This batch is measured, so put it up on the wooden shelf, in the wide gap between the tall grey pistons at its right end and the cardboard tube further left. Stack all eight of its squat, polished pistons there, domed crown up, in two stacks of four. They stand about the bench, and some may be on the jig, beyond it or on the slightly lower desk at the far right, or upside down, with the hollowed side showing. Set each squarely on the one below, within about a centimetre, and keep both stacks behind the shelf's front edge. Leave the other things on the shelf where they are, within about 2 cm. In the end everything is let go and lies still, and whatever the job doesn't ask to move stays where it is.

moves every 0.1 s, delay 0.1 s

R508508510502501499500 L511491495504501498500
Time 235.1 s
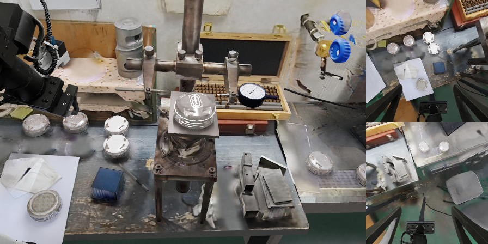C544 R604618323514589544596499472094 L434616376513588546596500472094

R515517520505502498500 L523482491508503497500
R517519523506503498500 L526479489510503496500
R522518529509504496500 L527471487513502495500
R525514533511504495500 L526467487515500495500
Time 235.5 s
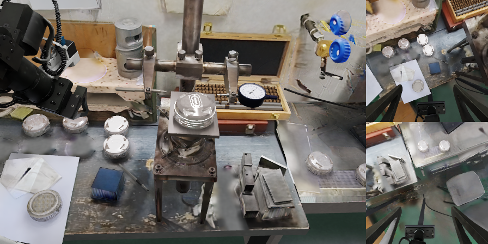C544 R606624327514588545596499471094 L442614373519586548594499466094

R528518537512505495500 L530465487516500494500
R523511530510504496500 L521470492513499495500
R524512531511505496500 L518467493514497494500
R525512533511505495500 L520464494516497494500
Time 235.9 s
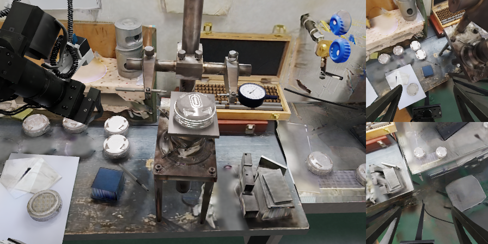C544 R612631334518585550595498468094 L451608368525580554592498460094

R528518536512506495500 L528457491519499492500
R523513529509505496500 L519460493517498492500
R525512530510505496500 L516457495517496491500
R527511532512505495500 L518456494518496491500
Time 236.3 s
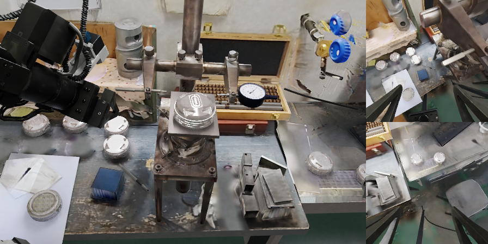C544 R618638342522581555594498465094 L461603364530574560590500456094

R530517535512506495500 L526454491519498491500
R524514528509505496500 L517461495516497491500
R525511530510505495500 L516462498516495490500
R527510531512506494500 L521463499516494489500
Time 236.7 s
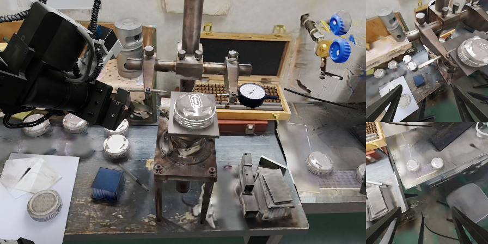C544 R624645350525577559593499462094 L469595359536566566587501451094

R531515535513506494500 L531461495517497488500
R525513527510506496500 L522465499514495488500
R526512528510506495500 L523471504512493488500
R527509530512506494500 L528475504511493487500
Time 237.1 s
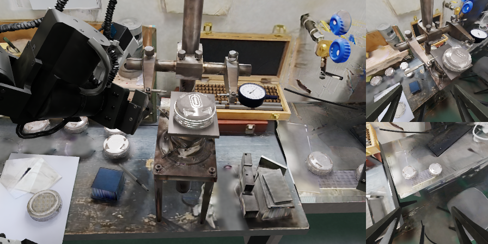C544 R630652357529572563591499459094 L479591355541557571586502449094

R531514534512506494500 L538477501512494486500
R525513526509505496500 L529480503510494488500
R526512526510506495500 L529488506508493488500
R527510528512506494500 L531494507506492487500
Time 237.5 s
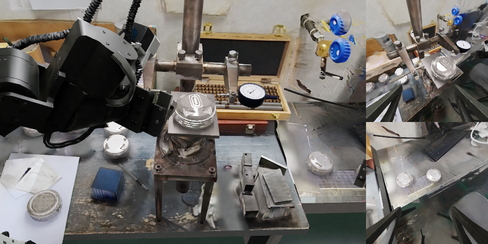C544 R636659365533567567590499456094 L490588354545548575586500449094

R530514533513507494500 L540499505506494487500
R525512525510506496500 L531497505505494488500
R526510526510506495500 L526495506505494489500
R528504530512506494500 L522492505504494488500
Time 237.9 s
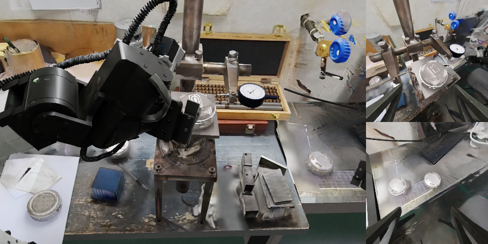C544 R641667372537562569588499453094 L500591354546544578587497451094

R533506536514506493500 L524493504504495488500
R528502530512505494500 L519496503503495490500
R527503528512505494500 L511495504503496493500
R526501527511505494500 L504491503503496494500
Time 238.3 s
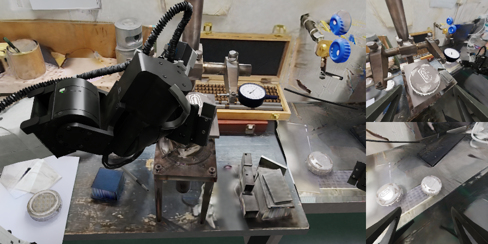C544 R646675379540558571587500451094 L507592354547540579587492452094

R526502529511505494500 L501490503502496494500
R523505524509504495500 L500491503502496495500
R518501518508504496500 L500492502502497495500
R517498516507503496500 L500493502502497496500
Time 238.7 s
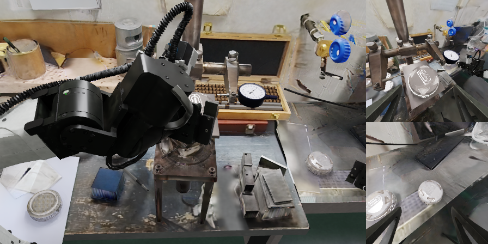C544 R651682385543554572586500449094 L507591354546537580588490454094

R516496515507503497500 L501496501501498498500
R515497514506503497500
R513500511505503497500
R512501510505503498500
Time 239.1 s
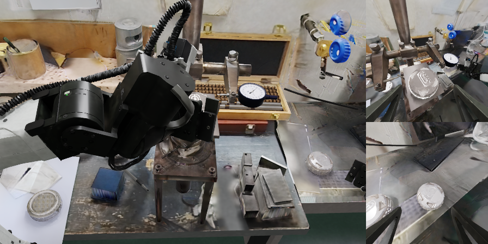C544 R653683387544552573586500449094 L507590354546535582589489455094

R512500510505503498500
R513499511505502497500
R513498511505502497500
R512496509504502497500
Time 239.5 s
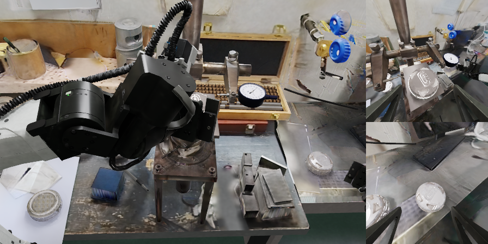C544 R654686388544552573586500448094 L507590355545535582589489456094

R510495507504502497500
R510493506504502497500
R510493506504502497500
R510493506504502498500
R510493506504502498500
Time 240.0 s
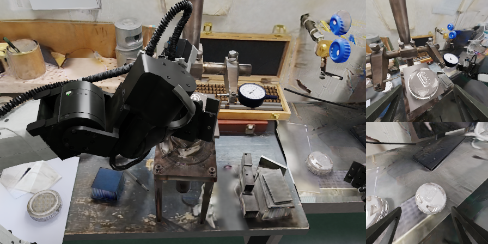C544 R654686389544551573586500448094 L508590355546535582589488456094

R508494504503502498500
R505497502502502499500
R502499501
hold
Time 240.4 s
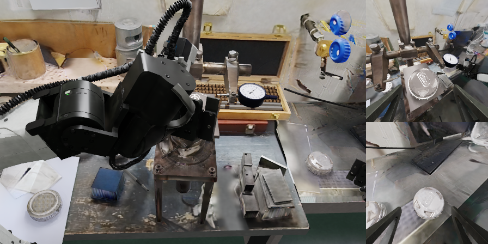C544 R656685390546549574585500447094 L508590355546535582589488455094

hold
hold
hold
R506509507 L501511510499498504500
R513517513 L504522521498495508500
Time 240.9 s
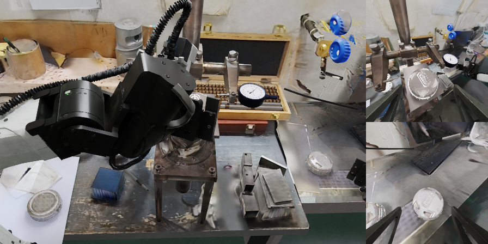C544 R657685391547548574584500446094 L508590355546535582589488455094

R512517511 L504521520498495508500
R509521506 L502524521497495509500
R507519505 L499522518497495508500
R506518508 L498521517497496507500
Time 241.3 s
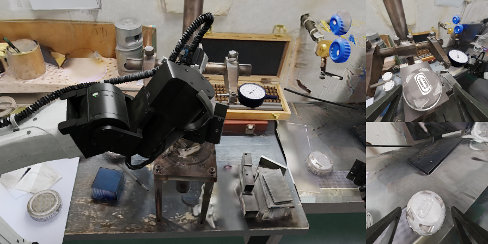C544 R661690394548548574584500446094 L511597359539540583591495459094

R504520508 L499524516497496508500
R501515504 L498519511498497506500
R500508502 L497515507498498505500
L496510505498499503500
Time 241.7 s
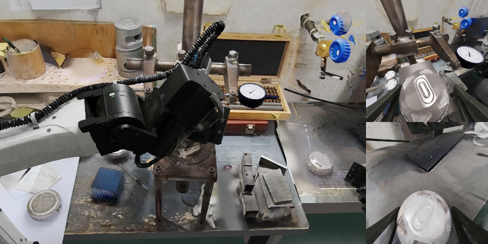C544 R662697396547549573584500445094 L511601362535543583593499462094

R500497502 L495509504499499503500
R500497501 L495509504499499503500
R499498501 L495509505499499503500
L496509504499499503500
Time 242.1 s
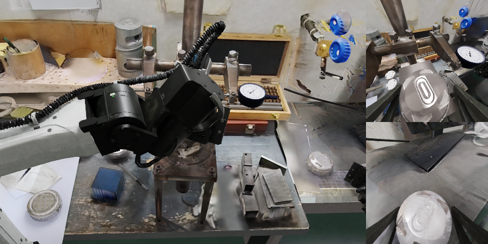C544 R663696396548549573584500445094 L511601363534543583593499462094

L497508502
R500499500499499500460 L499506500499500502460
R500499500499499500460 L500503499499501501460
R500499500499500500460 L500502500499501501460
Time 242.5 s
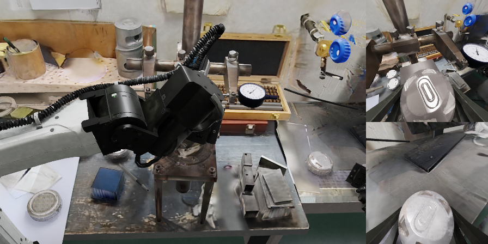C544 R662696396547549574584501446082 L510603364533544584593500463083

R500499500499500500460 L500502500499501501460
R500499500499500500460 L500502499499501501460
R498484497500500499490 L499486491
R496468494502500498490 L499470483
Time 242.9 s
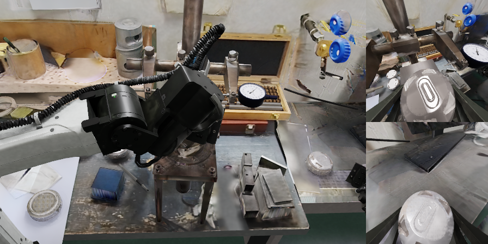C544 R662696396547549574584501446083 L510603363533544584593500463083

R494452490503500498490 L486454479499500500490
R491436487505500497490 L473441478500498497490
R493426490507500495490 L459443484501496495490
R498429498509500494490 L466458491502495495490
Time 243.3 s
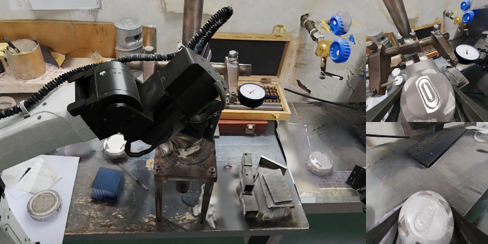C544 R659693392546553571584501446083 L505591358532549581592503462083

R500428501511500493490 L464471496502495496490
R498431499510500493490 L460470498502495496490
R497443498508500494490 L465465499504495492490
R493440494508498495490 L457458502505494489490
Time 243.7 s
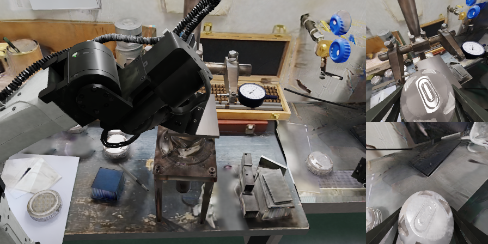C544 R659684392547549573584501446083 L499591358527554580592509462083

R488436492509496494490 L451457504505494488490
R484432488508495494490 L446457506505494489490
R488436493509495494490 L458461504506495489490
R482437491509492495490 L461467505507496490490
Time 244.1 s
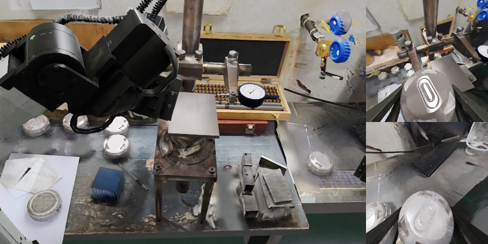C544 R656677388546549574585500447083 L487587360523555580595507468083

R474441486507489496490 L461473509507496491490
R466445479505486497490 L456478515507494493490
R472449485506488496490 L469477512508496492490
R471447486506487496490 L475478514510497490490
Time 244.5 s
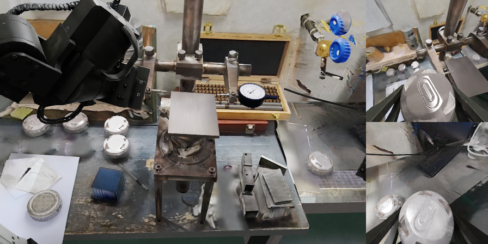C544 R650669383540550577589501454083 L473587364517556581596507474083

R468449484506486496490 L477480518511497489490
R462451478504484497490 L471482524512495489490
R469455483505487497490 L481474519514497489490
R469454484506487496490 L483471519516498488490
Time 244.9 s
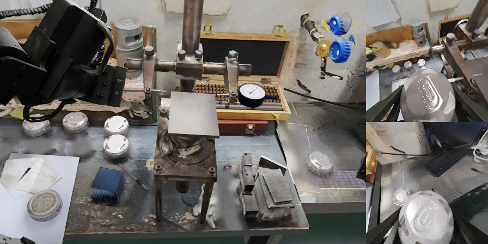C544 R642661378531550581593501464083 L462592369510558581598509481083

R466456482505486497490 L482471522516498488490
R460458476503484498490 L473475527516496489490
R467461481504487498490 L482470521517498490490
R466460481505487497490 L487470521518500490490
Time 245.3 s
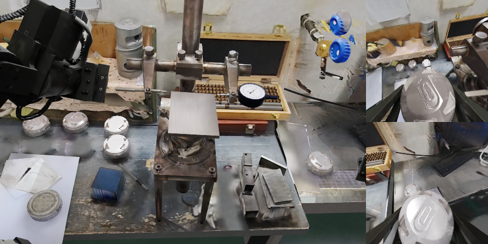C544 R634654373522551583596502474083 L452596375505558581599508488083

R463463479504487498490 L487470525519500490490
R457464475503486499490 L479473531519498491490
R464467481503488498490 L486469525519499492490
R463466482504489498490 L492469527520501493490
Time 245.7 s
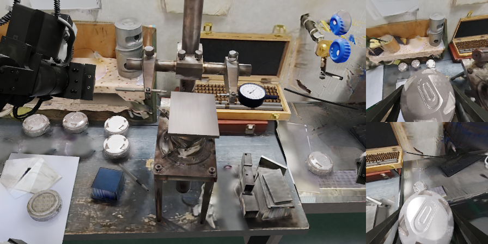C544 R627647368514551585598502482083 L444601381502559581600506493083

R459468481504489498490 L493470530521502493490
R452469477503488499490 L487475535521501493490
R457471482504489499490 L491470529521500494490
R457470483504489499490 L497469532521502495490
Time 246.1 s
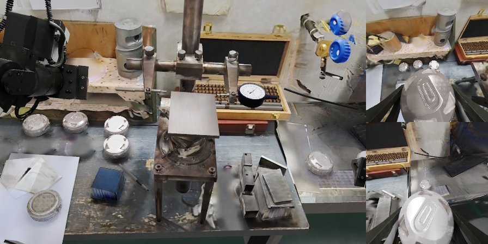C544 R619641362509552585599501488083 L438607388500559581600504497083

R456473482504490499490 L500471537522503495490
R451473478503490500490 L496479543521502496490
R459476482504491499490 L498479538519501497490
R460474482504493499490 L502480539519503497490
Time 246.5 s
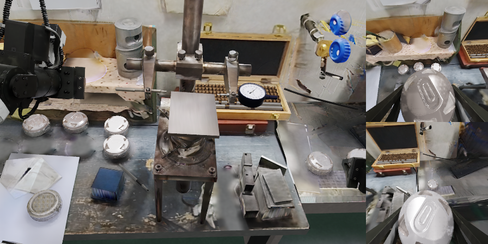C544 R608635358504552586600501495083 L435613395500558582600502498083

R460476481503494500490 L505478541520504497490
R454476478503495500490 L503482546520503497490
R465479481503497500490 L503477539519502498490
R467478481504498500490 L505478540519503498490
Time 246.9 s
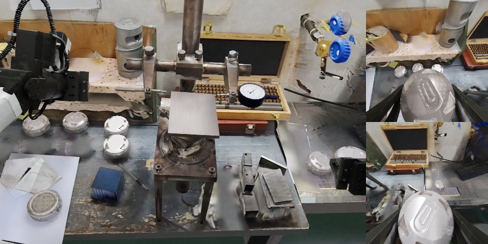C544 R597629354498551586600501502083 L434621402501559581600501497083

R468480481 L505477542520503498490
R461478478502499501490 L504482547521503498490
R469478481503500501490 L503479540519502498490
R472475481504500501490 L504480540519502499490
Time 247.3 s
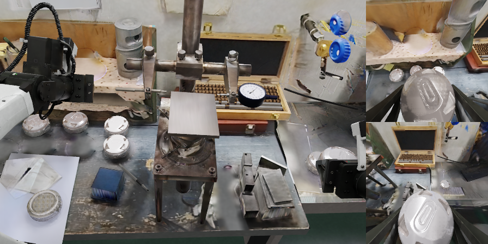C544 R585626350494552585600501506083 L434629410503559581600501496083

R472471481505501500490 L504478543520503499490
R465466480506501500490 L504482549520503498490
R473464483508501500490 L503479541519502498490
R476461483509502501490 L503476537519502499490
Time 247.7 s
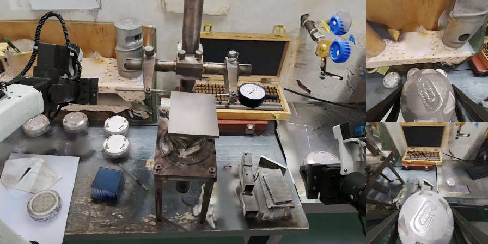C544 R574624346491555583599500510083 L434637418503560580600501496083

R477462482508503501490 L504471535520502499490
R469462479507502501490 L504471538520503499490
R476466482507502502490 L504470533519502499490
R480465482508504502490 L504465527518502499490
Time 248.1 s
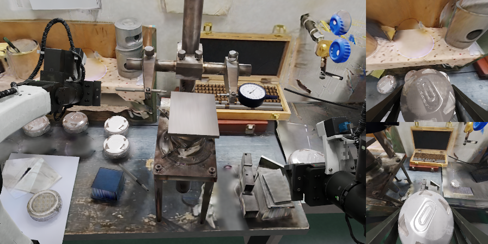C544 R564618342488555583599499514083 L434643423504560580600500495083

R480466481507505502490 L504458523519502499490
R473463479507504502490 L504455521520502499490
R481466483508504503490 L504455521519502499490
R485468486507506503490 L504457520519502499490
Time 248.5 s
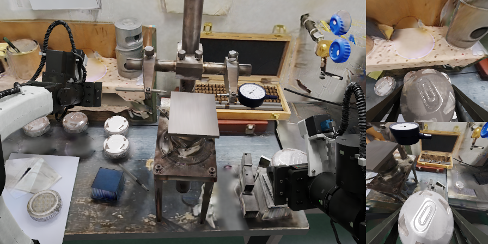C544 R553612336486554583598498518083 L435644424504559581600500495083

R483472487506507503490 L503459518517501499490
R474469485506506503490 L503462516516501499490
R482473490506506504490 L502466514514500499490
R485473493506509503490 L502470512512500499490
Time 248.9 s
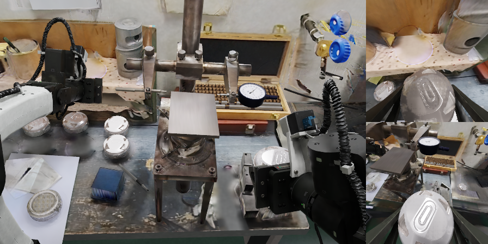C544 R542606332484553583598497521083 L435641427505554584600500494083

R484473494506510503490 L501475509509500499490
R474470492506509503490 L501482505506500499490
R483474494506508504490 L501491502503500500490
R487475497506510504490 L501497499
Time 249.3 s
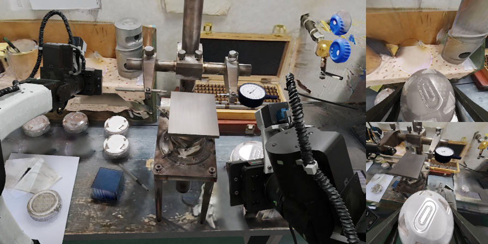C544 R531601330484552584598497520083 L435634430506546588600500493083

R486475497507512503490
R476471497507511503490
R483477497507509504490
R487478503506510503490
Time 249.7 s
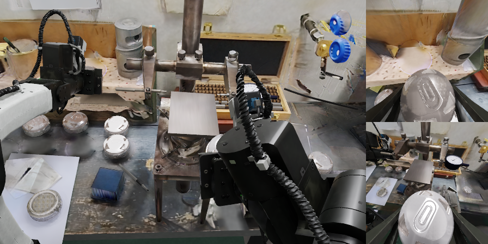C544 R520596330486550585598497517083 L436634430506546589600500493083

R488477506507511503490
R478470510508511504490
R479477519508509505490
R487483529507508504490
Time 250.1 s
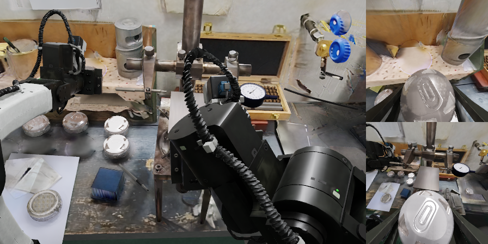C544 R511592333489548587599499513083 L436634430506546589600500493083

R497486530507507504490 L499500498
R501482537508506507490 L499501498
R500480540508503509490 L499501499
R498480537508501509490 L499502499
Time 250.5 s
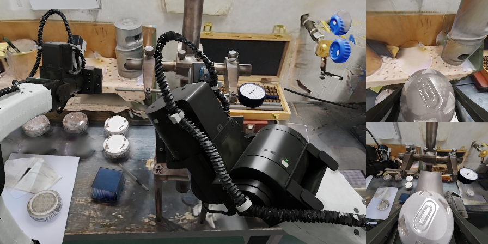C544 R508593343494547588600498507083 L435633430506545589600500493083

R495484539508500508490 L500503499
R492488539507498507490 L500503499
R491488534507498507490 L500503499
R493494526505499505490 L500503499
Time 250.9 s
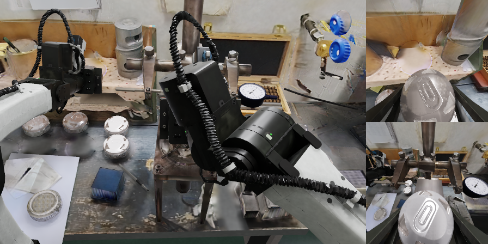C544 R509595356494546588600501506083 L435633430506545589600500493083

R494496516504499503490 L500503499
R495497511503499502490 L500503499
R496495508504499502490 L500503499
R497496507503500502490 L500503499
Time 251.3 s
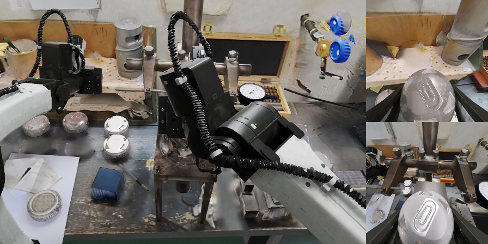C544 R507599361494549587600500507083 L435633430506545589600500493083

R499497505503501502490 L500503499
R499499504503501501490 L500503499
R499500504503501501490 L500503500
R500502504502501500490 L500502500
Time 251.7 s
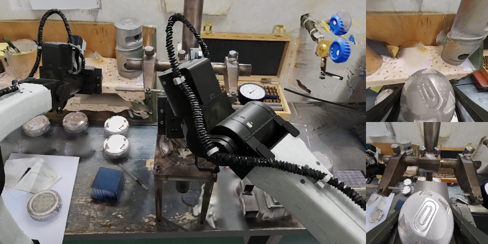C544 R507601362494550587600500507083 L435633430506546589600500493083

R500503504
R500504504502501500490
R500502504
R500497503503501501490
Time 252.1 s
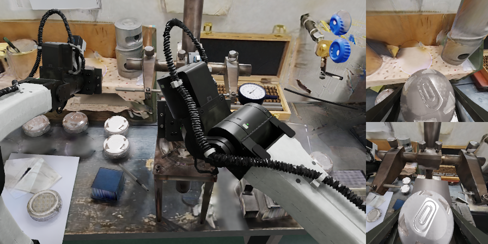C544 R507603363495551586600498507083 L435633429506546589600500493083

R500496503503501501490
R500496503503501501490
R500496503503501501490
R500496503503501501490
R499496503503501501490
R500497502503501501490
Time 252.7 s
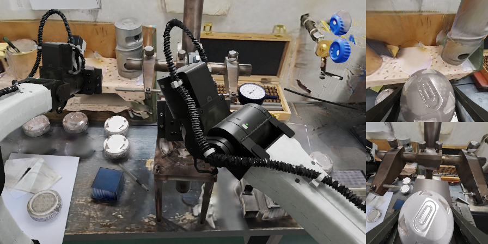C544 R507603363494551586600499507083 L435633429506546589600500493083

R501497501
R502497500
R503496499
R504496498
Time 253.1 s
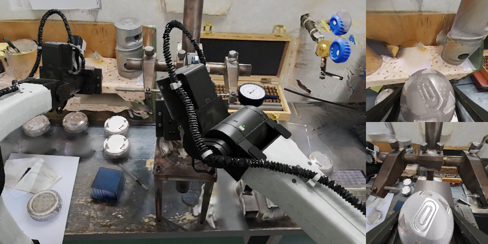C544 R506604364494549587600500507083 L435633429506546589600500493083

R503496498
R503497498
R502497498
R502497498
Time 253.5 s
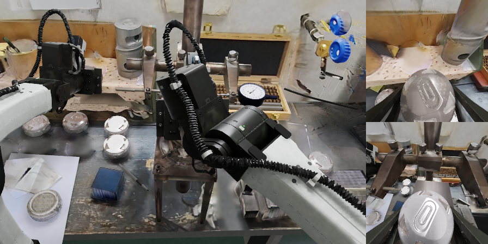C544 R507604364495549587600499506083 L435633429506546589600500493083

R502497498
R502497498
R501497498
R501497498
R502497498
R502497499
R502497499
R501498498
R501498498
R501498498 L499504515
R501499499 L498506529
L498506530
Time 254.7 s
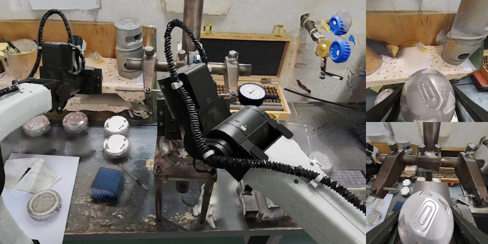C544 R507603364495548587600499506083 L436634430506546589600500493083

L498504538
L498500541
L498494542504499500490
L497498541503499500490
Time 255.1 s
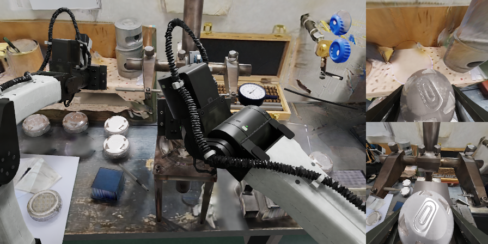C544 R507603364495548587600499506083 L437638441506548588600500493083

L497502538
L497502537
L496503528
L495507520
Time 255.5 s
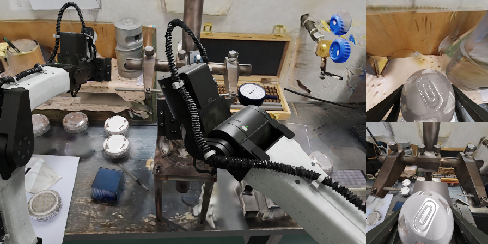C544 R507603363495549587600499506083 L438639451506546588600500493083

L495509516
L495509515
L495507514
L495504513
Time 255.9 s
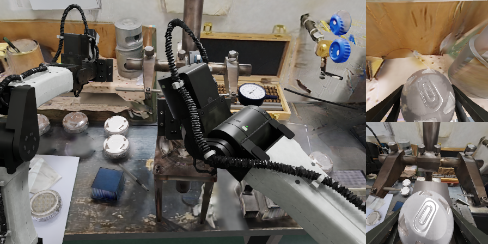C544 R507603363495549587600499506083 L438642454506548587600500493083

L495501513503499500490
L495501513504499500490
L495504513504499500490
L495506513504500500490
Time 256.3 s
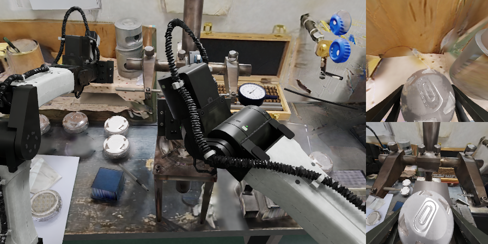C544 R507603363495549587600499506083 L438644455506548587600500493083

L495506512503499500490
L494506511
L494505509
L494506509
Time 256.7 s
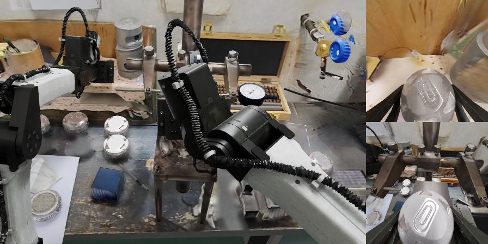C544 R507603363495549587600499506083 L438644456506547588600500493083

L495506509
L495506509
L495505507
L496505504
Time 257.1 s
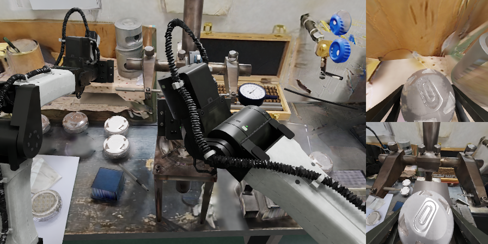C544 R507603363495549587600499506083 L438644457506545589600500494083

L497505501
L499505500
L500504499
L500504499
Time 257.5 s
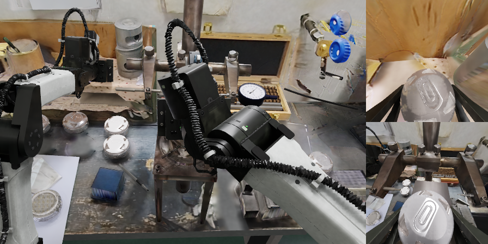C544 R507603363495549587600499506083 L437644458505544589600500494083

L500504498
L500504498
L500504498
L500504498
L500504498
L500504498
L500504498
L500504499
L500504499
L500504499
L500503499
L500504499
L500504499
R500503500499500499490 L500503499499500500514
R500506500 L500504499499500500509
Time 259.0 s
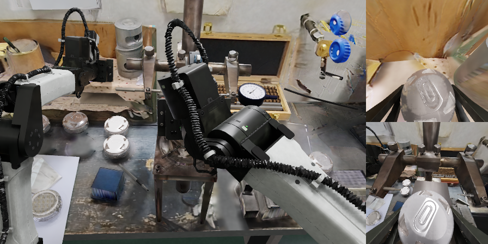C544 R507603363495549587600499506083 L437644458505545589600500494083

R500506500 L499500486499500500508
R500505500 L499494474
R500502500499500499514 L499491460
R500502500499500499509 L499480451
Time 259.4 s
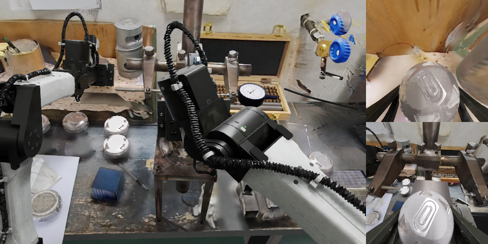C544 R507604364495549587600499506083 L436648455505548588600500494092

R500502500499500499508 L500478452503501499500
R500500492 L501473454504501499500
R501497484 L502468455505501499500
R502494478500500500500 L502467453505501499500
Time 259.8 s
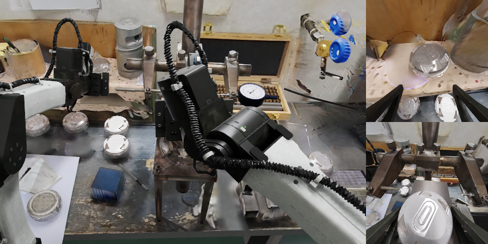C544 R508603364496549587600498505092 L435646441505550587600500494092

R502494478 L503472464505501499500
R505494471 L505470466504502499500
R508495466 L507468467
R508498460497500498500 L508465461500502499500
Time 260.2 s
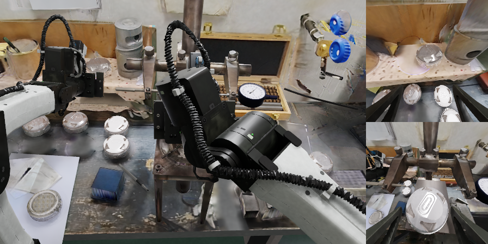C544 R507599358495546589600500506092 L434638431505547588600500494092

R507500467497500498500 L509469467
R512501466496501497500 L509468467500503500500
R515502463496501497500 L510466467500503500500
R517503456496500496500 L512459465500503500500
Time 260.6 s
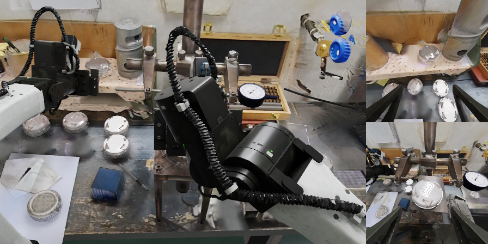C544 R508596349494545589600502506092 L433631423505549587600500494092

R515504463496500496500 L512457471503503499500
R526506471496500496500 L512453470504503499500
R535511478496500496500 L512457468502503499500
R541515477496499495500 L512455464501503499500
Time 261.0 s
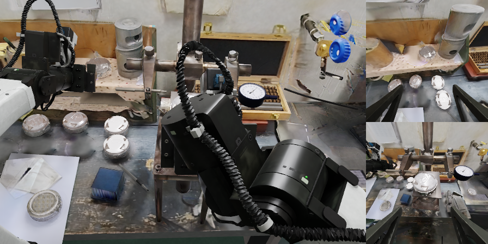C544 R512594338492545589600502507092 L435622416506551586600500493092

R532511482497498496500 L511461469502503499500
R533511487497497497500 L510460467502503499500
R534516492496495495500 L510462465501503499500
R537521493495494495500 L512458462501503499500
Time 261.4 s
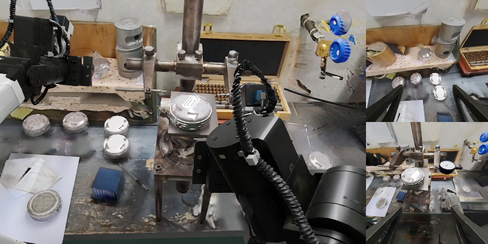C544 R524595333494545589600502506092 L436612409508552585600500491092

R524514494497493497500 L511463467502503499500
R521512497498492499500 L512463465502503499500
R520516501498492499500 L514466463
R527522504497492498500 L516464459501502499500
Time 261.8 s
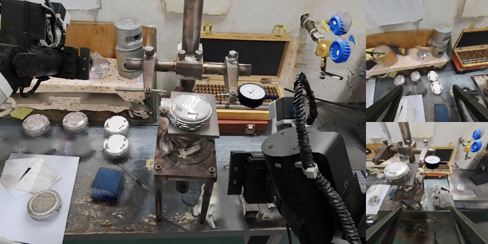C544 R537598332495546589600500506092 L439602402511552585599501487092

R517516502497492498500 L511469465
R513514505498491499500 L512471464502500499500
R512517510498491500500 L516474463502501499500
R519525514498493500500 L524473459501502499500
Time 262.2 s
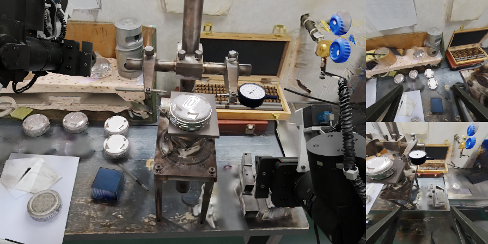C544 R548603333496547588600499505092 L444594394514553584598501483092

R510518510498492500500 L515477466
R506515511500491501500 L515481467503499498500
R507514515501491501500 L518487468503499498500
R516521518500493501500 L527486465503501498500
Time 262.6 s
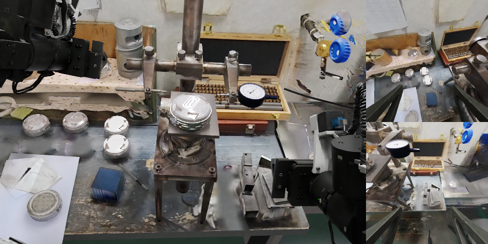C544 R557609337498549587600499503092 L453590385519554582597501477092

R509515514500493501500 L518484472504500497500
R506513515501492501500 L515484475505498497500
R508514517502492502500 L517489476504498497500
R516520521502494501500 L527491473504500497500
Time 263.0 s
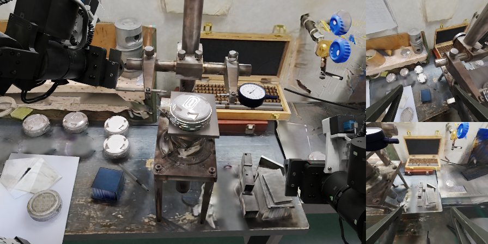C544 R566615341501550587600499500092 L463588377524553581596502471092

R510517517501494501500 L519492480504498497500
R507516519501492501500 L518493484504496496500
R510517522501492501500 L521495484504496496500
R517522524501494501500 L529495480504498496500
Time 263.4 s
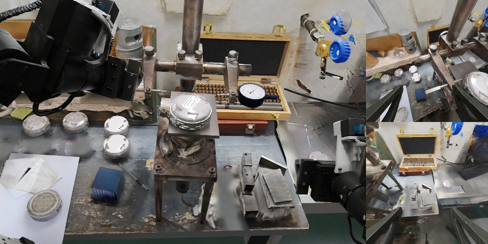C544 R575620345503549587600499497092 L473588370528552581594502466092

R510520520500494501500 L521494485504498496500
R508518520501493501500 L519494487505495495500
R511517522502493501500 L521493486506493493500
R518522524502494501500 L530493482506494492500
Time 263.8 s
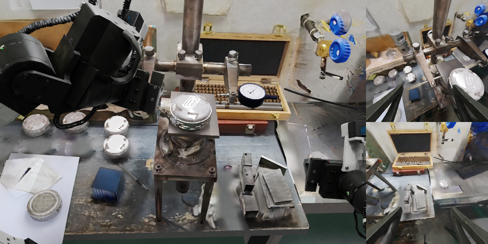C544 R584626351505549587600499495092 L485589364531551580593502463092

R512520519501494501500 L522492487506494492500
R509520521501494501500 L521490490507491489500
R510519523502495501500 L523488489508489486500
R516524527502497501500 L532487485509488484500
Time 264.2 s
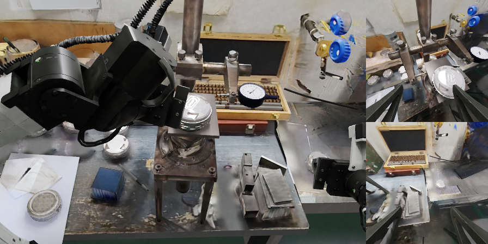C544 R591632356507550587600499493092 L494591359531549582593501464092

R512522521501497502500 L526487490508489485500
R510522522502497502500 L519486493508488485500
R510522525503497501500 L514483495508488484500
R515527529502499501500 L517481492509488482500
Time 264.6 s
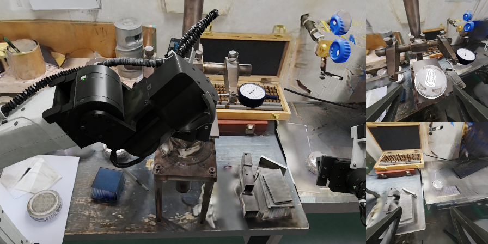C544 R598638363510549587599499489092 L504592355528543586595496471092

R510525522 L513484493507491485500
R509524522502499501500 L505487496506493489500
R511522525503501501500 L497486499505494491500
R515529530503503501500 L495485499505495491500
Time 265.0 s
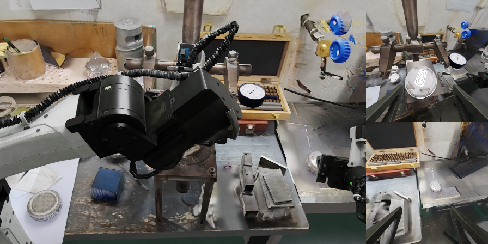C544 R602645368512549586599499487092 L509592353527539588596491474092

R512526523 L496485499504496492500
R513523524502504501500 L497486498504497492500
R515518528504505501500 L497488498503498494500
R517523534504507501500 L497491498502498495500
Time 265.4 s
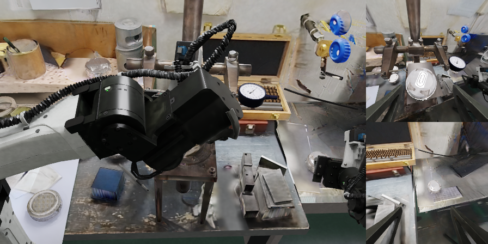C544 R607655374515550585599499483092 L509590353526536589596488477092

R513517527504505501500 L496494499501499497500
R512515528505505501500 L496495499
R514513531506506501500 L496496499
R516520537505506501500 L497497499
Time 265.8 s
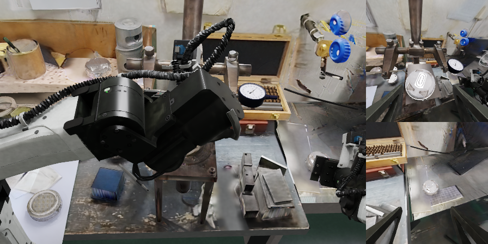C544 R612663381522550584597498476092 L509589353526534590596485478092

R511518527503504501500 L497498499
R508522525503503501500
R506520525504502501500
R506523528504502501500 L501502500
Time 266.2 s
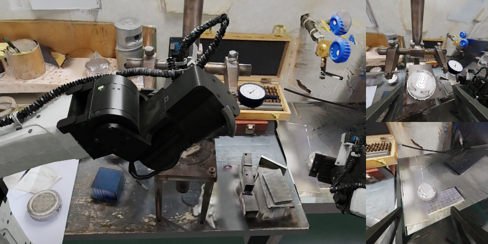C544 R617670387527549583595498470092 L508588353526534590596484478092

R503525525503501502500 L501502500
R500517519 L501502500
R498513517503499501500 L501502500
R497511516503498501500 L501502500
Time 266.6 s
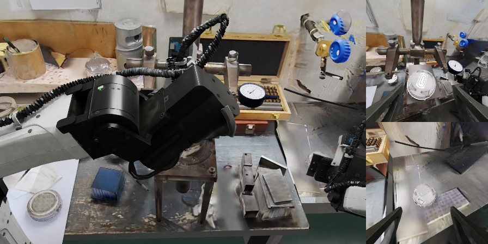C544 R620677392530548582594498467092 L508588353526534590596484478092

R497513516502498501500 L501502500
R495515514501498502500 L501502500
R495515512501498502500 L501502500
R495514512501498502500 L501502500
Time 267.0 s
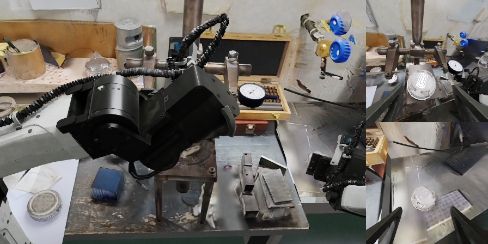C544 R621679395531547583594498466092 L508588353526534590596484478092

R495515512501497502500 L501502500
R494514512501497502500 L501502500
R494512510501497502500 L501502500
R493510509501497502500
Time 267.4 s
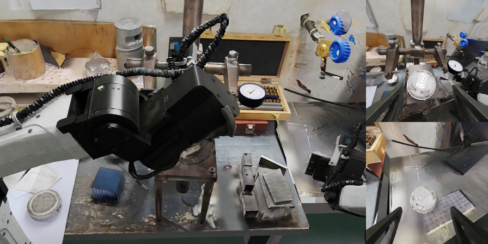C544 R621681396531547583594498466092 L508588353526534590596484478092

R493508508501497502500
R493508508500497502500
R493508508500497502500
R493509507500497502500
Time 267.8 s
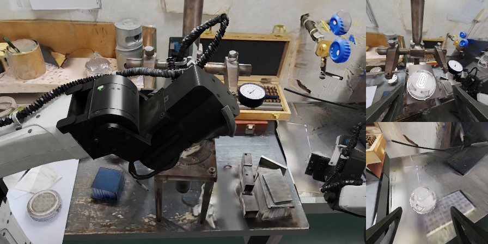C544 R622681397531546583594498466092 L508588353526534590596484478092

R492509505500497502500
R493507503500498502500
R495502503
R497499502
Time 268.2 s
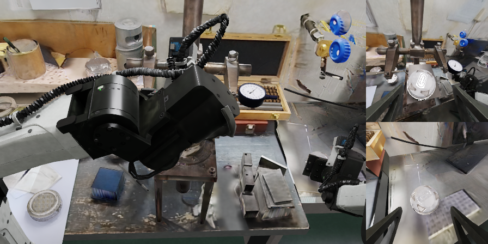C544 R621684397530547583594499467092 L508588353527534590596484478092

R499497502
R499498501
hold
hold
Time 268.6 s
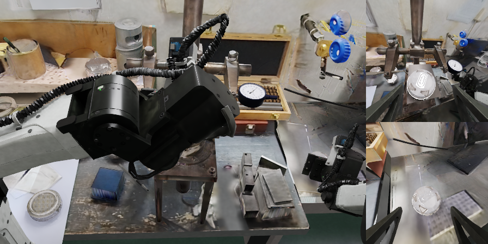C544 R620683398529546584595500468092 L508588353527534590596484478092

hold
R503508508 L499511508500497504500
R505515517499500500500 L498520516499495507500
R507522521 L498529520499493509500
R506527519497500501500 L499533524498492510500
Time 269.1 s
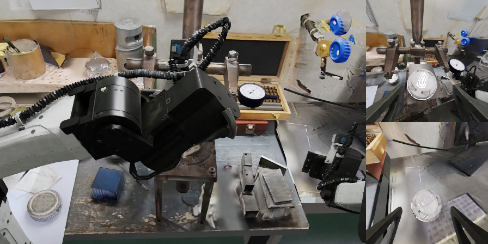C544 R621685402529545584595500468092 L507590354524535590597486479092

R504527513496500501500 L502532521498493510500
R503524510496500501500 L504530517498495509500
R502524506495500501500 L503527514498496508500
R502525504495500501500 L502525513499496507500
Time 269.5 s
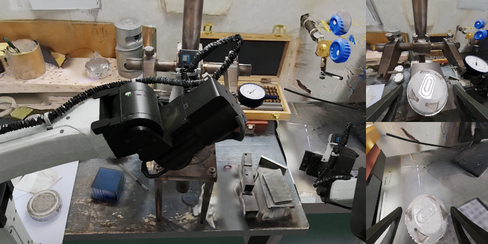C544 R623691408529545584595500468092 L507598359516538591599495485092

R500522500495500501500 L503518510499497505500
R499518497495500501500 L503513508500497504500
R499512495495500501500 L503508506
R499509496496500501500 L502506505
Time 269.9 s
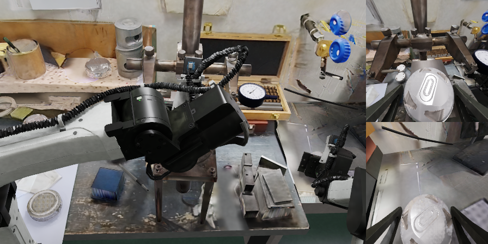C544 R624694409529546584595500468092 L507602361512540591599500487092

R499509496496500501500 L501505505
R499509496496500501500 L501505505
R499508496496500501500 L500504505
R499507497497500501500 L500502504
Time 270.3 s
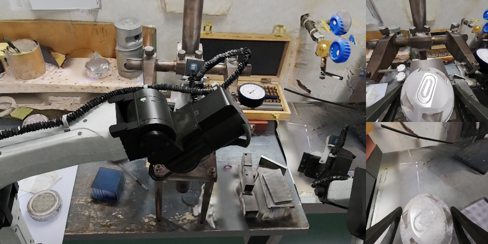C544 R624695409528547583595500468092 L508603362511540591599501487092

R500505498498500501460 L499500502501499499460
R500503499499500500460 L499499501501499499460
R500501499500500500460 L499499501501500499460
R500501499500500500460 L499499500500500499460
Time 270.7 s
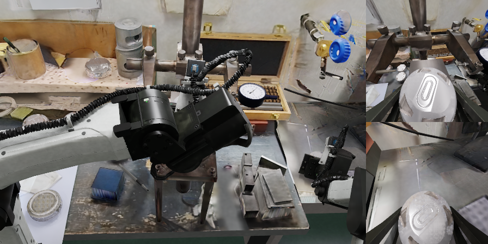C544 R624696408528549583595500468082 L508604362511540591599501488082

R500501499500500500460 L499499500500500499460
R499486496501500500490 L498483491
R498470492503500499490 L498466483
R497453488504500499490 L483452482499504500490
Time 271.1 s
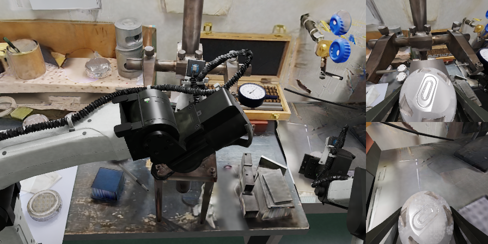C544 R623696408528549583595500468082 L508603362510540591599502488082

R496437485506500498490 L465443482498508499490
R497427489508500497490 L448455489497510502490
R500429498511500496490 L455464492498509501490
R501423503514500495490 L453466498499509499490
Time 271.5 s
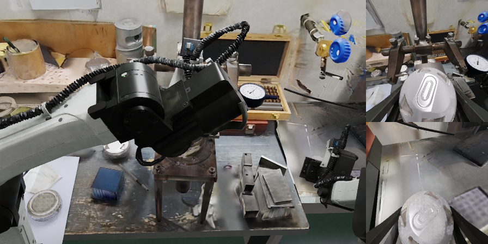C544 R621693402527554579595500468082 L503592359515543589598502482082

R501421502515500495490 L454473501499510500490
R501429501514500496490 L468483501498510501490
R498426496514499496490 L469481503499510499490
R496423492514498496490 L469479504500510497490
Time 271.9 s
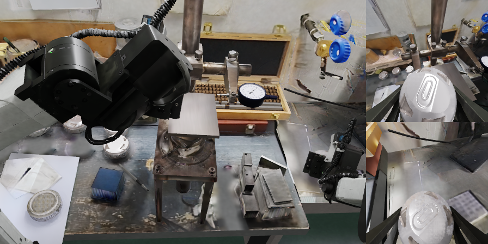C544 R621685401527552581595500468082 L489587362518547587597504478082

R494421487513497496490 L463479506500511496490
R497426493514498495490 L474477502501509494490
R499434498514499495490 L488475497503509492490
R496439490512497495490 L490480500504508492490
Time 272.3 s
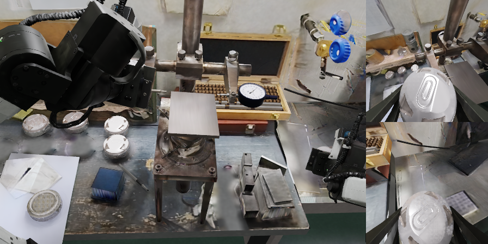C544 R619676397526551582595501470082 L477586366518551584597507475082

R490440478509495496490 L481484508504506492490
R485434470509493496490 L468483513504504492490
R491432481512494495490 L477476507506505490490
R497437491513496494490 L493471500508507490490
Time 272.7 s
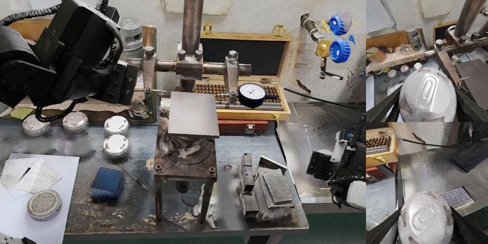C544 R614672390521554582596502473082 L468589370516554582597508476082

R495442487511495494490 L495477503509506490490
R490446476508494495490 L486484512509503491490
R486441466508492495490 L474487518509500491490
R490440476510493495490 L482479513511501491490
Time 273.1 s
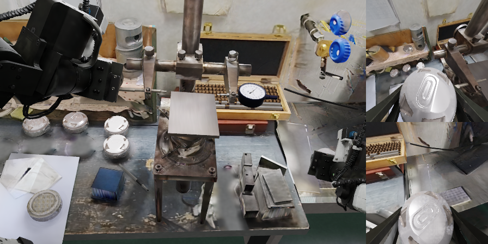C544 R609665383516554582598503479082 L458593375513556582598507480082

R489439477511493495490 L487475513513503490490
R489444474509493495490 L488476516514503490490
R485448465507492496490 L481481521514501490490
R489452472507494496490 L487477516514502492490
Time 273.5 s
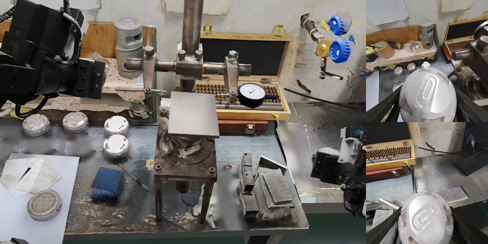C544 R604656376510554584599504486082 L449597380508556582599506487082

R487451473508494495490 L492476517516504492490
R484452473508494495490 L492475520517504492490
R479453467507493496490 L485479525518502493490
R484456474507494496490 L491474520517503494490
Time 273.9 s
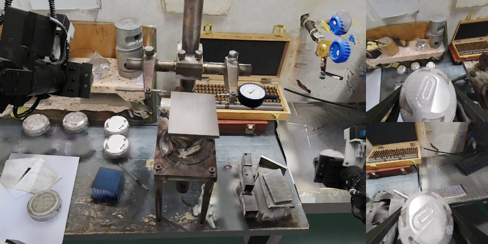C544 R600648368507554584599504490082 L440604387503557582600504493082

R480456476508494496490 L494473522518504494490
R474458476507493496490 L495473525520504495490
R469456472507493496490 L489480531519502495490
R475458477508494496490 L494477525518503496490
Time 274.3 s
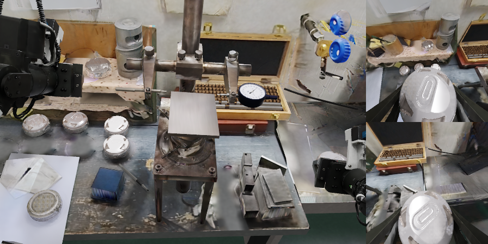C544 R595643362503555583600504494082 L434608392500555583600503497082

R477458478509495496490 L496475528519503497490
R476460478508496496490 L496477533519503497490
R470457476508496496490 L491485538518501498490
R478457481509498496490 L494482532517502498490
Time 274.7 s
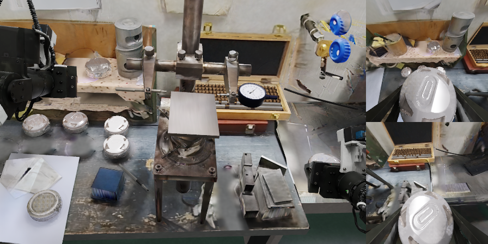C544 R585637355497556583600504501082 L429613398496553585600503503082

R481453482510500497490 L495481532518502498490
R482449482511502497490 L494478534519502498490
R476445480512501498490 L489480539520501499490
R482447484513502498490 L493478534518502499490
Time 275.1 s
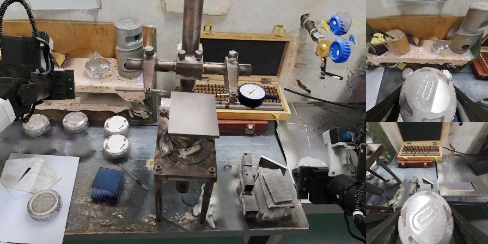C544 R575634350493558581600503507082 L423621405492552585600502508082

R484447483513503499490 L493478535518503500490
R484449482512504499490 L493476538519503500490
R478447479511503499490 L489478543520501500490
R486450483512504500490 L494477536518502500490
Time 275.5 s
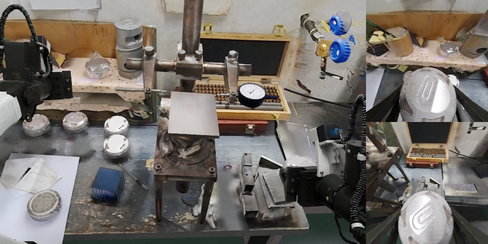C544 R565627345490558581599502511082 L417627413488550586599502513082

R489449483513505500490 L496474537518503500490
R489450481512506501490 L497468540519503500490
R481448478512504501490 L495466547520503501490
R489451483513504502490 L498462540520504501490
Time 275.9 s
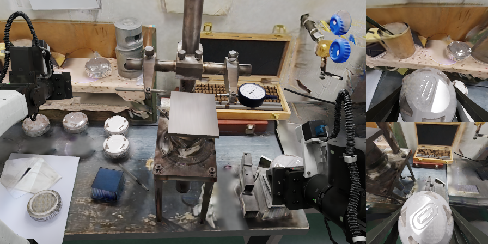C544 R555621340488558580599500515082 L413635421485550585599502516082

R491452484513506502490 L500451543522504501490
R490453484512508502490 L501440547524505501490
R494457487511507503490 L502436543524505501490
R492456489511507504490 L502440544523505501490
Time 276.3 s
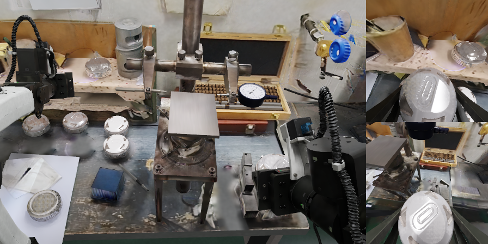C544 R545613334485557581598498520082 L411639429484549585598502517082

R503466495510509503490 L504445534520505501490
R492464494510509502490 L503448541520506501490
R484461493510508504490 L503449546520506501490
R478456492511509504490 L502449552521506501490
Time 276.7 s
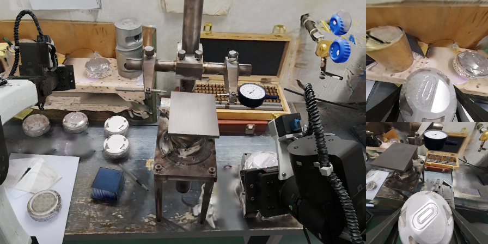C544 R538609332485556581598497520082 L410638437484547587598502518082

R490460496511510505490 L503448543520506501490
R493462498510512505490 L505453537519506501490
R492462500510513505490 L505457534517506501490
R482459500511513505490 L504461537517506501490
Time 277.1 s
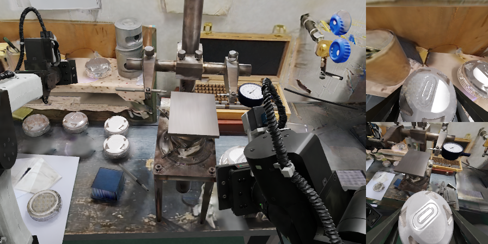C544 R527603330485555582598496520082 L409640446484545588598501518082

R488465500510511505490 L505461532516506501490
R492467505510513505490 L506465526515506501490
R493466509510514505490 L507468522513506501490
R484461512511513505490 L507471522513506501490
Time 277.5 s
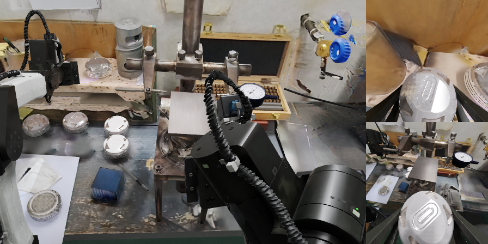C544 R516598330487553584598496517082 L408645450484547587598501518082

R491467509510511505490 L507471520512506500490
R499472519510510505490 L507479519510506500490
R506474528510510505490 L507488518507506500490
R506471533511509506490 L507493518506506499490
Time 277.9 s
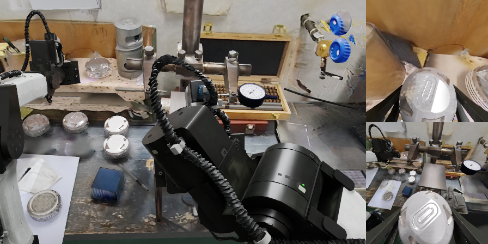C544 R506595333489551585599497514082 L408645452484545588598501518082

R506471542511508508490 L507493516505506499490
R505473545511505509490 L508492513505506499490
R505471543511503510490 L508492512504506499490
R503473544511502510490 L508492511504506499490
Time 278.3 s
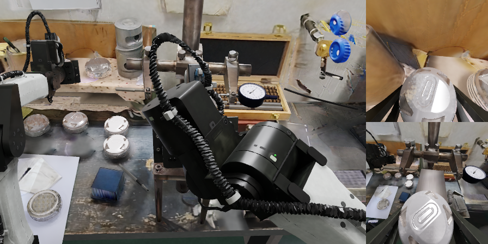C544 R507596345494550586600498508082 L408645453484544588598501518082

R500474544511501510490 L508492511504506499490
R499474540511500509490 L508492511504506499490
R500480531509500506490 L508492509503505499490
R501484521508501504490 L508492507503504500490
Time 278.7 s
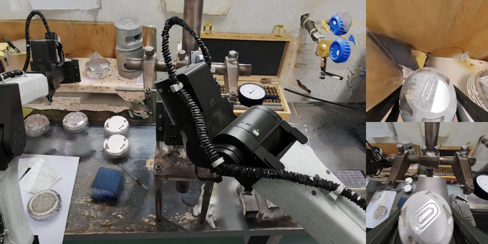C544 R507600357493550586600501507082 L408645455485543589599500516082

R503484515508501504490 L507493504502503500490
R504481512508502504490 L505493503
R506483511508502503490 L504493502
R507487511507503502490 L503493501
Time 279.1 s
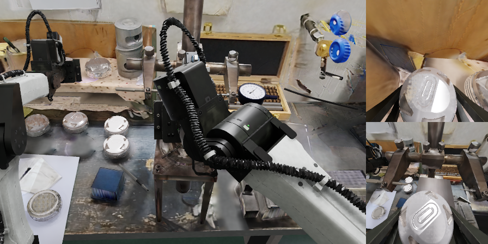C544 R505602360492552585600500509082 L409645456488543590599500513082

R507489510506503501490 L501493501
R507491509506503501490 L500493501
R507492509506503501490 L499493500
R507494508505503500490 L499494500
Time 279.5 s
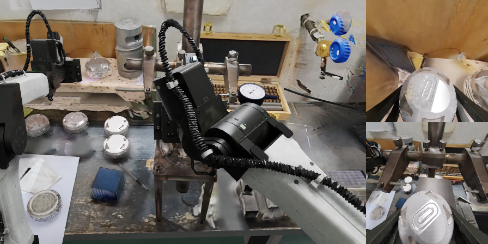C544 R505603361493552585600500509082 L409645456488543590599500513082

R508497508504503499490 L499494500
R509497507504503499490 L498494500
R509497507504503499490 L499494500
R509497506503503499490 L499494500
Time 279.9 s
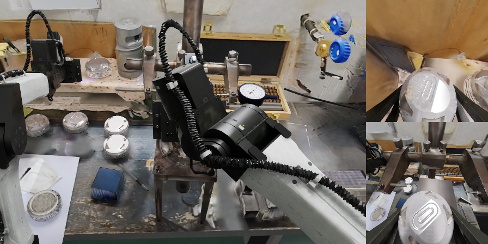C544 R505603362492551586600501509082 L409645456488543590599500513082

R510497505503503498490 L499494500
R510497505503503498490 L499495500
R510497504503503498490 L499496500
R509497502502503498490 L499496500
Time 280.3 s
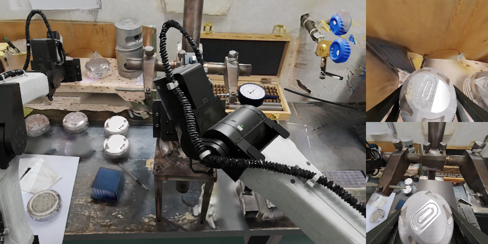C544 R505603363493550587600500508082 L409644456488542590599500513082

R508497499 L499497500
R507497498 L500497500
R506496498 L500497500
R506497498 L499497500
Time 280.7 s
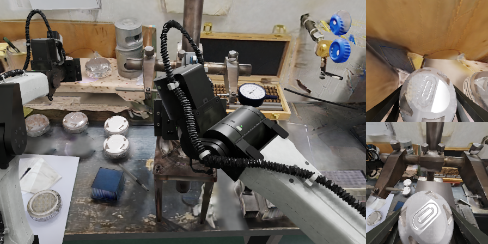C544 R505604364494549587600500507082 L409644456488542590599500513082

R505497497 L500497500
R504497497 L500497500
R503497497 L500497500
R502497497 L500497500
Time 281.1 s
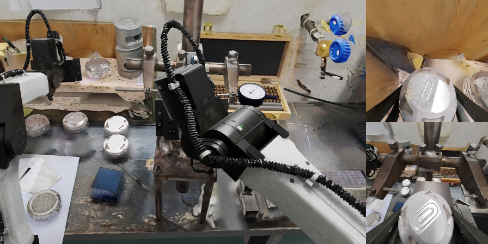C544 R506603364496549587600498506082 L409644456488542590599500513082

R501497498 L499497500
R500497499 L500497500
R499497499 L500498500
R499497500 L500498499
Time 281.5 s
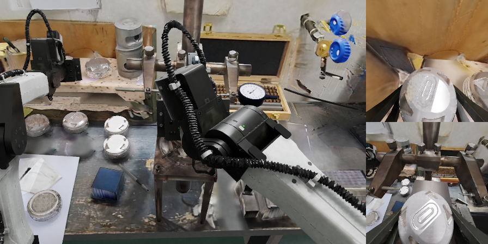C544 R507603364496549587600498505082 L409644456488542590599500513082

R499497500
R499497500
R499497500
R499498500
R499498500
R499498500
R499497500
R499498500500499501514 L500501499
R499498500500499501510 L500503500
R501494487500499501509 L499503499500500500514
R501491475 L500503499500500500510
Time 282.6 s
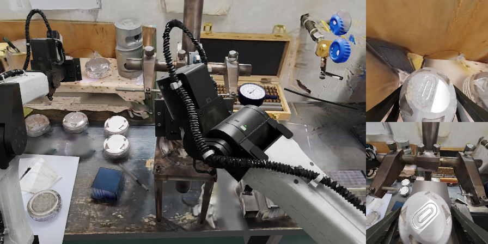C544 R508602363496549587600498505092 L409644456488542590599500513082

R502492463 L501502490500500500509
R502496455 L503505480
R502502456497501498500 L504512473496500499500
R507506459496502497500 L505521465494500499500
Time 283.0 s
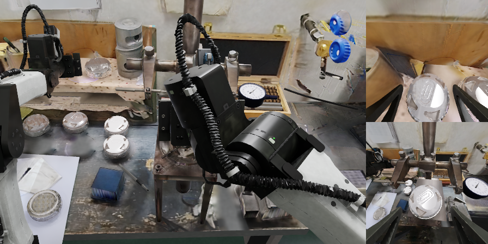C544 R509594352493545589600501508092 L410637454488536593599499513092

R512509461495503496500 L506527462492500499500
R516509460495503496500 L507531458491500499500
R512510471495503496500 L506530469492500499500
R522511479495503496500 L508525468492500499500
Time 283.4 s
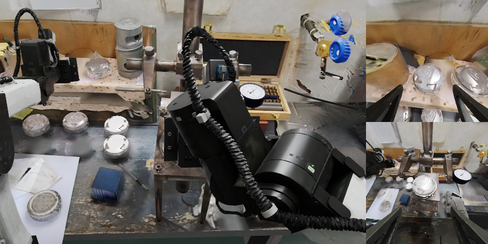C544 R512591339492546589600502508092 L410635444488535593599500513092

R530513486494503495500 L510523465492501499500
R538513486493503495500 L512524456490501499500
R529511490494502496500 L510524465490501499500
R529512492493500497500 L511521469489502498500
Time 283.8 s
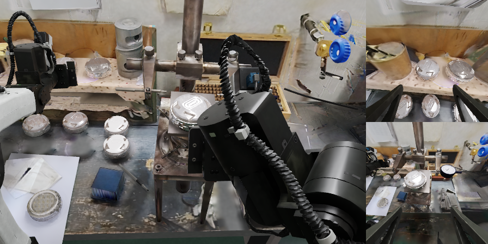C544 R522589334494547588600501506092 L413630434488531594599500513092

R528517494491499496500 L514524469485503498500
R533520495490498495500 L517527464482504498500
R523518495491497495500 L516532469481504498500
R522516494491495495500 L516531471481504498500
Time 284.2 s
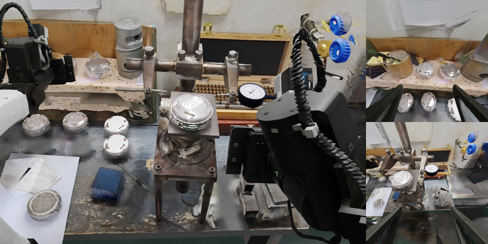C544 R536587331497548588600503501092 L416619426490527596599499511092

R523516495490494494500 L517532472479505498500
R529518496489495494500 L520526470479506499500
R520517496490494495500 L516523475481505499500
R513517495490493496500 L517513475483506499500
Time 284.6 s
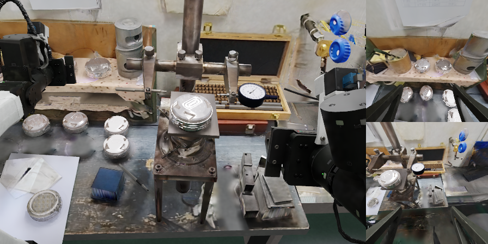C544 R549586329499550586600503499092 L420615419493532595600500507092

R509518497490492496500 L518512474483506499500
R511518499490493496500 L521510471482507499500
R505517500491493497500 L517518476482506499500
R495516501492493498500 L517517476482506500500
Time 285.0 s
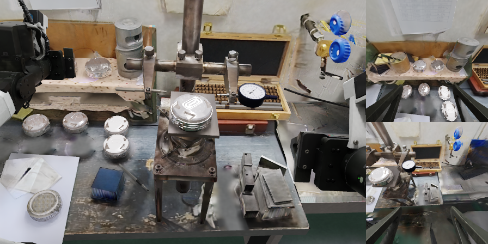C544 R557586327500553585600501499092 L424605412497532595600500504092

R488516502493493498500 L518518475481506500500
R488516504493494498500 L522514472480507500500
R489515505493495499500 L516518477482506500500
R489515505493495499500 L516517476482506500500
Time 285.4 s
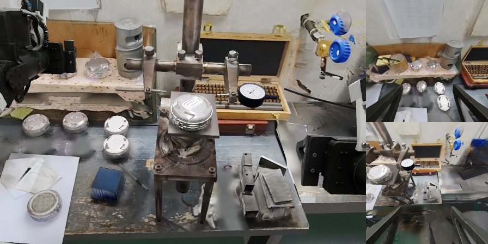C544 R558587326498554584600500502092 L429597406501534594600500499092

R490513505494497499500 L518519475481506500500
R493511505496498499500 L523514472481507501500
R497507503 L517520478482506501500
R498502501 L517522477482504501500
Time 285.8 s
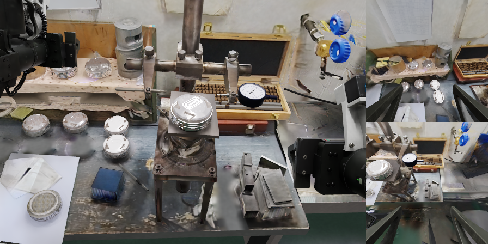C544 R556590327496559581600500505092 L434589399507536593600500492092

R500497501 L519524476481504501500
R500497501 L526519473481505501500
R500497501 L517523480483503501500
R500497501 L518527481483502502500
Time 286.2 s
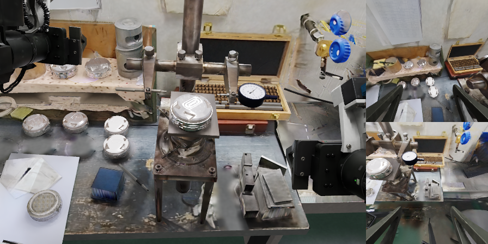C544 R556591327496559580600500505092 L441582391514537592599500485092

R500497501 L522532480482502503500
R500497501 L531528476482504503500
R500497501 L520527483484501503500
R500497500 L519531486484500504500
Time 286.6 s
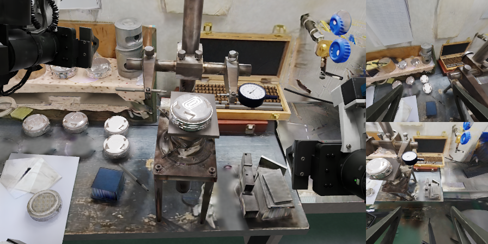C544 R556591327496559580600500505092 L450578383521538590598498478092

R500497500 L523536486484500505500
R500497500 L534535483484502506500
R500497500 L523534489486500506500
R500497500 L522536492487498507500
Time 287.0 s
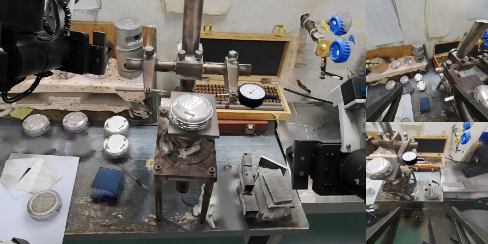C544 R556591327496559580600500505092 L460576375528538588596496471092

R500497500 L526540493487498508500
R500498500 L536541488487501509500
L527541494487499510500
L525540495489497510500
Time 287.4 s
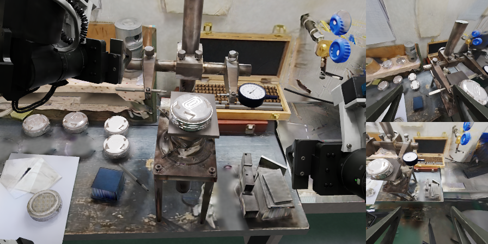C544 R555591327495559581600500506092 L469577369533538586594494466092

L528537493490497510500
L537536488491499509500
L528536494491498511500
L527537495493495510500
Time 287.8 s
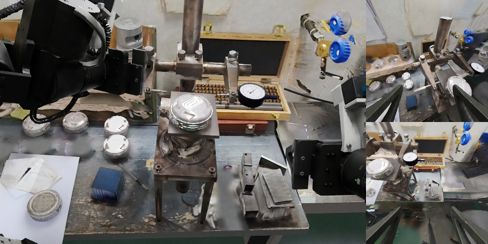C544 R555591327495559581600500506092 L479578364537539584593492463092

L529535493494494509500
L538534488496495507500
L529533494496494508500
L529532496497491507500
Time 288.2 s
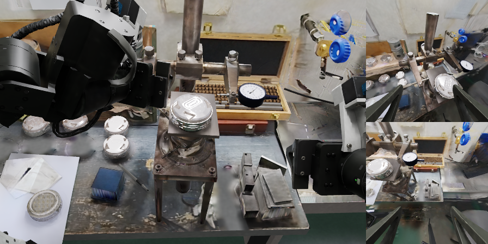C544 R556590327496559581600500505092 L489580359539539584592489462092

L529529497498490504500
L533528495499490504500
L530529496500491504500
L523526499500491505500
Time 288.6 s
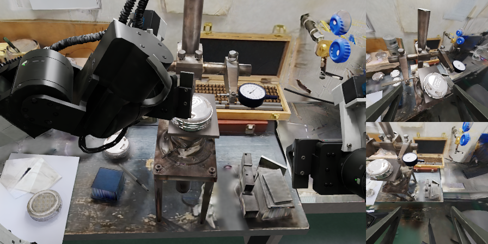C544 R556590327496559581600500505092 L497581355537537585593485467092

L519524500500491505500
L518524501500492506500
L518525501500493507500
L517527501500494508500
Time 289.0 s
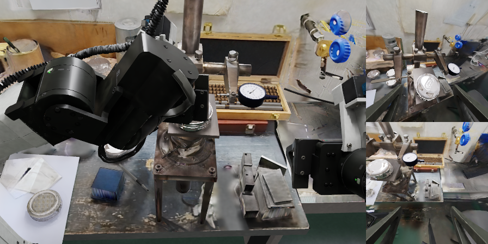C544 R556590327496559581600500505092 L501581354534533588594480471092

L516527501500494508500
L516526500500494508500
L517526500500495509500
L516527500500495510500
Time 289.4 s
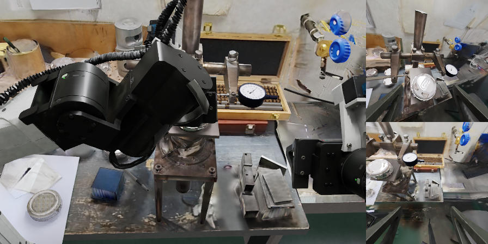C544 R556590327496559581600500505092 L504581353533531589594476474092

L512528501499496511500
L510528502499497512500
L508527502499497512500
L508528502499497513500
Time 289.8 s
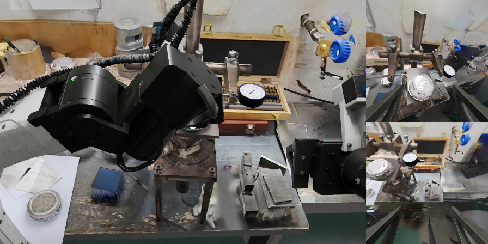C544 R556590327496559581600500505092 L506581352532530590593474475092

L508528502499498513500
L507527502499498513500
L502521501499499511500
L497515500499499509500
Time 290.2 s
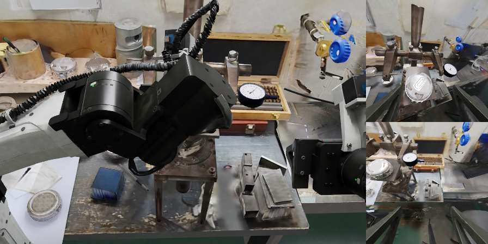C544 R556590327496559581600500505092 L509585353529532590595478477092

L496511500499500507500
L497508500500500505500
L499506500500500503500
L499502500
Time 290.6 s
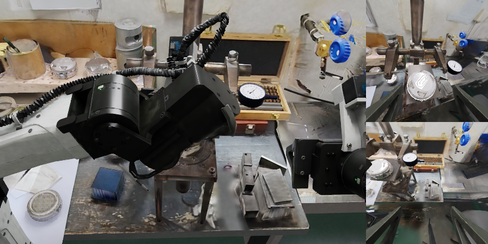C544 R556590327496559581600500505092 L508588353526534590596484478092

hold
L500498500
L500498500
L500498500
L500498500
L500498500
L500498500
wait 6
L499508507499498503500
L499518515499495506500
L499527520498493508500
L500534524498492511500
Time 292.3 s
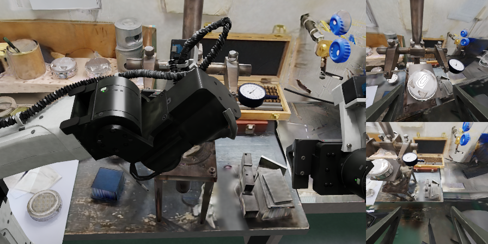C544 R556590327496559581600500505092 L507589354525535590597486479092

L502535522498493511500
L502532518498494510500
L501527515498495508500
L501524515498495507500
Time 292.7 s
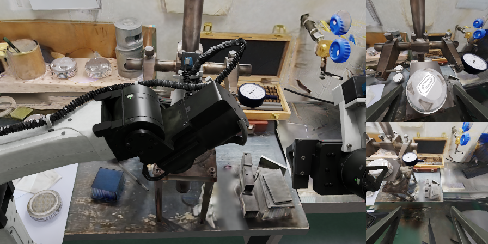C544 R556590327496559581600500505092 L508598358516538591599496484092

L500519512498496505500
L500515510499497504500
L500511507499497503500
L500509507499498502500
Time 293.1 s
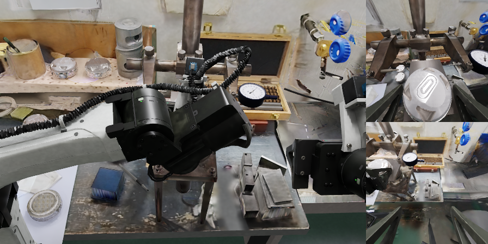C544 R556590327496559581600500505092 L508601360513539591599499486092

L500507507
L500508507
L501507506
L502506503
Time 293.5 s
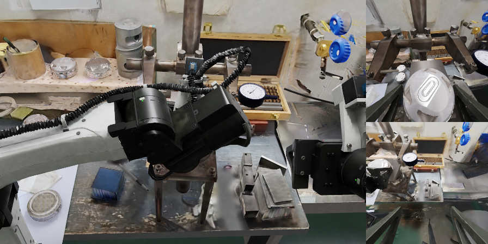C544 R556590327496559581600500505092 L508602361512539591599500487092

L502504501500499500460
L500501500500500500460
L500500500500500499460
L500500500500500499460
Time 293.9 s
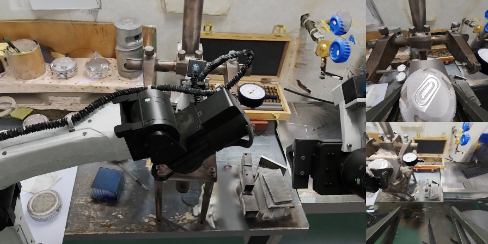C544 R556590327496559581600500505092 L508603362511540591599502488083

L500500500500500499460
L499484491
L499468483
L483453482499504500490
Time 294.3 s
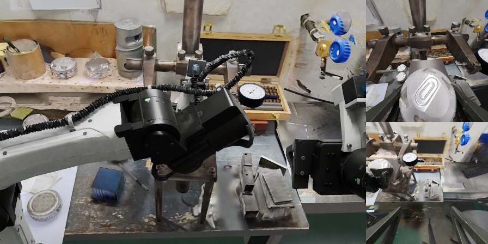C544 R556590327496559581600500505092 L509602362509541591599503489083

L465442483498507499490
L447450490498510500490
L440454496498512500490
L436458501498512499490
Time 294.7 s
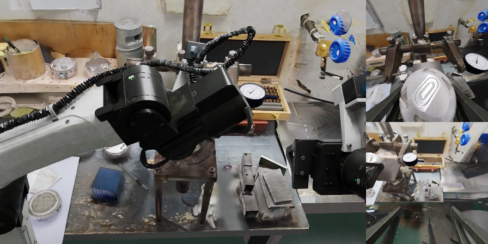C544 R556590327496559581600500505092 L504594359515544589598503482083

L454466501500510498490
L466474502500510498490
L471481505499511499490
L467480510499510497490
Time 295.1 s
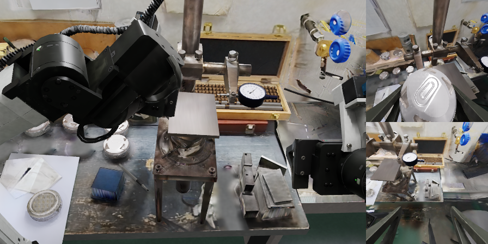C544 R556590327496559581600500505092 L487587362518547586597505477083

L473475505501509494490
L473471504504508492490
L474472508505507491490
L469475515505504492490
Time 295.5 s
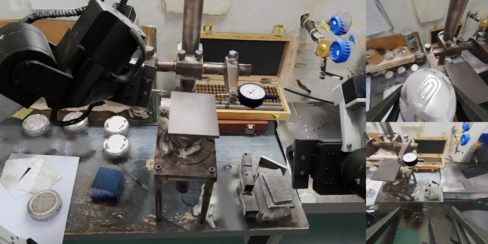C544 R556590327496559581600500505092 L476587367518552584597507475083

L478474511507504492490
L483474511509504491490
L482475514510502490490
L475475521511499490490
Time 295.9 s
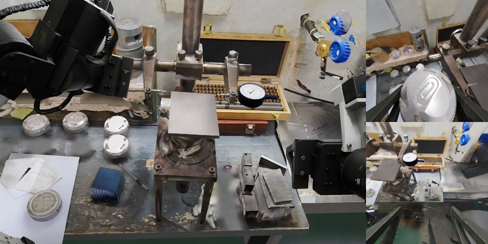C544 R556590327496559581600500505092 L466589374514554583597508479083

L482471515512500490490
L486470516514501490490
L486470518515501490490
L479472525515498490490
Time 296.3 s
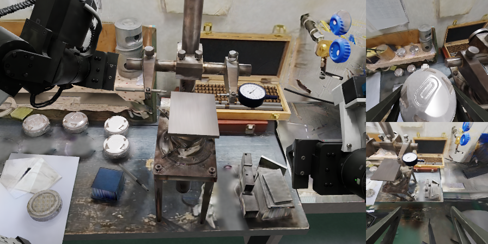C544 R556590327496559581600500505092 L457592381507555583599507487083

L486469519515500491490
L491469520517502492490
L493472524517503492490
L487476530517502492490
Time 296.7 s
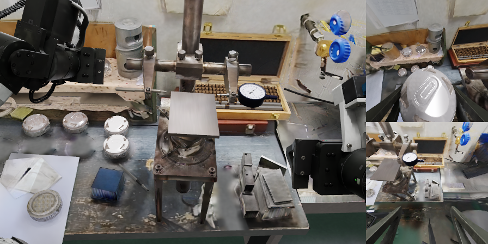C544 R556590327496559581600500505092 L448597390500554584600506495083

L492470523518503493490
L497471525519505493490
L500474529519506494490
L496479535519506494490
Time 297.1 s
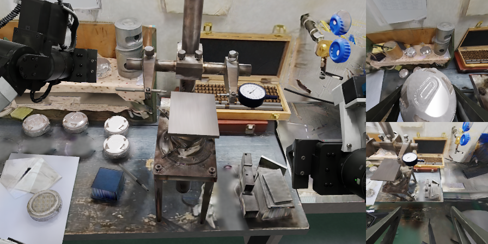C544 R556590327496559581600500505092 L442601396498553584600505500083

L499473529518505495490
L503475532518507496490
L505478535519508496490
L502484540519508496490
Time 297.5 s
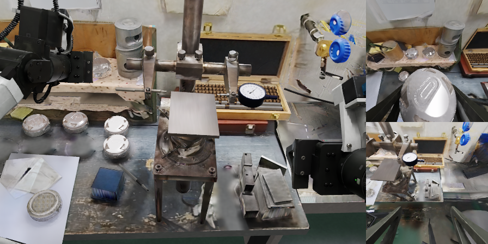C544 R556590327496559581600500505092 L437607404497552585600504502083

L503479533518508496490
L505476535518508497490
L506472538520509497490
L504475544521509497490
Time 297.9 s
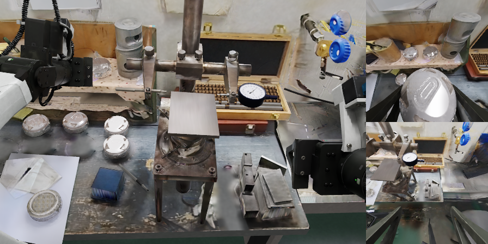C544 R556590327496559581600500505092 L434616413498551586600502501083

L505474536519508497490
L507472538519508498490
L510465543520508498490
L509462547522508498490
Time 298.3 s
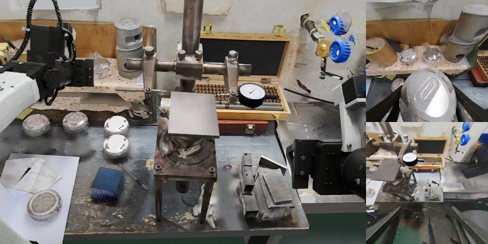C544 R556590327496559581600500505092 L432623421499551586600501501083

L509458551522508498490
L510447554524507498490
L512434544525507498490
L512429530525507498490
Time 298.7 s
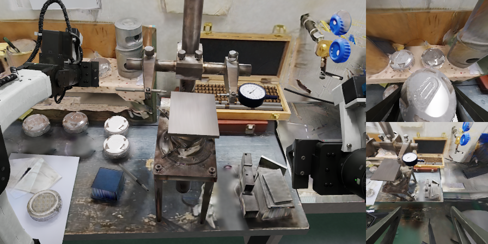C544 R556590327496559581600500505092 L432631433500552586600501500083

L511431517523507499490
L511435522522507499490
L511438536522507499490
L512439550523506498490
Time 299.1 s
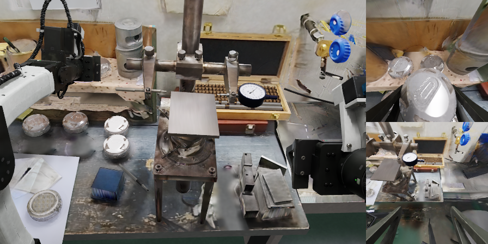C544 R556590327496559581600500505092 L433629437500548588600501499083

L511443542522506498490
L511445536521506499490
L510452534519506499490
L511456540518506499490
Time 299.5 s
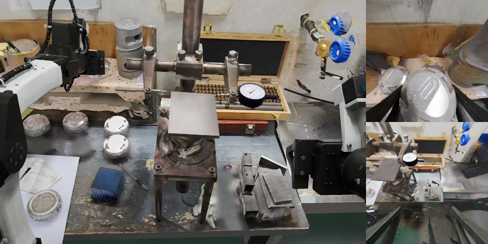C544 R556590327496559581600500505092 L434630447500546589600501499083

L510456534518506499490
L510465524515506499490
L509465517514506499490
L509470515512506499490
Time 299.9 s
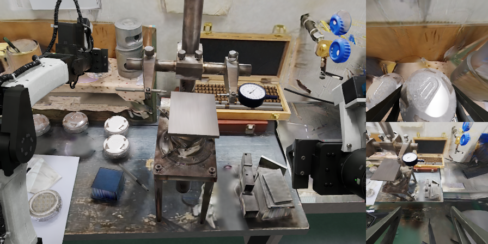C544 R556590327496559581600500505092 L434633454500546589600501499083

L509472515511506499490
L509476514510506499490
L509480513508506499490
L509483513507506499490
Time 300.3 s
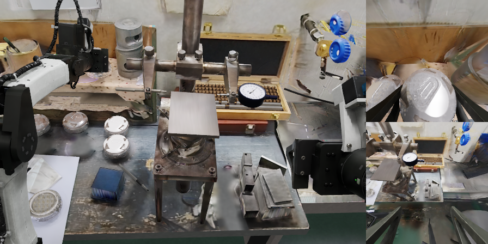C544 R556590327496559581600500505092 L434633455500544590600500499083

L510485512506506499490
L510488511505506499490
L510491510504506499490
L509494510504506499490
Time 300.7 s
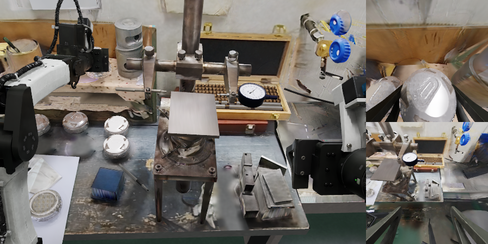C544 R556590327496559581600500505092 L434633456500544590600500499083

L510494510503506499490
L509493509503506499490
L509493508503506499490
L509493507503506499490
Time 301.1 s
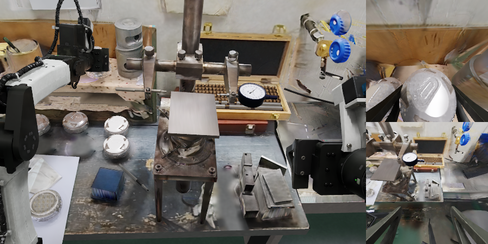C544 R556590327496559581600500505092 L434634456500543590600500499083

L509493507503506499490
L509493507503506499490
L509493506502506500490
L508493504502505500490
L507494502502504500490
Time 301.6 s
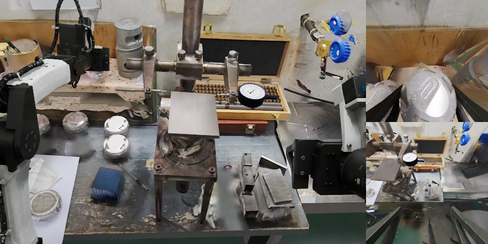C544 R556590327496559581600500505092 L435634458503542591600500496083

L505494500
L503494500
L502494500
L501494500
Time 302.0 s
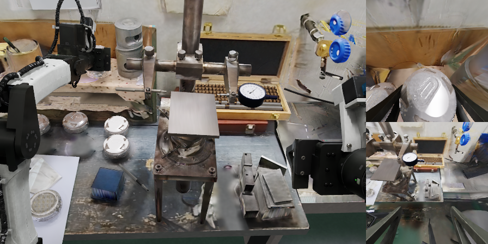C544 R556590327496559581600500505092 L436634458506542591600500494083

L501494500
L501494500
L500495500
L500495500
L500495500
L501495500
L500495500
L500495500
L499495500
L500495500
L499495500
L499495500
L499496500501499500514
L500496500501499500509
L500496500501499500509
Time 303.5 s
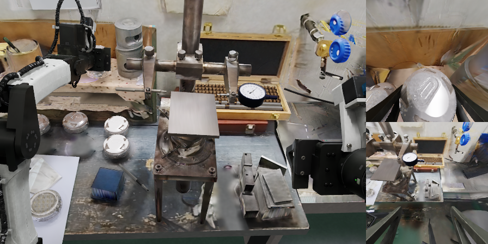C544 R556590327496559581600500505092 L436633458506542591600500493087

hold
L498503498
L498503498
L498503485
L498502472
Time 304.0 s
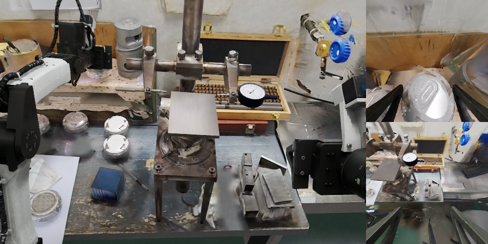C544 R556590327496559581600500505092 L436632459506540591600500493092

L498501458
L497495454
L498492458
L500498459
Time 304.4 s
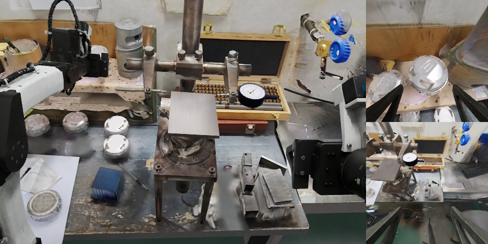C544 R556590327496559581600500505092 L435631447506541591600500493092

L502508458499500500500
L504515455497500500500
L504514468497500500500
L509520473497500499500
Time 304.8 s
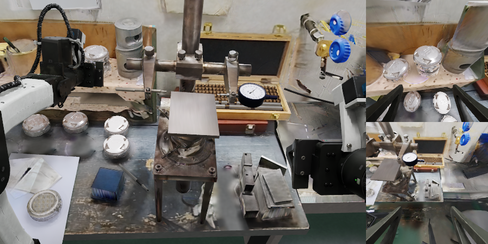C544 R556590327496559581600500505092 L435630434507541591600500493092

L512529475496500499500
L515542469494501499500
L511533477495500500500
L510529479496499500500
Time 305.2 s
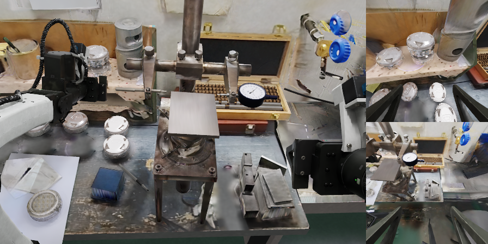C544 R556590327496559581600500505092 L439637425509544589599499490092

L511528480497499500500
L514536474496499500500
L510531479496499500500
L509531480497499500500
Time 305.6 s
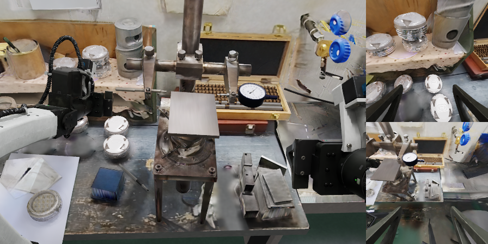C544 R556590327496559581600500505092 L444646419511547588599499488092

L509531479498498499500
L512538474497499499500
L509530479496499500500
L508529480497499500500
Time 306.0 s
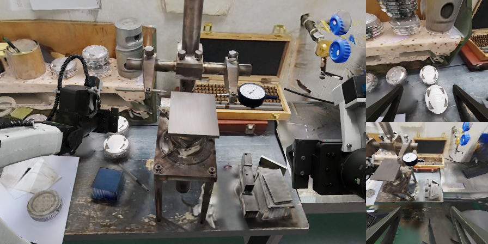C544 R556590327496559581600500505092 L448655412513550586599498486092

L508526481498498500500
L509532477497498500500
L508531479496498500500
L503522485497498500500
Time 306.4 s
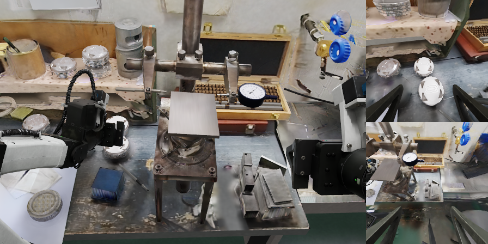C544 R556590327496559581600500505092 L452662407515552584599497484092

L501519488498497500500
L500519488498498501500
L501522487497498501500
L500522487496498501500
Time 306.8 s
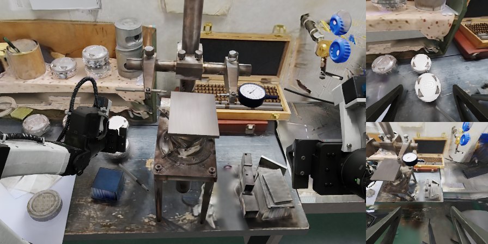C544 R556590327496559581600500505092 L454665404516551584599496484092

L499522488496498501500
L499522488496498502500
L499524487495498502500
L499524488495498502500
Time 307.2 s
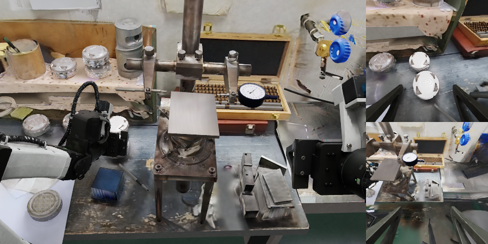C544 R556590327496559581600500505092 L455666403516551585599496484092

L498523489495498502500
L496522490495498502500
L496521491495498502500
L495521491495498502500
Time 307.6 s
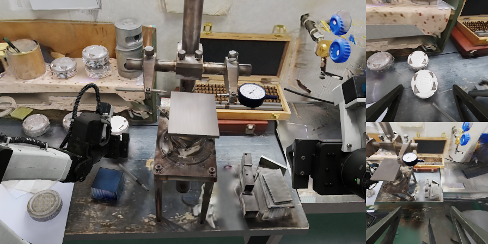C544 R556590327496559581600500505092 L456667402517551585599495484092

L495521491494498503500
L495522491494498503500
L496519492495498503500
L497515494496498502500
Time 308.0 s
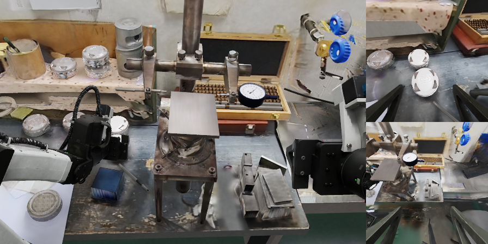C544 R556590327496559581600500505092 L455669401515552584599496485092

L498508497
L499502500
hold
hold
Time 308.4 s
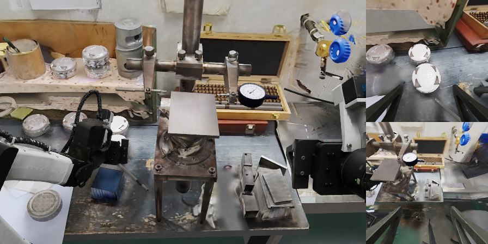C544 R556590327496559581600500505092 L454672400513554583599497486092

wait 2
L500509508497500501500
L499517515495499502500
L499522522494499502500
L500515526496499501500
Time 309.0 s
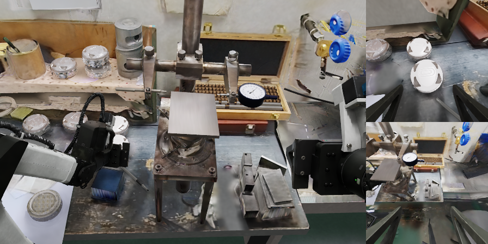C544 R556590327496559581600500505092 L454678401512560579599499486092

L499509525497499501500
L498507522498499500500
L498508518498499500500
L498511515497499501500
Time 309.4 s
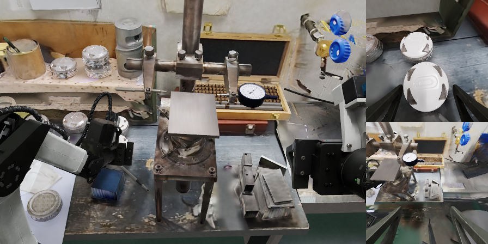C544 R556590327496559581600500505092 L455684406509564576599500488092

L498505512
L498499511
L497494509
L497494508
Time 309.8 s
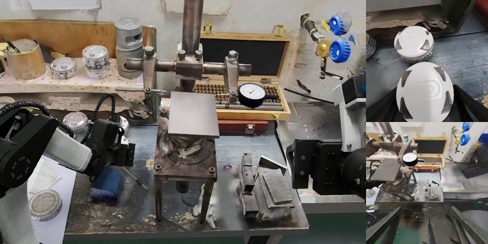C544 R556590327496559581600500505092 L456688407509566574599501488092

L496495508
L496495507
L497497506
L498500502
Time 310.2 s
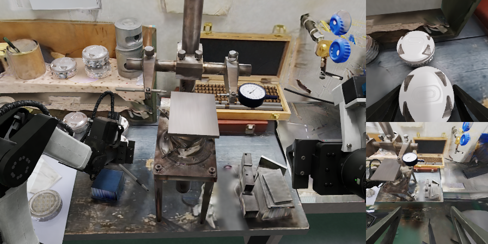C544 R556590327496559581600500505092 L455686410508565576599500489092

L500502499499501500460
L500503498498501500460
L500503498499501500460
L500503498499501500460
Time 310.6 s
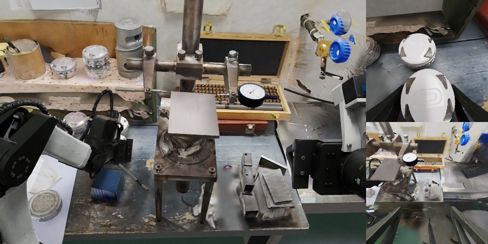C544 R556590327496559581600500505092 L455686410508565576599500489082

L500503498499501500460
L500484496
L500466493
L495444493499499500490
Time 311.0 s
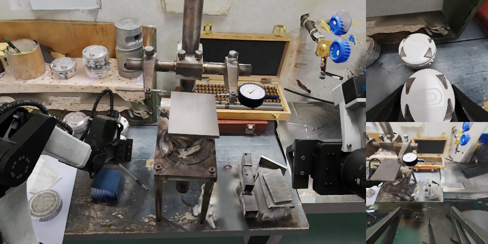C544 R556590327496559581600500505092 L455685410508566575599500489082

L491423497
L495428506507498498490
L486425513510496498490
L477431513508494499490
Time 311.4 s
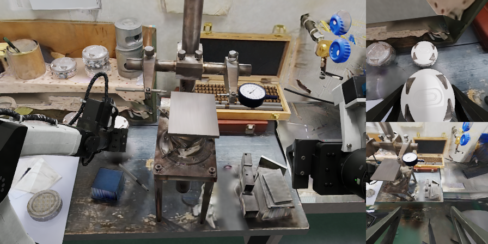C544 R556590327496559581600500505092 L452672408506569572600501491082

L465426515507492499490
L475433514509495499490
L477427514511495499490
L476425513510496499490
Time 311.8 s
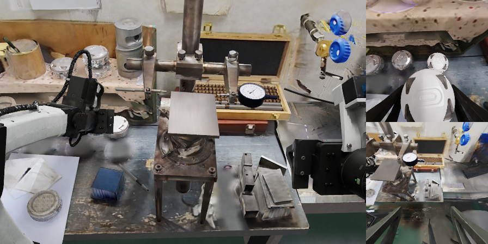C544 R556590327496559581600500505092 L441660412499570571600502500082

L469418515510494499490
L475428513512495499490
L476429512511495500490
L475431509509495501490
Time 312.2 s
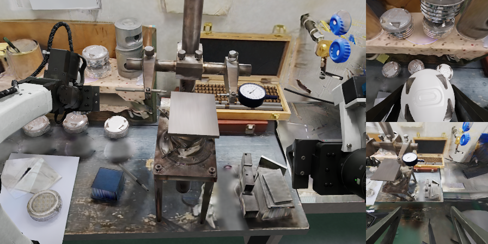C544 R556590327496559581600500505092 L432645417494569572600501508082

L468420514510494501490
L474434515511495501490
L474442516508495501490
L480460520505497501490
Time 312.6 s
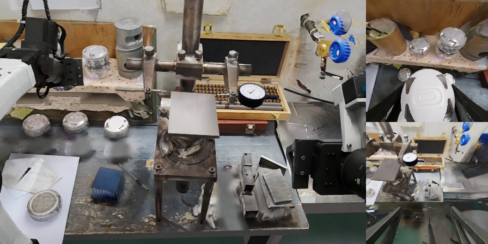C544 R556590327496559581600500505092 L422626420488565575599500515082

L479461529506497501490
L480461531509498501490
L487466535510499501490
L492469541512501501490
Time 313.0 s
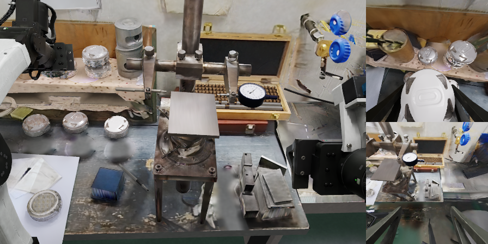C544 R556590327496559581600500505092 L415621429484566573598501520082

L495472540512502501490
L495475543512502501490
L493474545513502501490
L494471543514501501490
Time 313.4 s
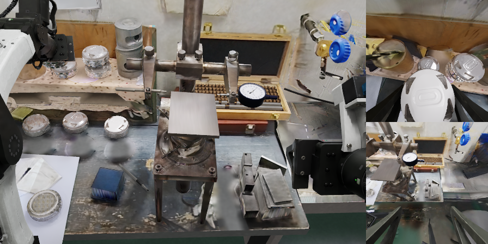C544 R556590327496559581600500505092 L412622440484565574598501520082

L495480540512501501490
L496488536509502501490
L499487527509502500490
L500492518506502500490
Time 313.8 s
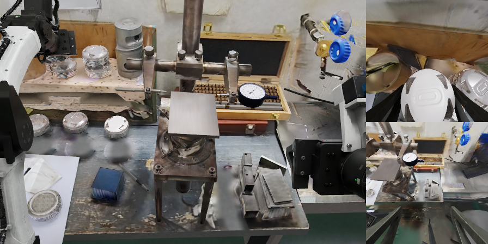C544 R556590327496559581600500505092 L410625452484564575598500520082

L501493511505501500490
L502490511506501501490
L502487511507501501490
L502486511507501501490
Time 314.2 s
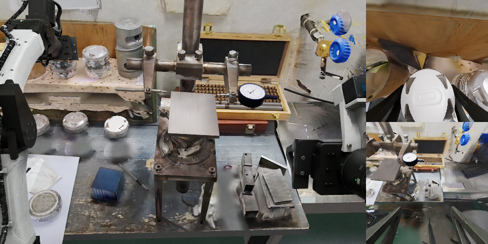C544 R556590327496559581600500505092 L409632453485568572598500520082

L502486510507501501490
L502487510506501501490
L502490510506501501490
L502493511505501501490
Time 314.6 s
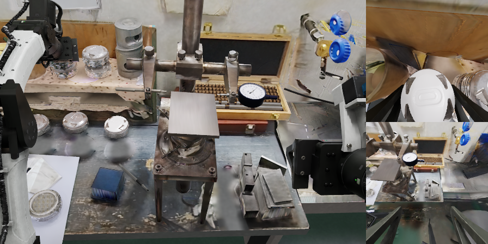C544 R556590327496559581600500505092 L409633454485568572598500520082

L502496510504501501490
L502499510504501501490
L502499509503501500490
L502498509503501501490
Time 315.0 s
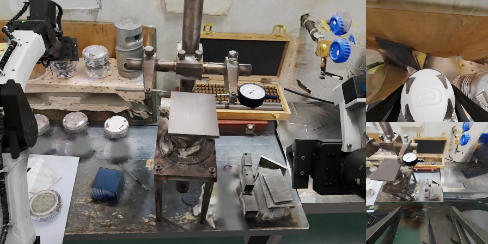C544 R556590327496559581600500505092 L409633454485568572598500520082

L502498509503501501490
L502498508503501500490
L502498507503501500490
L502498507503501500490
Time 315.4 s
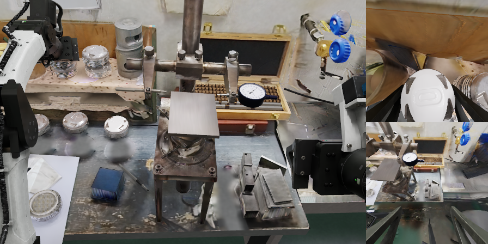C544 R556590327496559581600500505092 L409633455485568572598500520082

L502498507503501500490
L502498506503501500490
L502498505
L502498503
L502498502
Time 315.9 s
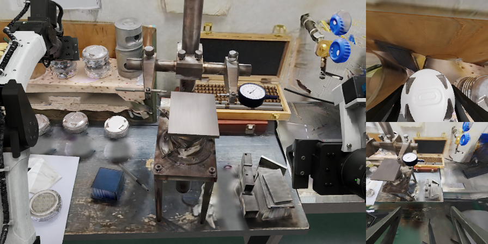C544 R556590327496559581600500505092 L409633456485567573598500520082

L502498501
L502498501
L502498501
L502498501
L501498500
L501498500
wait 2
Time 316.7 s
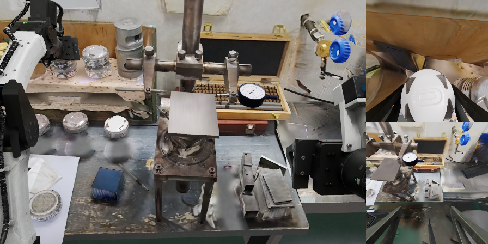C544 R556590327496559581600500505092 L410633456486566573598500519082

L500499500501500501514
L500499500500500501510
L499499499500500501509
L499499497
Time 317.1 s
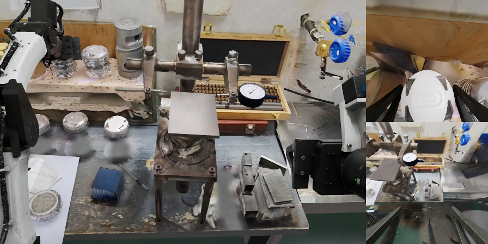C544 R556590327496559581600500505092 L410633457486565575598500519092

L499500497
L500500496
L502498484
L505497471
L507490459
L508472456505499500500
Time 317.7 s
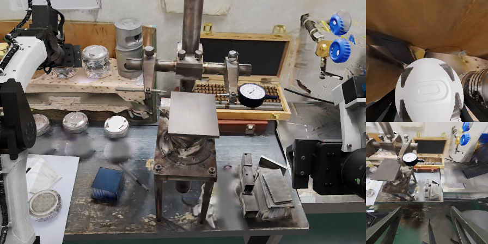C544 R556590327496559581600500505092 L410639452486570570598501519092

L509463464508499501500
L510467464508501501500
L511479463506502500500
L510490458503503500500
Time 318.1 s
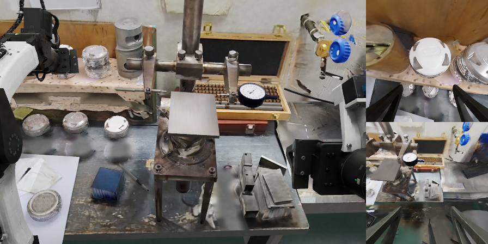C544 R556590327496559581600500505092 L412634438486568572598501518092

L508490471503503500500
L507494474504508500500
L506502473504514500500
L506508471502515500500
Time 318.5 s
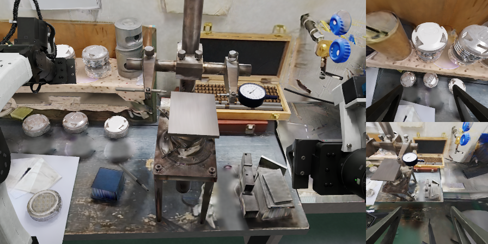C544 R556590327496559581600500505092 L414635427489568572599501514092

L503509471502518500500
L502508473504521500500
L503506478504519500500
L505509477503520500500
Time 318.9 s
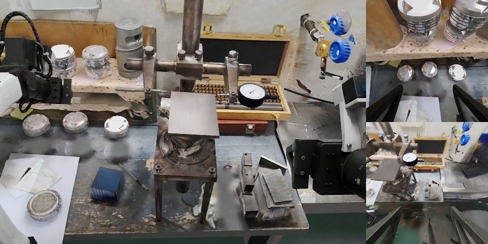C544 R556590327496559581600500505092 L413643417501571571600500498092

L507510475503523500500
L507508477503519500500
L506510474503521500500
L508512473503523500500
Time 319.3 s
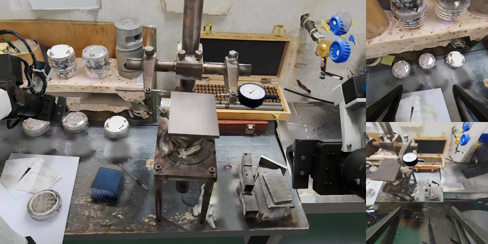C544 R556590327496559581600500505092 L413649409513572569598500481092

L507509476503520499500
L507512473502521499500
L509515470501523499500
L509513472501520499500
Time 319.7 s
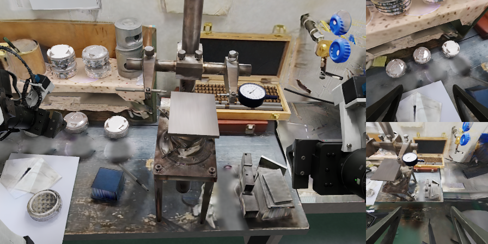C544 R556590327496559581600500505092 L413655403524571566593501464092

L510516466499520498500
L512519460498521497500
L512520458497520496500
L513519454496518496500
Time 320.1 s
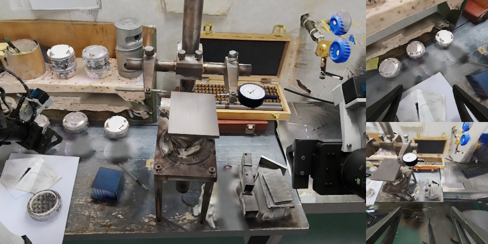C544 R556590327496559581600500505092 L411661396534571562586504449092

L515516451497516495500
L515516446497515494500
L515510457497511494500
L515506457498508494500
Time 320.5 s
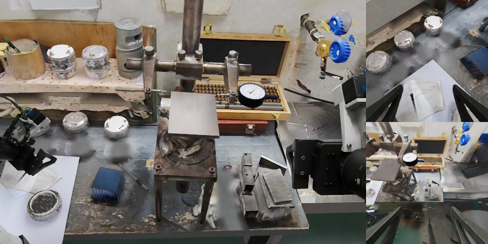C544 R556590327496559581600500505092 L410667384540572557578505438092

L516505454498506493500
L515507445498504492500
L516504457497503491500
L518503457497503491500
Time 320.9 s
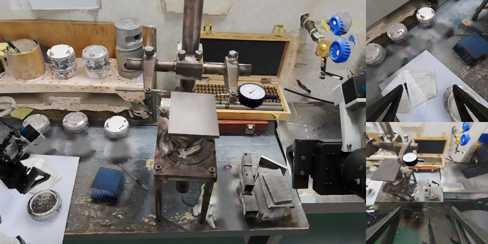C544 R556590327496559581600500505092 L409670373540572556576507436092

L518501458498502490500
L517501454498500490500
L520500458497500489500
L522499468497501489500
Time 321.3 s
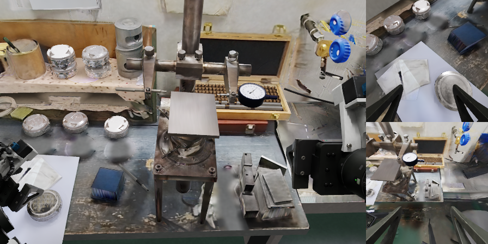C544 R556590327496559581600500505092 L408672363539572557577509437092

L523498473498501488500
L522498475498501488500
L522497476498500488500
L522496479498500488500
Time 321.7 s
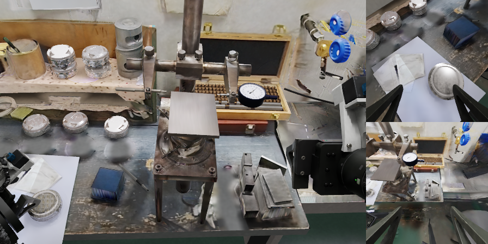C544 R556590327496559581600500505092 L407673357539572557577509437092

L523495480498500488500
L522495481498500488500
L522495482498500487500
L523495483498500487500
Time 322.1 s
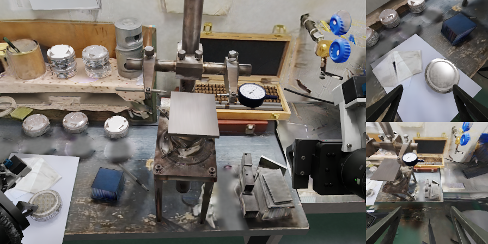C544 R556590327496559581600500505092 L407673353538572558577510437092

L523495486498499487500
L524495489498499487500
L523494491498499487500
L522493491498499487500
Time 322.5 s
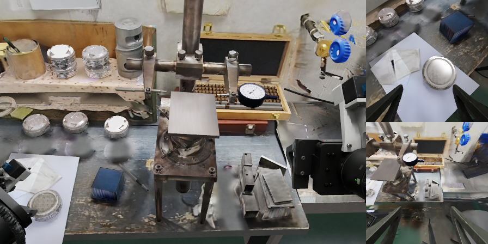C544 R556590327496559581600500505092 L407674352538572558577510437092

L522493492498499487500
L521493492498499487500
L520494493498499488500
L517496493497499489500
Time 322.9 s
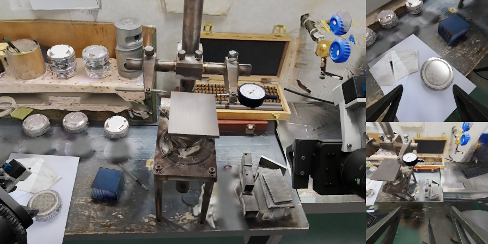C544 R556590327496559581600500505092 L409673351540571558577508437092

L514497494497499491500
L510498495497500494500
L506499496498500496500
L503500498
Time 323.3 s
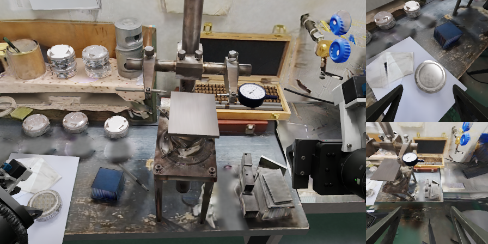C544 R556590327496559581600500505092 L412672350545569557578501437092

hold
hold
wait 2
R493502504502495497500 L506513506
R487503508504490494500 L512525512
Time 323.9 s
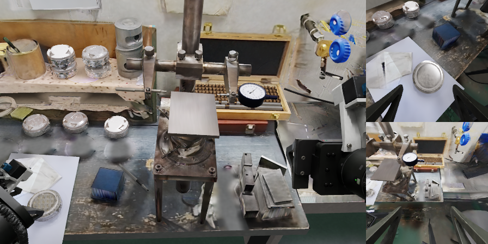C544 R556591327496559581600500506092 L413673349546568556578499437092

R487503508504491495500 L509523512
R480502510507486493500 L500520516502499504500
R475500512510482492500 L495522516501497505500
R469502513512478490500 L498528514499498504500
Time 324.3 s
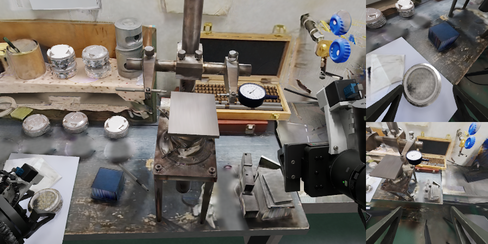C544 R552593330493558581599493514092 L418678351549566557576498436092

R467500513514477490500 L500531511497497503500
R465498512516477489500 L498526507495497503500
R465497511517477489500 L496522501493496503500
R465496509519477489500 L496518497492496502500
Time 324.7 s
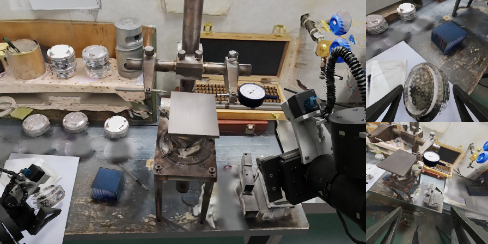C544 R544598333483553583593480532092 L419682356548563560576504435092

R467495508519477489500 L496515495492497502500
R467495506520477490500 L495512497494498503500
R467494504521478490500 L495510499495498503500
R467495501522478490500 L495508500497499503500
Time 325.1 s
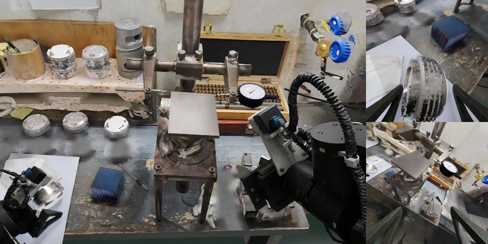C544 R536602335472545585581463546092 L420684355548566558577499437092

R468494499522479490500 L496505501498500503500
R470494498523479490500 L497501502500500502460
R471493497524480490500 L498499503502500502460
R473494495524481491500 L501483502502500501460
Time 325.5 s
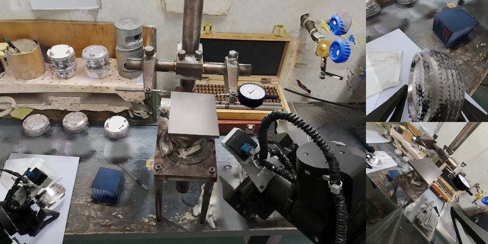C544 R528606335461537584565446554092 L419687354546569556578499438068

R474493493523482492500 L502468502502500500460
R479489493520485495500 L503462502502501500460
R481488493519487496500 L508452504503502498460
R482489492519488496500 L514448503502502496490
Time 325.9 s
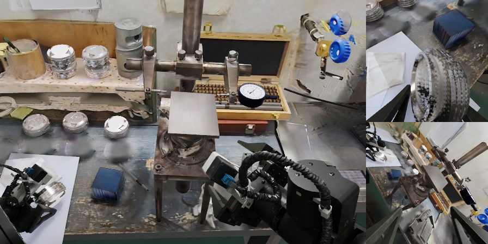C544 R522608334452528583551432553092 L418682354543571556578502438063

R482493490519487495500 L519444501501502495490
R486493492515490497500 L516455500501501495490
R488492492515490497500 L521458498501502494490
R487492490516490497500 L526459495501503494490
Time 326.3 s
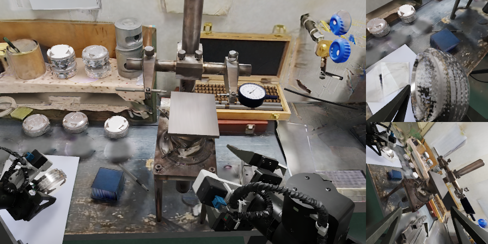C544 R518610332446522581541423548092 L421670355544571555576503435063

R486495488517489496500 L531451496502505495490
R488494490514491498500 L523457499503503496490
R489493490515491498500 L524458498503503496490
R489493488516491498500 L527458496501503496490
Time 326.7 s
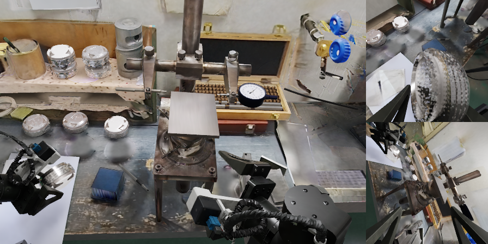C544 R515612330441517579533416543092 L429661353547571552573501431063

R487496485518490497500 L532452496503504496490
R489494488515491498500 L523457498504502497490
R490493488516491498500 L523459496503502496490
R491492487517491498500 L525460494502503497490
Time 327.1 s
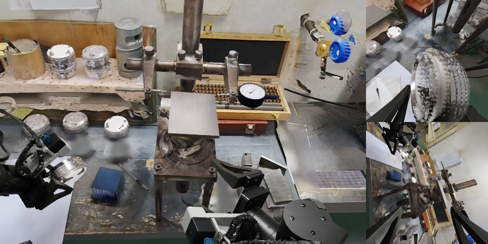C544 R513614327437512576526410535092 L437652352551571548569499427063

R490496484518490497500 L532454494504505498490
R492494486515492498500 L523459496506503497490
R492494484517492498500 L522460496505502497490
R492495481520491497500 L523461495504502497490
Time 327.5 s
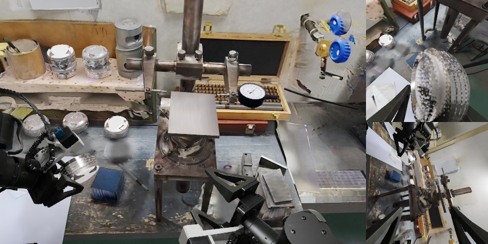C544 R511616324432506573519405526092 L445645348555572542563498422063

R492497482519491497500 L524461495506504498490
R493497481520491497500 L526459494506504497490
R493496479522491498500 L526458494506503497490
R494495479520492498500 L524460495507503497490
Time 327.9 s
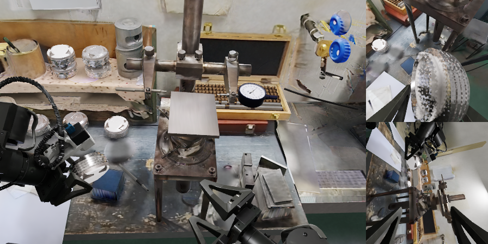C544 R509619320428500569512402513092 L453639344557573536557496418063

R496493481519493499500 L526458495508504496490
R497490484518494500500 L527458495508503496490
R498491486515495501500 L524459498509503496490
R498492489511496501500 L528458498509503494490
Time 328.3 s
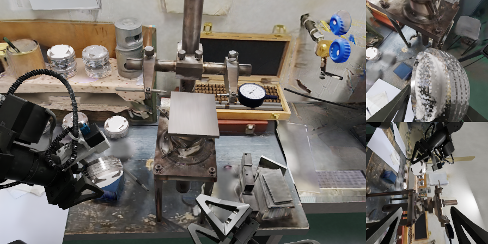C544 R508621316424494565507400499092 L462633338560574529547496412063

R498491492507496502500 L530459500508502494490
R499491494505497502500 L528461501509502493490
R498493494504497502500 L533461500510503492490
R499494495504497501500 L537462500510503490490
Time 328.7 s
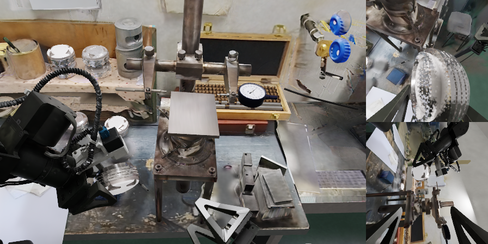C544 R508620315423491564507400495092 L470630333560577522539495408063

R499495496503498501500 L538461501511504489490
R499497497 L541461502511503486490
L541463505511502485490
L541465504510502485490
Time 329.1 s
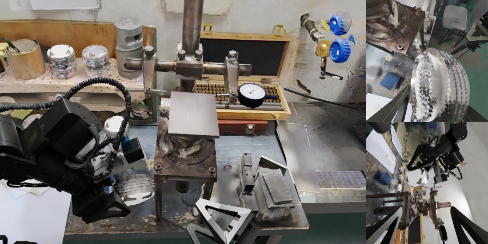C544 R507618314422488562509401492092 L478630327558580516531496405063

L538463504510502484490
L535463507509501484490
L532462508509500483490
L530461508509500483490
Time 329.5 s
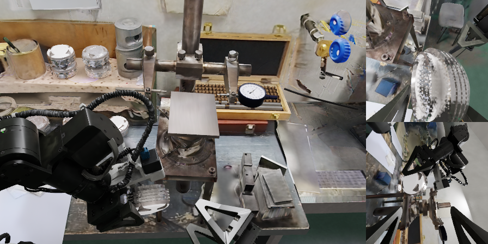C544 R507618313422488562509401491092 L484632324558580513526496404063

L529461508509501483490
L528461508509501483490
L527461508508500483490
L527461507508501483490
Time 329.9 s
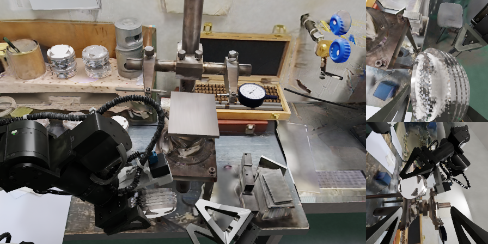C544 R507618313422488561509401491092 L488632323558580512524497403063

L527461507508500483490
L525460509508500483490
L522460510508499483490
L520459511508499482490
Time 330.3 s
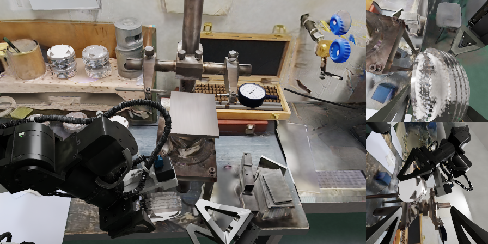C544 R507618313422488561509401491092 L490633322559580511522497403063

L520459511508499483490
L519459510508499483490
L519460510508499483490
L518464509507499484490
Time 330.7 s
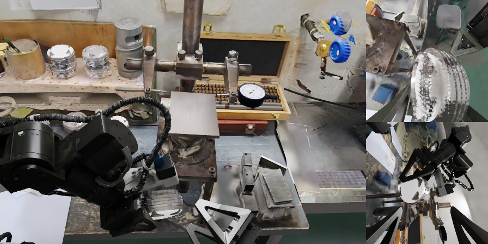C544 R507618313422488561509401491092 L491631322561578512523498403063

L514473507505499487490
L509481505504500491490
L506487503503500494490
L503490502502500496490
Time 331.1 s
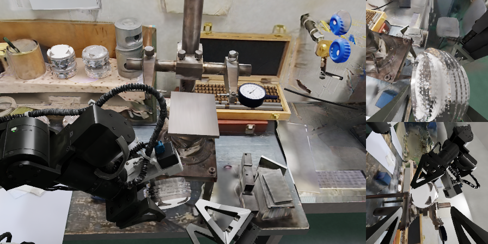C544 R507618313422488561509401491092 L494625324568572515523499403063

L501494501
L500498500
hold
hold
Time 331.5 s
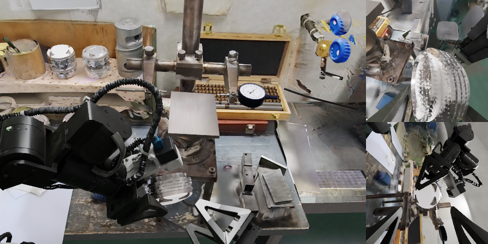C544 R507618313422488561509401491092 L495623324570569517523500403063

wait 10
R503498501495497500500
R505497502489495500500
R508493503483493500500
R509483503481492502500
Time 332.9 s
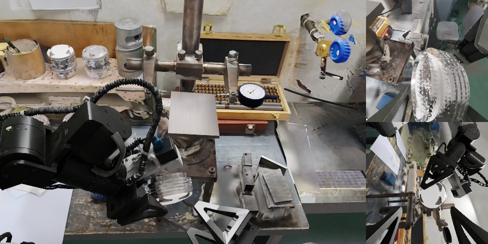C544 R508621314421494561506400498092 L495622324570569517523500403063

R508482501479490502500
R507487499477488501500
R506493499475487501500
R505494498474487500500
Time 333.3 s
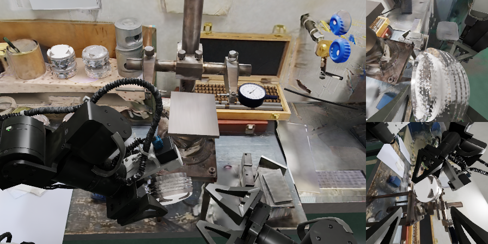C544 R512615317418503557508402516092 L495622324570569517523500403063

R502496498473486500500
R500496498473486500500
R498498500474487500500
R498498500475488500500
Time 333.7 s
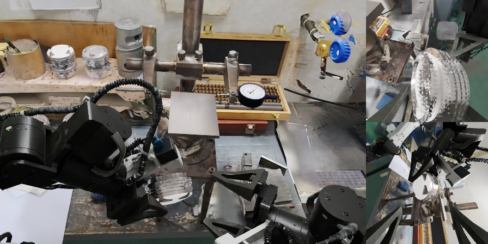C544 R514612319413514547506408538092 L495622324570569517523500403063

R497497501475488500500
R496494502476488501500
R496494503476489501500
R496496503477489501500
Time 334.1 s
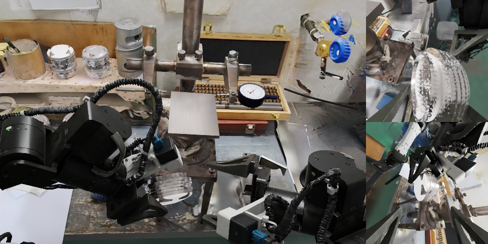C544 R513612322409523535501418558092 L495622324570569517523500403063

R498496499482492501500
R499496499483492501500
R499496499484493501500
R499494502483493501500
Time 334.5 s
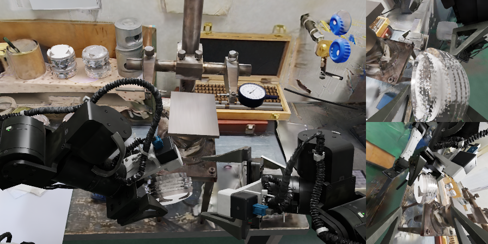C544 R511612324407528524497429570092 L495622324570569517523500403063

R499495503483493501500
R500495502482493501500
R501496500486494501500
R502497497490496501500
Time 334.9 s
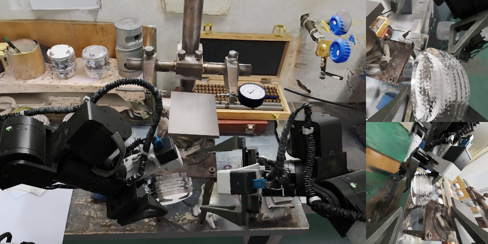C544 R510611327406531516493439579092 L495622324570569517523500403063

R502498494494497501500
R502496495496497502500
R502495497497497502500
R502495497498498502500
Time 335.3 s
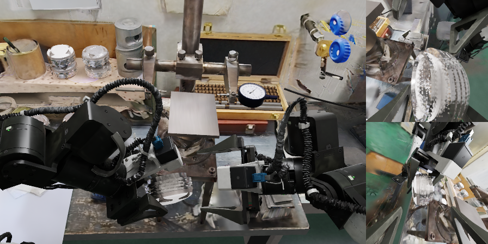C544 R510611326406532513492443582092 L495622324570569517523500403063

R501496499
hold
hold
hold
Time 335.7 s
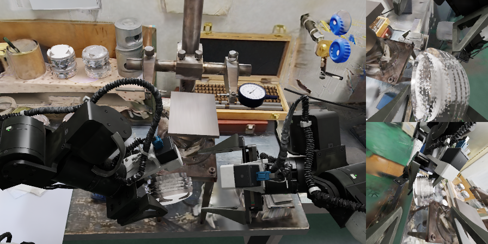C544 R511610326405530511492444582092 L495622324570569517523500403063

hold
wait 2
R493503499499498499495
R486507498498495499495
R480510497497493498500
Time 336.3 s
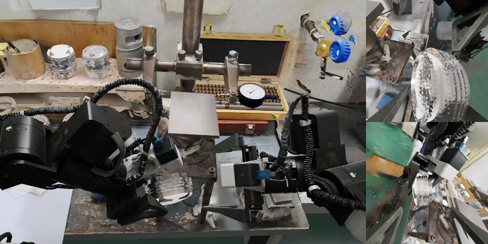C544 R510610326405530510491445583089 L495622324570569517523500403063

R476511494496492498500
R482507494498494499500
R485505494499495499500
R486504495499495499500
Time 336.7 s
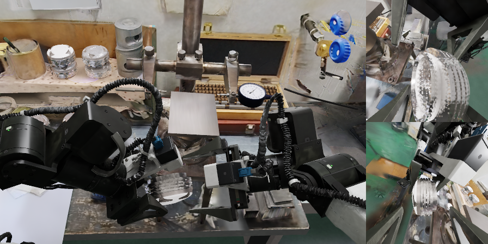C544 R505613326405532503485449585087 L495622324570569517523500403063

R484505495499495499500
R487505496499496499500
R489505495499497499500
R490503496500497500500
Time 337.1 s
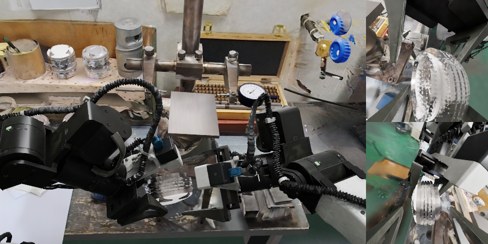C544 R501615326406533499482450585087 L495622324570569517523500403063

R489503496500496500500
R488503497500496499500
R487503497500496500500
R490502496500497500500
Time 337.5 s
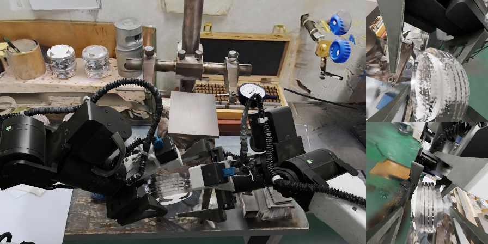C544 R499616325406533496479452585087 L495622324570569517523500403063

R493502495
R495501497
R495501497
R495500497
R495501497501498500460
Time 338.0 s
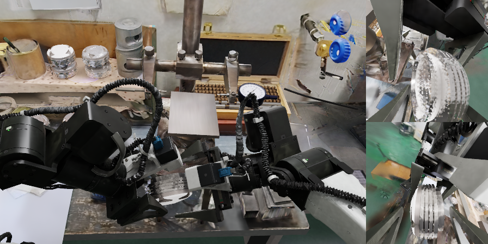C544 R498616325406534494478452585087 L495623324570569517523500403063

R496500498501499500460
R498500500500500500462
R499500501501500500482
R500500500500500500485
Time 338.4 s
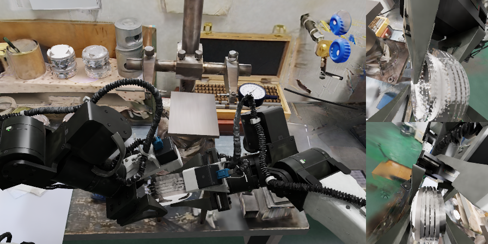C544 R497616324406534494477452585046 L495623324570570516523500403063

R500500500500500500485
R500500500500500500485
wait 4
L500500500500500499532
L500500500500500499532
L500500500500500499527
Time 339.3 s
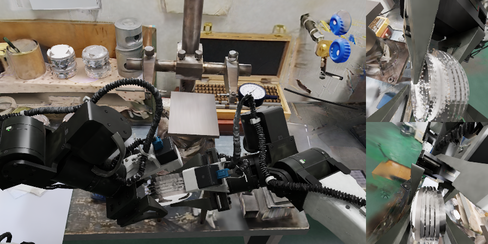C544 R497617325406534494477452585045 L495622324570569517523500403093

R500498499 L499502499
R501496498 L499503499
R501497498 L498503499
R501497498 L498502499
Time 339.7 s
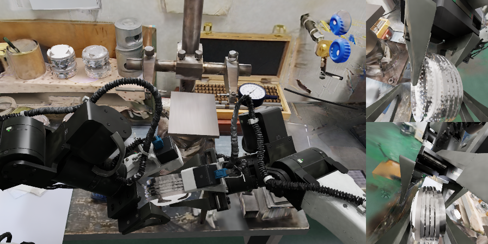C544 R497617325406534494477453585045 L495622324571569517523500403094

R501497498 L490492497501500496500
R501497498 L483483495502499492500
R501497498 L480475494504499486500
R501497499 L482472495505499483500
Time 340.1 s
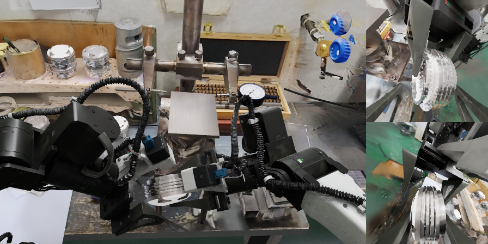C544 R497617325406534494477453585045 L492619323574564518523501403094

R501497499 L488474497506499480500
R500497499 L493474499506499478500
R500497499 L496475501506499479500
R501497499 L498473502505499480500
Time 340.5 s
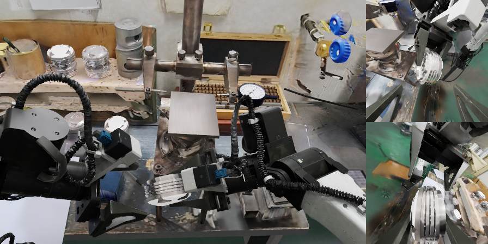C544 R497617325406534494477453585045 L485612321586547521523502403094

R499499499502505503490 L501478503503499486500
R498500499504509505490 L504485502501500492500
R496501500506515507490 L506493501500501496500
R493496506508519508490 L505496500
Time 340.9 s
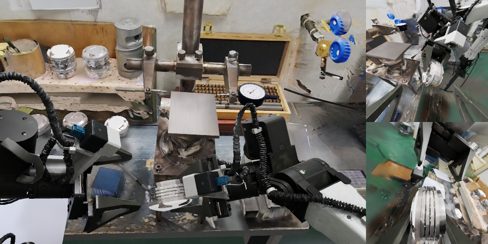C544 R497620322406533496480453586045 L484607322591533525525503403094

R491494513510522510490 L504498500
R492491518511524511490 L503498500
R493491521511526511490 L503499500
R493488521512527512490 L503500500
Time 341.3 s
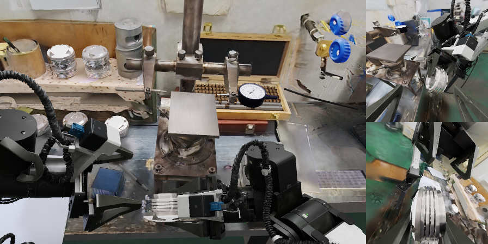C544 R495623319405529511495449586045 L484606322592532524525503403094

R494485522513528513490 L502501500
R496483522514529514490 L502502500
R498480524514530515490 L501502500
R500478524514530516490
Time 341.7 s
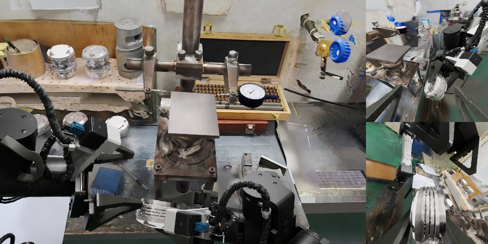C544 R493627319407524529511444582045 L485605322592531524524502403094

R501475524515530517490
R503472523515531518490
R506469523494527527490
R508467523474524536490
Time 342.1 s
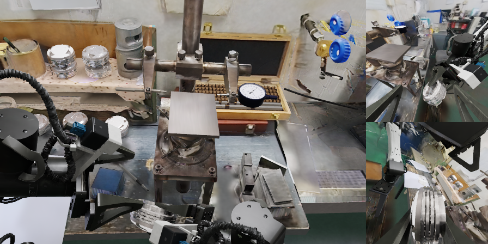C544 R490630319413517546528441576045 L485606322592532524524502403094

R510468523457520544490
R508472519448517548490
R506476515444514550490
R506477514442513551490
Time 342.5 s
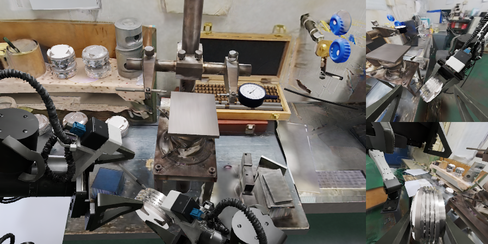C544 R491628322416512553552487585045 L485606322592532524524502403094

R505477513441512551490
R505478512441512551490
R505478512441512551490
R505478512441512551490
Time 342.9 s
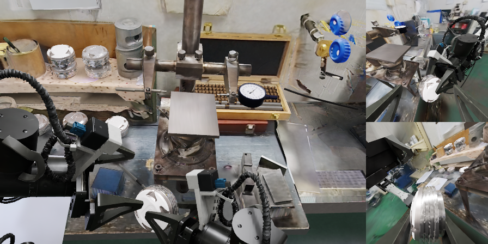C544 R491628322416512553550557565045 L485606322592532524524502403094

R505478512440512552490
R505478512440512552490
R505478512459511540490
R505478512477510528490
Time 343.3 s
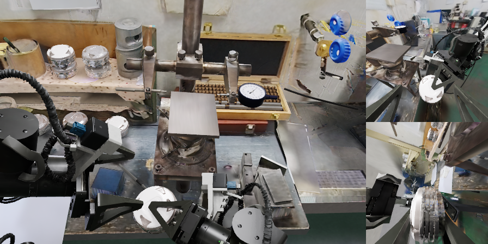C544 R491629322416512554521597512045 L485606322592532524524502403094

R505478512492509518490
R505478512499509513490
R505478512503508511490
R505478512505508510490
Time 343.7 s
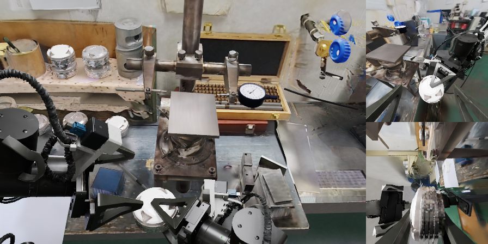C544 R491628322417511554509599493045 L485606322592532524524502403094

R504479511506508509490
R504482509506506507490
R502487507505504505490
R501492504503502503490
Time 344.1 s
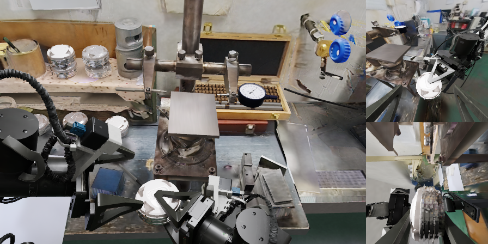C544 R492625324419505559503600496045 L485606322592532524524502403094

R500496502
hold
hold
R499502499
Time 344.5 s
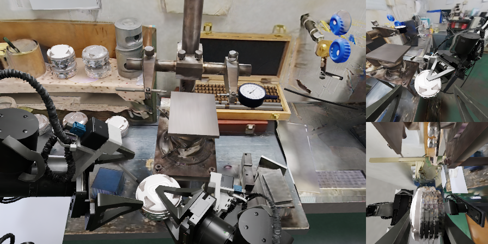C544 R493623325420502560501600498045 L485606322592532524524502403094

R499502499
R499502499
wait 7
L505512502499500504500
L510525504497500507500
L514534505496500510500
L516535505496500510500
L514526504497500508500
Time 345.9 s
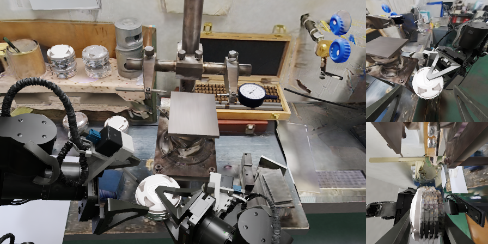C544 R492623325420502560501600498045 L487613323589539523524501403094

L509513502499500503500
L508508502500500502500
L509506503500500501500
L511506504499500502500
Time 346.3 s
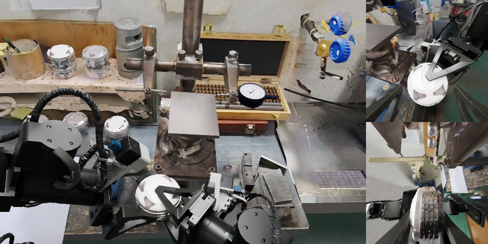C544 R492623325420502560501600498045 L490619323586547521524500403094

L510505504
L510503503500500501500
L509500503500501500500
L510499503
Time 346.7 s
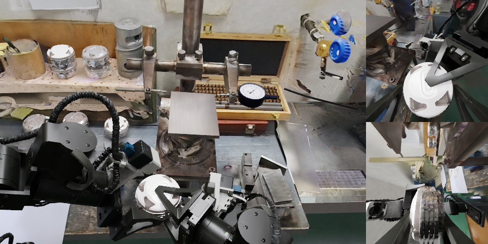C544 R492623325420502560501600498045 L492623324583552520523500403094

L511498503500501500500
L509495502
L507492502501500497500
L505488501502500496500
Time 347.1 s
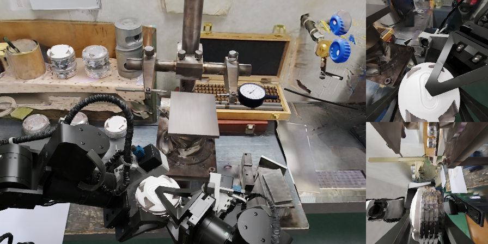C544 R492623325420502560501600498045 L495627325580557519524499403094

L504486501502500495500
L504486500502501495500
L504486501502501495500
L504486501502501495500
L504487501502500495500
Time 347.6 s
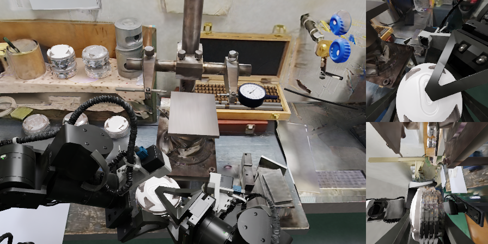C544 R492623325420502560502600498045 L495627325580556519523499403094

L503489501502500496500
L501493500501500498460
L500496499501501499460
L499498500501500500460
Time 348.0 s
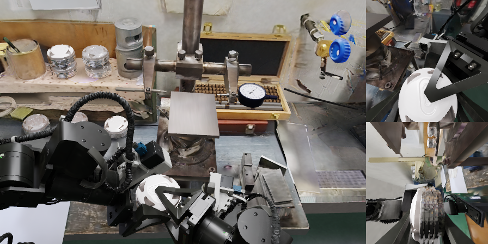C544 R493623325420502560501600498045 L496624325582553519523499403083

L499498500501500500460
L499498500500500500460
hold
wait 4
R501500500500500500540
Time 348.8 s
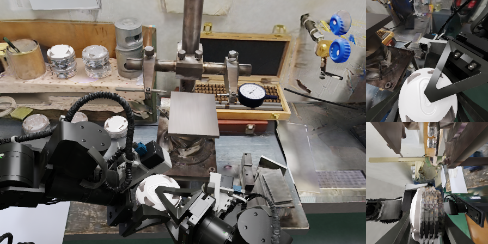C544 R493623325420502560501600498045 L496624325582553519523499403083

R501501500500500500540
R501501500500500499536
R500503500499500499511
R500504500499500499506 L501498501
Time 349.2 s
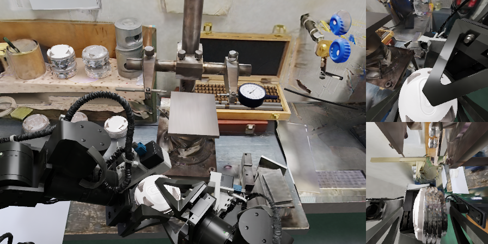C544 R492622325420501560500600499091 L495624325582554519523499403083

R500504500 L501498501
R500504500 L501498501
R500504500 L502499500
R511505493500500500500 L502499500
R522506485501501501500 L501499500
R532503478503501503500 L501499501
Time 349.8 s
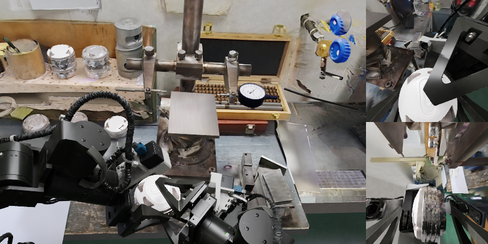C544 R494623324420501560501600499093 L495624325582554519523499403083

R535496476505501505500 L501499501
R531491481505502506500 L487494503501495499490
R526491484505501506500 L473488504501491499490
R519494489504501504500 L467487504501490499490
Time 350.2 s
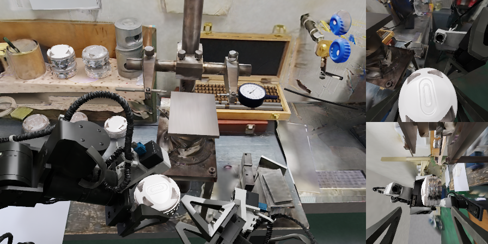C544 R503620316421491560493600505093 L494623325582553520524500403083

R512500495 L460487506499486500490
R506504500 L457491510498484502490
R502507502 L452495513497481505490
R502507502 L462501511497484506490
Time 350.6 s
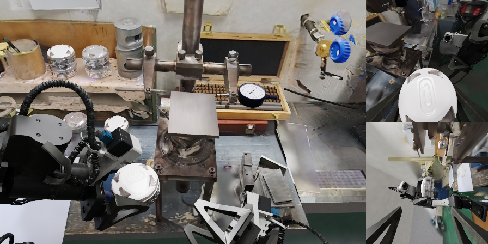C544 R507618313421486560490599509093 L484616326583548529533500406083

R501506501 L462503514497483506490
R501506501 L461505519496481505490
R501505501 L461504521496480505490
R501504501 L462503525497479504490
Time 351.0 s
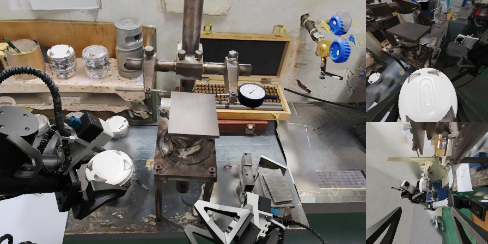C544 R507618313421487560490599508093 L473612331577548543549500413083

R501502501 L465504526496480504490
L473506521496484504490
L476505519497486503490
L479504519497488503490
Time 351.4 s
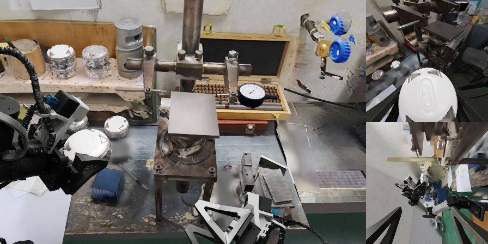C544 R507619314421487561491599508093 L462611341562548561570500429083

L482505518496489503490
L481503522496488503490
L483504525496489502490
L484505524496490502490
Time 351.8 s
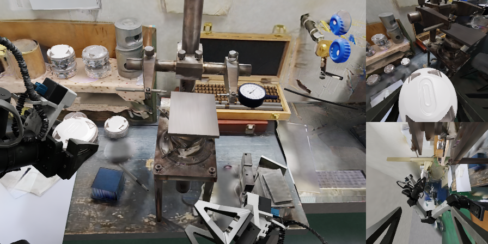C544 R507619314421488560491599508093 L455609349551549571581500442083

L484503528497490501490
L488498531498492500490
L485494538500490499490
L492493530502494499490
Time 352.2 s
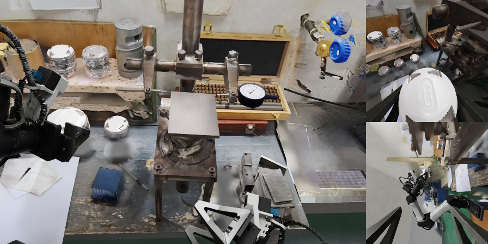C544 R507619314421488560491599508093 L447611358537553576590500456083

L495492532503495499490
L494489535504495499490
L489487544504492499490
L491487536504494499490
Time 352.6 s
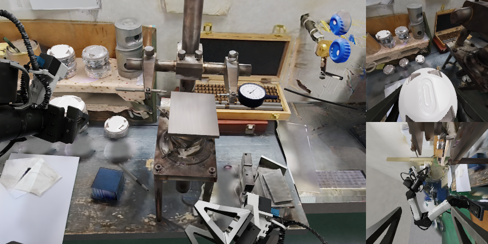C544 R507619314421488560491599508093 L444610368530554579594500465083

L493489537504494499490
L493491540504494499490
L489486545505492499490
L490486538505493499490
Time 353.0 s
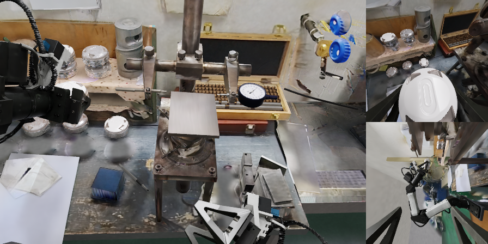C544 R507619314421488560491599508093 L443610379525555580595500470083

L490488539505493499490
L489488540504493499490
L487487548504491498490
L488490539504492498490
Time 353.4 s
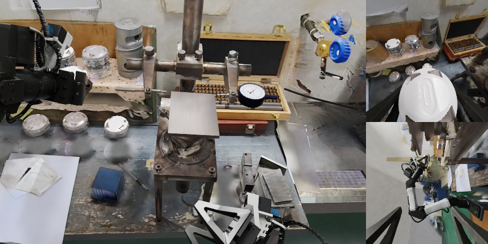C544 R507619314421488560491599508093 L441608391522553582597500474083

L488491538504492499490
L488490539504492499490
L486487548504491499490
L487490539504492499490
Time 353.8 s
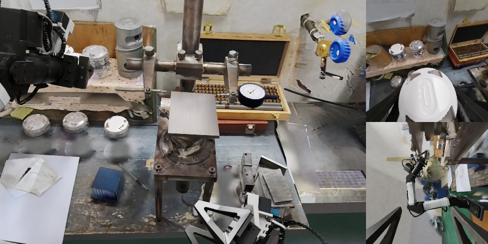C544 R507619314421488560491599508093 L440606402517552583598500479083

L487493538503492499490
L487493539503491498490
L487490548504491498490
L487494539503492499490
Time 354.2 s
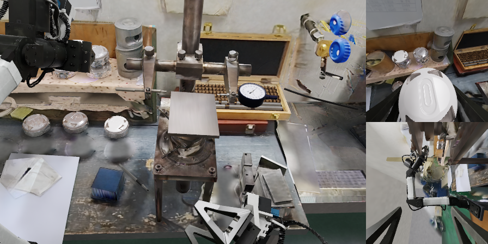C544 R507619314421488560491599508093 L438604414513551585599500484083

L488497538503493499490
L489497540504493499490
L490495543505493499490
L491497548505494499490
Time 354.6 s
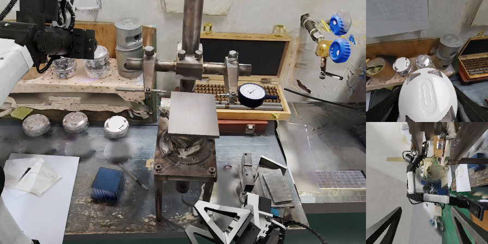C544 R507619314421488560491599508093 L437603425510549586599501488083

L492500549505495498490
L492499545505496498490
L492500546506496498490
L493500547506496499490
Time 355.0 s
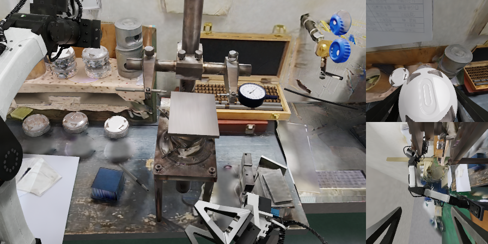C544 R507619314421488560491599508093 L438604439508547588600500490083

L494499544506497499490
L494510542503497499490
L494520537500497499490
L493519528499497499490
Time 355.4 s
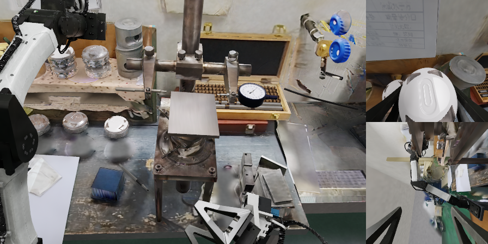C544 R507619314421488560491599508093 L439605451508543590600500491083

L492525519496497499490
L492526512495497499490
L492525509495497499490
L492523507495497499490
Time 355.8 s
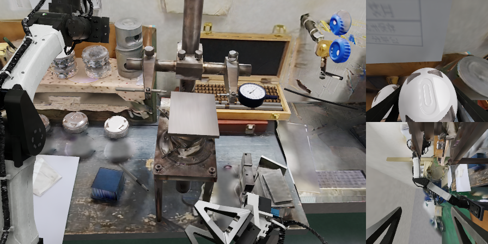C544 R507619314421488560491599508093 L439610456508546588600500491083

L492525507495497499490
L492526506494497500490
L492527506494497500490
L492529505494497500490
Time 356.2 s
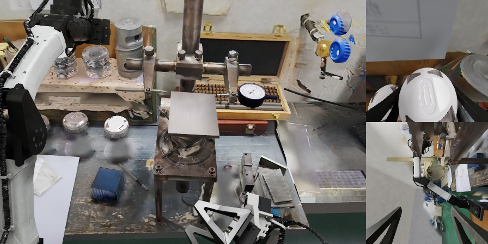C544 R507619314421488560491599508093 L439612457508547588600500491083

L492529505493497500490
L492530504493497500490
L492533505492497500490
L492531504493497500490
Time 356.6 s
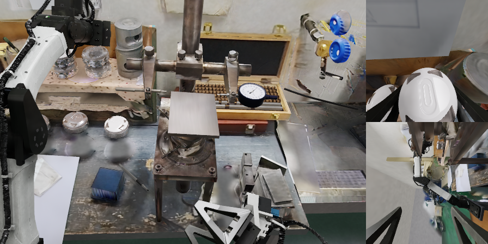C544 R507619314421488560491599508093 L439614458508548587600500491083

L492529503493497500490
L492526502494497500490
L492525502494497500490
L492525502494497500490
L492526502494497500490
L492525502494497500490
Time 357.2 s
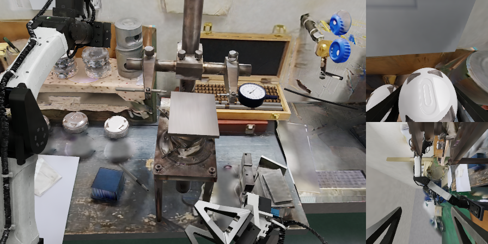C544 R507619314421488560491599508093 L439616458508549587600500491083

L494520502495498500490
L497511501497499499490
L500502499
L501497498
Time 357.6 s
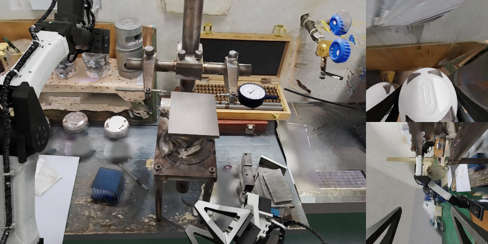C544 R507619314421488560491599508093 L437622459506553584600500493083

L501497498
L501497498
L501496498
L501496499
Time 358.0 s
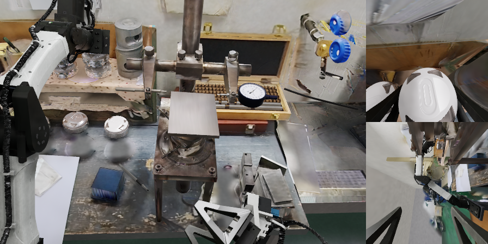C544 R507619314421488560491599508093 L437623459506554584600500494083

L501495499
L501495499
L501495499
L501495499
L501495499
L501495499
L501495499
L501495499
L501496499
L500496500
L500496500501500500514
L500496499501500500509
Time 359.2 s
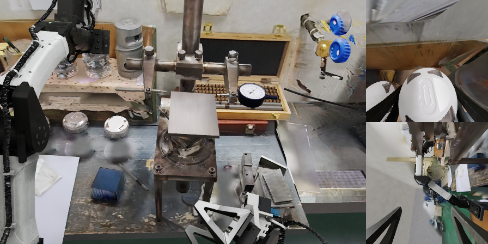C544 R507619314421488560491599508093 L437623459506554584600500494083

L500496500501500500508
hold
hold
hold
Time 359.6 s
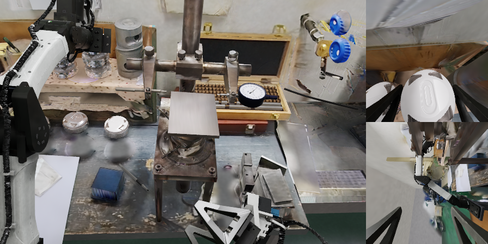C544 R507619314421488560491599508093 L437622459506553584600500494092

L500501486
L499500473
L499500460
L498497457
L499499463
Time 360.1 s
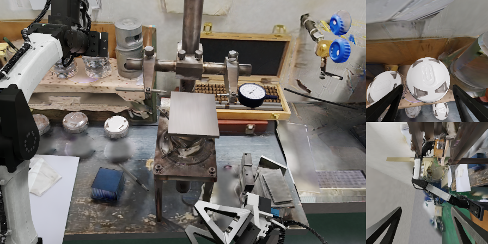C544 R507619314421488560491599508093 L436620450506553584600500494092

L501510465
L503521465499501500500
L504529463
L509537473499502500500
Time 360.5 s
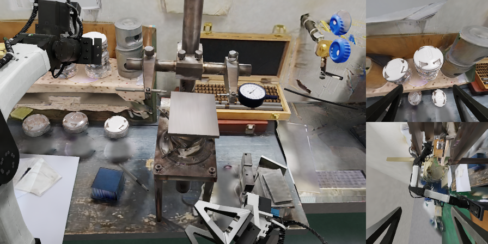C544 R507619314421488560491599508093 L435618436506552586600500494092

L513542484501503500500
L516549491502504500500
L516541497501504500500
L517538498502504500500
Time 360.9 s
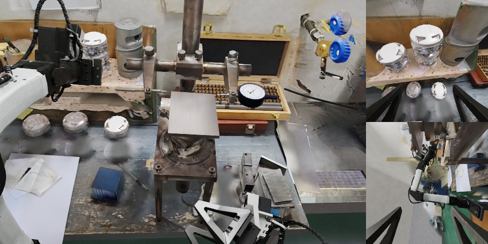C544 R507619314421488560491599508093 L436629429507552585600500492092

L517535499504504500500
L519545496504505500500
L516538496502504500500
L516537497503504500500
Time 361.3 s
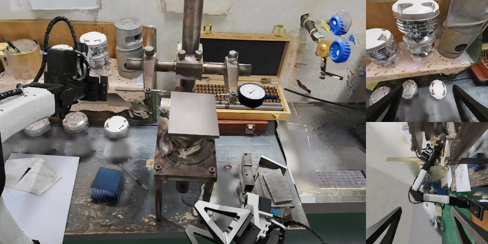C544 R507619314421488560491599508093 L439640427509550586599500490092

L517537498504505500500
L520550495502505500500
L517545495500505500500
L517548497500505500500
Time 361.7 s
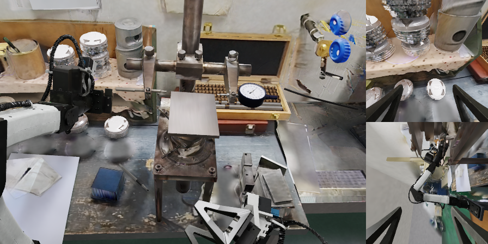C544 R507619314421488560491599508093 L442647425512545589599499487092

L517550497500505500500
L518556494498505501500
L518555493497505501500
L514543494498504501500
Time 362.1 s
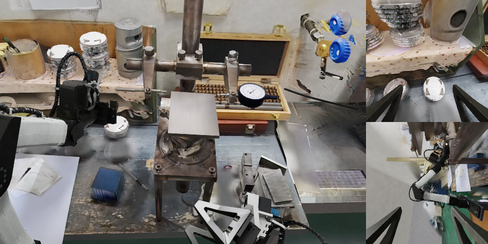C544 R507619314421488560491599508093 L445656425514542590599499484092

L512537495498504501500
L511536494498504501500
L511538493496504501500
L511541491495504501500
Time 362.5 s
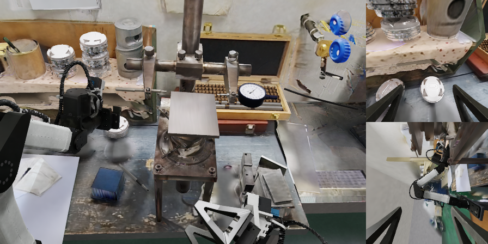C544 R507619314421488560491599508093 L447660425516539591599499483092

L511540491494504502500
L511539491494504502500
L511539490494504502500
L510540490494504502500
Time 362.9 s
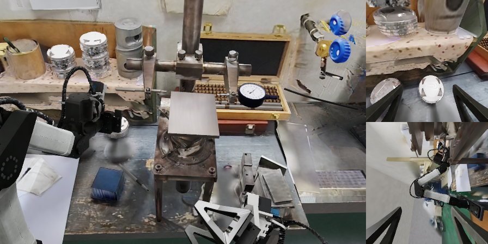C544 R507619314421488560491599508093 L448662425517537591598499482092

L509538490494503502500
L508535490493503502500
L507532490493503502500
L506531490493503502500
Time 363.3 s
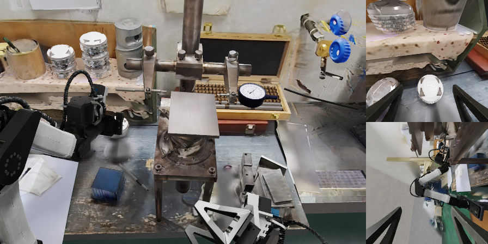C544 R507619314421488560491599508093 L448664425517537591598499482092

L506532490493503502500
L506532490493503502500
L506529491493503502500
L505518494495502501500
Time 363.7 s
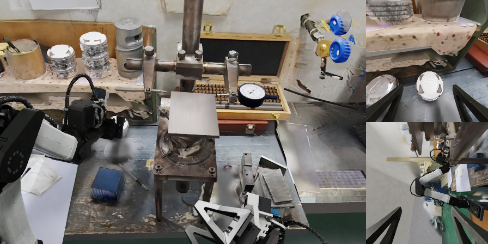C544 R507619314421488560491599508093 L449669423518540590598499481092

L503506497
L501501499
hold
hold
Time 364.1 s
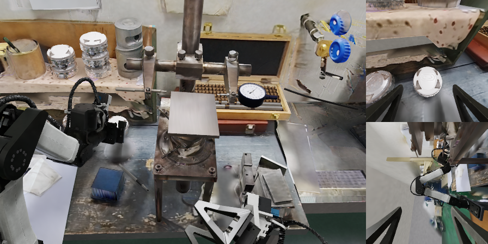C544 R507619314421488560491599508093 L450672422519542589598499480092

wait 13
L501509507498500501500
L502517515497500501500
L503523521496500501500
L504521526497500501500
L504513524
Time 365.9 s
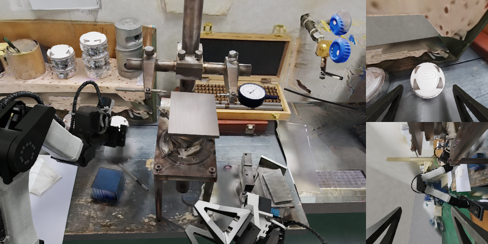C544 R507619314421488560491599508093 L450679424518548586598500479092

L503510522500500500500
L502510518500500500500
L502509517500500500500
L502504514
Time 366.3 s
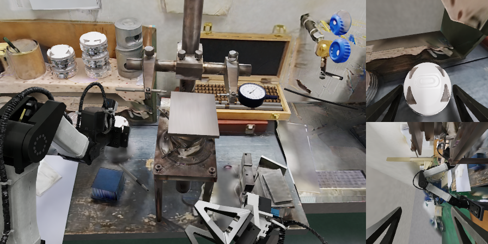C544 R507619314421488560491599508093 L451685429518551584598500479092

L501499512
L501495510
L501494510
L501495509
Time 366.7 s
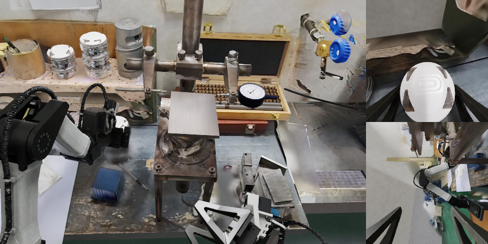C544 R507619314421488560491599508093 L452687429518552584598500479092

L501495509
L500496507
L500498504
L499500502500500500460
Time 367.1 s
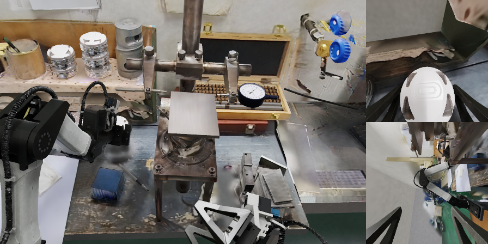C544 R507619314421488560491599508093 L452686431518550585598500479092

L499500501500500500460
L499500501500500500460
L500500500500500500460
L500500500500500500460
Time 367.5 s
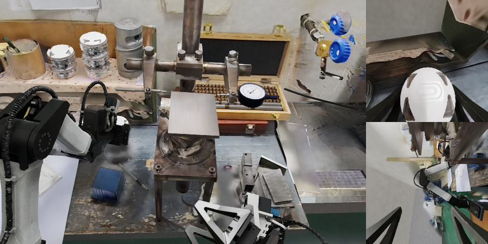C544 R507619314421488560491599508093 L452686432518550585598500479083

L499484491
L497469482
L492450474
L487431469502498500490
L480414480506495499490
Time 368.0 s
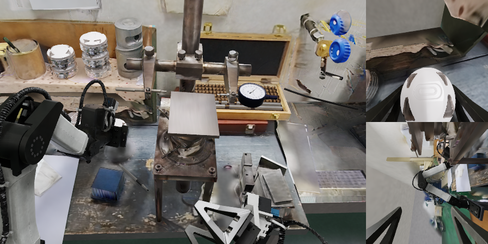C544 R507619314421488560491599508093 L451683426518556581598500479083

L483429492509495498490
L475434496507493499490
L469436499505491499490
L464421500506489499490
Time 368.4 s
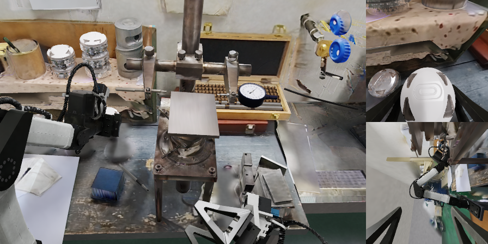C544 R507619314421488560491599508093 L447668422515556582598500481083

L472422504511491499490
L472415505513491499490
L470418501511490499490
L474434499509491499490
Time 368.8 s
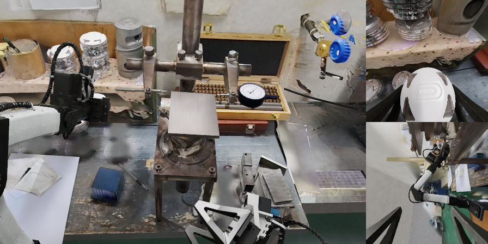C544 R507619314421488560491599508093 L439653423510555583599500488083

L469424499510490500490
L467417497511489500490
L472427498511490500490
L468418496512489500490
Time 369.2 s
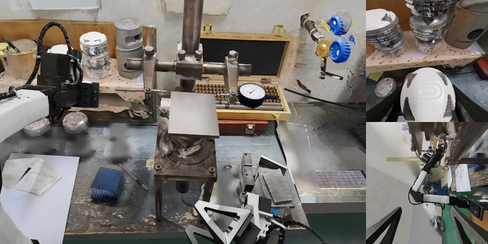C544 R507619314421488560491599508093 L432641424505556583600500493083

L466415494512488500490
L471427494511490500490
L467421496512489500490
L465422495510488500490
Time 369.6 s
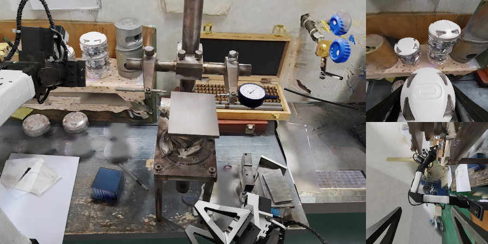C544 R507619314421488560491599508093 L425626425500553585600500500083

L471433495509489500490
L471440512511490501490
L472457525509490500490
L474471538508491500490
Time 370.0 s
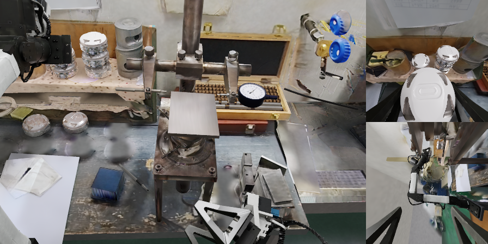C544 R507619314421488560491599508093 L419609427495548587600500505083

L476476542509492500490
L481476533510493500490
L483472533512494500490
L482468535514494500490
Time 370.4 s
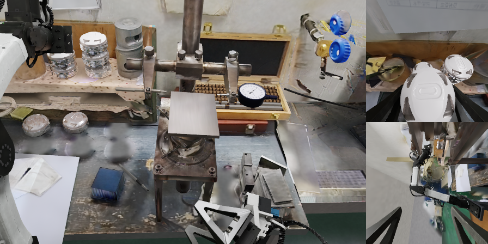C544 R507619314421488560491599508093 L415611441493550586600500507083

L482465534515494501490
L483476532512495500490
L484485528510495500490
L486482520510495500490
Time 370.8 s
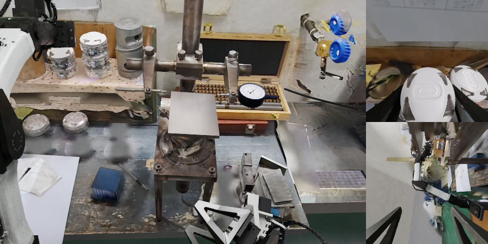C544 R507619314421488560491599508093 L414614451493549587600500508083

L488486512508495500490
L489484507508495500490
L489482505508495500490
L489482505508495500490
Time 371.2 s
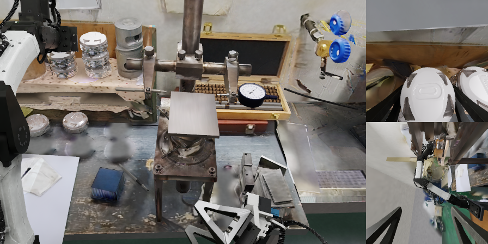C544 R507619314421488560491599508093 L413620455493552585600500508083

L489485505507495500490
L489487505506495500490
L489488504506495500490
L489487504506495500490
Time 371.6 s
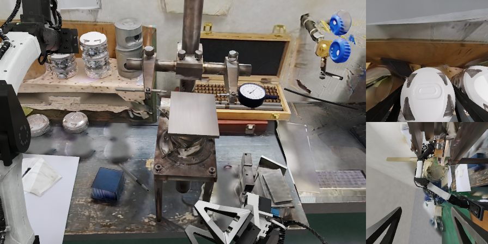C544 R507619314421488560491599508093 L413622455493553584600500508083

L489490504506495500490
L489493504505495500490
L489495504504495500490
L489495504504495500490
L489495504504495500490
L489494504504495500490
L489495504504495500490
L490495504504495500490
L491495503504496500490
L492495501503497500490
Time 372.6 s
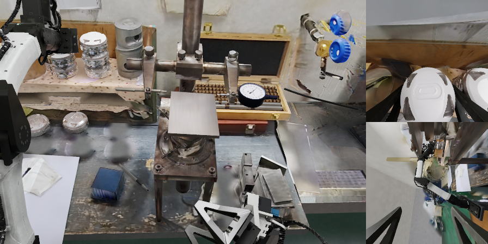C544 R507619314421488560491599508093 L412622456491552585599500510083

L495495501503498500490
L499495500
L501495500
L503495499
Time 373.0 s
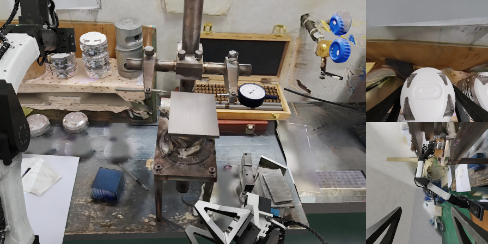C544 R507619314421488560491599508093 L410622457489551585599500513083

L503495499
L503496498
L503496498
L503496498
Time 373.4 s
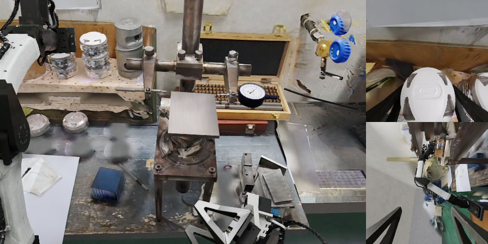C544 R507619314421488560491599508093 L410622457489550586599500513083

L503496498
L503496498
L503496498
L503496498
L502496498
L501496498
L501496498
L501496498
L501496498
L501497498
L501497496
L502498495
L501498495
L501498497
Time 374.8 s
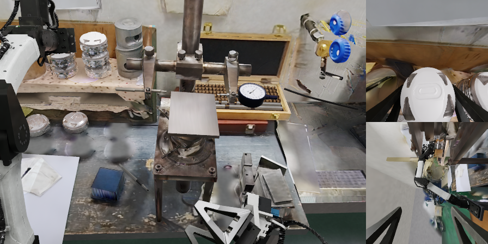C544 R507619314421488560491599508093 L410622456489551586599500513083

L500498499
L500498499
L500498499
L500498499
hold
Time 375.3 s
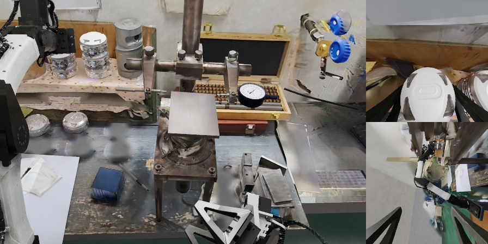C544 R507619314421488560491599508093 L410622456489551585599500513083

hold
hold
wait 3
L500499500500500500514
L500499501500500500509
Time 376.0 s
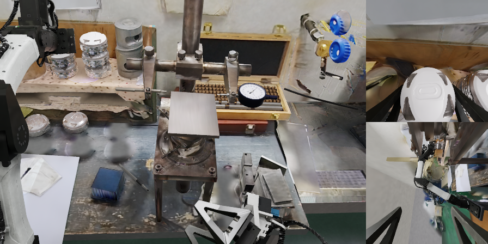C544 R507619314421488560491599508093 L410622456489551585599500513083

L500498500500500500509
L500502501
L500508502
L500510503
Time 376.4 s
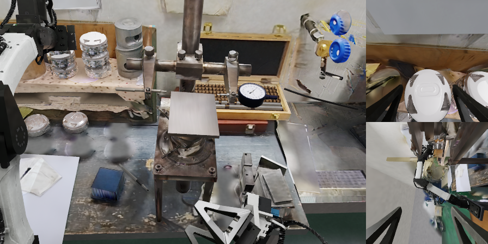C544 R507619314421488560491599508093 L410619455489549587599500513092

L502508489
L503507476
L506505462
L507497455
L507490458
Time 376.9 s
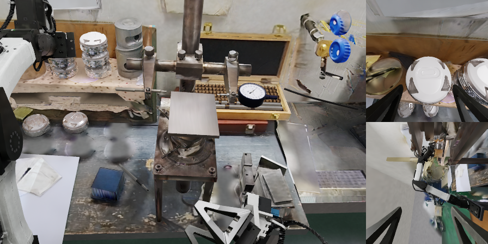C544 R507619314421488560491599508093 L410621447489552585599500513092

L503499460503500501500
L501512461502499500500
L498523461
L492532474501497500500
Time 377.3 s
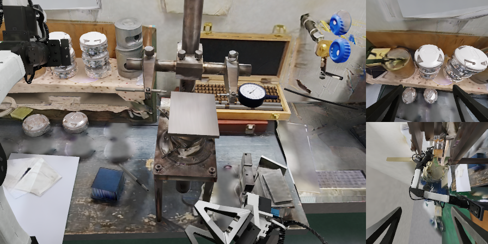C544 R507619314421488560491599508093 L412619433489549586599500513092

L485536485503496501500
L478542493504495501500
L480534497503496501500
L480530498504496501500
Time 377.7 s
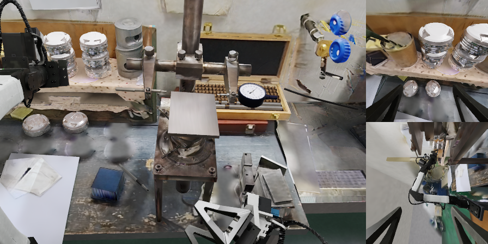C544 R507619314421488560491599508093 L408631426486550586599500516092

L480528500506496502500
L478538498505496502500
L481534497503497501500
L481534499504497502500
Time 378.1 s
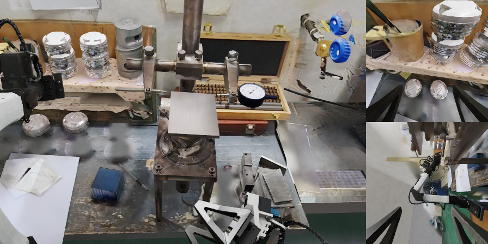C544 R507619314421488560491599508093 L403640425482546587598500521092

L481539500504497502500
L479552499502497501500
L483550499
L483547498500498500500
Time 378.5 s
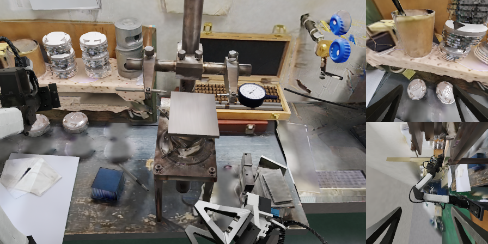C544 R507619314421488560491599508093 L397648424477541588597500525092

L484542498502498501500
L484544497
L486546496500499500500
L490536497
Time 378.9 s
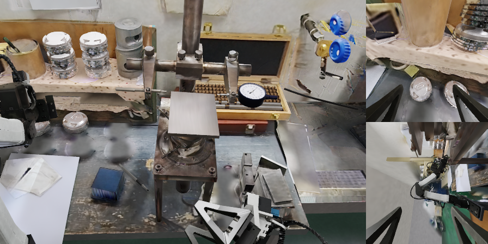C544 R507619314421488560491599508093 L391659424473539588596500529092

L493530497500500500500
L494527497
L494530495499500500500
L495533493
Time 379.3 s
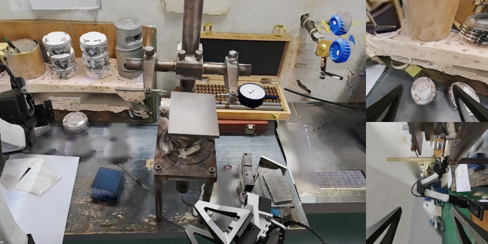C544 R507619314421488560491599508093 L389661425472535589595499530092

L496533493497500499500
L497532493496500499500
L496531493496500499500
L496532493496500499500
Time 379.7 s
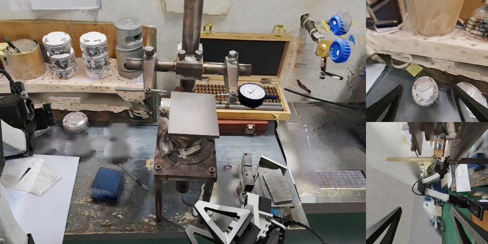C544 R507619314421488560491599508093 L388664425471533590595499531092

L496530492496500499500
L498528492495501499500
L500526492495501499500
L501525493495501499500
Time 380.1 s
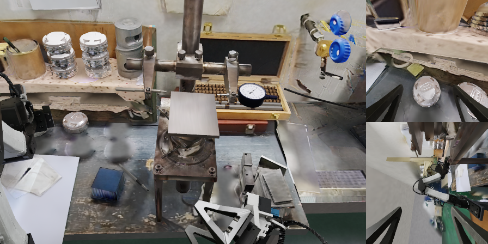C544 R507619314421488560491599508093 L387666425470533590595499532092

L501526493495501498500
L501527492494501498500
L501524493494501498500
L500514496496501499500
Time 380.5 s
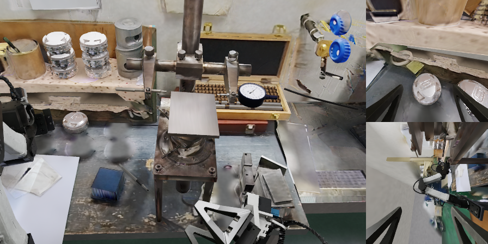C544 R507619314421488560491599508093 L387670423471535589595499531092

L500505499
L501502499
L501502499
L500502499
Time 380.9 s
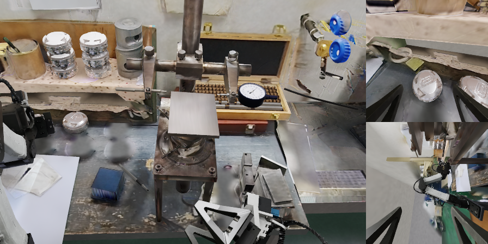C544 R507619314421488560491599508093 L387671423472537589595500530092

L500502499
L500502499
L500502499
L500502499
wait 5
L496513508498500499500
L492525516496499499500
L491530520496500499500
L491521522498500499500
L492510520
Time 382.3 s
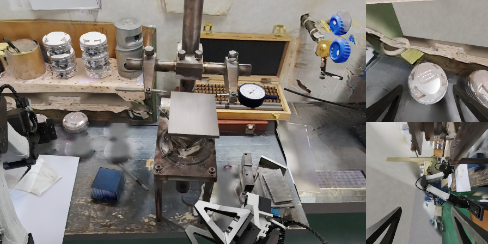C544 R507619314421488560491599508093 L386683425473544585595500531092

L492507520501500500500
L495502516
L496496513
L497491510503500501500
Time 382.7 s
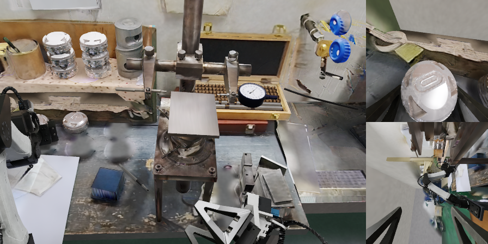C544 R507619314421488560491599508093 L385688428473546584595500531092

L497490510503500501500
L497491509503500501500
L497491509503500501500
L498493507
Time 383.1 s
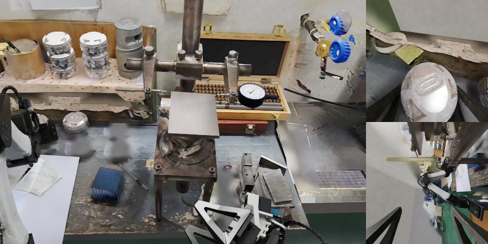C544 R507619314421488560491599508093 L384687429473546585595500531092

L499497504
L500499502501500500460
L500500501500500500460
L500499501500500500460
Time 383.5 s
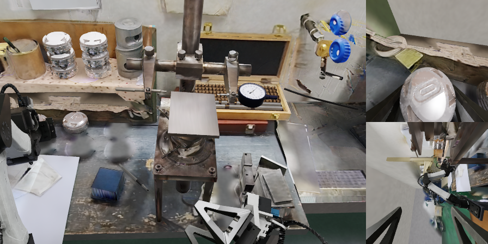C544 R507619314421488560491599508093 L384686430473544585595500531083

L500500500500500500460
L500500500500500500460
L504484490
L507469479
L513449470
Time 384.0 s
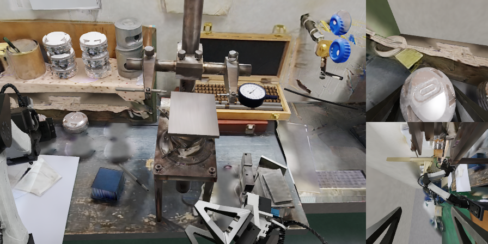C544 R507619314421488560491599508093 L384686430473545585595500531083

L518430466
L519411480507502502490
L514426492509502503490
L517431497507503503490
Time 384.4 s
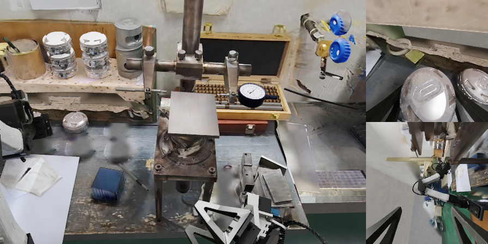C544 R507619314421488560491599508093 L387671420473548584595500530083

L523433501504504501490
L528418503505505502490
L520418506510503503490
L519410506512503503490
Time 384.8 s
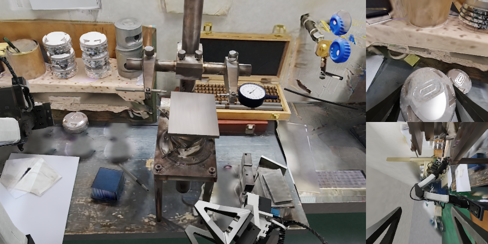C544 R507619314421488560491599508093 L393659420478551583597500526083

L520414503510503502490
L524410501508503502490
L520422500509502502490
L520416498510502502490
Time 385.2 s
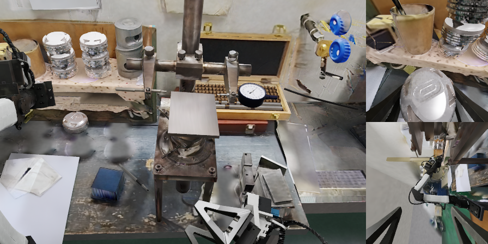C544 R507619314421488560491599508093 L400638423483548586598500520083

L519414496509501502490
L515428495508500502490
L518418495510501502490
L520416493510501501490
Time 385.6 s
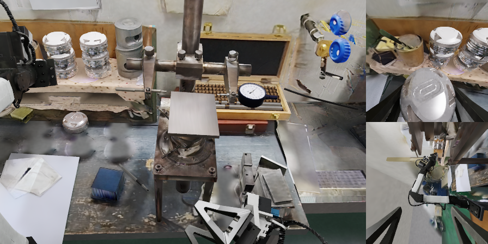C544 R507619314421488560491599508093 L404625424485548587599500517083

L516427493509500501490
L518420495510501501490
L515430507509501501490
L515430520509501501490
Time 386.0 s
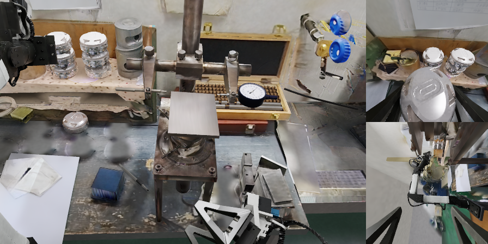C544 R507619314421488560491599508093 L410604424488544589599500513083

L509447533510500501490
L503468537508499500490
L498482532507498500490
L496484534508498500490
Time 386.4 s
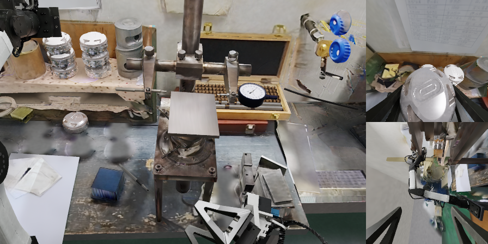C544 R507619314421488560491599508093 L412596436490540591599500511083

L495477535511498500490
L495468534514498501490
L496473532513498500490
L497480529511498500490
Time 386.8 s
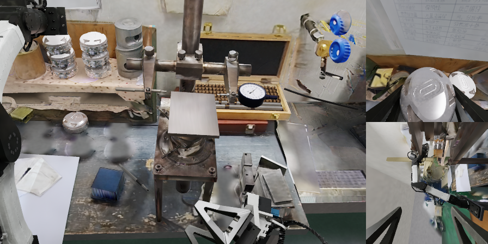C544 R507619314421488560491599508093 L411601448490542590599500511083

L498479521510498500490
L499485513508498500490
L500486505507498500490
L501486502506498500490
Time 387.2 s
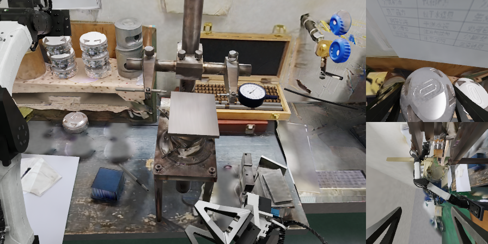C544 R507619314421488560491599508093 L410607455490544589599500511083

L501487502506498500490
L500491502505498500490
L500495503504498499490
L500497503503498499490
L500498503503498499490
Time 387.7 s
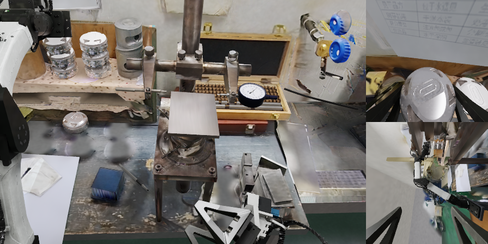C544 R507619314421488560491599508093 L410608455490545589599501511083

L500497502503498499490
L501496502503498500490
L501497502503498500490
L500495502504498500490
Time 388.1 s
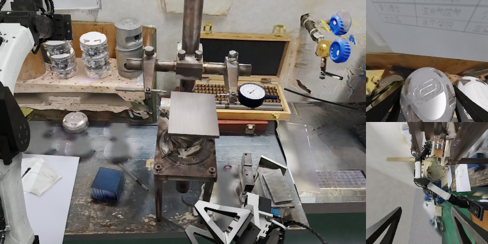C544 R507619314421488560491599508093 L410611456490547588599501511083

L500494501504498500490
L500494501504498500490
L501494501504498500490
L501494501504498500490
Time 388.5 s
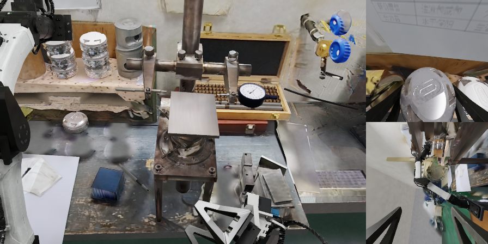C544 R507619314421488560491599508093 L410611456490547588599501511083

L501493501503498500490
L499494499502498499490
L499494498
L499494498
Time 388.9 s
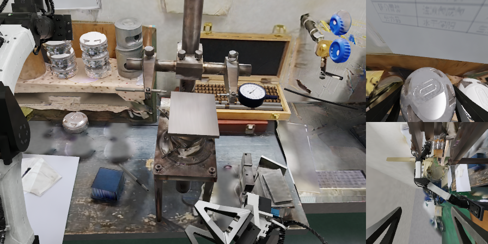C544 R507619314421488560491599508093 L410611457490546588599500512083

L499494498
L499494498
L500494498
L500494498
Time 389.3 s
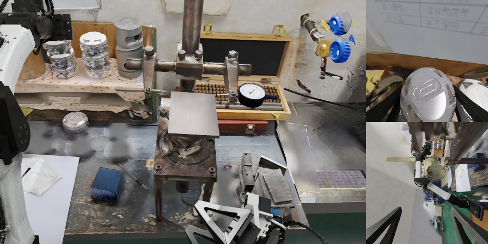C544 R507619314421488560491599508093 L409611457489545588599499513083

L500494498
L500494498
L501495498
L501495498
L500495498
L501495498
L501495498
L501495499
L501495498
L501496499
L501496499
L501496499
L501496499
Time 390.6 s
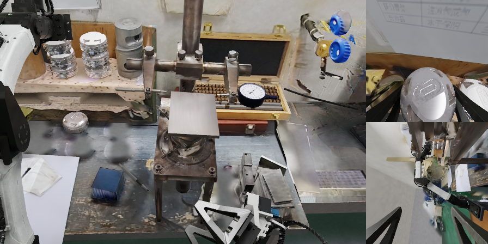C544 R507619314421488560491599508093 L409611456488546588599500513083

L501496500
L501496500
L501497501
L501497501
L501497501502500500514
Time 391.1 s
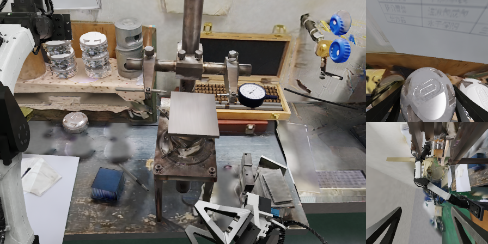C544 R507619314421488560491599508093 L409611456488546588599500513083

L501497501502500500510
L500497501502500500509
L500505502
L500518505496500500500
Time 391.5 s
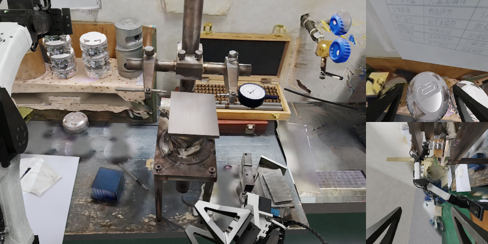C544 R507619314421488560491599508093 L409604455488540591599499513092

L500525505494500500500
L501523492494500500500
L503522480494500500500
L505511465496500500500
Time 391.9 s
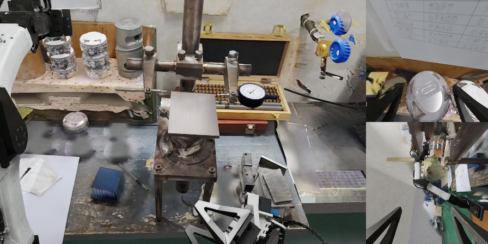C544 R507619314421488560491599508093 L409613454488546588599500513092

L507484456
L506466460507500501500
L507470461509500501500
L507486462506500501500
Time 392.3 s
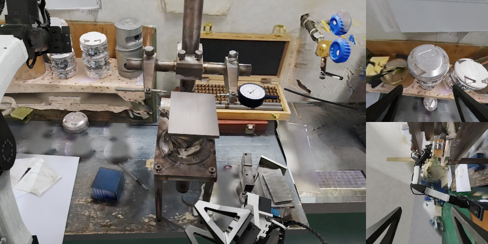C544 R507619314421488560491599508093 L411611441489547587599500513092

L507504461
L505517474503501501500
L504524485505501501500
L503530492505501501500
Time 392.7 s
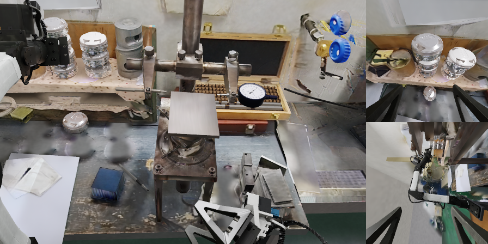C544 R507619314421488560491599508093 L413615429489546588599500512092

L503531498506501501500
L504528501508502501500
L504523502509502501500
L504521503510502501500
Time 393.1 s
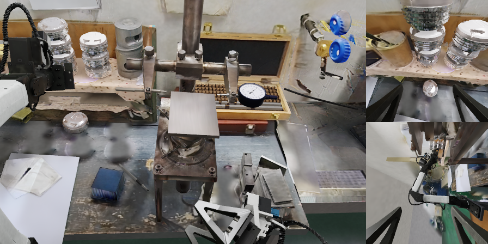C544 R507619314421488560491599508093 L413633426489548587599500512092

L505520504510503501500
L505523504510503501500
L505527505509503501500
L505532506508503501500
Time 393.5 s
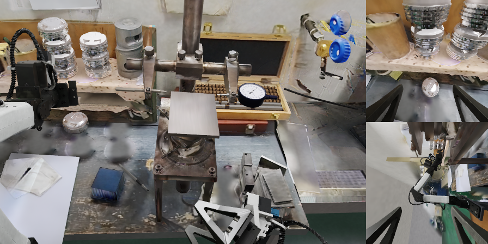C544 R507619314421488560491599508093 L414644425489543589599500512092

L506538507506504501500
L506541507505504501500
L507537506505504501500
L507530506506504501500
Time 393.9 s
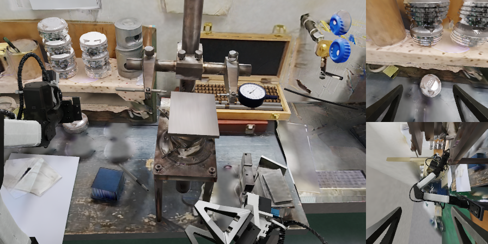C544 R507619314421488560491599508093 L414657424490541591599499512092

L507523506506504501500
L506515506505504501500
L506513506504504501500
L506513505503504501500
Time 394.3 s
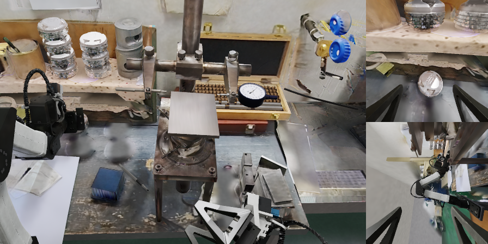C544 R507619314421488560491599508093 L415664424490537592599499511092

L506516503501504501500
L506518501500504501500
L506517501499504501500
L506517501499504501500
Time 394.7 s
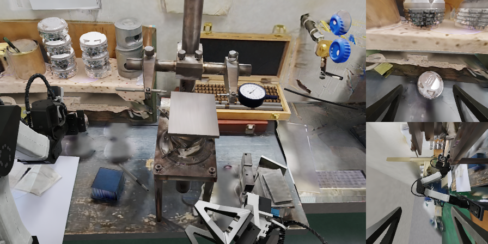C544 R507619314421488560491599508093 L415667425490534593599499511092

L507518501499504501500
L507518501499504500500
L506516501498504500500
L505512501498504500500
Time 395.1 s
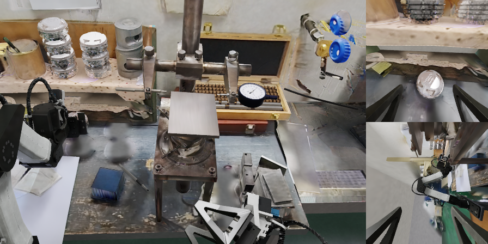C544 R507619314421488560491599508093 L415669425490534594599499511092

L505510501498504500500
L505511501498504500500
L505511501498504501500
L505511501498504501500
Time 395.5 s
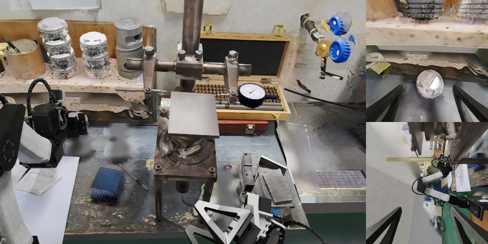C544 R507619314421488560491599508093 L415669425491533594599499510092

L504510500498503501500
L503506500
L502502500
hold
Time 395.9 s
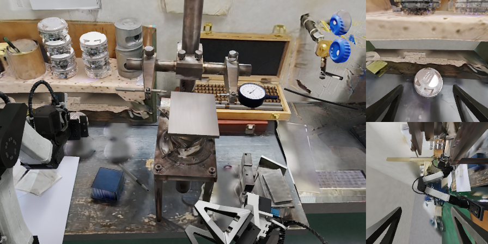C544 R507619314421488560491599508093 L416672425493535593600500508092

hold
hold
L499509508498500499500
L499516516497500499500
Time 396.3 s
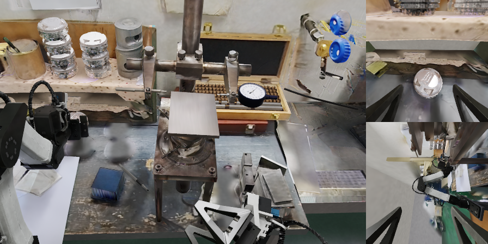C544 R507619314421488560491599508093 L417672425493535594600500507092

L498521523496500499500
L498516528498500499500
L498510525499500500500
L498510520498500500500
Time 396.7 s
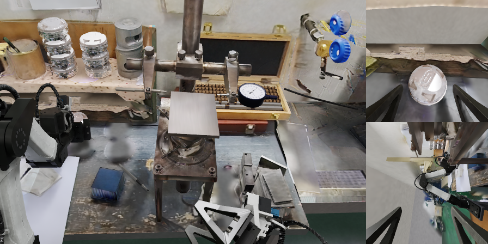C544 R507619314421488560491599508093 L416681430494540592600500507092

L498511515
L498512514498500499500
L499508511
L499501509
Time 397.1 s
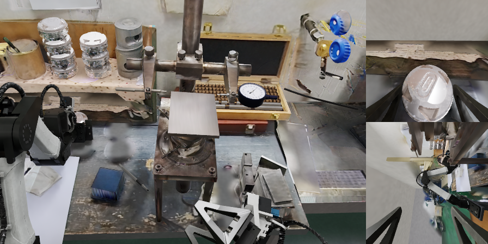C544 R507619314421488560491599508093 L416686433494542590600500506092

L498494507
L498493507
L498493507
L498495506
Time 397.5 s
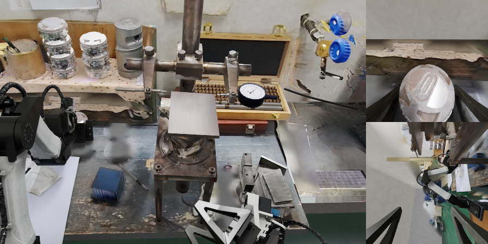C544 R507619314421488560491599508093 L416686434494542591600500506092

L499499502
L499503499
L499504498497499500460
L499503498498499500460
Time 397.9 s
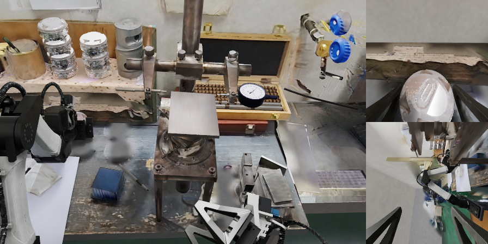C544 R507619314421488560491599508093 L416685436494541591600500506087

L499502499499499500460
L499501499499499500460
L499501499499499500460
L500488485
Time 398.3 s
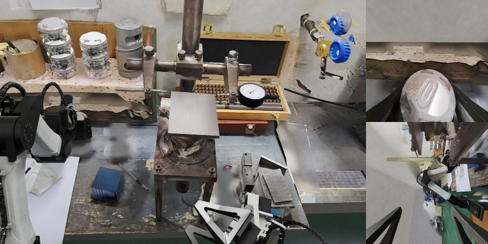C544 R507619314421488560491599508093 L416685436494541591600500506083

L502475472
L504457458
L506440455
L509419474507501500490
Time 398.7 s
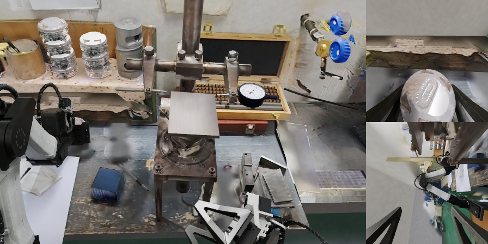C544 R507619314421488560491599508093 L417683426495549587600500506083

L507428492510501501490
L510427500510502501490
L512427504508502500490
L514413507509503500490
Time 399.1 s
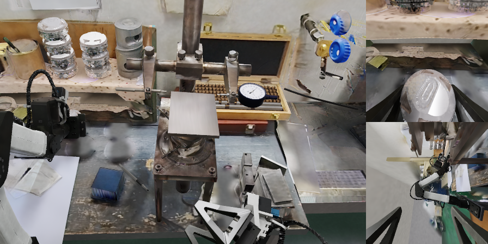C544 R507619314421488560491599508093 L419668420496549587600500505083

L511418510512502500490
L510412510513502500490
L512415507511502500490
L515409505510502500490
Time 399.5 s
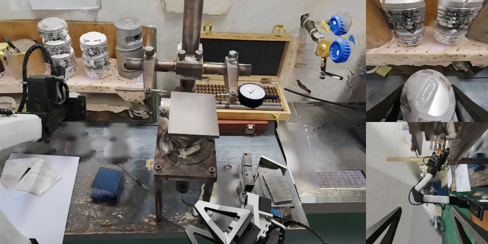C544 R507619314421488560491599508093 L422650421498548587600500502083

L512419504512502500490
L511414503513501500490
L510412502511501500490
L508426502510501500490
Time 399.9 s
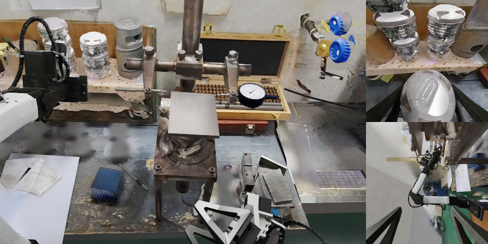C544 R507619314421488560491599508093 L426634423502548588600500498083

L510417503512501500490
L511417502511501500490
L514407502510502500490
L510424505511501500490
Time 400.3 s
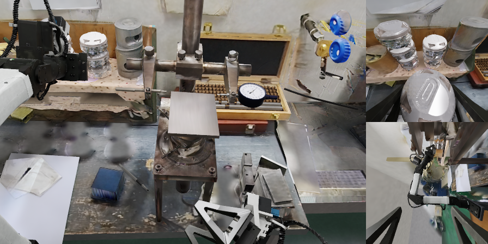C544 R507619314421488560491599508093 L430615423504546589600500495083

L508438517510500499490
L507454528507500500490
L507465542507499499490
L506468546511499499490
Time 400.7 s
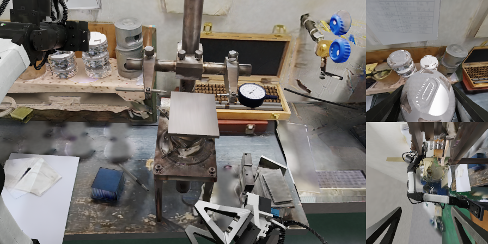C544 R507619314421488560491599508093 L433598429506542590600500493083

L503472538512499499490
L501472540514498499490
L501469543515498499490
L501466542516498499490
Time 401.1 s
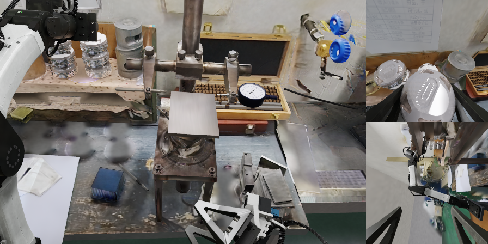C544 R507619314421488560491599508093 L435600442507543590600500492083

L501475541514498499490
L500484537512498499490
L500483527511498499490
L499488518509498500490
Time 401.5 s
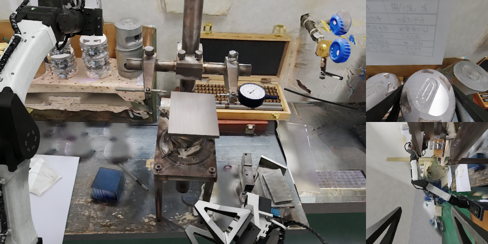C544 R507619314421488560491599508093 L436603454507542590600500492083

L499488511508498500490
L499486509508498500490
L499487509508498500490
L499491509507498500490
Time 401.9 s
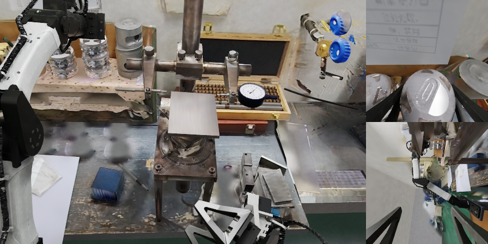C544 R507619314421488560491599508093 L436607456507544589600500492083

L499495509506498500490
L499496509505498500490
L499498510505498500490
L499498510505498500490
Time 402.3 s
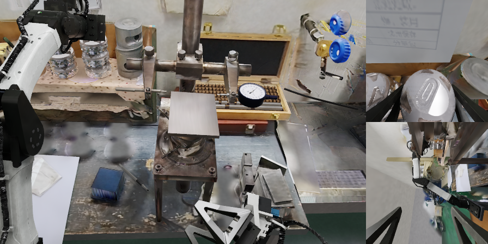C544 R507619314421488560491599508093 L436609456507546589600500492083

L498497509505498500490
L499498509505498500490
L499498509505498500490
L499498509505498500490
L499498509505498500490
L499498509505498500490
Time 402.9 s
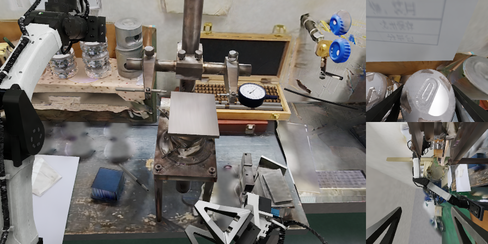C544 R507619314421488560491599508093 L436610456507546588600500493083

L499498508505498500490
L499497507504499500490
L499497505503499500490
L500497503
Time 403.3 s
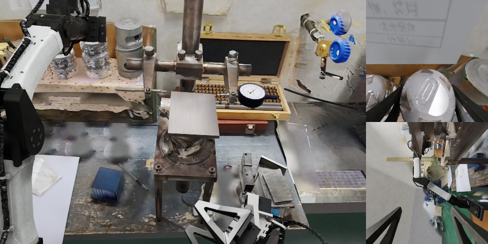C544 R507619314421488560491599508093 L436610458506544590600500494083

L500497502
L500497502
L501497501
L501497501
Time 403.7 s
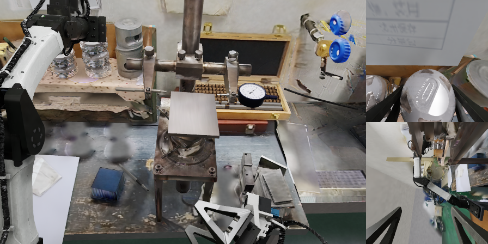C544 R507619314421488560491599508093 L436610458505543590600500494083

L500497500
L501497500
L501497500
L500497500
L500498500
L501497500
L501498500
L500498500
L500498500
L501498500
L501498500
L500498500
L500498500
L501498500
L501498500500501500514
L500498500501501500509
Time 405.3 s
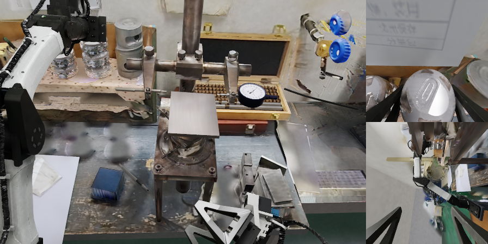C544 R507619314421488560491599508093 L436610458505543590600500494083

L500498500500501500508
hold
L500504497
L500506497
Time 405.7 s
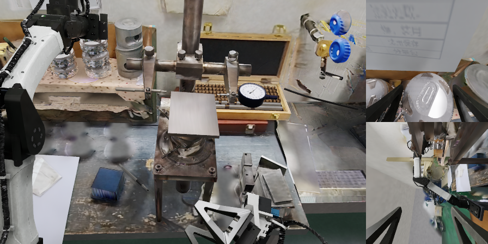C544 R507619314421488560491599508093 L436608459505540591600500494092

L499507484497500500500
L498505471497500500500
L498502457
L498482449
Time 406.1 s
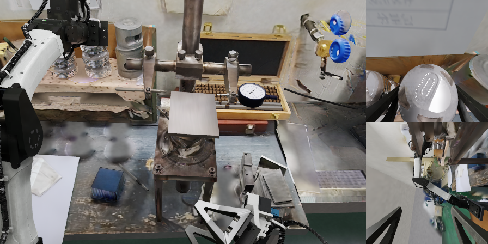C544 R507619314421488560491599508093 L436615456505546588600500494092

L498466450507500500500
L496463451508499500500
L495470452506499500500
L494481451503498500500
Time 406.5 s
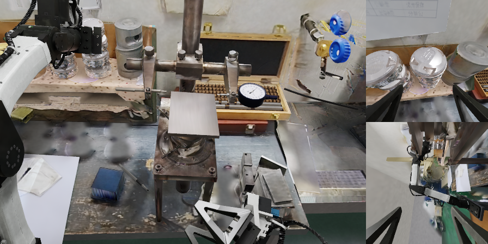C544 R507619314421488560491599508093 L434610441505545589600500494092

L495488463
L490489462500496500500
L487491462498495500500
L484495459496493500500
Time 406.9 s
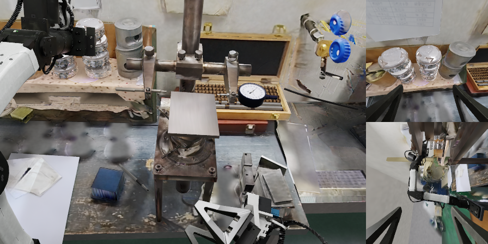C544 R507619314421488560491599508093 L434605431505543590600500494092

L483496459495493500500
L484501467495493500500
L484506471494493500500
L483509474493493500500
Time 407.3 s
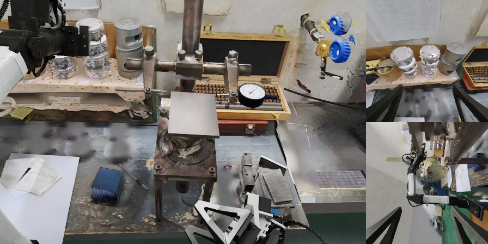C544 R507619314421488560491599508093 L432600423503542591600500496092

L482510475493493500500
L483507475494493500500
L484505476495493500500
L485505476495494500500
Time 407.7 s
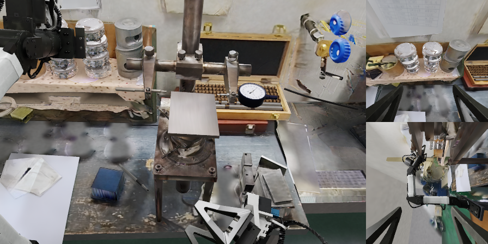C544 R507619314421488560491599508093 L430600420501544590600499499092

L484505477495494500500
L484506477495493500500
L486506480496494500500
L488506482496495500500
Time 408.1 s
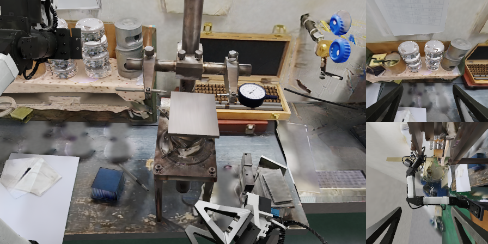C544 R507619314421488560491599508093 L429599417500546589600499501092

L489507485496495500500
L489508486496495500500
L489507486497495500500
L489506487497495501500
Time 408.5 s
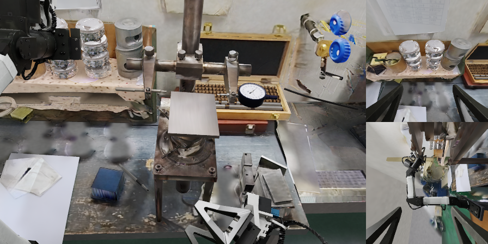C544 R507619314421488560491599508093 L428600416499546589600499501092

L490505488497496501500
L494502493498498500500
L497503496
L499504499
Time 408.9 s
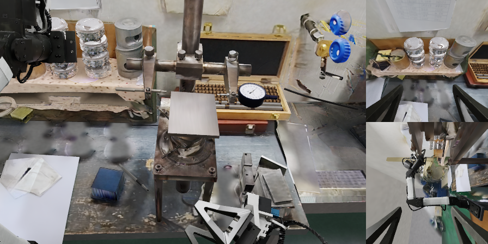C544 R507619314421488560491599508093 L426600413496548588600500505092

L501503500
hold
hold
L501498501
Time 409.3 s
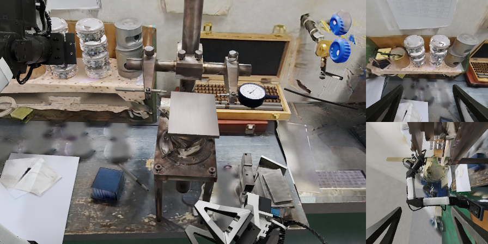C544 R507619314421488560491599508093 L425601413496549587600500505092

L501498501
L501498501
hold
hold
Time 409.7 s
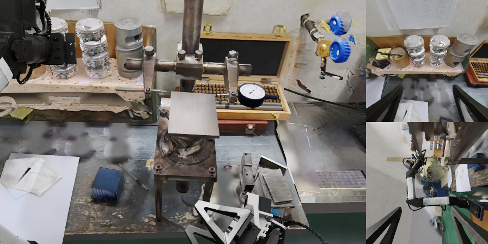C544 R507619314421488560491599508093 L425601413496549587600500505092

hold
hold
hold
hold
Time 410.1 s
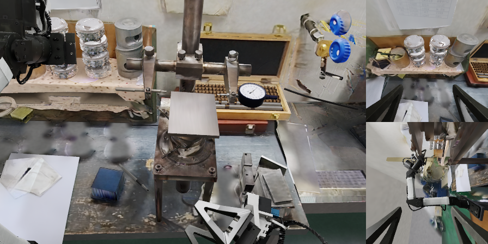C544 R507619314421488560491599508093 L425601413496549587600500505092

hold
hold
hold
hold
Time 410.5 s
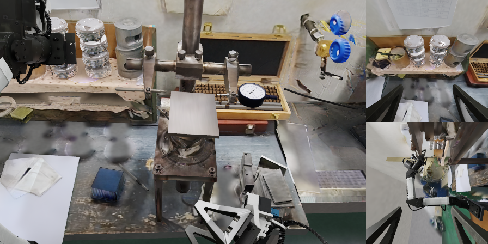C544 R507619314421488560491599508093 L425601413496549587600500505092

done
